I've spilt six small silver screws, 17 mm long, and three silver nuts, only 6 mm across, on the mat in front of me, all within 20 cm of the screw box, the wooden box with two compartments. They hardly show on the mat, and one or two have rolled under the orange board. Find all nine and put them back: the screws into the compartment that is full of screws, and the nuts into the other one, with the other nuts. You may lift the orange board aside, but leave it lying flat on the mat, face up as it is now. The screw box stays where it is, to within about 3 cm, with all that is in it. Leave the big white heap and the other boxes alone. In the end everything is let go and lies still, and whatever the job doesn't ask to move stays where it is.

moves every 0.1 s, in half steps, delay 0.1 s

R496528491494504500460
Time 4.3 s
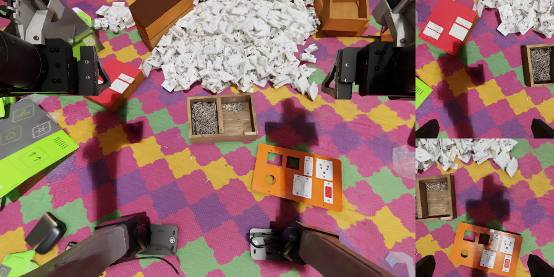C567 R560569301499590544600503496092 L441566305501589546600499499092

R491558481485506502460
R489578474480510503464
R488576471484512499484
R491568472487514496492
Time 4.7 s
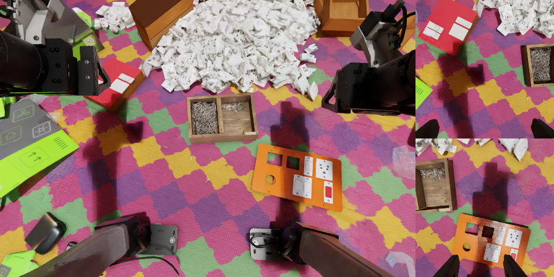C567 R558582298496595532600506494037 L441566305501589546600499499092

R493566473488516497500
R495568474487516496500
R497572474487518496500
R495572474485516496500
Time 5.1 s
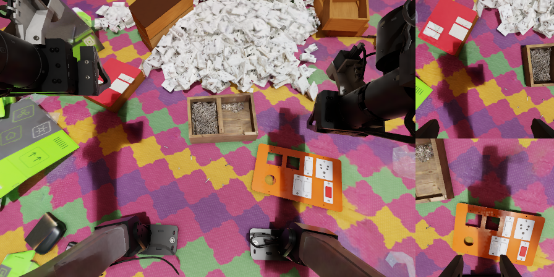C567 R556594294496597522599506489037 L441566305501589546600499499092

R495572474485516496500
R495572476485516496500
R497570476485516496500
R501550484489512495500
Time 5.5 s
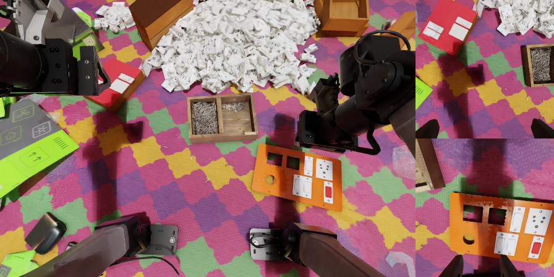C567 R553607289496599512598506483037 L441566305501589546600499499092

R502544486491512495500
R501540488491510495500
R501544484487508494500
R503538484487508494500
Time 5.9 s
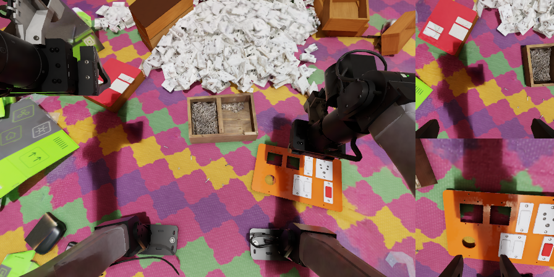C567 R552613287496600508597505478037 L441566305501589546600499499092

R504532487489506495500
R504526487489506495500
R504526485489506495500
R503524484489504495500
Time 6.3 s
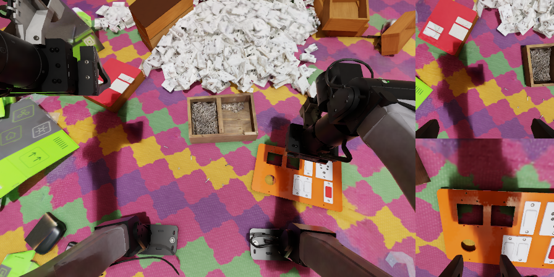C567 R551618286496600505597505476037 L441566305501589546600499499092

R503524482489504495500
R503522482489504495500
R505518483491504495500
R506514485491504495500
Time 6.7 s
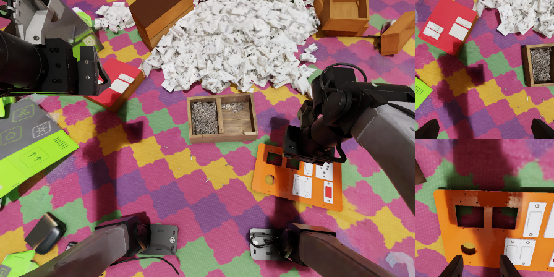C567 R551620286496600503597505475037 L441566305501589546600499499092

R506510487493502494500
R506508487493502494500
R506508485493502494500
R506506485492502493500
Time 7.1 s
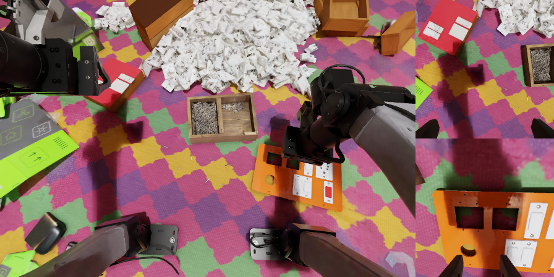C567 R551621286497600503597504474037 L441566305501589546600499499092

R504504487493502496500
R503502488495500496500
R501502490
R501502490
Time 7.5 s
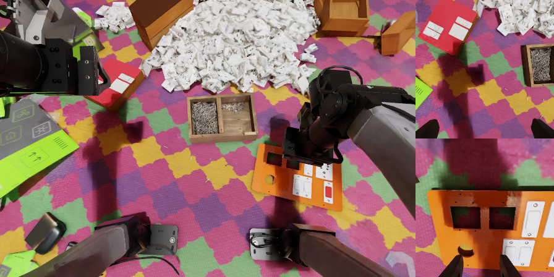C567 R552622285499600502596502474037 L441566305501589546600499499092

R498500491
R500500492
R500500494
R500500494
R500500494
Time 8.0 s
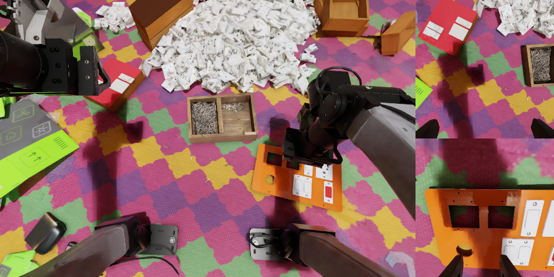C567 R552622285499600501596501474037 L441566305501589546600499499092

R499500496
hold
hold
hold
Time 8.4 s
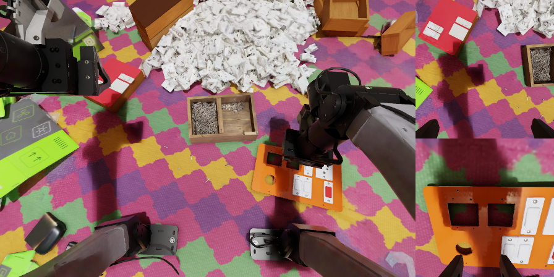C567 R552622284499600500596501474037 L441566305501589546600499499092

hold
R503524511
R508550521
R511574528
R510576538508500500500
R510554543515500500500
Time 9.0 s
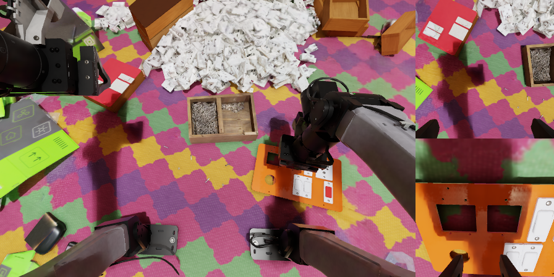C567 R552630282498600493597500474037 L441566305501589546600499499092

R510540545517500499500
R508534544517500499500
R506530535515500500500
R506524531513500500500
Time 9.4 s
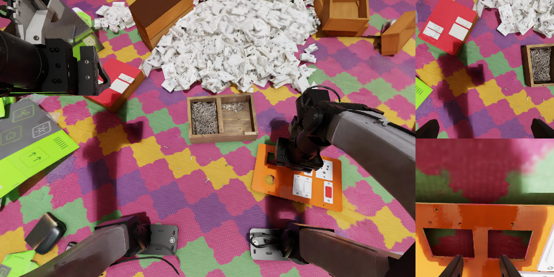C567 R552637284498600495597500474037 L441566305501589546600499499092

R505516526511500499500
R505510524508500500500
R505506524508500500500
R504504522508500500500
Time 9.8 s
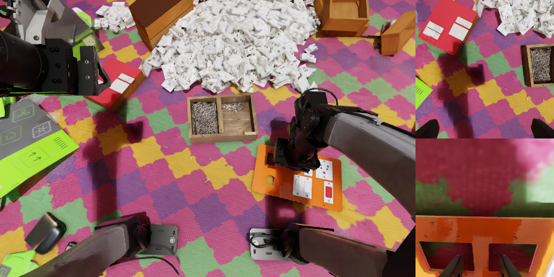C567 R552639285499600496596500474037 L441566305501589546600499499092

R504504522508500500495
R504504522508500500495
R505502520508500500490
R504500516506500500490
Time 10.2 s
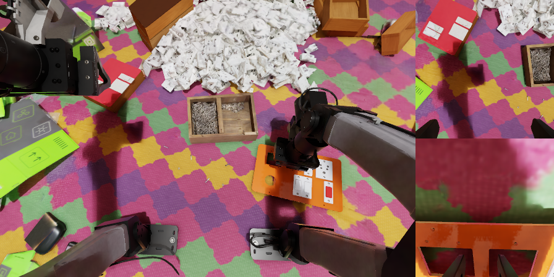C567 R553639286499600498596501474031 L441566305501589546600499499092

R502500509504500501490
R499500504502500501490
R499500502502500501490
R498500499500500500492
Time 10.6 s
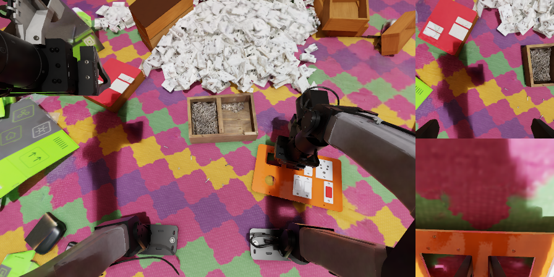C567 R553639288499600500596501474015 L441566305501589546600499499092

R498500499500500500494
R499500498499500502494
R499500498499500502495
R499500498500500500495
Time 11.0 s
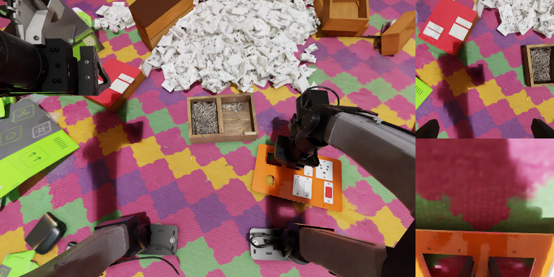C567 R553639288499600500596501474012 L441566305501589546600499499092

R498490499500500500505
R499480498
R499464498
R499450498
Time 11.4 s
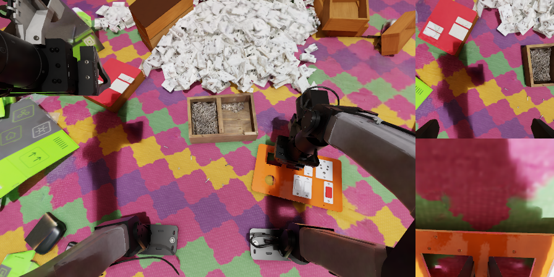C567 R553639288499600500596501474012 L441566305501589546600499499092

R498450499
R498456501
R497468497
R498474493
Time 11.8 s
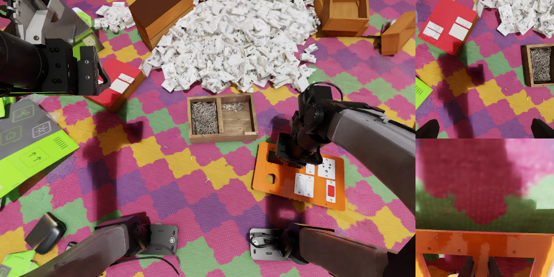C567 R553636288499600500597501474012 L441566305501589546600499499092

R499474498
R498474499
R498478499
R498486499
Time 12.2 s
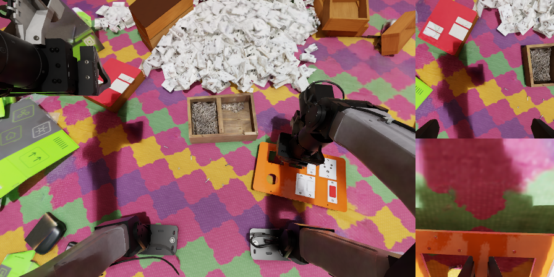C567 R553634288499600500597501474012 L441566305501589546600499499092

R499494496
hold
hold
hold
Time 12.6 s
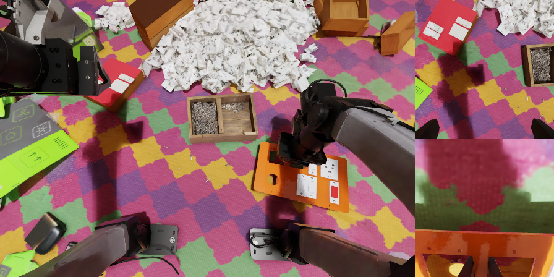C567 R553633287499600500597501474012 L441566305501589546600499499092

R501500504
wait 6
R518500501
R539500503
R565500500
R582502499
R563504498498492499500
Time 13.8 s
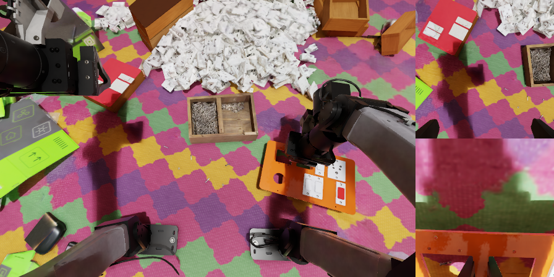C567 R560632287499600501595501469012 L441566305501589546600499499092

R563508498498488501500
R570512497496486501500
R583512495496488501500
R561512497496488501500
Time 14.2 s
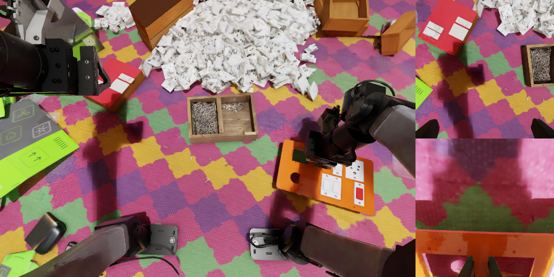C567 R571632287499600502595502469012 L441566305501589546600499499092

R552514499496486501500
R551516498496486501500
R552516499496488501500
R549516496498492501500
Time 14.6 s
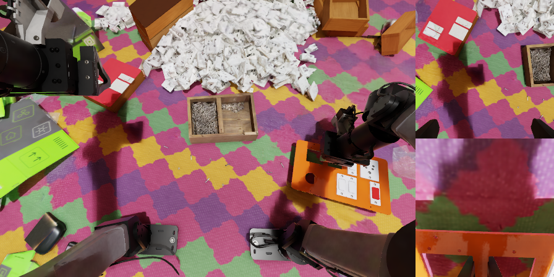C567 R580632287499600502595502470012 L441566305501589546600499499092

R534524499498490501500
R521530500498490501500
R516534503498492499500
R517534505501494498500
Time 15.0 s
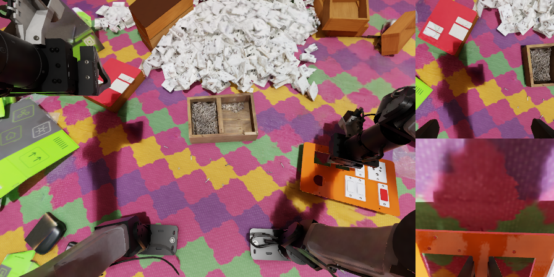C567 R585633286498600500596502472012 L441566305501589546600499499092

R518532503
R513536500
R507540498
R504542495498496501500
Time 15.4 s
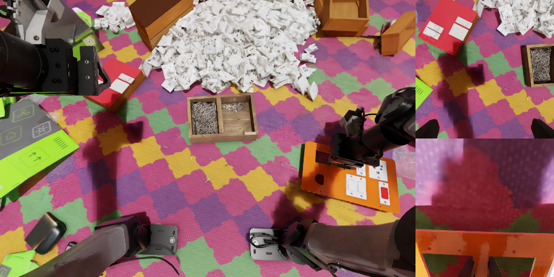C567 R587635287499600502596502472012 L441566305501589546600499499092

R500538492495496503500
R499534489495496503500
R498530491495496503500
R498528491496496501500
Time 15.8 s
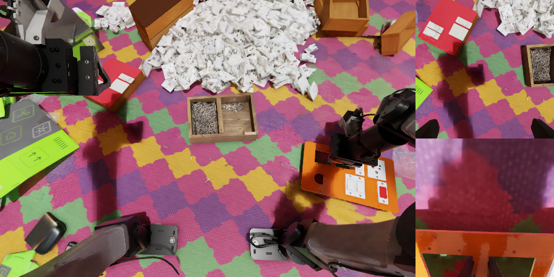C567 R587636288499600502596502472012 L441566305501589546600499499092

R498528491496496501500
R498528491495496503500
R499524489495496503525
R500516492498498501525
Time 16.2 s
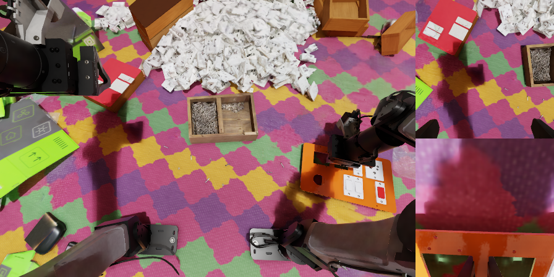C567 R587638287498600501596502473017 L441566305501589546600499499092

R501508496500500500515
R499506498
R501502498
hold
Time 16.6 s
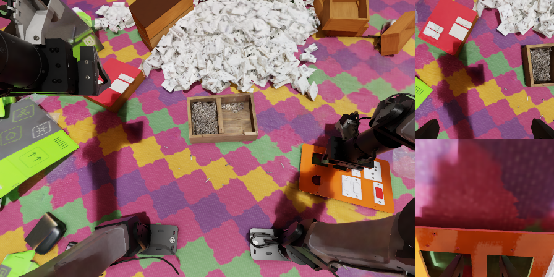C567 R587639287498600501597502474036 L441566305501589546600499499092

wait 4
R499472498
R499444498
R490414497498498499500
R485388500501496498500
R456394495502494499500
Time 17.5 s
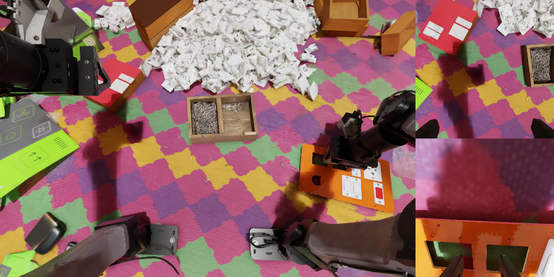C567 R588633287498600501597502474036 L441566305501589546600499499092

R427414487500494500500
R413438483496494501500
R408450479
R408458473495502503500
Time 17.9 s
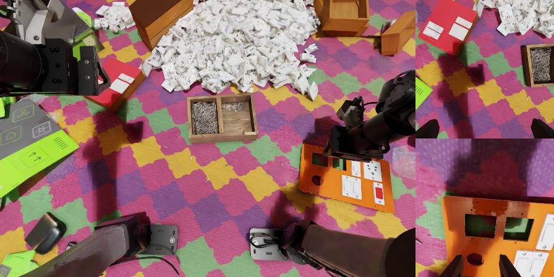C567 R579624288499600503598501480036 L441566305501589546600499499092

R413462470495504503500
R413462470495504503500
R411462470496504501500
R413466470496504501500
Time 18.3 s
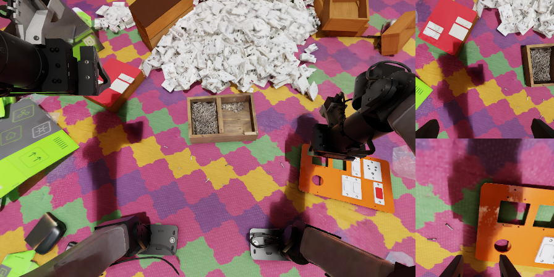C567 R566619287499600502599502483036 L441566305501589546600499499092

R413466468496506501500
R420466468494508500500
R425466470496508501500
R450468473496508499500
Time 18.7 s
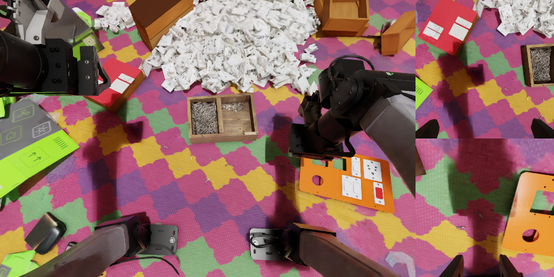C567 R552616286498600501599502487036 L441566305501589546600499499092

R460466480500510500500
R463464485502508499500
R462462489504506499500
R467460490504504499500
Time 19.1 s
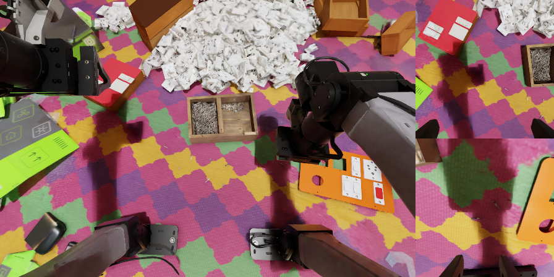C567 R545616283498600498599501486036 L441566305501589546600499499092

R476462491504506499500
R478464491504506499500
R479466492504504499500
R479466492
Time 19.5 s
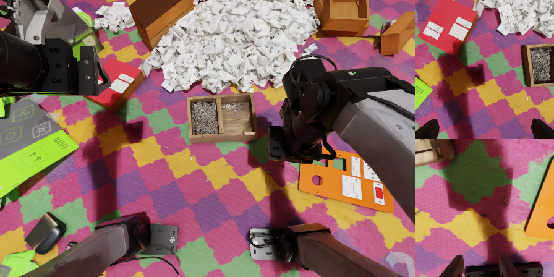C567 R541614283499600498599501486036 L441566305501589546600499499092

R481466492
R484468491
R490470493
R494472492
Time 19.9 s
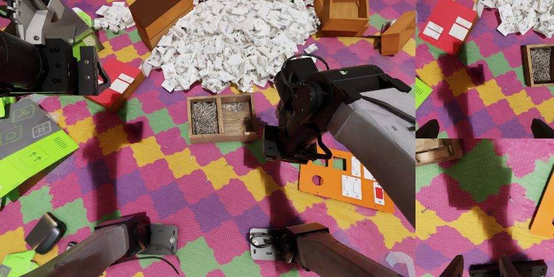C567 R538613283499600498599501486036 L441566305501589546600499499092

R498472493
R497472495
R497472495
R497472495
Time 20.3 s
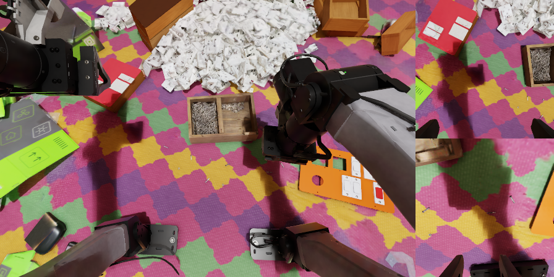C567 R538613283499600498599501485036 L441566305501589546600499499092

R498476493
R500486494
R502494494
hold
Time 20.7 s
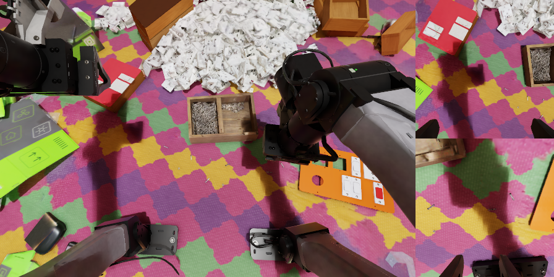C567 R538610282498600500599501484036 L441566305501589546600499499092

hold
hold
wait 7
R511518505500484500495
R522534509500470500495
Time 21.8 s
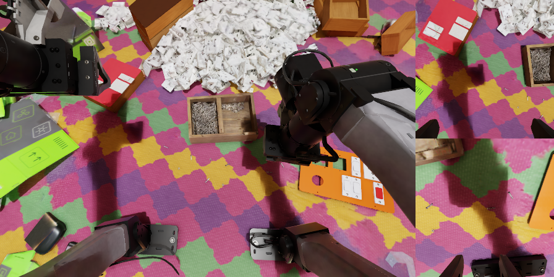C567 R538610282499600500599501485035 L441566305501589546600499499092

R533550510500458500490
R539566509500450500490
R538568513502446501492
R537568517504442501500
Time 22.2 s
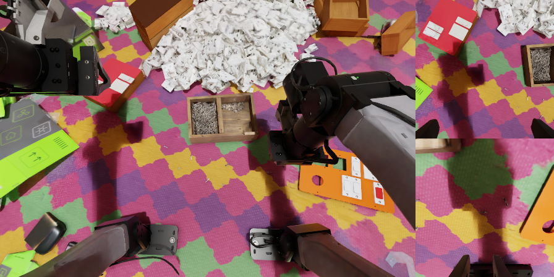C567 R542615282499600498600501502023 L441566305501589546600499499092

R534566520504444501500
R530562517502448501500
R527556516501456502500
R518544511501468502500
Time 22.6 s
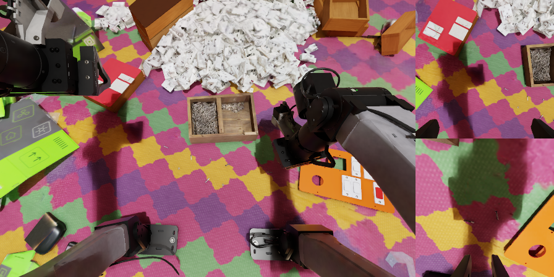C567 R547622283499600499597501525021 L441566305501589546600499499092

R514540508499474502500
R510538507499476502500
R513540504498478501500
R515540500498480501500
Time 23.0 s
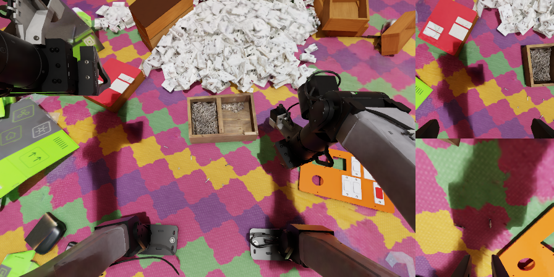C567 R550625285499600501592501538021 L441566305501589546600499499092

R515540500498482501500
R513540500498482501500
R511538499498484501500
R507532498498490501500
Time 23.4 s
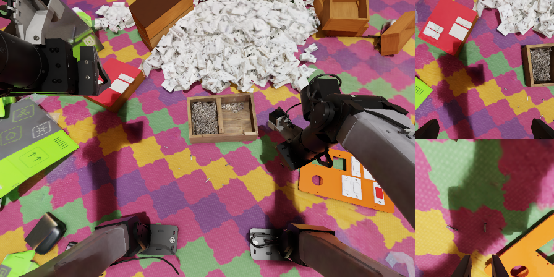C567 R551627285499600501589500545021 L441566305501589546600499499092

R505528497497494503500
R503526497495496503500
R504526495
R502524494
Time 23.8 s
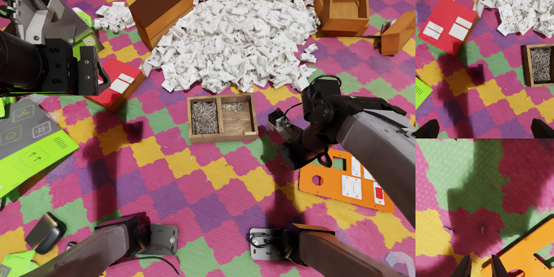C567 R552628286499600501588500548021 L441566305501589546600499499092

R502522494
R502520494
R499512496
R498506501
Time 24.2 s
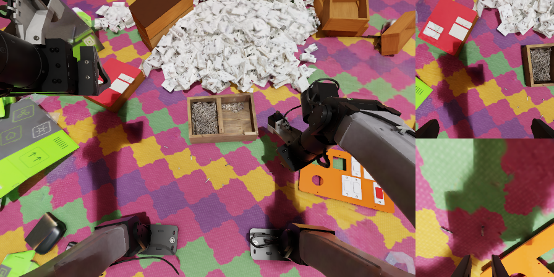C567 R553631285499600499588501548021 L441566305501589546600499499092

hold
hold
hold
hold
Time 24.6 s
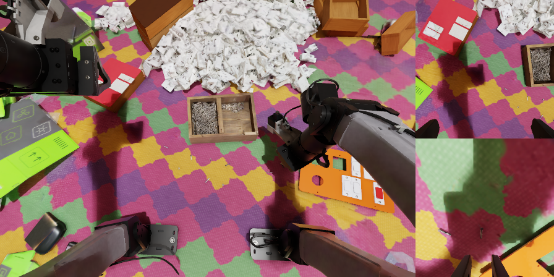C567 R553631285499600499588501548021 L441566305501589546600499499092

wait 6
R499524498
R499548498
R498552499
R499540510
R500518521511500499500
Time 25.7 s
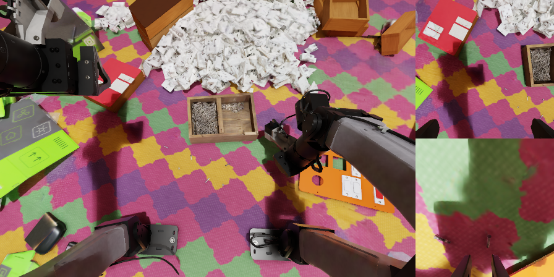C567 R552638282498600495588504548021 L441566305501589546600499499092

R500506521511500499500
R501510517508500500500
R500516513
R500514508
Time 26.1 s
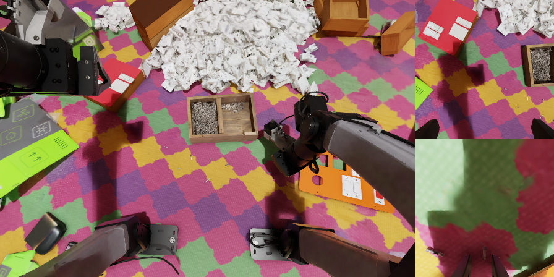C567 R552640284499600498588502548021 L441566305501589546600499499092

R500508508
R499506504
R499506504
R499506504
R501506504
R501506504502500501495
R499506504502500501495
R499506504502500501492
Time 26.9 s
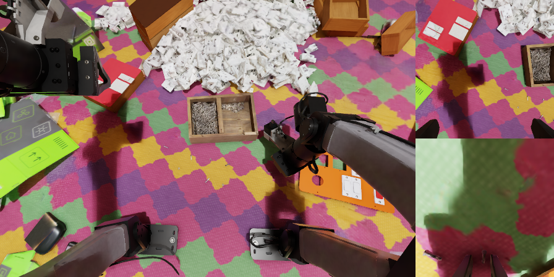C567 R553641284499600498588502548017 L441566305501589546600499499092

R498506501500500500493
R496506501499500502494
R496506499499500502495
R497506497498500501495
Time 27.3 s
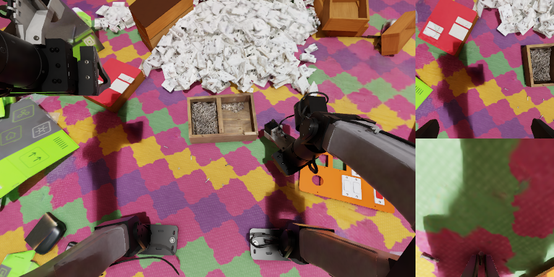C567 R553641285499600500588501548006 L441566305501589546600499499092

R497506495
R497506495
R497506495
R497506495
R497480495498500501506
R499452496
R498406499
R500362500
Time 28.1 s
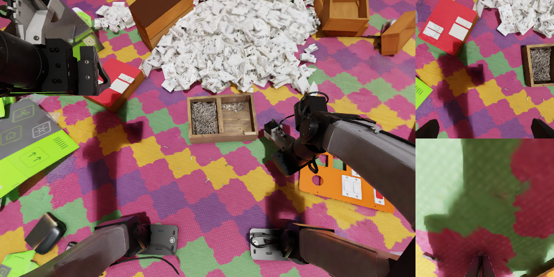C567 R553640285498600498588502548003 L441566305501589546600499499092

R499378502
R500420485
R497464468490500499500
R500474473492500500500
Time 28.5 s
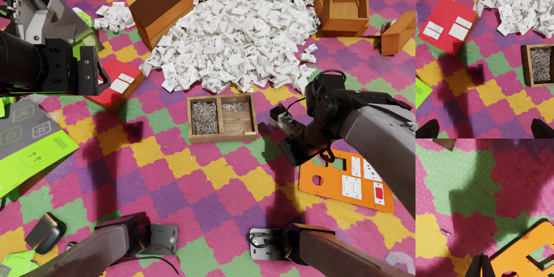C567 R553627287498600501588501548003 L441566305501589546600499499092

R501474484
R501474490
R500474494
R502476499
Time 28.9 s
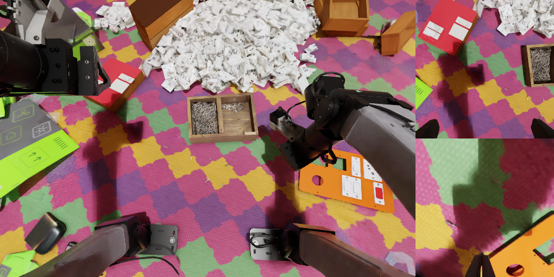C567 R552625285498600498588503548003 L441566305501589546600499499092

R502486501
R502494501
hold
hold
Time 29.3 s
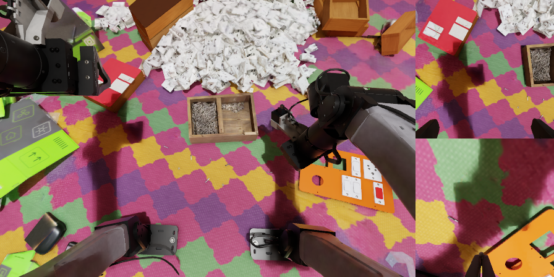C567 R552623285498600499588502548003 L441566305501589546600499499092

hold
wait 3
R476500518501496498500
R451500534500490500500
R433500545500486500500
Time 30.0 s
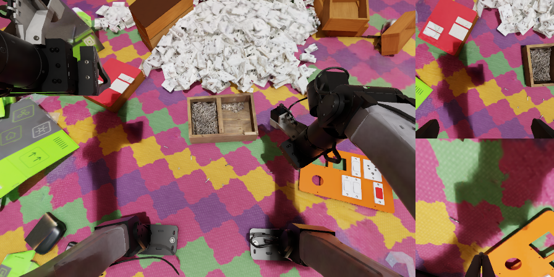C567 R551622286498600500587502550003 L441566305501589546600499499092

R428506546498488499500
R428506546498492499500
R430506548498492499500
R429506550498492499500
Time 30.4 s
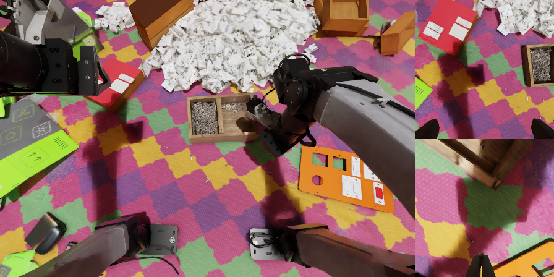C567 R538621293498600499580502559003 L441566305501589546600499499092

R429508550498492499500
R428510546498492499500
R429512544498490499500
R429512542498490499500
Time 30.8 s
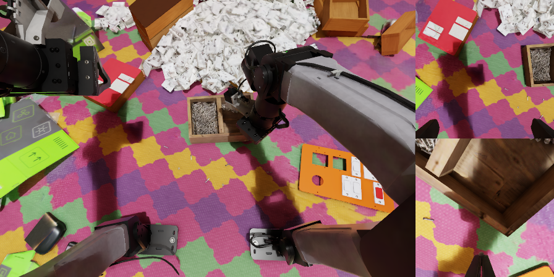C567 R526621302498600500575502566003 L441566305501589546600499499092

R429512542496490499500
R430514540495490496500
R429516537495488496500
R432516534493488496500
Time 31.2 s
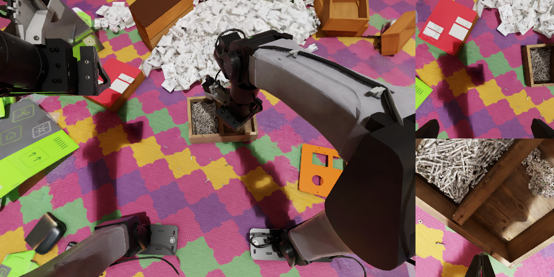C567 R514620311497600502570501572003 L441566305501589546600499499092

R434520533493488496500
R436522533493488496500
R442526527491488495500
R458526515491490495500
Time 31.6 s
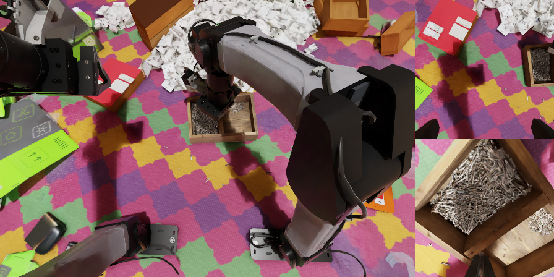C567 R502621319496600502564500577003 L441566305501589546600499499092

R476540503491492495500
R489550495492492493500
R493556496491492495500
R490558497493490496500
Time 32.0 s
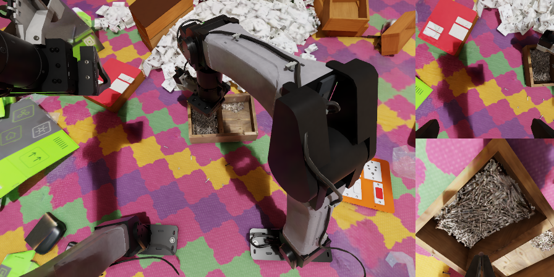C567 R498623321497600501561501579003 L441566305501589546600499499092

R492556500495490496500
R489554501497492497500
R489554501499492498500
R489556501497492497500
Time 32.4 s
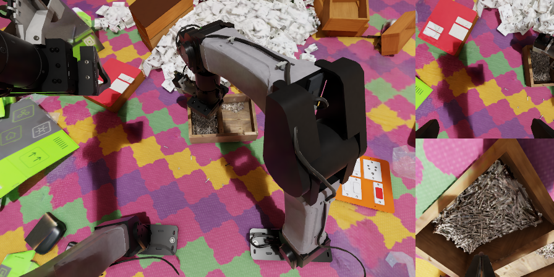C567 R497626321498600500559502581003 L441566305501589546600499499092

R492558500497492497500
R493556502497494497500
R494548500499494498500
R496542499
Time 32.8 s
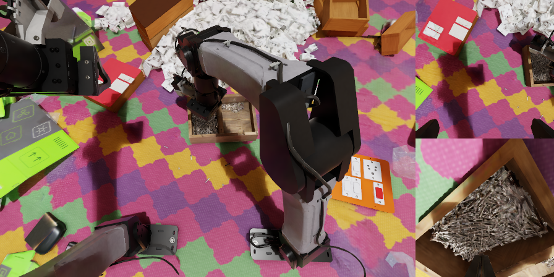C567 R496628322498600499558502582003 L441566305501589546600499499092

R497540497
R497538497
R497538497
R499532498
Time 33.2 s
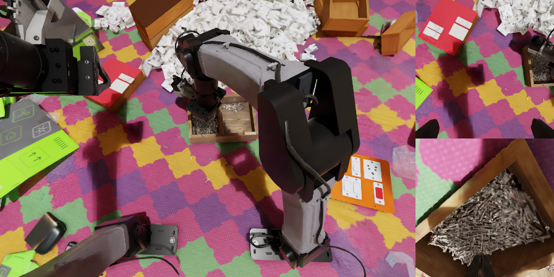C567 R496630321498600500557501582003 L441566305501589546600499499092

R501522498499498498518
R499508502500500500518
R501500502500500500511
hold
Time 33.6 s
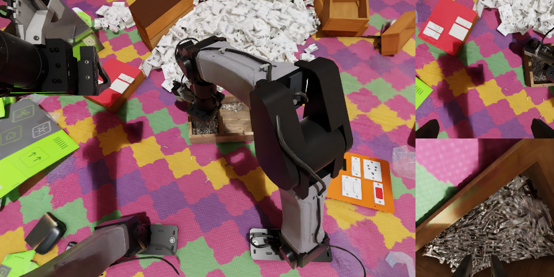C567 R496633321499600498556502583020 L441566305501589546600499499092

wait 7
R506458495500492500506
R511418491500484500506
R532418470500480500500
R554430449500478500500
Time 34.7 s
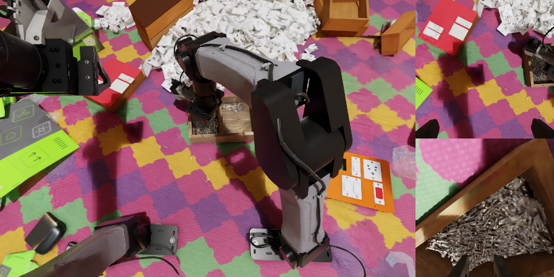C567 R495630321499600498552502585025 L441566305501589546600499499092

R567446434500480500500
R577458431500482500500
R575470435502480501500
R567478441504480501500
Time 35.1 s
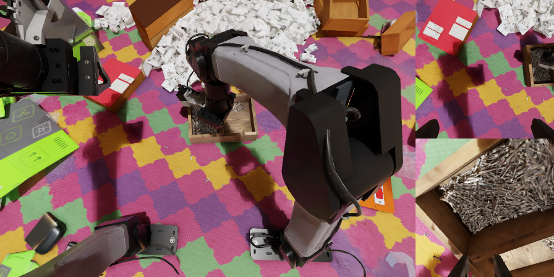C567 R505625312500600496544504590025 L441566305501589546600499499092

R563480448507480504500
R562482453511480505500
R560484457511480505500
R558490457511480505500
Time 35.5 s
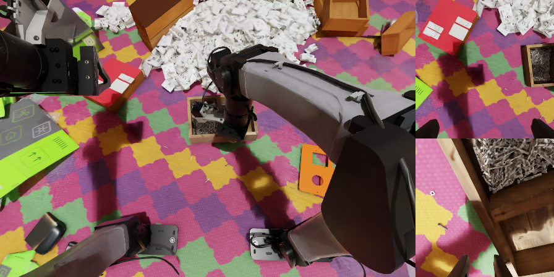C567 R516625301501600493535506593025 L441566305501589546600499499092

R561498455511478505500
R559502455511478505500
R558506457511478505500
R555508460511478505500
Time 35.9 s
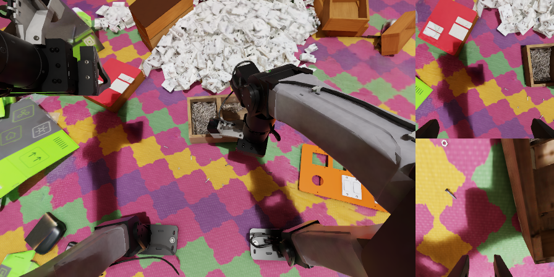C567 R526626292500600493527506596025 L441566305501589546600499499092

R551510461512478503500
R534504475510482503500
R528502481510484503500
R526504483510488503500
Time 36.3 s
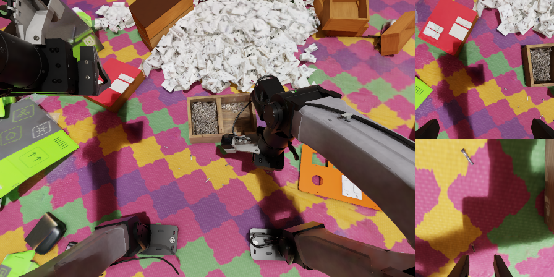C567 R534628286500600494518506598025 L441566305501589546600499499092

R530506477510490503500
R525502480510490503500
R518500487510492503500
R515500490508492502500
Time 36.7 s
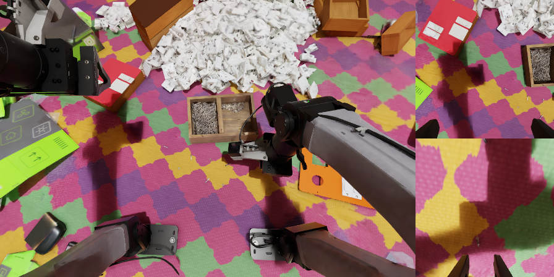C567 R538630282500600495514505599025 L441566305501589546600499499092

R514500487508494502500
R516500488508494502500
R514500487508494502500
R511500491508496502500
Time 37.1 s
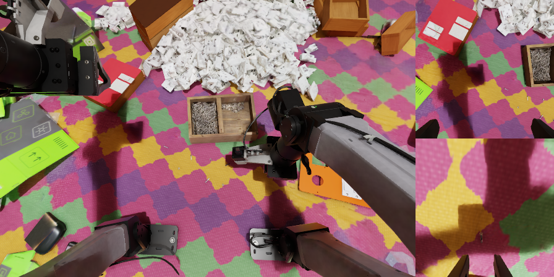C567 R540631281499600495511505599025 L441566305501589546600499499092

R506500493506498502500
R504498495508498502500
R503498497508500502500
R503498497508500502500
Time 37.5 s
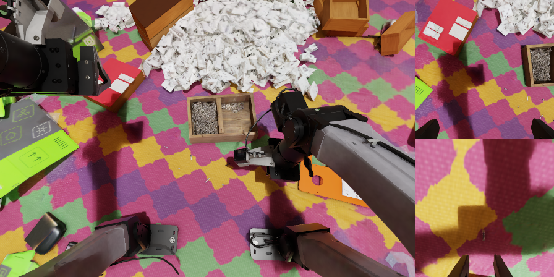C567 R541631280499600495509505599025 L441566305501589546600499499092

R502496499506502502500
R501496498506502502500
hold
hold
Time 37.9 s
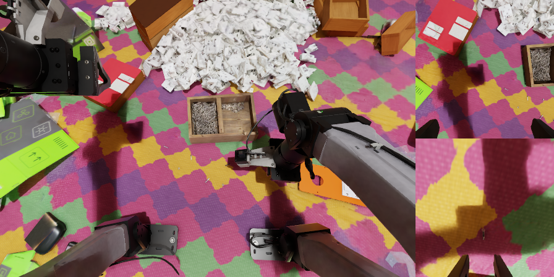C567 R542631280499600497509503600025 L441566305501589546600499499092

hold
hold
hold
R502526501
R502550501
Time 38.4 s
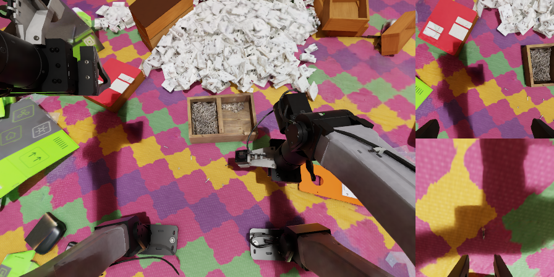C567 R542631280499600498509502600025 L441566305501589546600499499092

R502556501
R500550508
R498530514
R499516512
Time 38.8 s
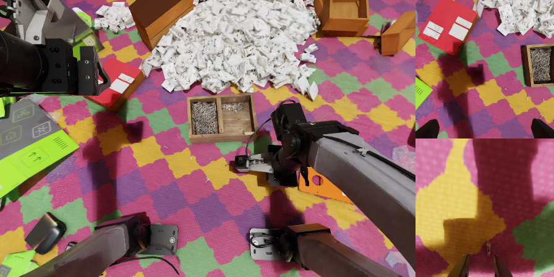C567 R542638278499600497510503599025 L441566305501589546600499499092

R500516508
R499524502
R501522498
R501516498
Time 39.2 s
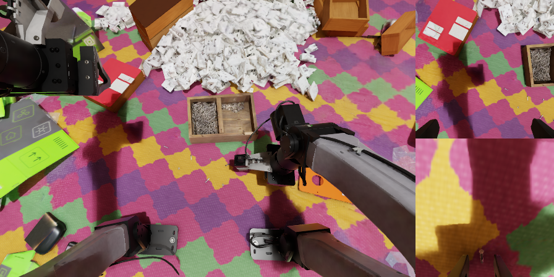C567 R542640280499600499510501599025 L441566305501589546600499499092

R500510500
R500508500
R501508498
R499508498
R499508498498498499495
R501508498498498499495
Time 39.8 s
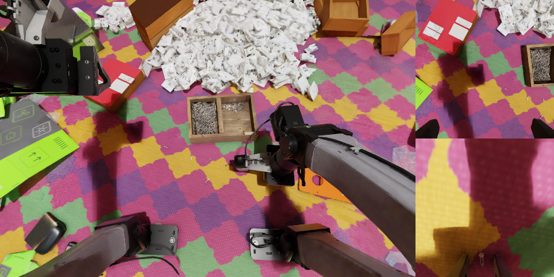C567 R542641280499600500510501599025 L441566305501589546600499499092

R501508498498498499492
R499508498496498499492
R499508498496498499492
R499508498498500499494
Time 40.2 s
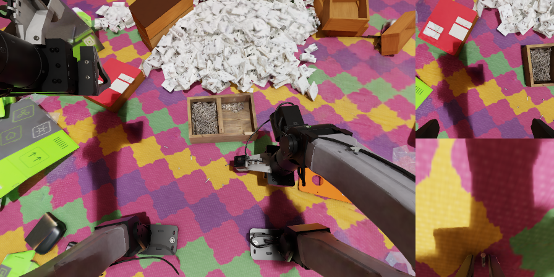C567 R542641280499600499510501600014 L441566305501589546600499499092

R499506498498500499495
R499506496496500499495
R499504496496500499495
R499504496
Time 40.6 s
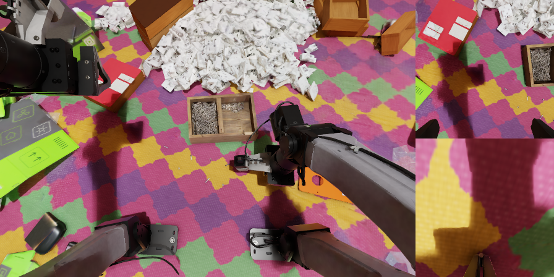C567 R542641280499600499510501600003 L441566305501589546600499499092

R499504496
R499504498
R499504498
R499476498498500499506
R499450498
R499404498
R498362499
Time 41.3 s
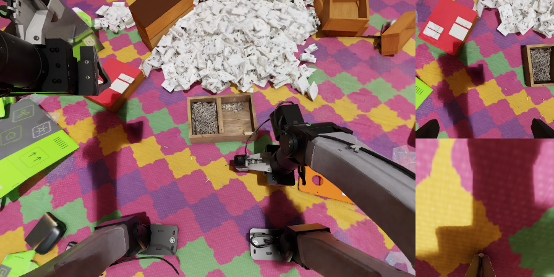C567 R542639280499600498510502600003 L441566305501589546600499499092

R498384493
R502430473494500500500
R504474457486500498500
R502482465488500499500
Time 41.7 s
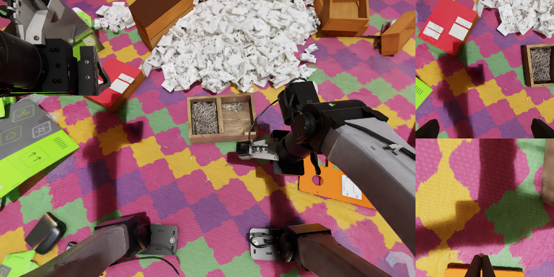C567 R542625284499600502509498600003 L441566305501589546600499499092

R501482475494500500500
R499482481
R500482485
R498484491
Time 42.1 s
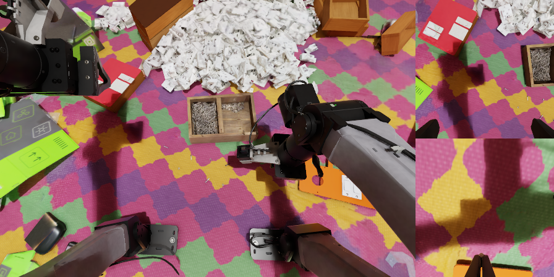C567 R542625280499600499509502600003 L441566305501589546600499499092

R501488498
R499494502
R499498504
hold
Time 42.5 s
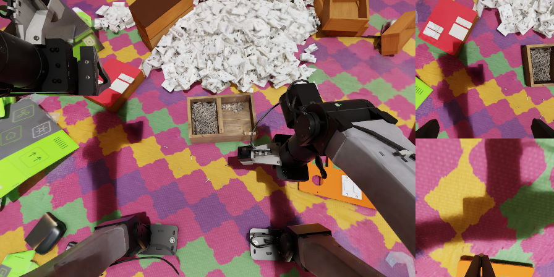C567 R542623279499600498509502600003 L441566305501589546600499499092

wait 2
R477498522500498500500
R453498540500494500500
R439500551498494499500
R435508552498496499500
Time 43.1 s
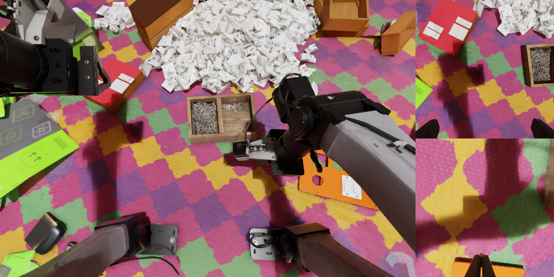C567 R538621283499600499506501600003 L441566305501589546600499499092

R434508556500498500500
R435508560502498501500
R433508566502498501500
R431510565502498501500
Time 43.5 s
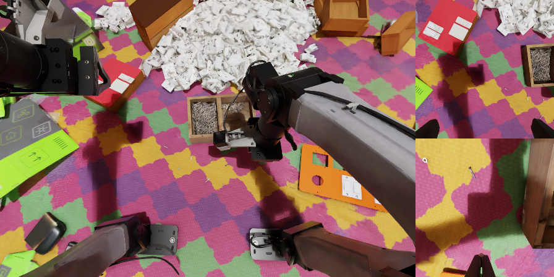C567 R528621291499600497501503600003 L441566305501589546600499499092

R431512563502496501500
R430514561502496501500
R430514561502496501500
R431516557500496500500
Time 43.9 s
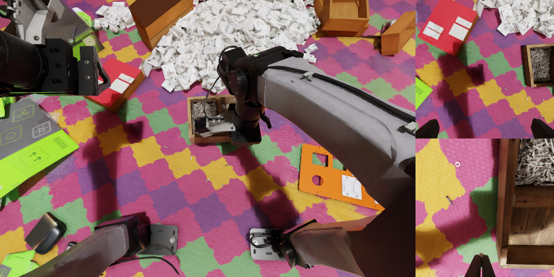C567 R517620301499600498497502600003 L441566305501589546600499499092

R432518555499496498500
R432520553497494497500
R437520546495494496500
R438524542493494496500
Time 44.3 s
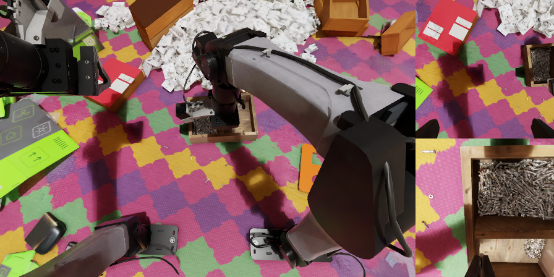C567 R503620313497600502492498600003 L441566305501589546600499499092

R441528539491494495500
R446530534492494493500
R463532518492496493500
R482546505490496493500
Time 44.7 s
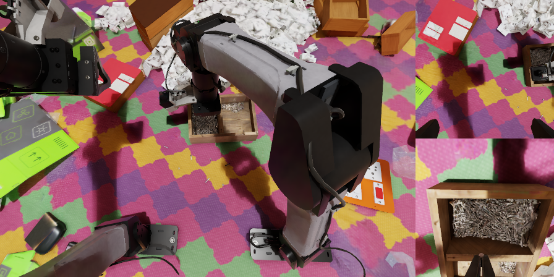C567 R494620320497600502489498599003 L441566305501589546600499499092

R492556498492498493500
R494562498492498493500
R492562500493496496500
R491562502495496496500
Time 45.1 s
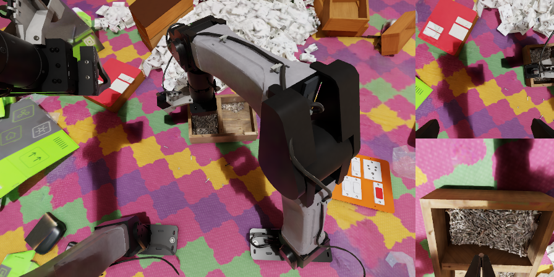C567 R493623321498600500488500599003 L441566305501589546600499499092

R489560503497496497500
R489562503497496497500
R489564503497494497500
R491566502497494497500
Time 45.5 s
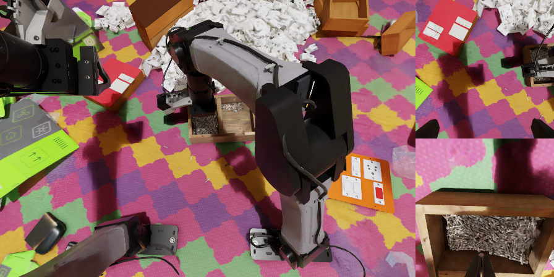C567 R492625321499600499488500599003 L441566305501589546600499499092

R493560502497494497500
R494554500497494497500
R494548500
R494546498
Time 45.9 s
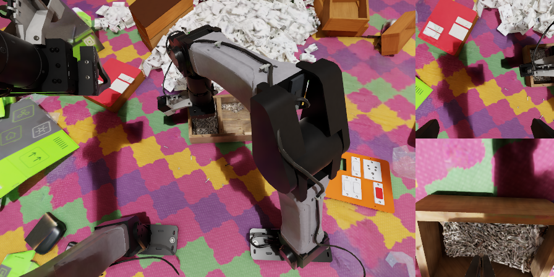C567 R492627322499600499487501599003 L441566305501589546600499499092

R494546498497496497500
R494546498
R497540497
R496524499498498499518
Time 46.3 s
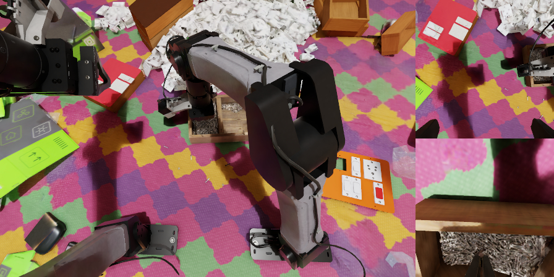C567 R492631321500600498486502599003 L441566305501589546600499499092

R497506503502498501518
R499498504502500501511
hold
hold
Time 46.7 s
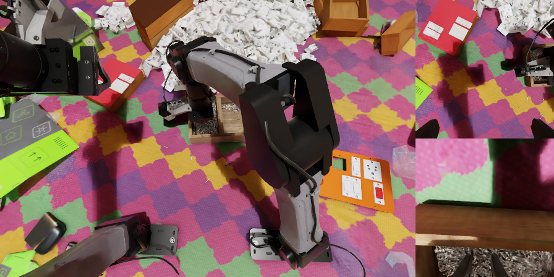C567 R491633321500600498485502599020 L441566305501589546600499499092

hold
hold
hold
hold
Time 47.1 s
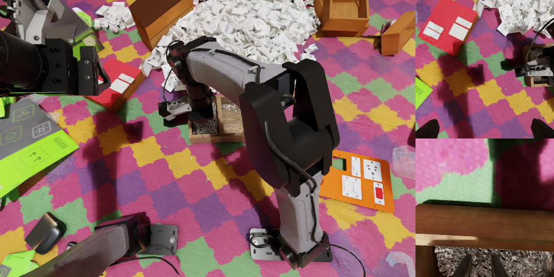C567 R491633321500600498485502599020 L441566305501589546600499499092

hold
hold
R504458493500494500505
R508420488500488500505
R521416462500484500500
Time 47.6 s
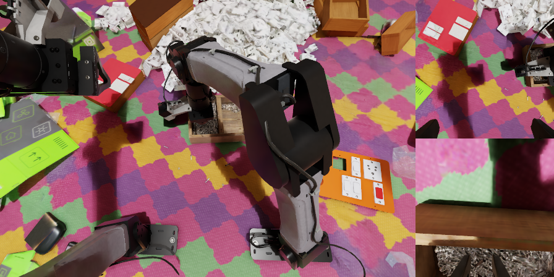C567 R492632321501600497484503599024 L441566305501589546600499499092

R534422441501484502500
R543436425501484502500
R544456419502484501500
R541472422501484502500
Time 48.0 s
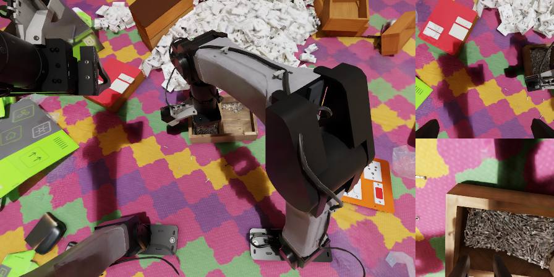C567 R497625311501600496477504597024 L441566305501589546600499499092

R537482430503486503500
R533488439508486507500
R528494448510486507500
R525498451512486508500
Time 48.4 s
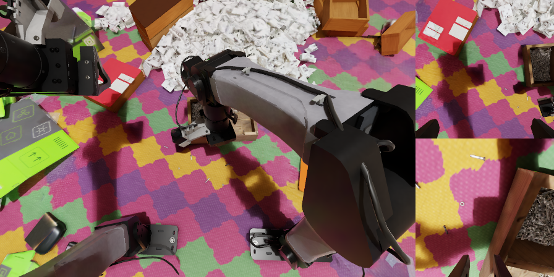C567 R504626299503600492472508596024 L441566305501589546600499499092

R512494474512488508500
R507496483512490508500
R505500491512492508500
R508504486510492507500
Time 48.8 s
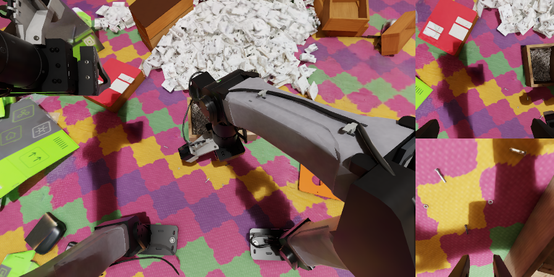C567 R508628291503600493467507594024 L441566305501589546600499499092

R506500487510492507500
R502496494510494507500
R499494498510494507500
R499494498508494507500
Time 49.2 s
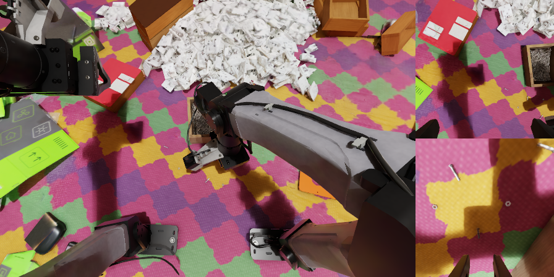C567 R510631288503600494464507593024 L441566305501589546600499499092

R501494496508494507500
R502494494508496507500
R501492496508496507500
R498488501508496507500
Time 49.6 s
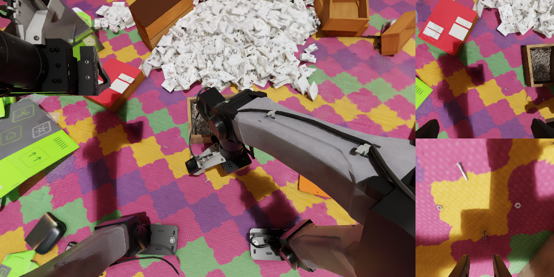C567 R512632285503600494463507592024 L441566305501589546600499499092

R494486507508498507500
R494486507508498507500
R494486507508498507500
R494486507508498507500
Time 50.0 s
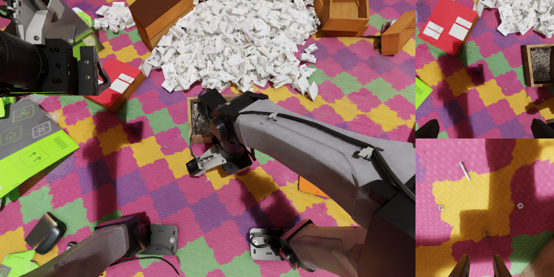C567 R512632286502600495462505592024 L441566305501589546600499499092

R494488505507498504500
R497494503
hold
hold
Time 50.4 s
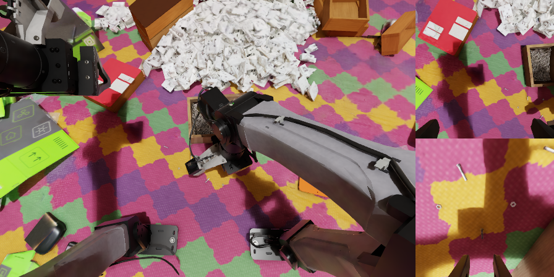C567 R511631286500600498461502592024 L441566305501589546600499499092

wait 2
R502524501
R504548501
R504554501
R502548507
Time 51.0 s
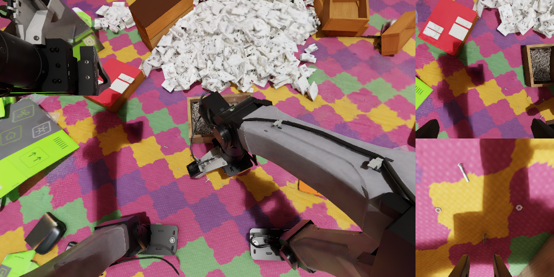C567 R512634285500600498461502592024 L441566305501589546600499499092

R499534510
R500524508
R501526504
R504532501
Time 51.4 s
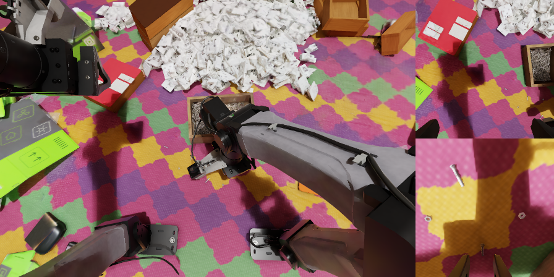C567 R511637286498600500460499592024 L441566305501589546600499499092

R504532499495502496500
R504526499495502496500
R504518501495502496500
R504516499495502496500
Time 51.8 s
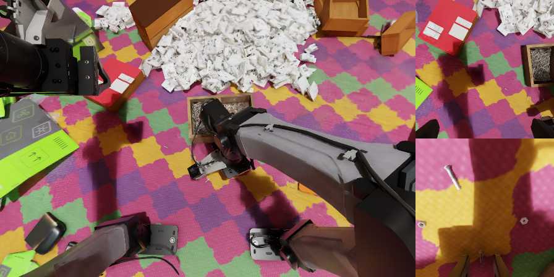C567 R511639286498600500460499592024 L441566305501589546600499499092

R505516497495502496500
R502512499
R502506499496502499495
R502506499498502499495
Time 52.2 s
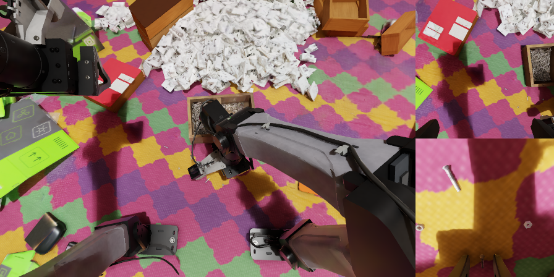C567 R511641286499600499460501592024 L441566305501589546600499499092

R502504501498502499492
R501504502498502499492
R501504502498502499492
R501502502498502499494
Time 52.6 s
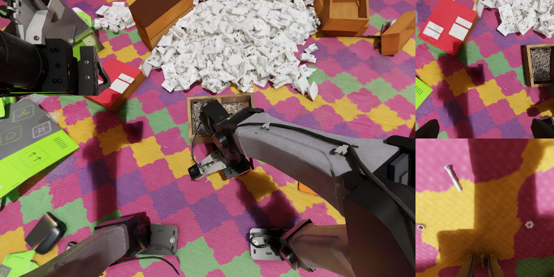C567 R511641286500600498460501592013 L441566305501589546600499499092

R502502501498502499495
R502502501498502499495
hold
hold
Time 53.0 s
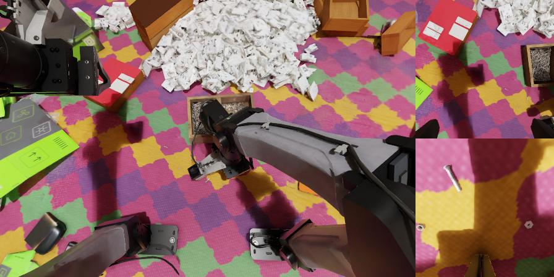C567 R511641286500600498460501592003 L441566305501589546600499499092

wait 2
R502476501
R502448501
R500404500
R501366498
R505386491
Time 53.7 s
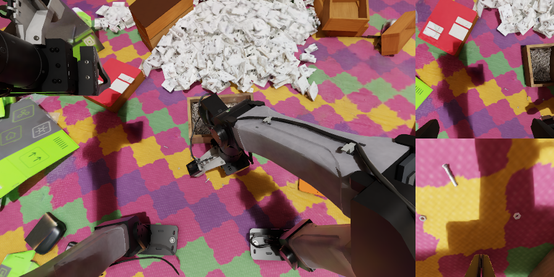C567 R510635288500600498461502592003 L441566305501589546600499499092

R512422479
R520464468493500496500
R516476473495500496500
R509476482
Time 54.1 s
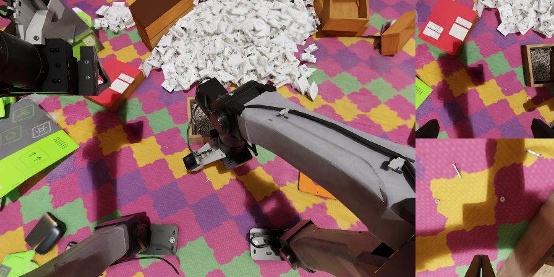C567 R510626288500600498460501592003 L441566305501589546600499499092

R506476485
R505478489
R502484494
R499490498
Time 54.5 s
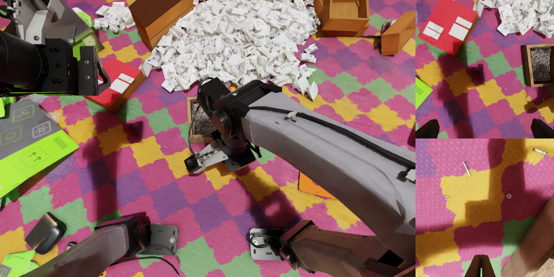C567 R512624286500600498460502592003 L441566305501589546600499499092

R498496501
R497496503
R496496505
R496496505
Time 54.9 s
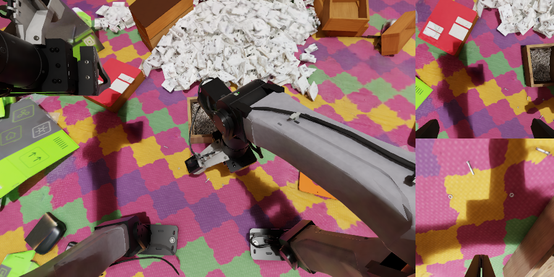C567 R512623286500600497461503592003 L441566305501589546600499499092

R497498503
hold
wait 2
R485498529
R473496557
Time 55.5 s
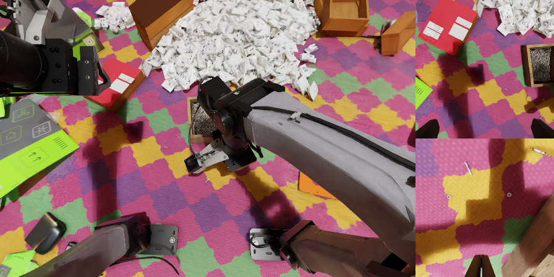C567 R511623286500600498461502592003 L441566305501589546600499499092

R466498567
R470514568493498496500
R475520566492498493500
R478520562492498493500
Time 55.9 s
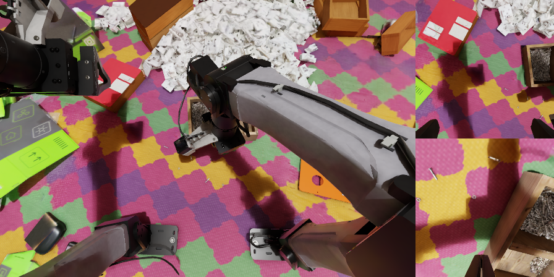C567 R504619298497600502462497592003 L441566305501589546600499499092

R475520564491498495500
R477522564490496493500
R478524560490496493500
R478532560490496493500
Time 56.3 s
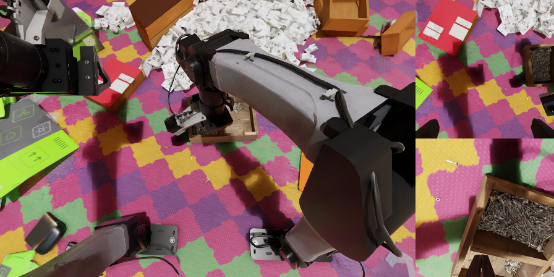C567 R498619311497600503462496593003 L441566305501589546600499499092

R482536555488496492500
R484538554490496493500
R495538532488496492500
R503550511488496492500
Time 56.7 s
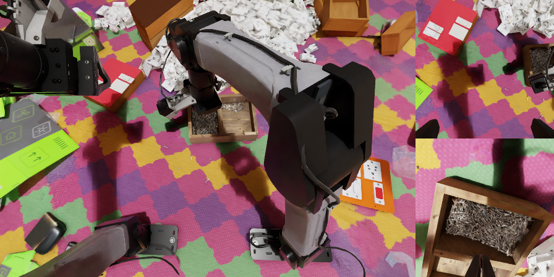C567 R493619322497600503462496592003 L441566305501589546600499499092

R508560500488496492500
R508566500490496493500
R506570502489496495500
R505572504491496495500
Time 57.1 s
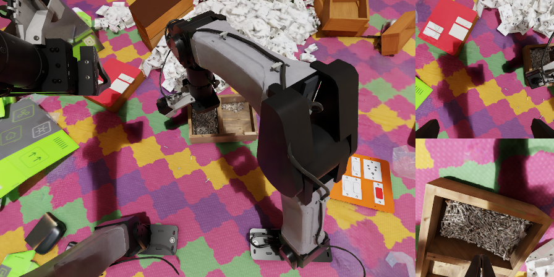C567 R492621323498600501462498592003 L441566305501589546600499499092

R505572506493498496500
R504570507493498496500
R504568507495498496500
R504568509495498496500
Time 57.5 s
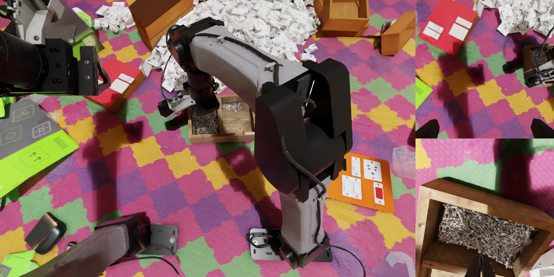C567 R492624323499600500462499592003 L441566305501589546600499499092

R505564506495498496500
R505558506495498496500
R505554504493498496500
R505552504493498496500
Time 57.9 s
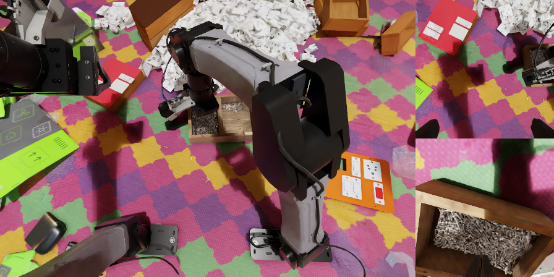C567 R492626323498600500462499592003 L441566305501589546600499499092

R508552502493498496500
R507548504495498496500
R506540502495498496500
R504526501496498499518
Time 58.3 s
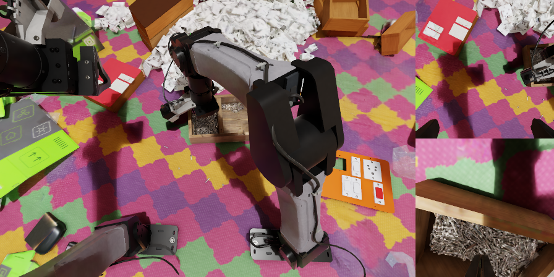C567 R493630324500600498462501592003 L441566305501589546600499499092

R500512500500498500518
R500502500500498500512
hold
hold
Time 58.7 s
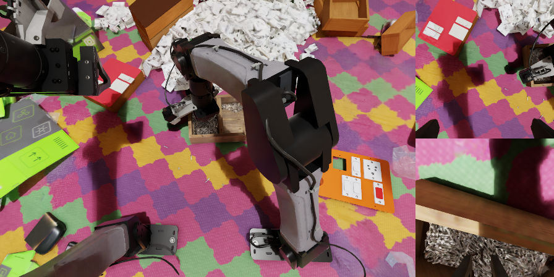C567 R493633324500600497461503592020 L441566305501589546600499499092

R500496500
R500496500
R500496500
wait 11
R500456492500500500505
R503416484500500500505
R512420453
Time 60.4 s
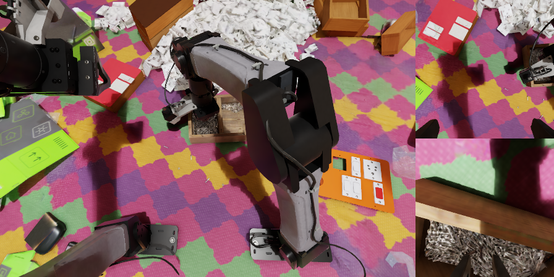C567 R493631324500600497461502592023 L441566305501589546600499499092

R521438423
R529456402
R526476397
R518488401
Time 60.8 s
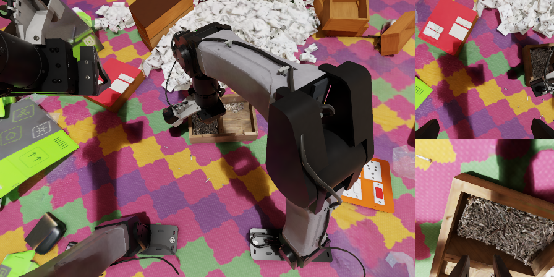C567 R497623315501600497460503592024 L441566305501589546600499499092

R516496409
R511500420507504504500
R509504426510504507500
R507508427510504507500
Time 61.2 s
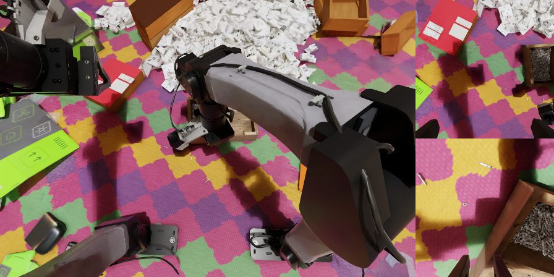C567 R502623299503600493460508591024 L441566305501589546600499499092

R507514427510504507500
R506516429510504507500
R507520433508504507500
R500512456508504507500
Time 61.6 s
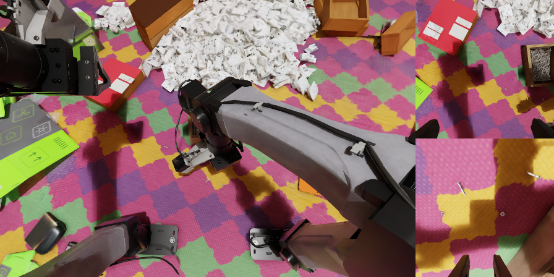C567 R505626285503600494459507591024 L441566305501589546600499499092

R500512465508506507500
R499512468508506507500
R502512463508504507500
R499508468508504507500
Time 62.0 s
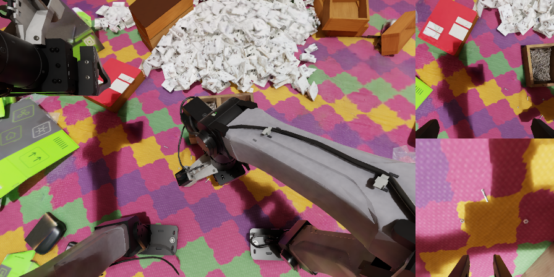C567 R507628278503600494460506591024 L441566305501589546600499499092

R498508477508504507500
R497508480507504506500
R499508483505504506500
R499508483507502506500
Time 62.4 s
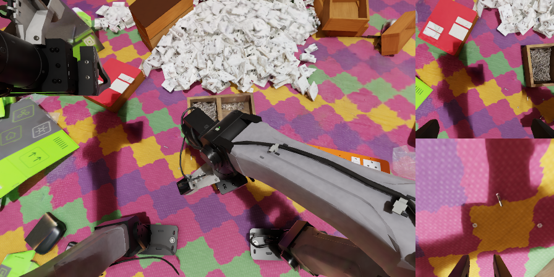C567 R507629274503600495460505592024 L441566305501589546600499499092

R499508481507502506500
R497506480507502506500
R495504488505502506500
R495504494505502506500
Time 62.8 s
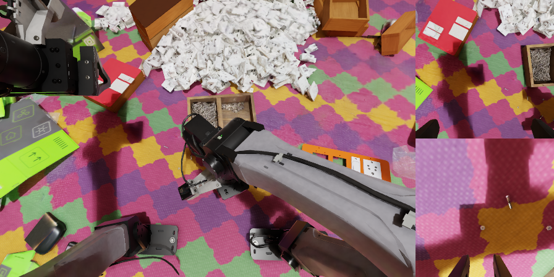C567 R508630272502600496460505592024 L441566305501589546600499499092

R495504496505502506500
R495504496505502506500
R497504497505502506500
R497504497505502506500
R497502497505502504500
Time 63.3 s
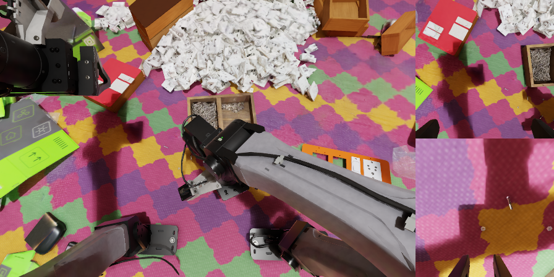C567 R508630271502600496461504592024 L441566305501589546600499499092

R494500498
hold
hold
hold
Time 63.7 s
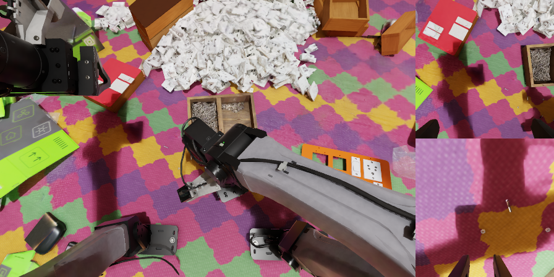C567 R507630271500600498461502592024 L441566305501589546600499499092

hold
hold
R502518501
R500532500
R500538500
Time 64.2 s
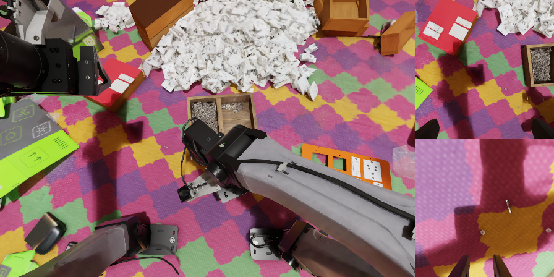C567 R507631271500600498461502592024 L441566305501589546600499499092

R497536503
R496528505
R497528503
R498526501
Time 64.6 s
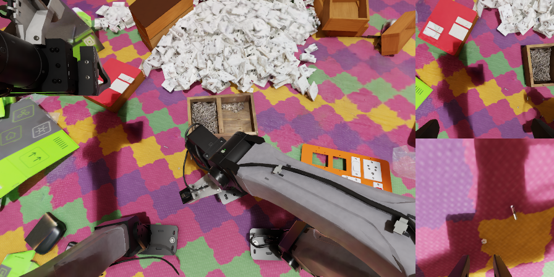C567 R507635271499600499461500592024 L441566305501589546600499499092

R500530500
R500528500
R500522500
R500516500
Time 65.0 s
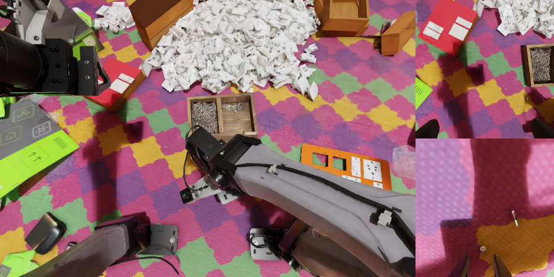C567 R507637271499600499461500592024 L441566305501589546600499499092

R501518498
R503524497495500496500
R505524497495500494500
R503520497495500494500
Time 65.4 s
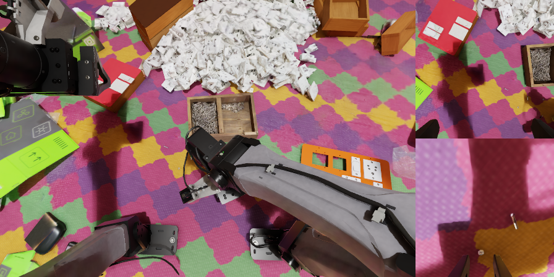C567 R507639271498600500461500592024 L441566305501589546600499499092

R502514499
R502512499
R503512497
R503512497495498496500
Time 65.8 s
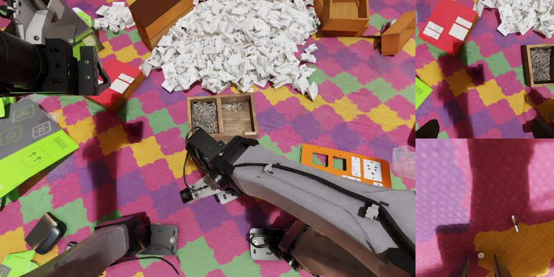C567 R507639271498600499462500592024 L441566305501589546600499499092

R502510499
R500506500
hold
hold
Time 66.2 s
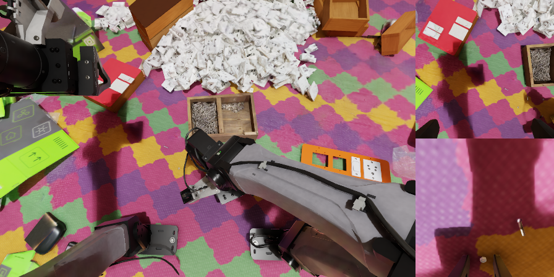C567 R507641271500600498462502592024 L441566305501589546600499499092

hold
R500502500500500500495
R500502500500498500495
R500502500500500500492
R502502499498500499492
R502502499498500499492
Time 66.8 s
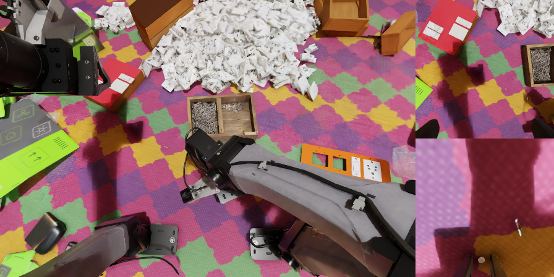C567 R507641271500600499461501592016 L441566305501589546600499499092

R503502497498500499494
R501502496498498499495
R501502496498498499495
R501502496498500499495
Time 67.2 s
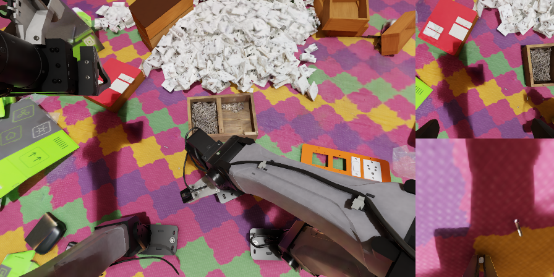C567 R507641271500600499461501592005 L441566305501589546600499499092

R501502496
R501502496
R503502497
R503476497498500499506
R503452497
R501406496
R498364499
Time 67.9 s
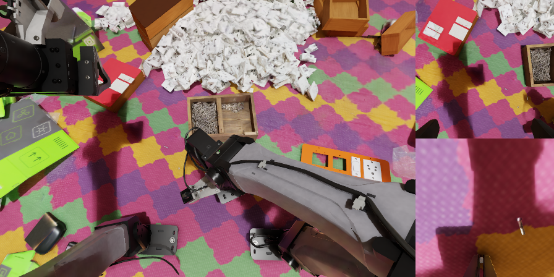C567 R507639271501600497461503592005 L441566305501589546600499499092

R501382498
R513424485
R524468474493500494500
R519478478495500494500
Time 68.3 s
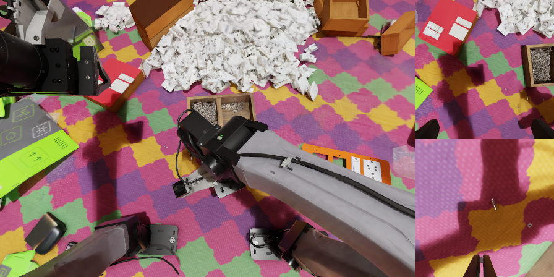C567 R506626273500600499461501592005 L441566305501589546600499499092

R512478487
R509478490
R506478495
R501482498
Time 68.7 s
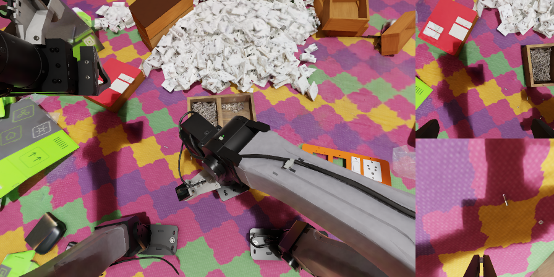C567 R507625271501600497461503592005 L441566305501589546600499499092

R498488501
R497494503
R497498503
R497498503
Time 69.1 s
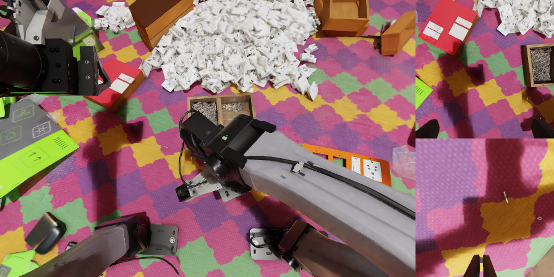C567 R508623271501600498461502592005 L441566305501589546600499499092

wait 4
R506500531
R512498560
R518500582
R524508590
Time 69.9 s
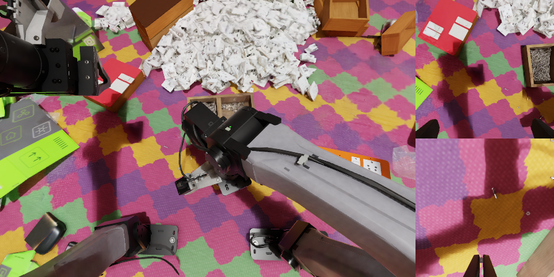C567 R508621278498600500464499593005 L441566305501589546600499499092

R525512586495492496500
R522512588495490496500
R522512588497490497500
R525514584495490496500
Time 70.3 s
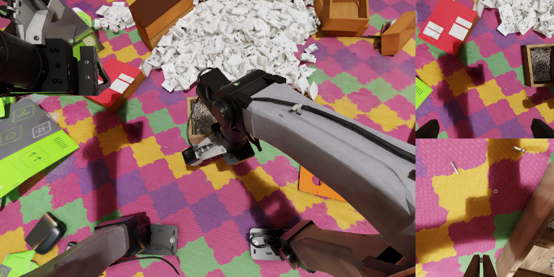C567 R511620293499600500464499593005 L441566305501589546600499499092

R528516583495490496500
R528516581493492496500
R529518579493492496500
R529520577491492495500
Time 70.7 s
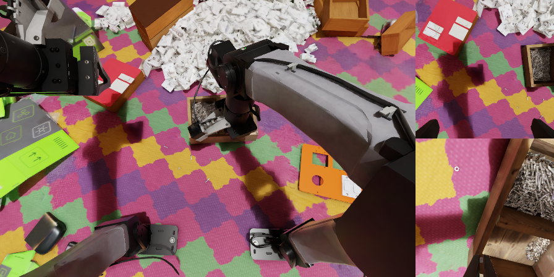C567 R514620309498600502464497593005 L441566305501589546600499499092

R530532575491492495500
R531542572489492495500
R530550563489494495500
R524544538488494497500
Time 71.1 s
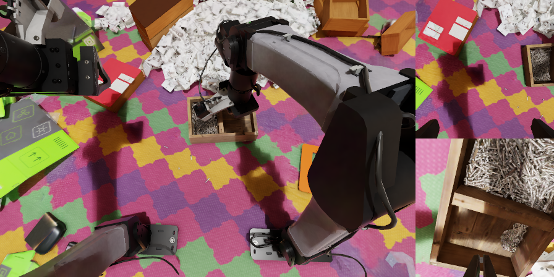C567 R516621321498600502463497593005 L441566305501589546600499499092

R518552516490494497500
R514558502490494497500
R511566499490496497500
R511574499492498498500
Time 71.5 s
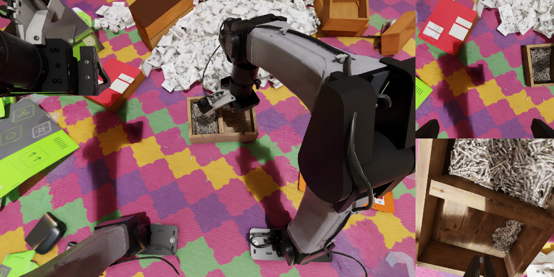C567 R517624325499600501462499592005 L441566305501589546600499499092

R513574500492498498500
R512566503494498498500
R510562507
R512562503
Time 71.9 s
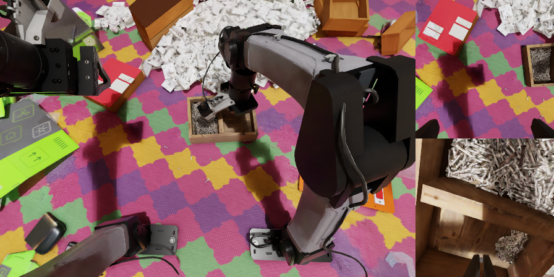C567 R517628325499600500461500592005 L441566305501589546600499499092

R512562501
R512562501494498498500
R512556501
R513550500494498498500
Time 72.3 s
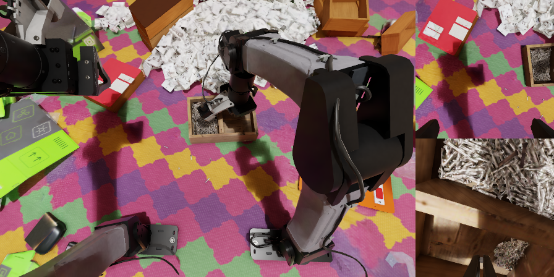C567 R517631325499600500461500592005 L441566305501589546600499499092

R513546498494498498500
R514544496494498498500
R511538497494500498500
R506522500
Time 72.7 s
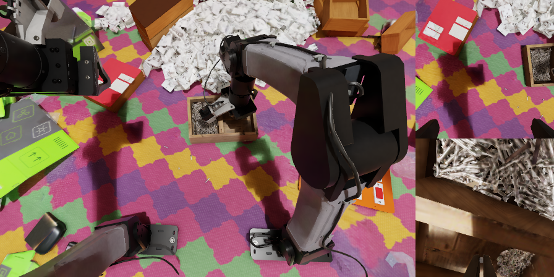C567 R519636324500600497461502592005 L441566305501589546600499499092

R501506502500500500516
R500500500500500500516
R501498498500500500510
hold
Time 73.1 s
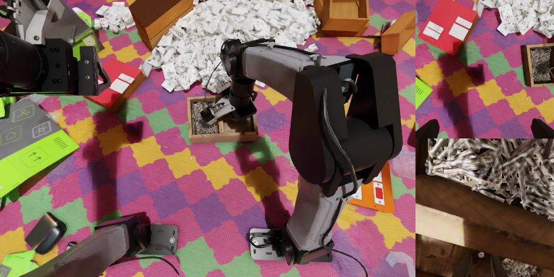C567 R519637325500600498461502592019 L441566305501589546600499499092

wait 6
R499452498500500500506
R497408495500500500506
R483398474
R468400451
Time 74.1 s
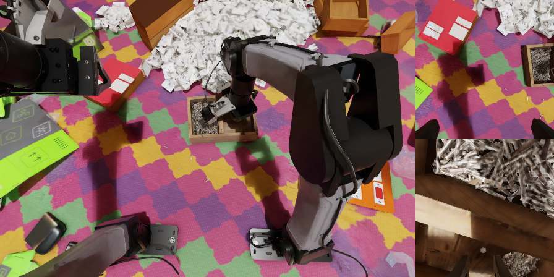C567 R519634325500600497461503592025 L441566305501589546600499499092

R465418427
R455446412
R455472404494502498500
R457484404494506498500
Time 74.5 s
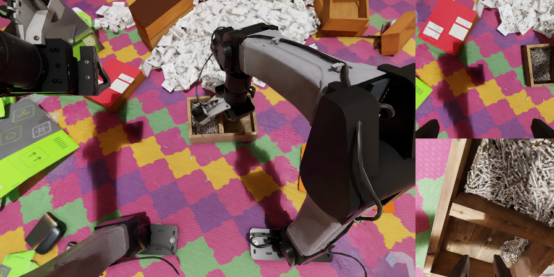C567 R512624315500600499459501591025 L441566305501589546600499499092

R455488410498506499500
R452488415502508501500
R453488426504508501500
R462486453507508504500
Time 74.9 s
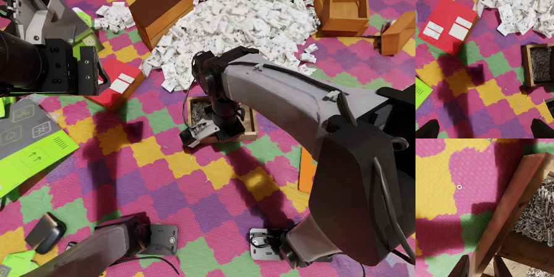C567 R507626302502600494458506591025 L441566305501589546600499499092

R469496472509508505500
R475502480508508507500
R474506482508506507500
R472504483508504507500
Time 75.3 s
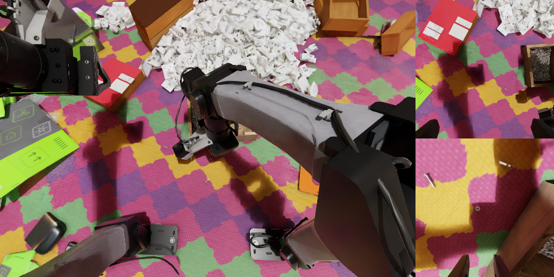C567 R504628295503600493460507591025 L441566305501589546600499499092

R472498490510504507500
R473494494510504507500
R476492495510504507500
R476492495510504507500
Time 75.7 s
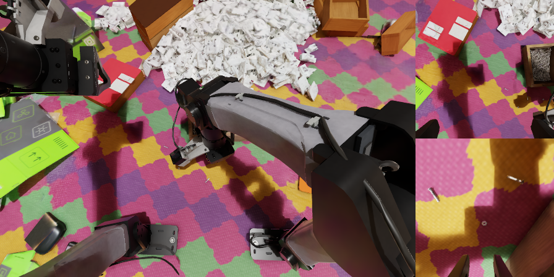C567 R501631292504600494460507591025 L441566305501589546600499499092

R479492494508504507500
R479492494508502507500
R482488499508502507500
R483486501508502507500
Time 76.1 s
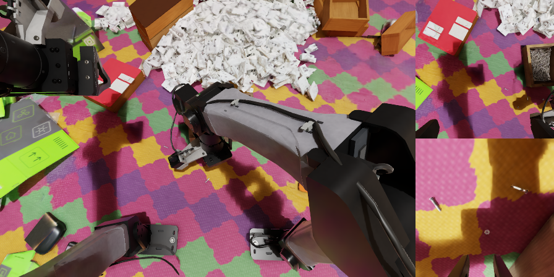C567 R500633290503600494460507592025 L441566305501589546600499499092

R484482504508502507500
R486482504508502507500
R487482502507502506500
R487482502507500506500
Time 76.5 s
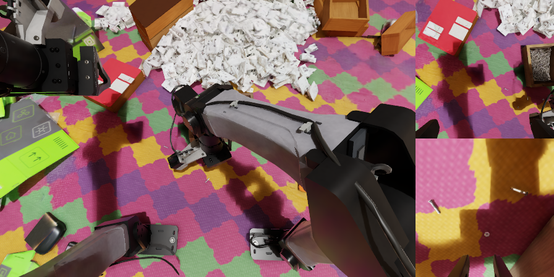C567 R500633290503600495461506592025 L441566305501589546600499499092

R489484503507500506500
R493490502
R496496501
hold
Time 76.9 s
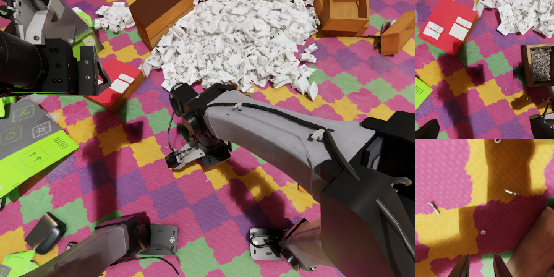C567 R498631291500600498461502592025 L441566305501589546600499499092

hold
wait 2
R500518500
R500530500
R500538500
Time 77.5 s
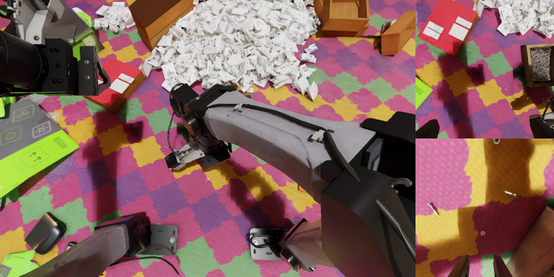C567 R498632290500600498461502592025 L441566305501589546600499499092

R498536501
R495536503
R497536503
R498536501
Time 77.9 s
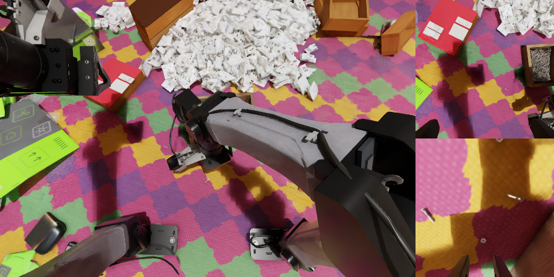C567 R498635290499600500461499592025 L441566305501589546600499499092

R500534500495500496500
R501528498495500496500
R501524498495500496500
R503528497495500494500
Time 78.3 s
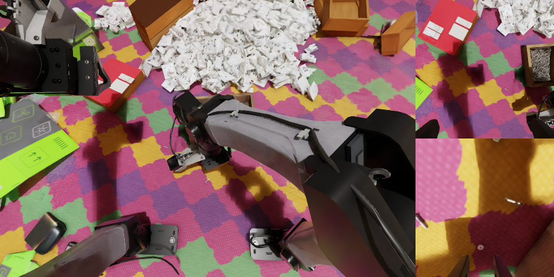C567 R498637291498600500461499592025 L441566305501589546600499499092

R503532497495500494500
R504532495493500494500
R504528495493500494500
R503524497495500494500
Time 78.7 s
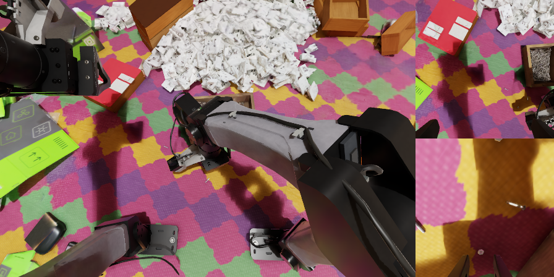C567 R498638291499600500461499592025 L441566305501589546600499499092

R503520497495500496500
R505520497495500496500
R506520495495500494500
R505518497495500496500
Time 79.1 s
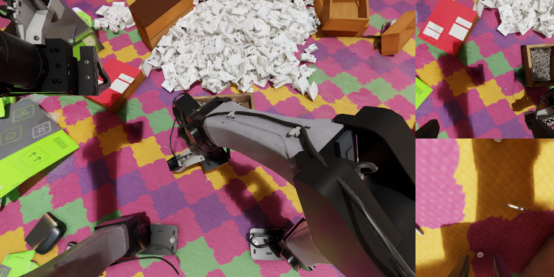C567 R498639291499600500461500592025 L441566305501589546600499499092

R505510497
R502504501
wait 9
R502502501498500499495
R502502501498500499495
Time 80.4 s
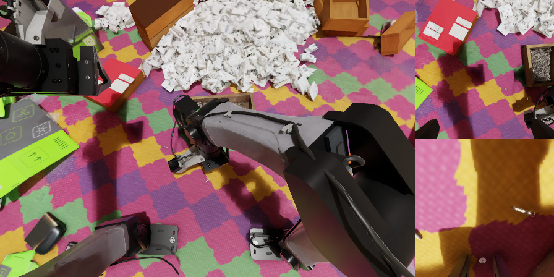C567 R498641290500600498461502592024 L441566305501589546600499499092

R502502499498500499492
R502502499498500499492
R501502496498500499492
R501502496498500499494
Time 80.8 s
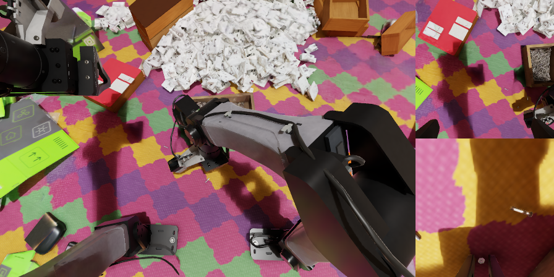C567 R498641290500600499461501592013 L441566305501589546600499499092

R501502496498500499495
R503502497498500499495
R501502496498500499495
R501502496
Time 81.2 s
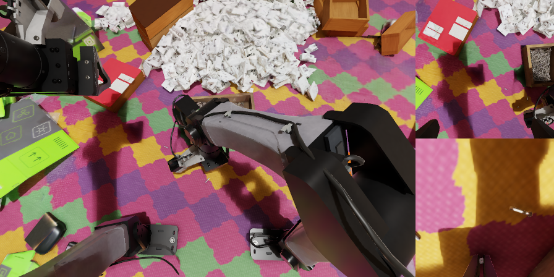C567 R498641291500600499461501592005 L441566305501589546600499499092

R501502496
R501502496
R501478496498500499506
R501452496
R503408497
R499364502
R497378503
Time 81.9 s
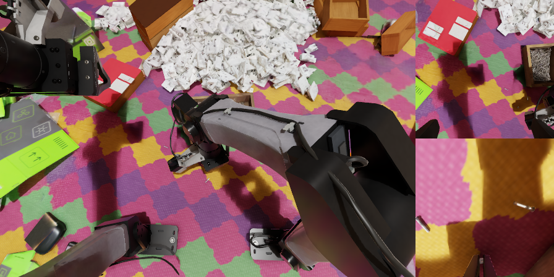C567 R498637290502600496461504592005 L441566305501589546600499499092

R504410495
R511448482
R510464486
R504464495
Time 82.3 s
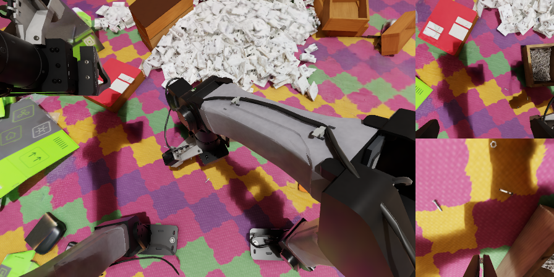C567 R498628291502600496461504592005 L441566305501589546600499499092

R501464498
R498466501505500504500
R494472505505500504500
R497486503
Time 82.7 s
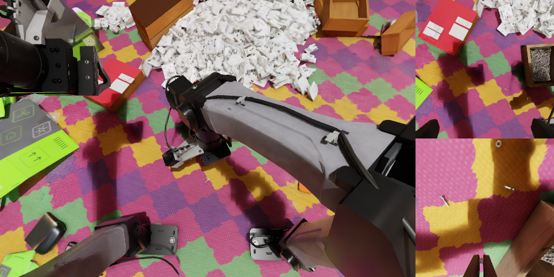C567 R498625290501600497461504592005 L441566305501589546600499499092

hold
hold
hold
hold
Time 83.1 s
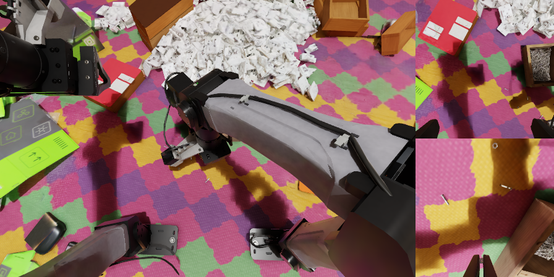C567 R498623290501600497461503592005 L441566305501589546600499499092

R512498529
R525496555502498501500
R533496572
R541506581499492498500
R540518576493488494500
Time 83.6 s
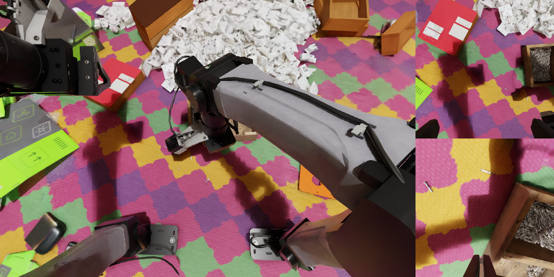C567 R502620300498600501464498593005 L441566305501589546600499499092

R539522572492486493500
R541522572493486496500
R542520571493486496500
R540522570493486496500
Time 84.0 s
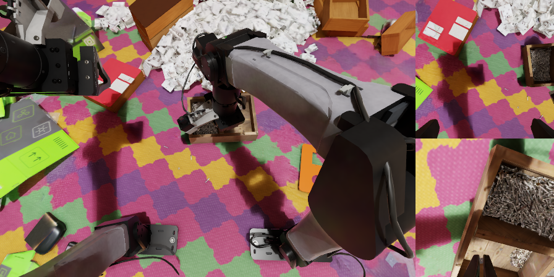C567 R507620312499600501462499593005 L441566305501589546600499499092

R539534568493486496500
R538548563491486495500
R536554556491486495500
R525546536491488495500
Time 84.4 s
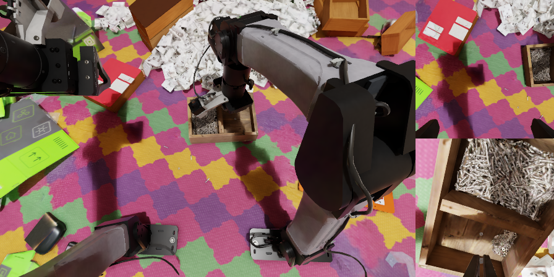C567 R513621324499600501460499592005 L441566305501589546600499499092

R514552517492490498500
R507556506494490498500
R505564504494492498500
R505572506494494498500
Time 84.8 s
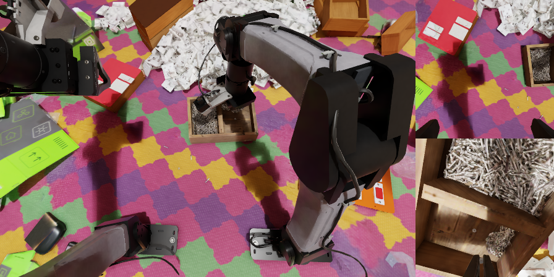C567 R515624326499600500457500590005 L441566305501589546600499499092

R505572506494494498500
R504566507
R504562507
R504562507
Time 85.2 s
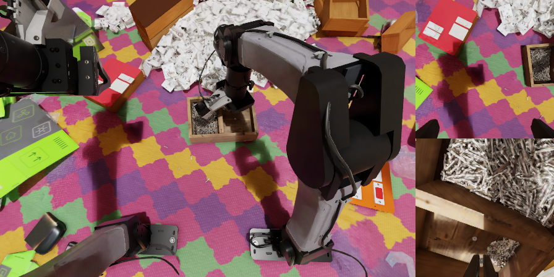C567 R515629326500600499456501590005 L441566305501589546600499499092

R504562507
R505562506
R505554504
R505548504
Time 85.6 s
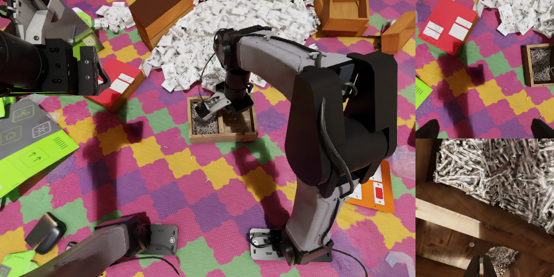C567 R515632327500600499456501590005 L441566305501589546600499499092

R505544504
R506544502
R506544502
R506544502
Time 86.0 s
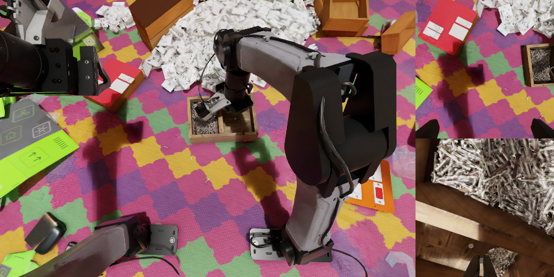C567 R515632327500600499456501590005 L441566305501589546600499499092

R506538502496498499516
R504522501498498499516
R499506504502498501510
hold
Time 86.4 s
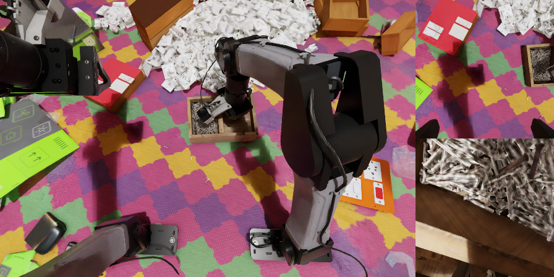C567 R516637327501600497455503589020 L441566305501589546600499499092

hold
hold
R501498496
hold
hold
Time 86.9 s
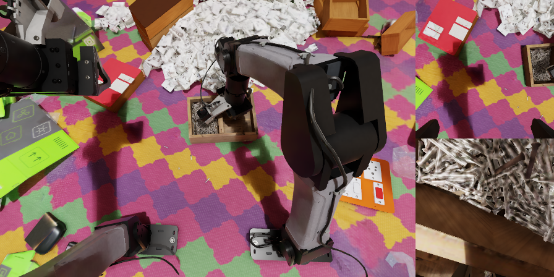C567 R516638327500600498454502589020 L441566305501589546600499499092

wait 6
R499450496500494500505
R498404493500488500506
R488396469500484500500
R476400445504482501500
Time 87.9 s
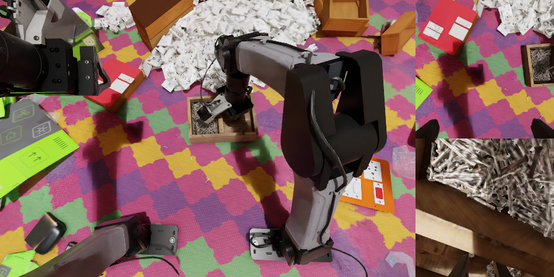C567 R516632328500600497452503588025 L441566305501589546600499499092

R474422417500484500500
R467454399496482499500
R468478397495484496500
R469490399497488497500
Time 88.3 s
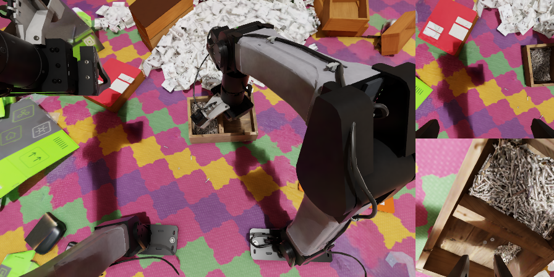C567 R512624317500600499444501583025 L441566305501589546600499499092

R478486433500494500500
R475486443504496501500
R471488442506496502500
R465494427506494502500
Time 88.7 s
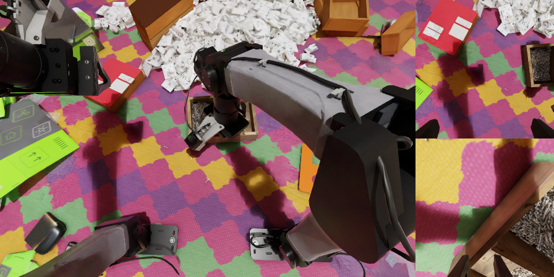C567 R508625303502600495439506579025 L441566305501589546600499499092

R468490447507494504500
R468496453509496505500
R466504451508496507500
R465512440509496505500
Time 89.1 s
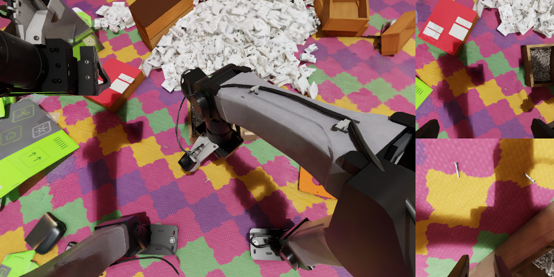C567 R504626291504600494434507575025 L441566305501589546600499499092

R464506452508496507500
R466502465510498507500
R470500475510500507500
R472500473508500507500
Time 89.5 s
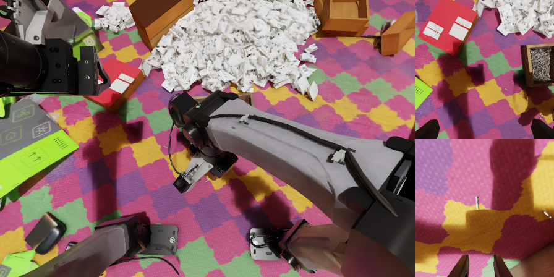C567 R501629282504600494430507571025 L441566305501589546600499499092

R474498476508500507500
R478496483508502507500
R481494488508502507500
R482494491507502506500
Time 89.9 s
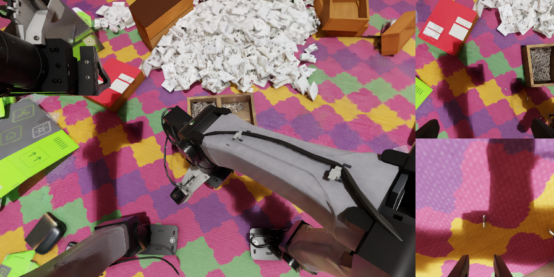C567 R499631277504600495429506570025 L441566305501589546600499499092

R482494491507502506500
R482494489507502506500
R482494489507500506500
R485492494507502506500
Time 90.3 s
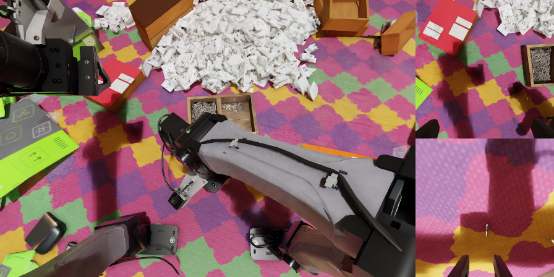C567 R497632275504600495428506569025 L441566305501589546600499499092

R485490500507502506500
R487490502507504506500
R489488503507502506500
R489488503507502506500
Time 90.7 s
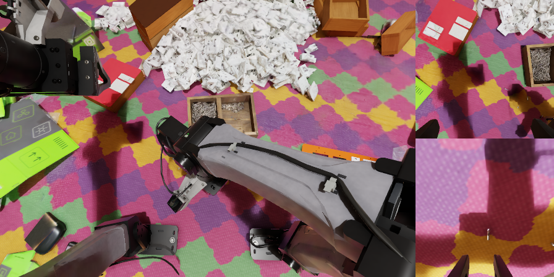C567 R497632274504600495428506569025 L441566305501589546600499499092

R489488503507502506500
R491490504505502506500
R495496503
hold
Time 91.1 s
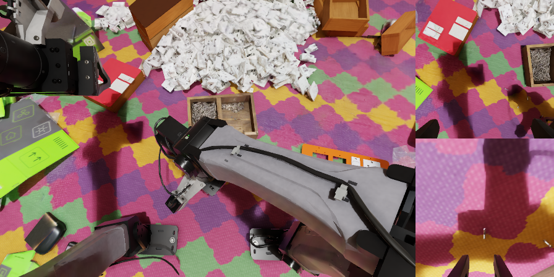C567 R496631274502600497428503570025 L441566305501589546600499499092

hold
hold
hold
R502524501
R502548501
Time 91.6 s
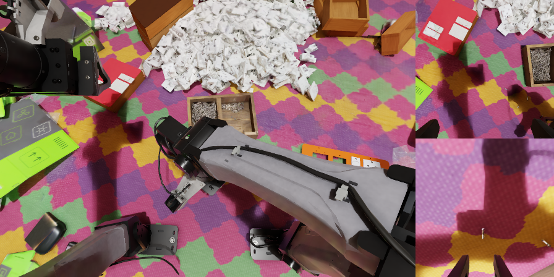C567 R496631274501600498429502570025 L441566305501589546600499499092

R502554501
R496550505
R493536508
R496526507
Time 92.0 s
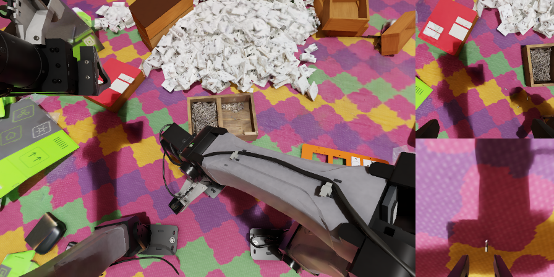C567 R496637274500600499429501570025 L441566305501589546600499499092

R499526504
R502534501
R504532499497500495500
R504526499497500495500
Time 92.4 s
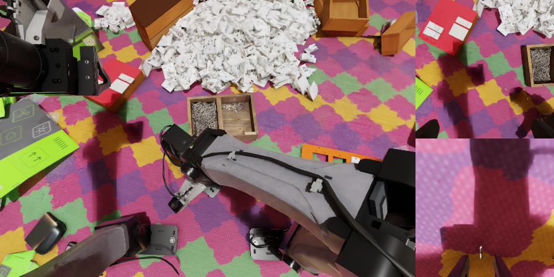C567 R496639274499600499429500570025 L441566305501589546600499499092

R502518501
R502516501497500495500
R504518499495500494500
R504514499497500495500
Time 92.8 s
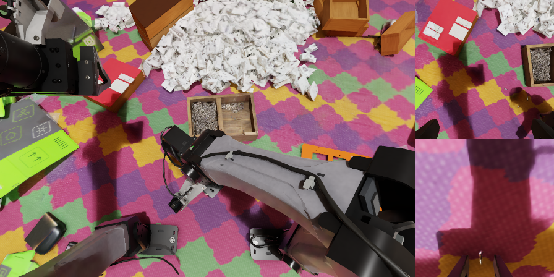C567 R495640274499600499429500570025 L441566305501589546600499499092

R502508501499500498495
R502506501499500498495
R502506501499500498492
R501506502499500498492
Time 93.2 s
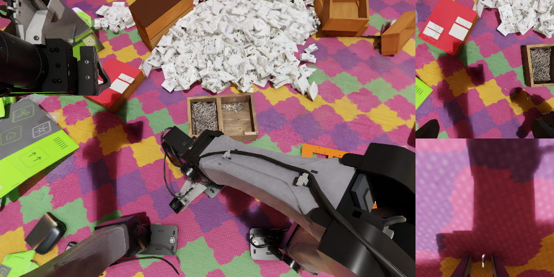C567 R496641274500600499429501570020 L441566305501589546600499499092

R501506502499500498492
R501506502499498498494
R501506502499498498495
R502506501499498498495
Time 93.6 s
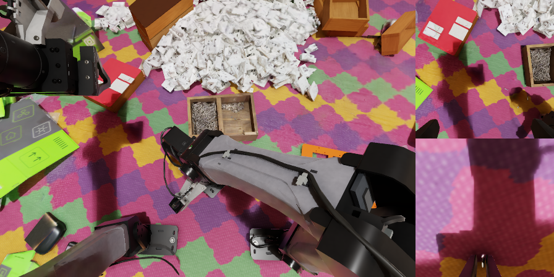C567 R496641274500600499429501570009 L441566305501589546600499499092

R502506501499500498495
R502506501
R502506501
R502506501
R502506501
R502480501499498498506
R502452501
R502408501
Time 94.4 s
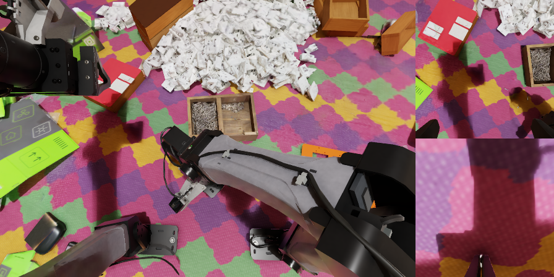C567 R495640274501600498429502570003 L441566305501589546600499499092

R502366501
R510384495
R518422487
R530462477496500493500
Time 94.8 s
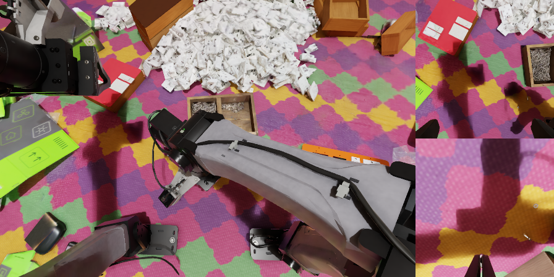C567 R492627277498600500429498570003 L441566305501589546600499499092

R524476482496500493500
R516476488
R514476489
R510476493
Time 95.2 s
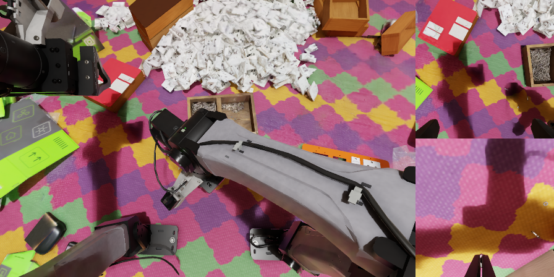C567 R495626275502600497429503570003 L441566305501589546600499499092

R505480497
R500486500
R498496501
hold
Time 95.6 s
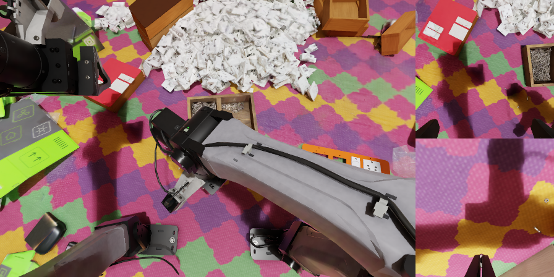C567 R496623274501600498429502570003 L441566305501589546600499499092

hold
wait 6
R497500532500512500500
R494498563499524502500
R492500577500530500500
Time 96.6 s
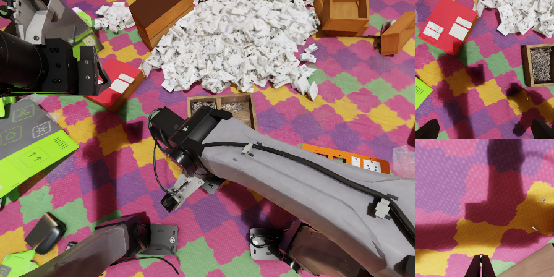C567 R495622276500600499430501571003 L441566305501589546600499499092

R499510583497536497500
R500512579493536496500
R501512573493534496500
R505512576493536496500
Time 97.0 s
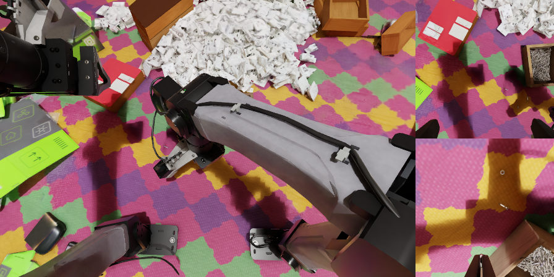C567 R492621290498600501443498582003 L441566305501589546600499499092

R505514574493538496500
R505516570491536495500
R506518573491538495500
R506518573489538495500
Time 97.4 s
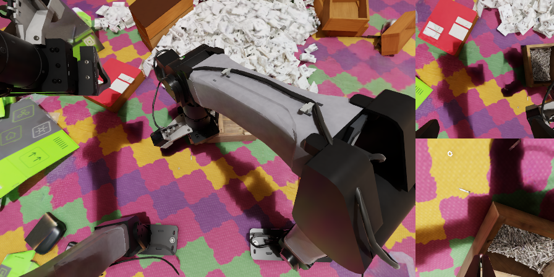C567 R491620304497600502459497591003 L441566305501589546600499499092

R507520569491538495500
R507524569489540495500
R509530563489538495500
R509532561489536495500
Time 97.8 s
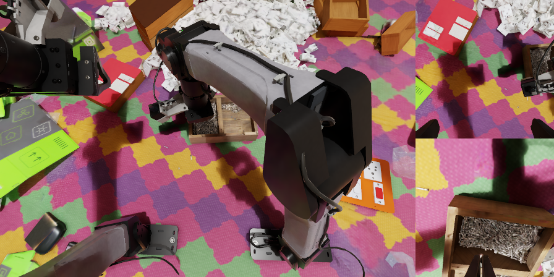C567 R489620317497600502476497597003 L441566305501589546600499499092

R514532537489528495500
R515544519487524494500
R515552504489522495500
R512560503489520495500
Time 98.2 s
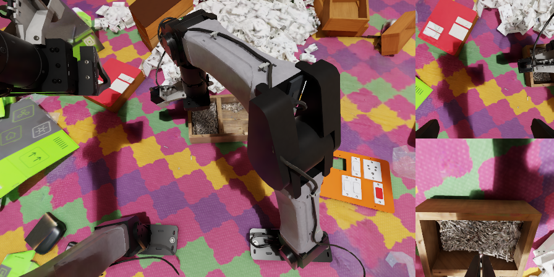C567 R489622324498600502489498599003 L441566305501589546600499499092

R511560505491518495500
R510562507492516498500
R510560509494516498500
R509560511494514498500
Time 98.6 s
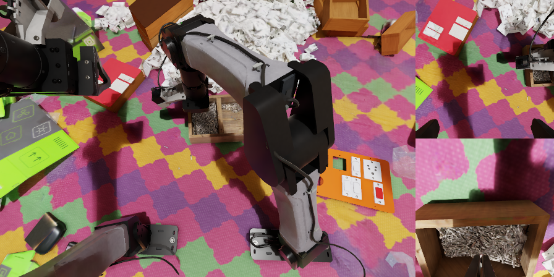C567 R489625324499600500497500600003 L441566305501589546600499499092

R509560513494514498500
R509562511494514498500
R507558510496512499500
R508550509496508499500
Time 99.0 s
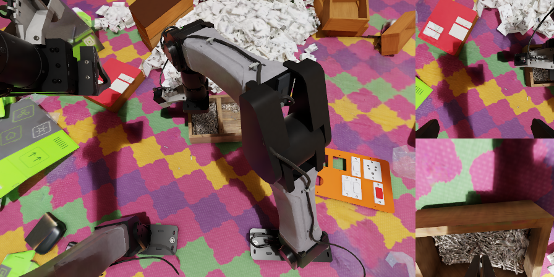C567 R489627325499600499501501600003 L441566305501589546600499499092

R508546509496506499500
R508544507494504498500
R509544505494504498500
R509544505494504498500
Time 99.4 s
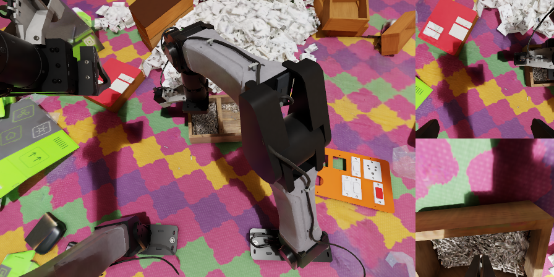C567 R489628325499600500503500600003 L441566305501589546600499499092

R509538505
R503522503498502499518
R499506502500500500518
R498498499502500501511
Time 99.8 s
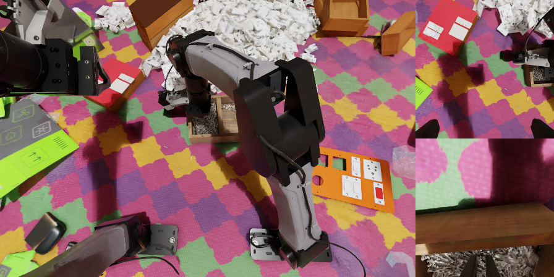C567 R491634326500600497505503600015 L441566305501589546600499499092

hold
hold
R498494499
R498494499
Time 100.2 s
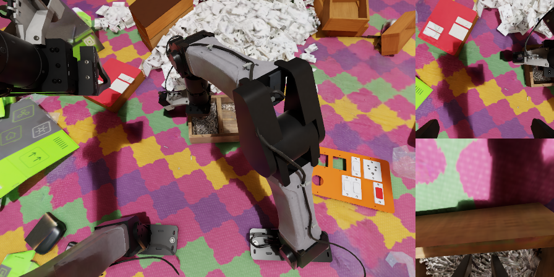C567 R491634326500600498505502600020 L441566305501589546600499499092

R498494499
R498494499
R498494499
R498494499
R500494500
R500494500
R500494500
R500494500
R500496500
R500496500
R500496500
R500496500
R500478500499514502500
R500462500499530502500
R499444498500542500500
R497430495500548500500
R498434479500552500500
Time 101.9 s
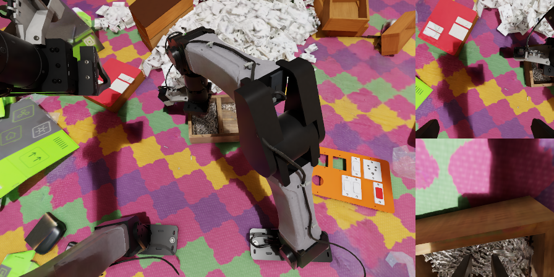C567 R490631327500600498518502598020 L441566305501589546600499499092

R499442462498554499500
R497456447496554499500
R492472435494554498500
R494488429492554498500
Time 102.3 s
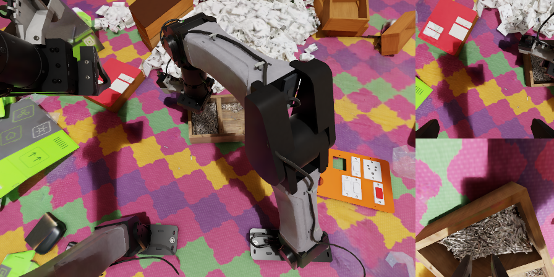C567 R489623324498600501543500590020 L441566305501589546600499499092

R493496431494556498500
R491496437496556499500
R487494446502556501500
R480492455505556504500
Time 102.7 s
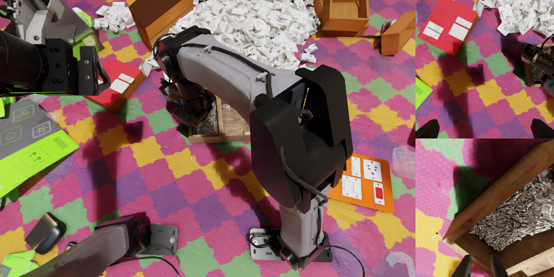C567 R489624312501600496564502576020 L441566305501589546600499499092

R479494456505556504500
R479494458505558504500
R479496456505558504500
R479500456505558504500
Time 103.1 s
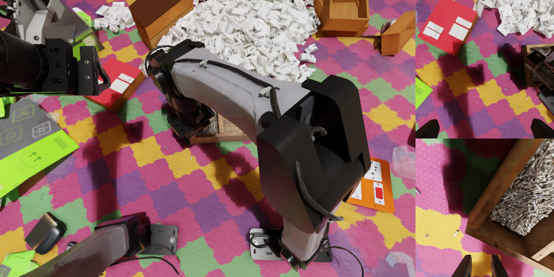C567 R487623303501600497582501557020 L441566305501589546600499499092

R479504456505556506500
R483502474505542506500
R483506478505538506500
R482508482505536506500
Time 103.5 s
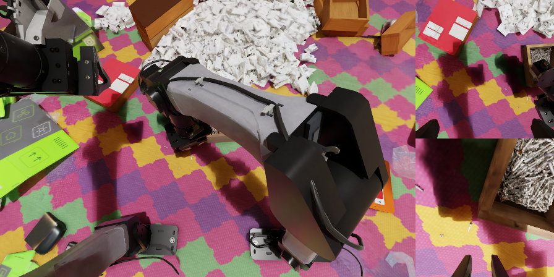C567 R486624296501600497594500534020 L441566305501589546600499499092

R484512477503534505500
R484506485503524505500
R484504489505522506500
R486504492505520506500
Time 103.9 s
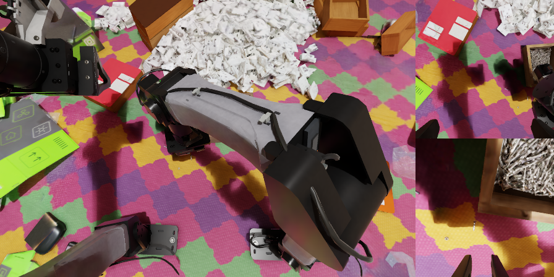C567 R485627293501600498598499522020 L441566305501589546600499499092

R487506488503520505500
R487508488503520505500
R487508488503520505500
R487506488503516505500
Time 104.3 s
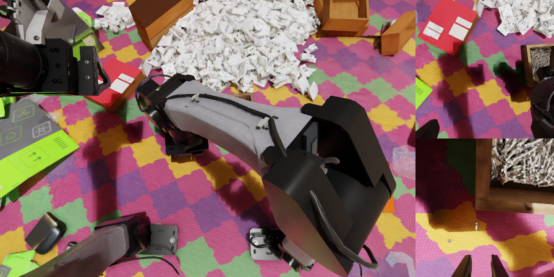C567 R485629291501600498599499511020 L441566305501589546600499499092

R487502494503510505500
R488498499503506505500
R490496499
R490496499
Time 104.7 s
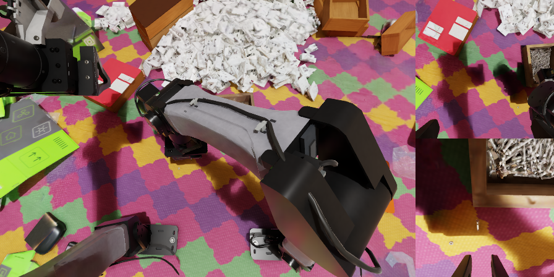C567 R484629290501600499600499506020 L441566305501589546600499499092

R492496500
R492496498
R492496498
R494496498
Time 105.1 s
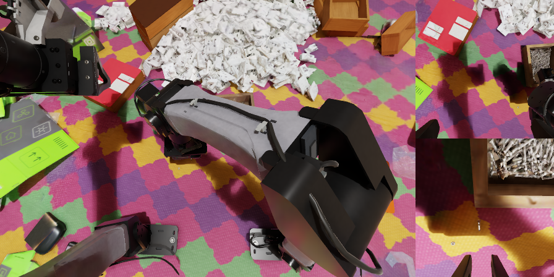C567 R483629290500600499600500506020 L441566305501589546600499499092

hold
hold
hold
R499524504
R500548508
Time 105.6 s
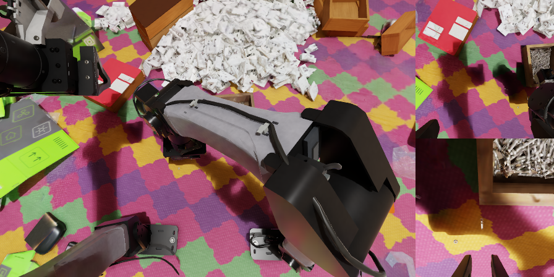C567 R483629290499600500600501506020 L441566305501589546600499499092

R500560508
R499562510
R499556512
R502554509
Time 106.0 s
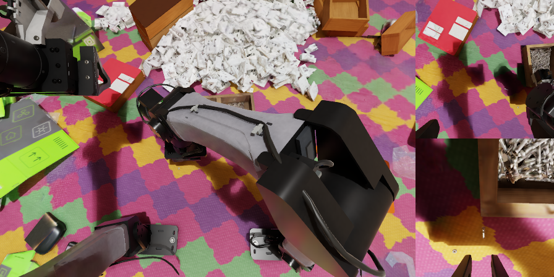C567 R482633290497600501600503506020 L441566305501589546600499499092

R503544505495498494500
R503536503495498494500
R506540502495498494500
R508548500494498492500
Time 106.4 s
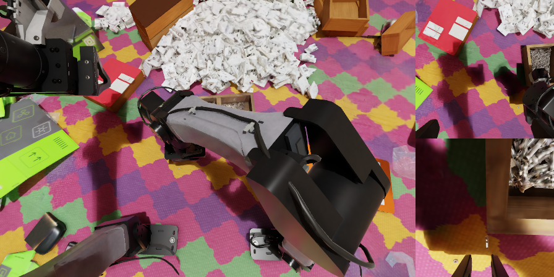C567 R481636291496600502600504506020 L441566305501589546600499499092

R509546498494498492500
R509542498494498492500
R509534498494498492500
R509530498493498494500
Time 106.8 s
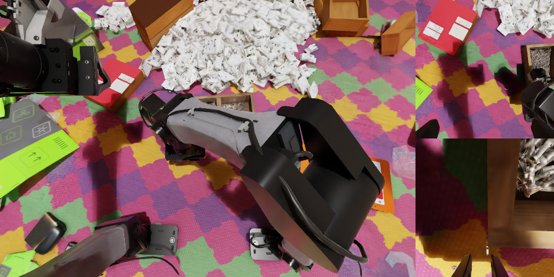C567 R481638291496600502600504506020 L441566305501589546600499499092

R511530499494500492500
R511530499494498492500
R509526498495498494495
R506514500499498498495
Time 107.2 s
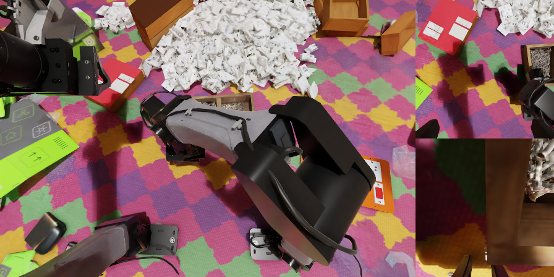C567 R482640291498600500600502506019 L441566305501589546600499499092

R504506501501500498492
R504506501499500498493
R502506499498500499494
R502506501500500500495
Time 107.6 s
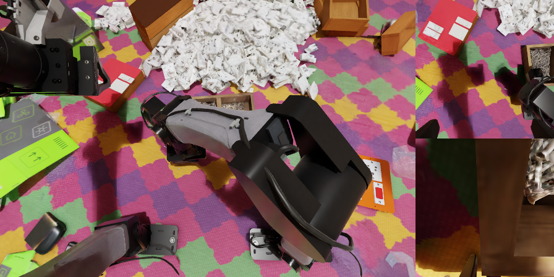C567 R482641291499600500600501506008 L441566305501589546600499499092

R502506501500500500495
R502506501
R502506499
R502506499
R503506497
R503480497498500499506
R503452497
R500406500
R500362500
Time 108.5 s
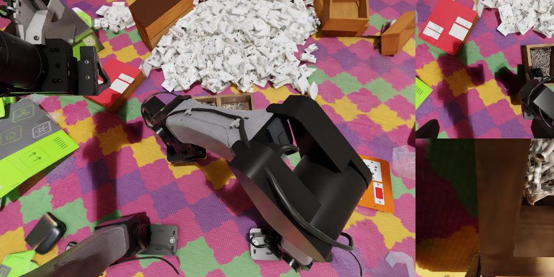C567 R482640291499600499600501507002 L441566305501589546600499499092

R499372502
R509402492
R520438483
R517454486
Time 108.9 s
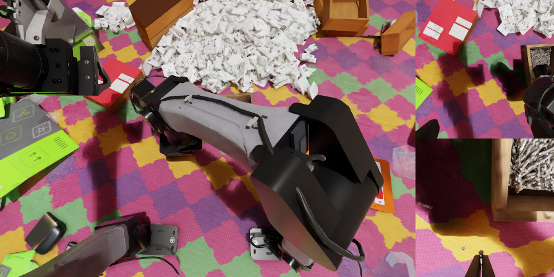C567 R480629292498600500600502507002 L441566305501589546600499499092

R511456491
R506456493
R503458497
R500466500
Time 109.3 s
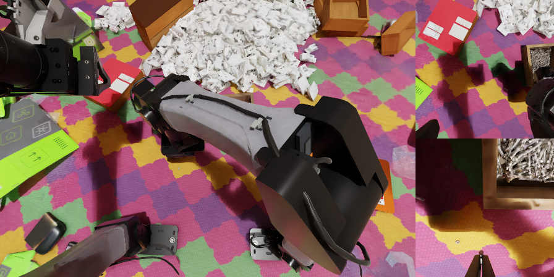C567 R482627291500600499600500507003 L441566305501589546600499499092

R502482501
R502498499
R501504498
R500504500
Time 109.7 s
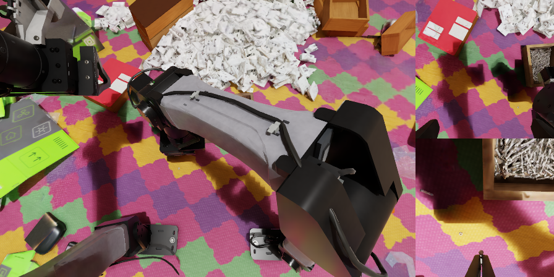C567 R482623291499600500600501507003 L441566305501589546600499499092

R499504502
R499504502
R499504502
R499504502
R499504502
R498504501
R498504501
R508502529
R519498558
R526498581
R523506557497496495500
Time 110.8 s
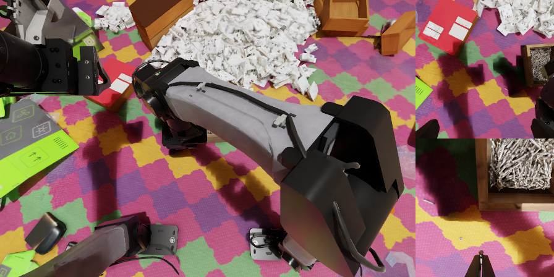C567 R484620299496600502600504504003 L441566305501589546600499499092

R524516547494494492500
R527518550492492491500
R530516567493492494500
R529516552493494494500
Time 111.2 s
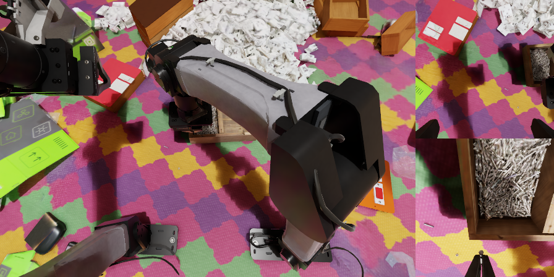C567 R487620308496600502600504504003 L441566305501589546600499499092

R530518548493494494500
R525520549493492494500
R524522559493492494500
R524524547493494494500
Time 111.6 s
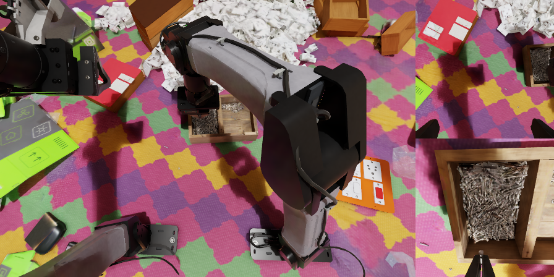C567 R491620320496600503600504504003 L441566305501589546600499499092

R519538526492494493500
R512548508492494493500
R505554504492494493500
R503554505493496496500
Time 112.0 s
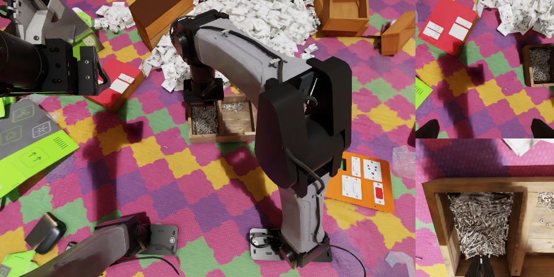C567 R494623324497600502600503505003 L441566305501589546600499499092

R504552507495496496500
R504550509
R502552509
R500554506
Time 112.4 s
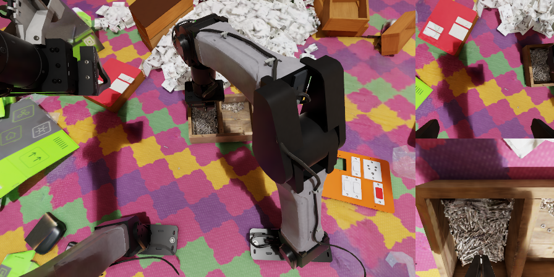C567 R494625325498600501600502506003 L441566305501589546600499499092

R500556506
R500554506
R501548504
R501542502
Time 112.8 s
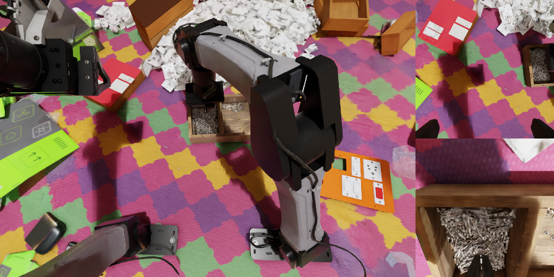C567 R494628326498600500600502506003 L441566305501589546600499499092

R501538502
R502536501
R502536501
R501532498
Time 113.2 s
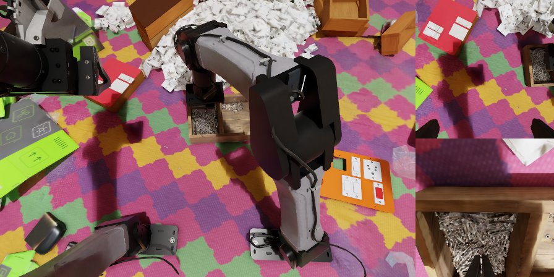C567 R495630326498600500600502506003 L441566305501589546600499499092

R500520500499500498518
R499506502502500501518
R499498502502500501511
hold
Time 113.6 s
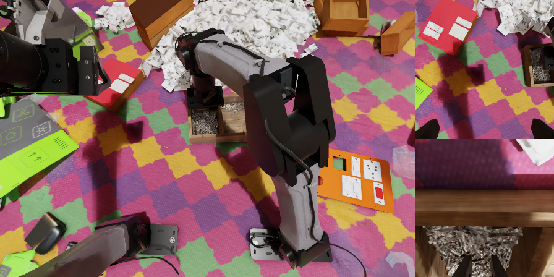C567 R495634326499600499600501507019 L441566305501589546600499499092

R499494502
R499494502
R499494502
R499494502
R500494500
R499494502
R500494500
R499494502
R499494502
R500496500
R499496502
R499496502
R499496502
R500496500
R500496500
hold
R505468497504500499500 L506518500497490497460
R512438495506500500500 L511538499493480496460
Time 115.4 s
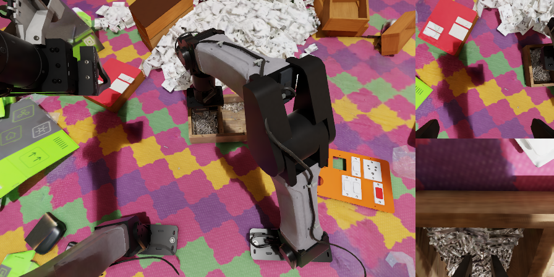C567 R495634326499600499600501507019 L441566305501589546600499499082

R517410492508500500500 L515554498489472495460
R516416494508500500500 L508536500495476496472
R540424485511500499500 L504528501499472498482
R567444472509500496500 L503530503501468498500
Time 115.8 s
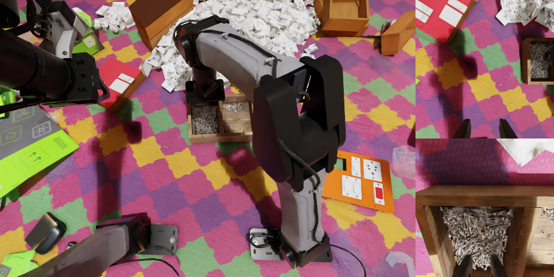C567 R495625327497600503600503507019 L445574304502592539600495507027

R589454459506500495500 L508544500497464497500
R569468470506500495500 L504532501498470499500
R563472477509498496500 L501530502498468499500
R567478472509496496500 L503534503498468499500
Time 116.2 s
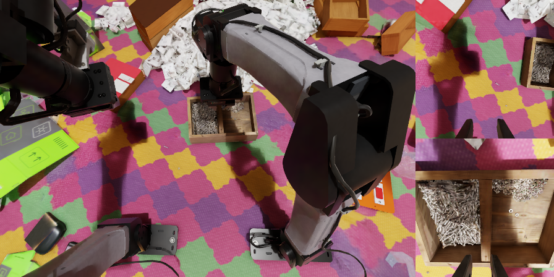C567 R506617322497600506600502505019 L447581304499594534598493521025

R577476464511496499500 L508548502494464498500
R561474483513498500500 L504536501496470499500
R560472488515496500500 L503534503496470499500
R561476484515496500500 L503542505496468499500
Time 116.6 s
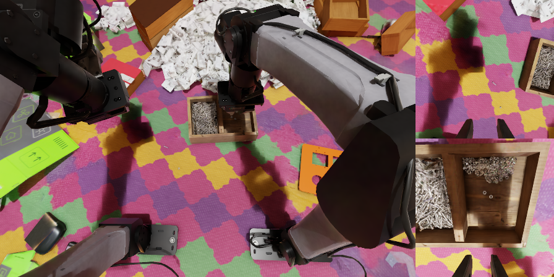C567 R516613316498600507600502505019 L449587303498595530594492532025

R575480472513496500500 L508556502492466498500
R560480480513498500500 L503544503492472500500
R558478481513494500540 L503544505492470500500
R561480478513494500540 L505550506492468500500
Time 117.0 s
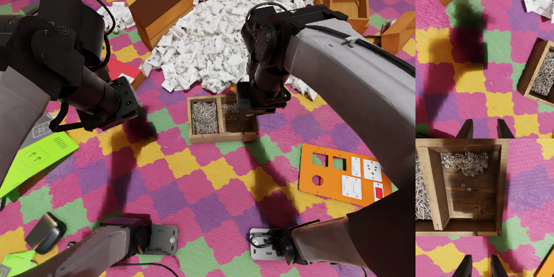C567 R526609312497599512600502504030 L451593303497596526589490544025

R574480469511496499540 L508562500488464499500
R556482479511496499534 L504548501490472499500
R550482477510494501523 L504548501492470500500
R556486471508492500506 L506550502492468500500
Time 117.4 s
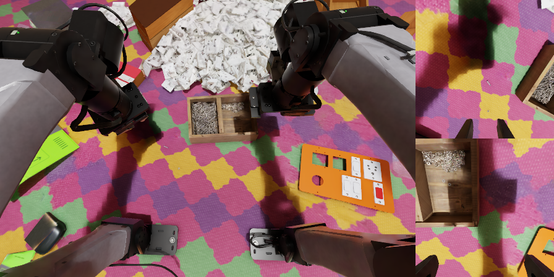C567 R537605309498599517600502504089 L453600303497598521582490556025

R571484463508494500500 L511562497488466499500
R550484471508494502500 L506550500489474501500
R544484469507490504500 L506550500490472499500
R546488463505490506500 L509552498490470499500
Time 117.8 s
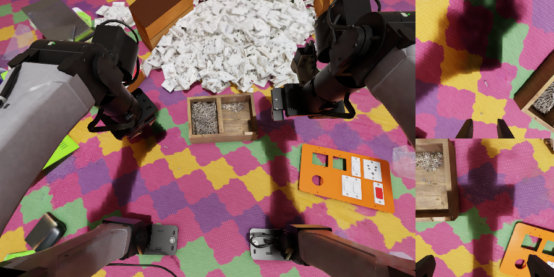C567 R549600306500597523600499503092 L456607303497599516574491567025

R559486455505492506500 L512562495486466498500
R541490460503492505500 L510552493488474499500
R536490463503488505500 L510550493488472497500
R534492462502488507500 L512550493488472497500
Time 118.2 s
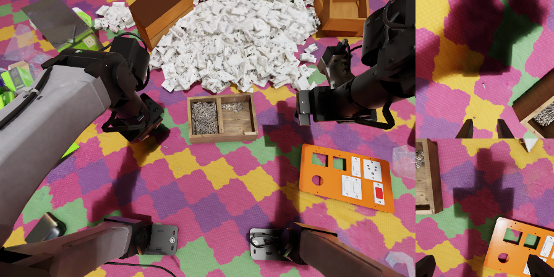C567 R560597302501596527600499502092 L457614303497599512564493576025

R540490464504490507500 L515554492487472496500
R535488466505490506500 L515552490485476496500
R512490479505488506500 L512538489488482497500
R497494489504488507500 L512536489489482495500
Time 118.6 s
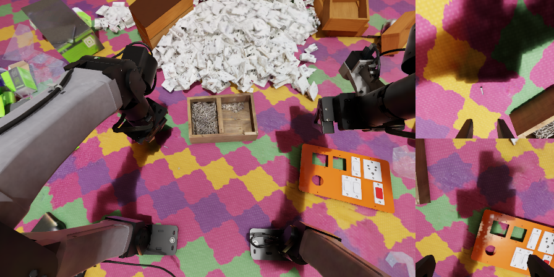C567 R569595297501596527600499502092 L458620304497600508555495583025

R487494496504490507500 L513538485489482495500
R485494500507492506500 L513542483487482496500
R487494500507494506500 L511538482487484496500
R489494501507496506500 L511534484487486496500
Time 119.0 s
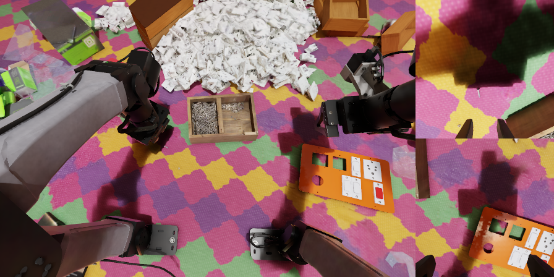C567 R569595296499596527600500505092 L460623304499600506548495588025

R489494501505496506500 L509532484488488497500
R491496502505498504500 L509534482488488499500
R494498500 L510534480486488498500
R496500501 L508528481488490499500
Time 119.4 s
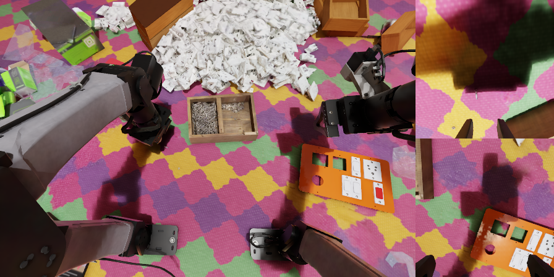C567 R568594296497596529600501507092 L461626305500600505543496590025

L506522481488494499500
R500506500 L504516480490496499500
R500506500 L502516480489498501500
R500506500 L502516480489498501500
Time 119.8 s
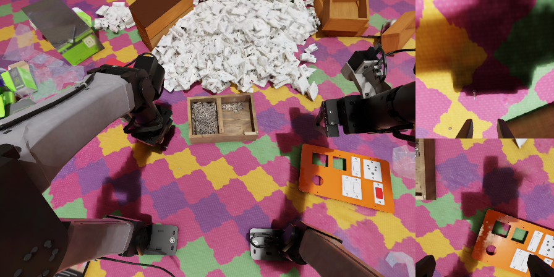C567 R568594296496595530600502507092 L461627305501600504541496591025

R499506498 L502516480489498501500
R499506498 L501514482489500501500
R499506498 L500508485492500500500
L499502489
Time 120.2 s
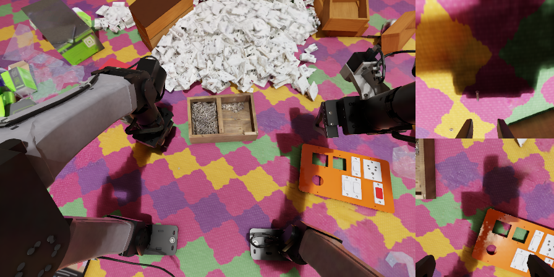C567 R567594296496596529600502507092 L462629304501600501540498592025

L499500489
L498500491
L498500491
L498500493
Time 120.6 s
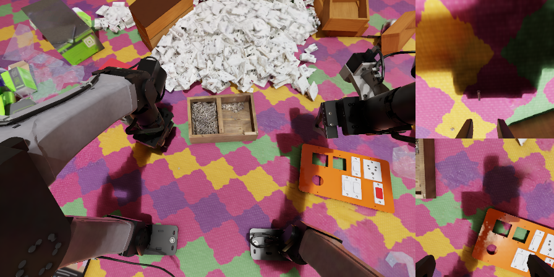C567 R567594296496596529600502507092 L462629303501600500540500592025

L499500496
hold
hold
hold
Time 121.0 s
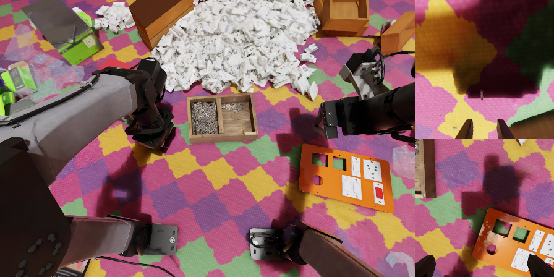C567 R567594296496596529600502507092 L462629302501600499540500592025

hold
L497526497
L495552494
L496558499
L497548516508500500500
L502524530515500498500
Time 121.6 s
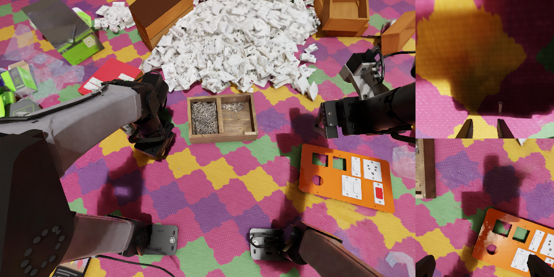C567 R567594296496596529600502507092 L461637297500600493540507591025

L503508532515500498500
L502510530513500498500
L501516525511500499500
L500516521509500498500
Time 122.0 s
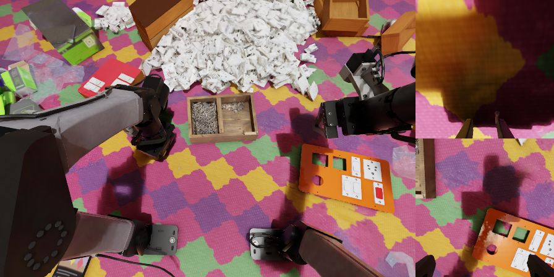C567 R567594296496596529600502507092 L461640299500600496540504591025

L500510521508500500500
L500506521509500498500
L500506521509500498500
L500506521509500498500
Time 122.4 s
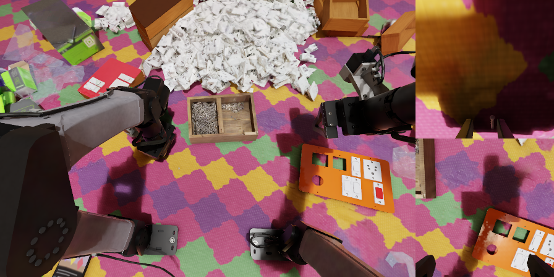C567 R567594296496596529600502507092 L461640298500600496540504591025

L500506521508500500500
L500506521508500500495
L500506521509500498495
L501506519508500500492
L501506517506500500492
L500504513506500500492
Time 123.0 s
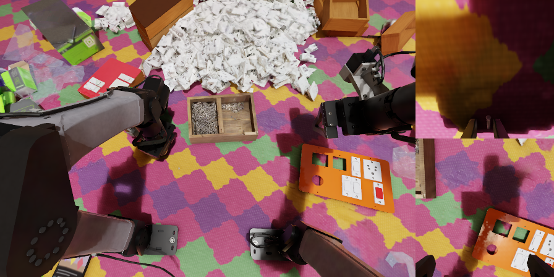C567 R567594296496596529600502507092 L461640300501600497540502592014

L498504508504500501494
L498504506502500501495
L497504503501500502495
L496504501499500502495
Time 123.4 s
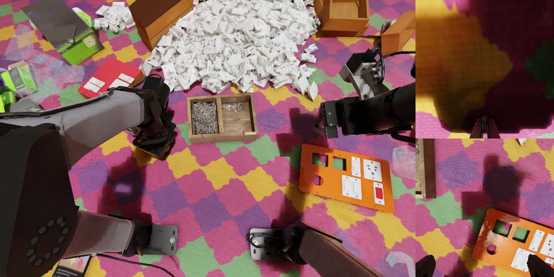C567 R567594296496596529600502507092 L462640301502600499540500592004

L496504499
L496504499
L496504499
L496476499499500502506
L496450499
L498404501
L498360501
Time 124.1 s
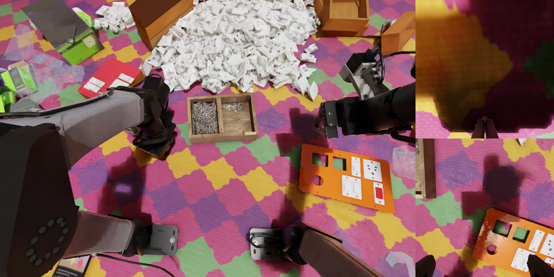C567 R567594296496596529600502507092 L462639301502600498540501592003

L498376499
L494412486
L491456468493500504500
L491468472493500504500
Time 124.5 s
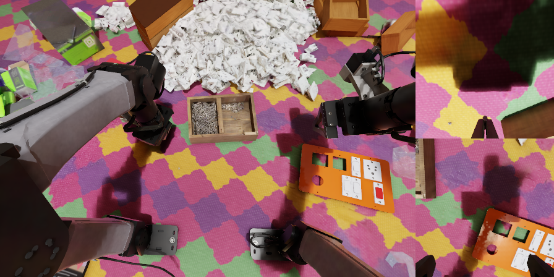C567 R567594296496596529600502507092 L462627303502600500540499592003

L494468484
L495468488
L495470494
L494474498
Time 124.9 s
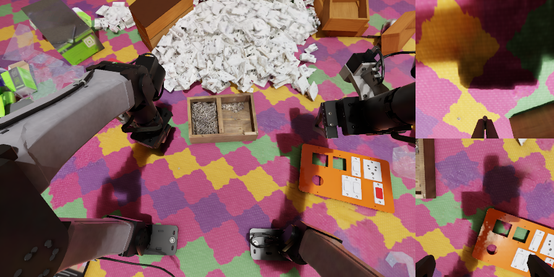C567 R567594296496596529600502507092 L462625301502600498540501592003

L494486498
L497496497
hold
hold
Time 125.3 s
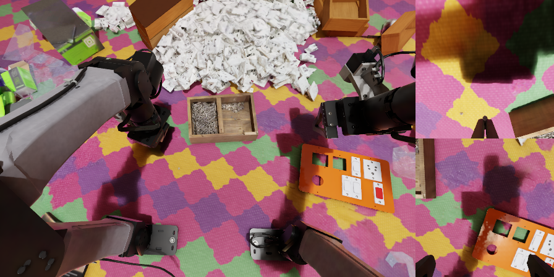C567 R567594296496596529600502507092 L462623301501600499540501592003

hold
hold
L522498523501502498500
L544496542501506498500
L555498554500506500500
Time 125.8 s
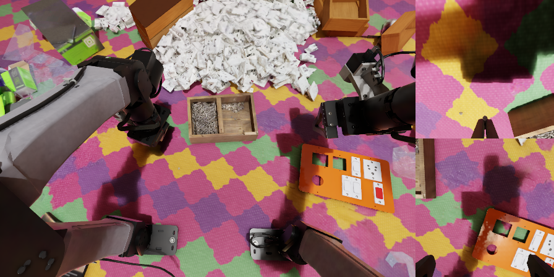C567 R567594296496596529600502507092 L462621303501600500541499591003

L564510552496506501500
L563516548491504502500
L556516543491502502500
L558516544493502502500
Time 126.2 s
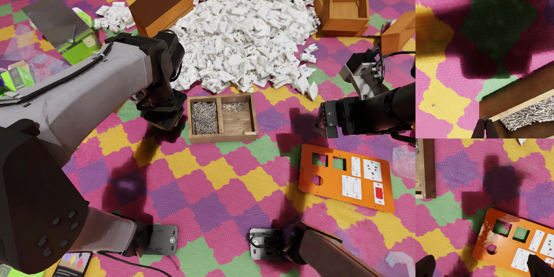C567 R567594296496596529600502507092 L473620313502600503546497589003

L558518544491502502500
L557520542491502502500
L558526544491502502500
L556532537491502504500
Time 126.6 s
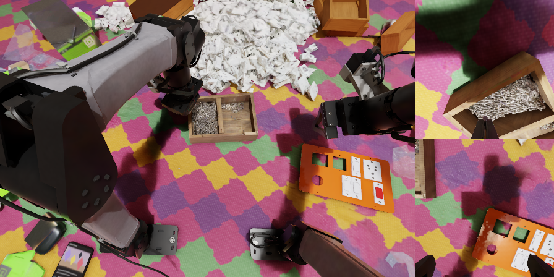C567 R567594296496596529600502507092 L482619322502600503548496587003

L554532535491504504500
L538532519491502504500
L519544506491500504500
L507554498489500503500
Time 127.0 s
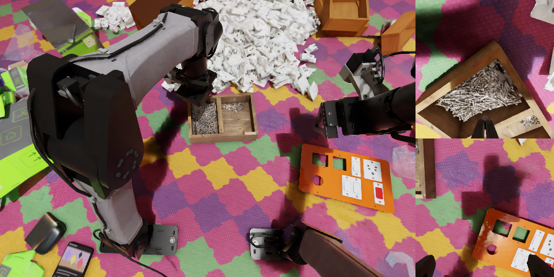C567 R567594296496596529600502507092 L490620329502600503551496586003

L505560497491500504500
L507564498491502504500
L508562500493502502500
L508562500493502502500
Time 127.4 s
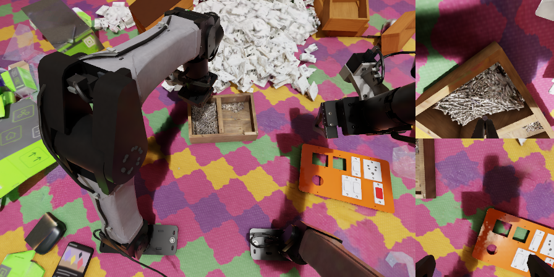C567 R567594296496596529600502507092 L490623329502600502551498586003

L509564498493502502500
L509564498493502502500
L509564496493504502500
L509558496493504502500
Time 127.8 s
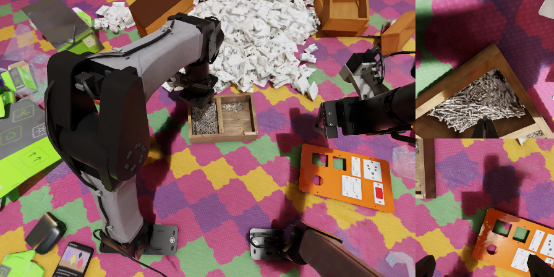C567 R567594296496596529600502507092 L491626330502600502551498586003

L507552496493502502500
L506548495495502503500
L506544495495502503500
L504544493493502502500
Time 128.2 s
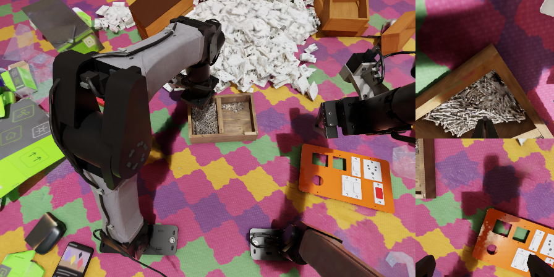C567 R567594296496596529600502507092 L491627330502600502551498586003

L504542493493502502500
L504538493493502502500
L503524497496502501517
L502508501500500500517
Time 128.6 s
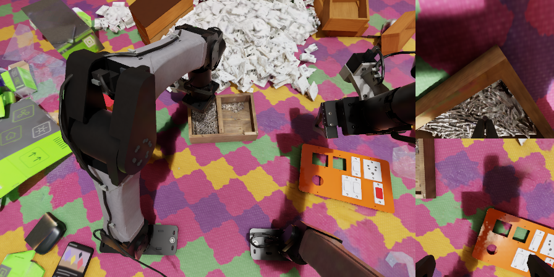C567 R567595296496596529600502507092 L491632329500600499552501585006

L502500501501500498510
hold
hold
hold
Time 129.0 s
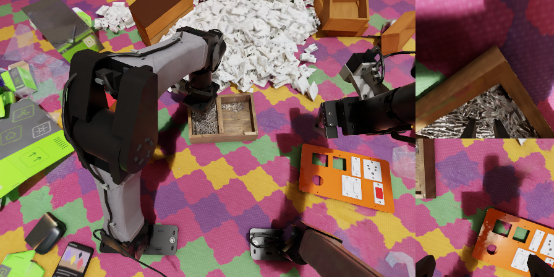C567 R567595296496596529600502507092 L492633329500600499552501585019

hold
hold
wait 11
L496458493500502500506
L493420488500506500506
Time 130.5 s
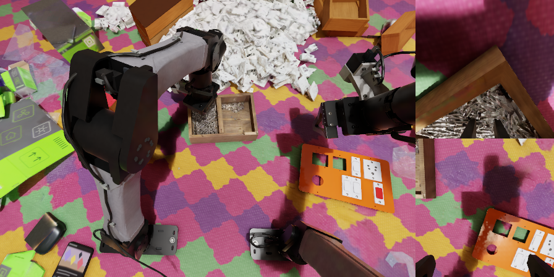C567 R567595296496596529600502507092 L492633329500600499552501585020

L483416464502508501500
L476418445505508497500
L470438433505506497500
L465468421500506500500
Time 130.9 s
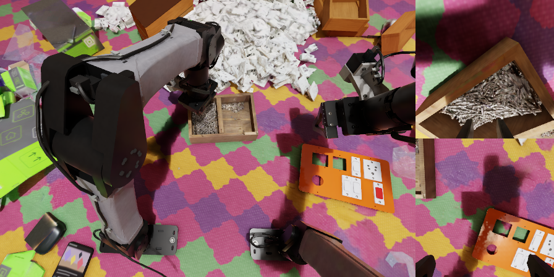C567 R567595296496596529600502507092 L489625324500600499555500584024

L467488422500508500500
L471494429502508501500
L476488439507508498500
L479486444510508495500
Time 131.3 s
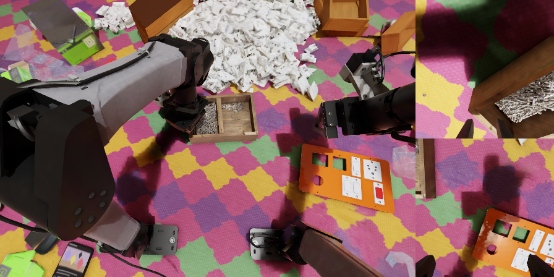C567 R567595296496596529600502507092 L482624309498600495557505582024

L480490446510508495500
L481500444509508496500
L482508449509508496500
L483512451509508496500
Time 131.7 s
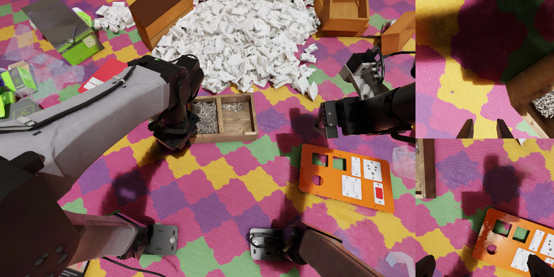C567 R567595296496596529600502507092 L477624297499600495559505581024

L493506475509506496500
L498506485510506495500
L501510490510506495500
L496512484507506496500
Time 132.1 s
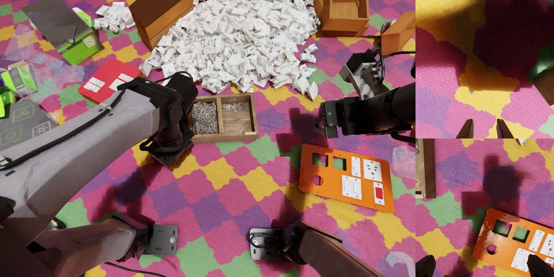C567 R567595296496596529600502507092 L473627288499600496561504579024

L499508489509504496500
L501504496509504496500
L502502499509504496500
L502502499507504496500
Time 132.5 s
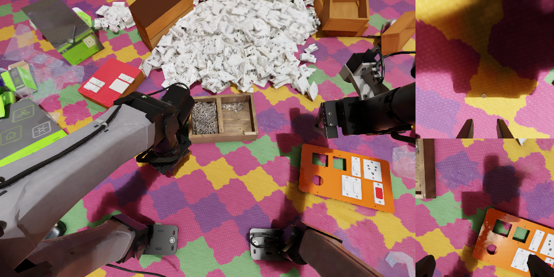C567 R567595296496596529600502507092 L472629285499600496562504578024

L502502499507504496500
L503502497507504496500
L504500501507504496500
L505498506507502496500
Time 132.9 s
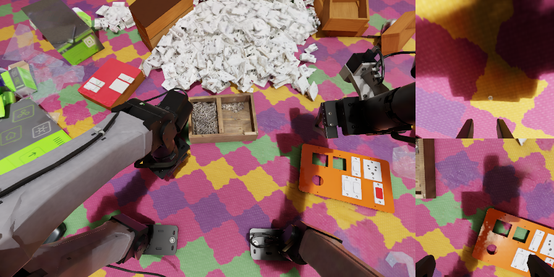C567 R567595296496596529600502507092 L471630283499600496563504578024

L508496509507502498500
L507496510507502498500
L507494510507502498500
L505494510507502498500
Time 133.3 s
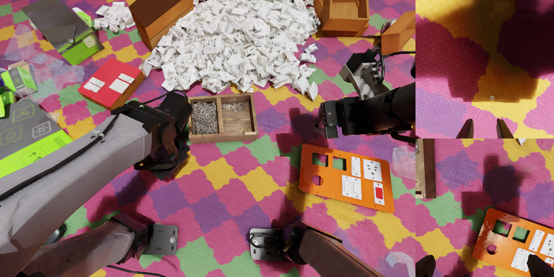C567 R567595296496596529600502507092 L471631283499600496563503577024

L506494508505502497500
L505496506
L503498505
hold
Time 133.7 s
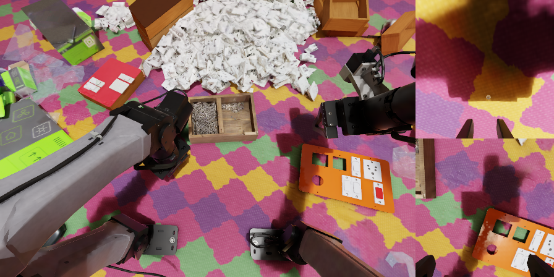C567 R567595296496596529600502507092 L472630283500600498564501577024

hold
hold
L502516501
L502528501
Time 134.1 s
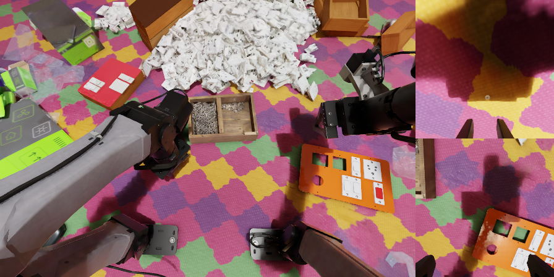C567 R567595296496596529600502507092 L472630284500600499564501577024

L502538501
L501540498
L502538501
L501536498
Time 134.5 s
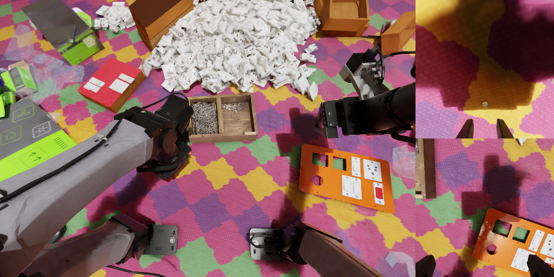C567 R567595296496596529600502507092 L472634284501600501564499577024

L501532498
L499528498
L499522496
L497518495
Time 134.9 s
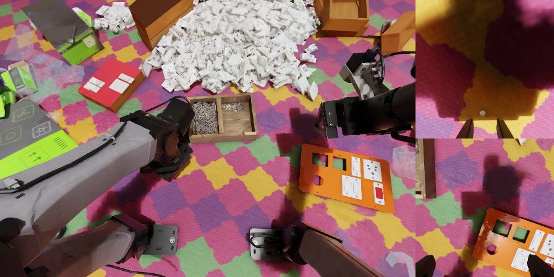C567 R567595296496596529600502507092 L473637285502600501565498576024

L496522493
L496526491495496503500
L495526490495496503500
L496522491495496503500
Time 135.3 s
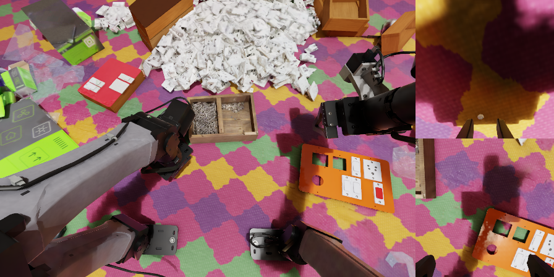C567 R567595296496596529600502507092 L473638285502600502565497576024

L496516493495496503500
L496516493493496502500
L495516490493496504500
L495514490493496504500
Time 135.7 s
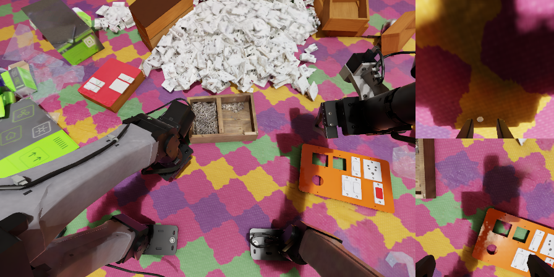C567 R567595296496596529600502507092 L473639285502600502565497576024

L496512493495496503500
L497506495
L499504498
hold
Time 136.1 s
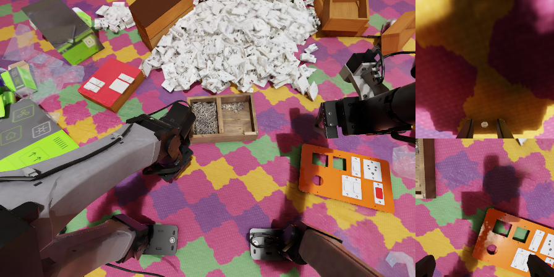C567 R567595296496596529600502507092 L473640284501600500564500577024

hold
L498500499500500500495
L500500500500500500495
L500500500500500500492
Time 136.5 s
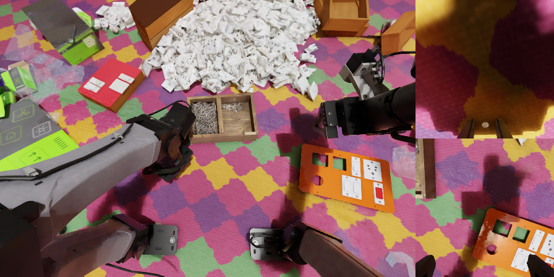C567 R567595296496596529600502507092 L473640284501600500564500577021

L500500500500500500492
L500500500500500500492
L500500500500500500494
L500500500500500500495
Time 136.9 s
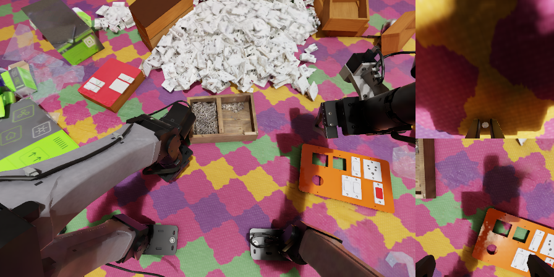C567 R567595296496596529600502507092 L472640284501600500564500577010

L500500500500500500495
L500500500500500500495
L500500500500500500495
hold
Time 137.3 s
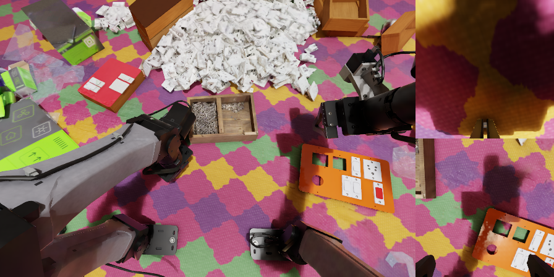C567 R567595296496596529600502507092 L472640284501600500563500577005

hold
L500476500500500500506
L500450500
L500404500
L501364502
L500386500
L492432483
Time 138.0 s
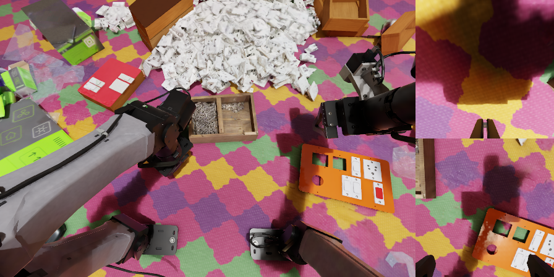C567 R567595296496596529600502507092 L474628287502600503563496577005

L486476471490502505500
L488484478493502504500
L493484488
L495484490
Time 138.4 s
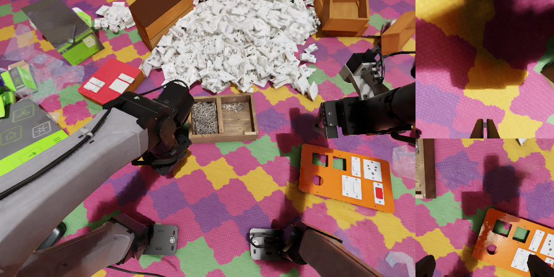C567 R567595296496596529600502507092 L473625285501600500563499577005

L497484495
L500484500
L503488505
L503494505
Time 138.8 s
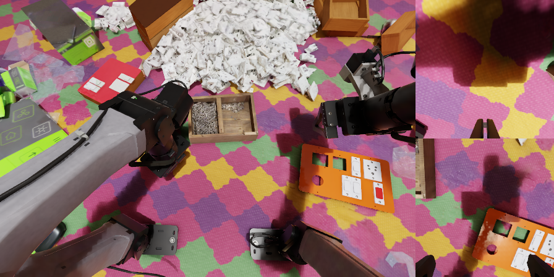C567 R567595296496596529600502507092 L472623284500600499563501577005

L501498504
hold
hold
hold
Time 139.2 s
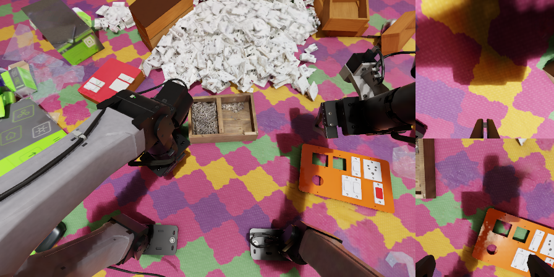C567 R567595296496596529600502507092 L473623284500600500564500577005

hold
L522498523500502500500
L543498544500506500500
L558500559498508499500
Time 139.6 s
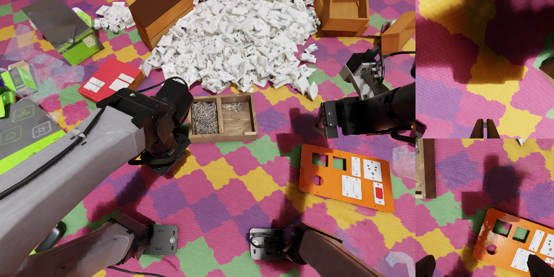C567 R567595296496596529600502507092 L474621286501600501565499576005

L562508558498508501500
L564510560498508501500
L566510561498508501500
L565512563498508501500
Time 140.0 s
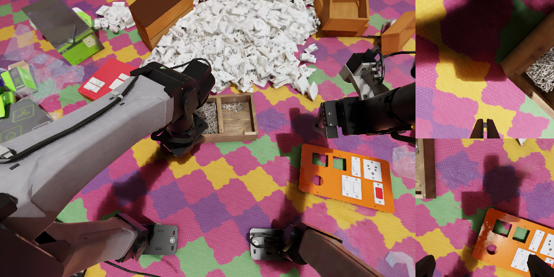C567 R567595296496596529600502507092 L484620296501600501569499572005

L562514558498508501500
L560516553495508503500
L558516550494508505500
L558518550493510504500
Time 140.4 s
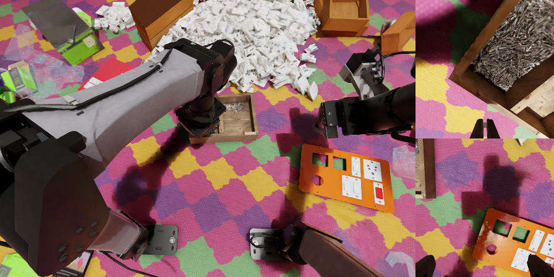C567 R567595296496596529600502507092 L495620308502600503572497569005

L557520548492510506500
L557524548492512506500
L556526545492512506500
L554526543490512505500
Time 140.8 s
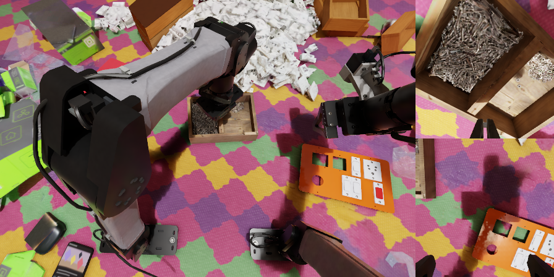C567 R567595296496596529600502507092 L507619320503600504576495564005

L552538542490512507500
L551548540490512507500
L545558532489512509500
L526552512489510509500
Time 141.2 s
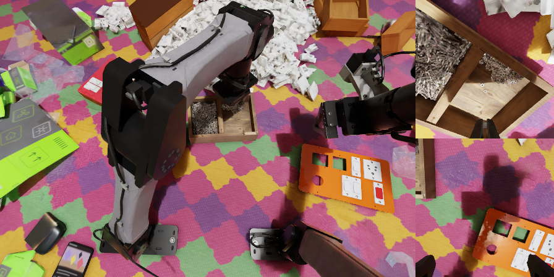C567 R567595296496596529600502507092 L517621330504600504580495560005

L509558496489508509500
L500562487490506507500
L499570489492506506500
L501578490492506506500
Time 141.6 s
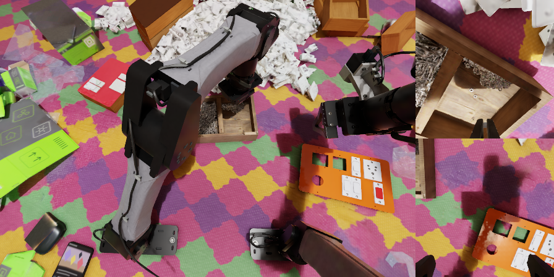C567 R567595296496596529600502507092 L518624331503600502581496558005

L504574495494506505500
L508566500497506503500
L508566500495504503500
L507568498494504505500
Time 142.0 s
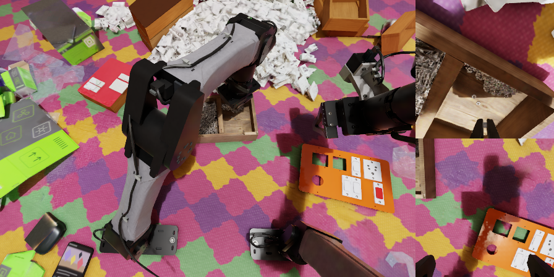C567 R567595296496596529600502507092 L518627330502600501583498556005

L506570495494504505500
L504568495494504505500
L504562495494504505500
L504556495495502503500
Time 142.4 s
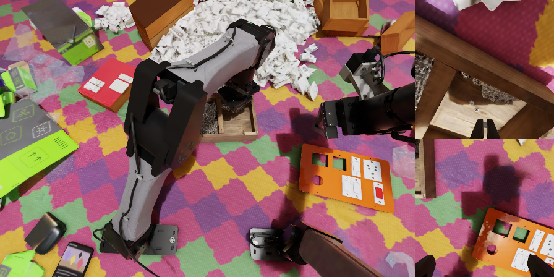C567 R567595296496596529600502507092 L518630330502600501583498555005

L502552494494502505500
L502552492494502505500
L502548494494502505500
L502548492494502505500
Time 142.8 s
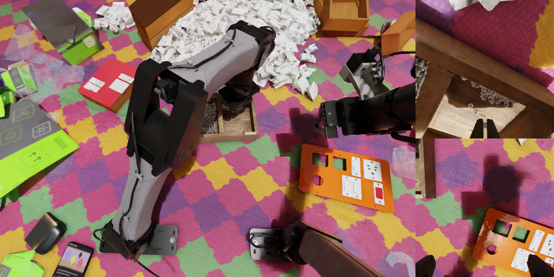C567 R567595296496596529600502507092 L518631331502600501584498555005

L500542492494500505515
L500528494495500503515
L502510501500500500509
hold
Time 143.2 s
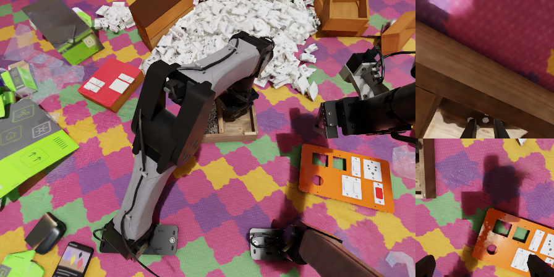C567 R567595296496596529600502507092 L518637329500600498584501554018

hold
hold
hold
hold
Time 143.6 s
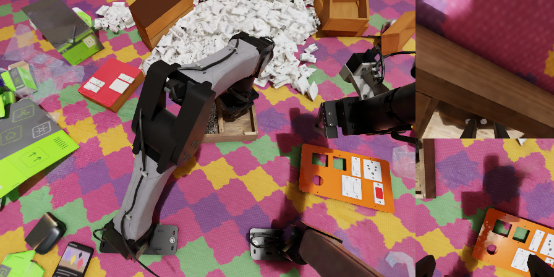C567 R567595296496596529600502507092 L519638330500600499584500554019

hold
L498496499
L498496499
L498496499
L498496499
L498496499
L498496499
L498496499
L498496499
L498496499
L498496499
L498456499500510500500
L498416499500522500500
L485384487500532500500
L473368480501538498500
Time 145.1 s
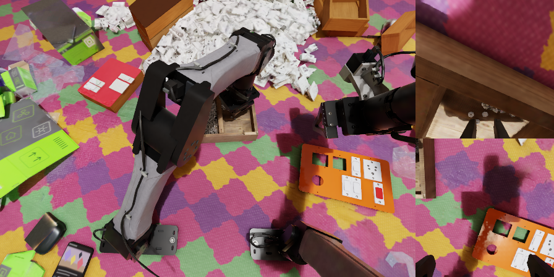C567 R567595296496596529600502507092 L519631330501600499588500548019

L445378453498542501500
L431380442500544500500
L416390438501542498500
L408404436500542500500
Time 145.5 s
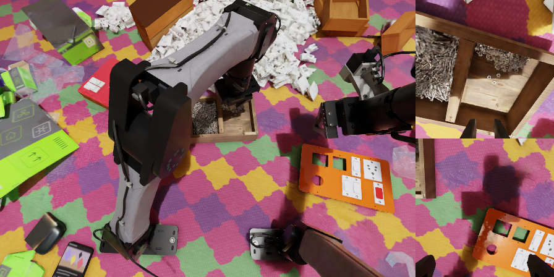C567 R567595296496596529600502507092 L513617323500600499595500532019

L411414441500542500540
L415420440499544502540
L441442458499534502540
L466464475498522501534
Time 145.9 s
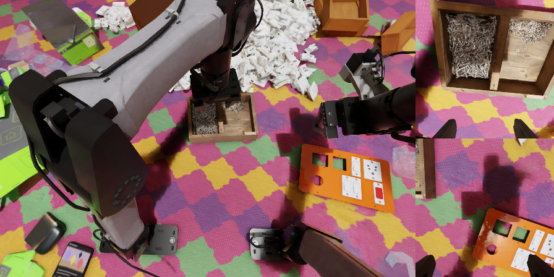C567 R567595296496596529600502507092 L500604315501600500599499514063

L484486489498512501523
L490494493498506501507
L491494495
L492494498
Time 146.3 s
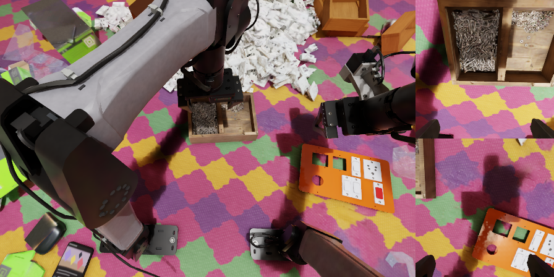C567 R567595296496596529600502507092 L498602313500600499600500507091

L492494498
L496494499
L498494499
L500494500
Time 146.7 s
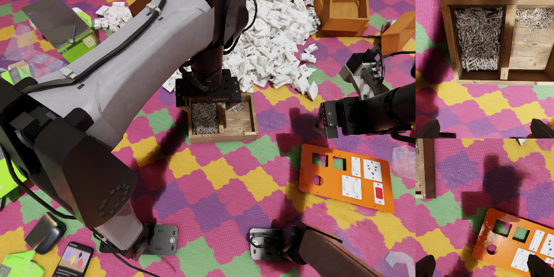C567 R567595296496596529600502507092 L497602312500600498600500507091

L500494500
L502494501
L501494502
L501494502
L501496502
L501496502
L501496502
L501496502
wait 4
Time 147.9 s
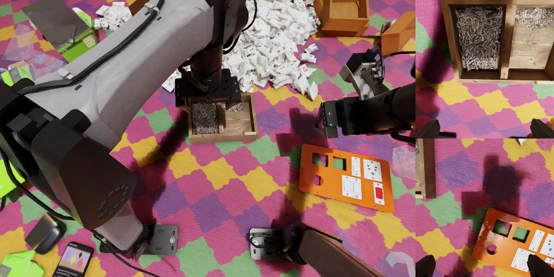C567 R567595296496596529600502507092 L497601312500600499600500507091

hold
hold
hold
hold
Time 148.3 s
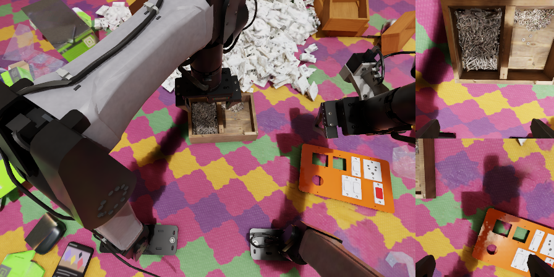C567 R567595296496596529600502507092 L497601312500600499600500507091

hold
hold
hold
hold
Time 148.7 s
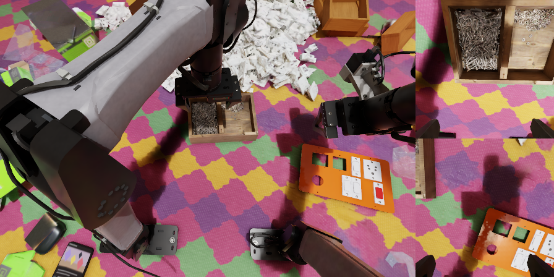C567 R567595296496596529600502507092 L497601312500600499600500507091

hold
hold
hold
hold
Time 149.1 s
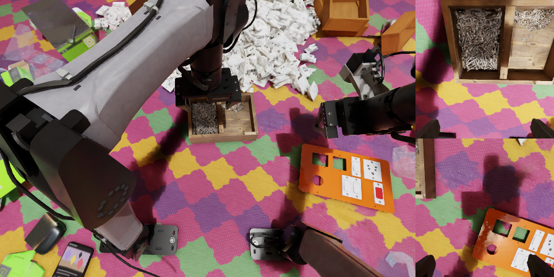C567 R567595296496596529600502507092 L497601312500600499600500507091

hold
hold
hold
hold
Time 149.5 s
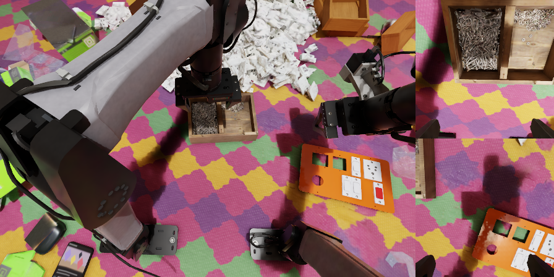C567 R567595296496596529600502507092 L497601312500600499600500507091

done
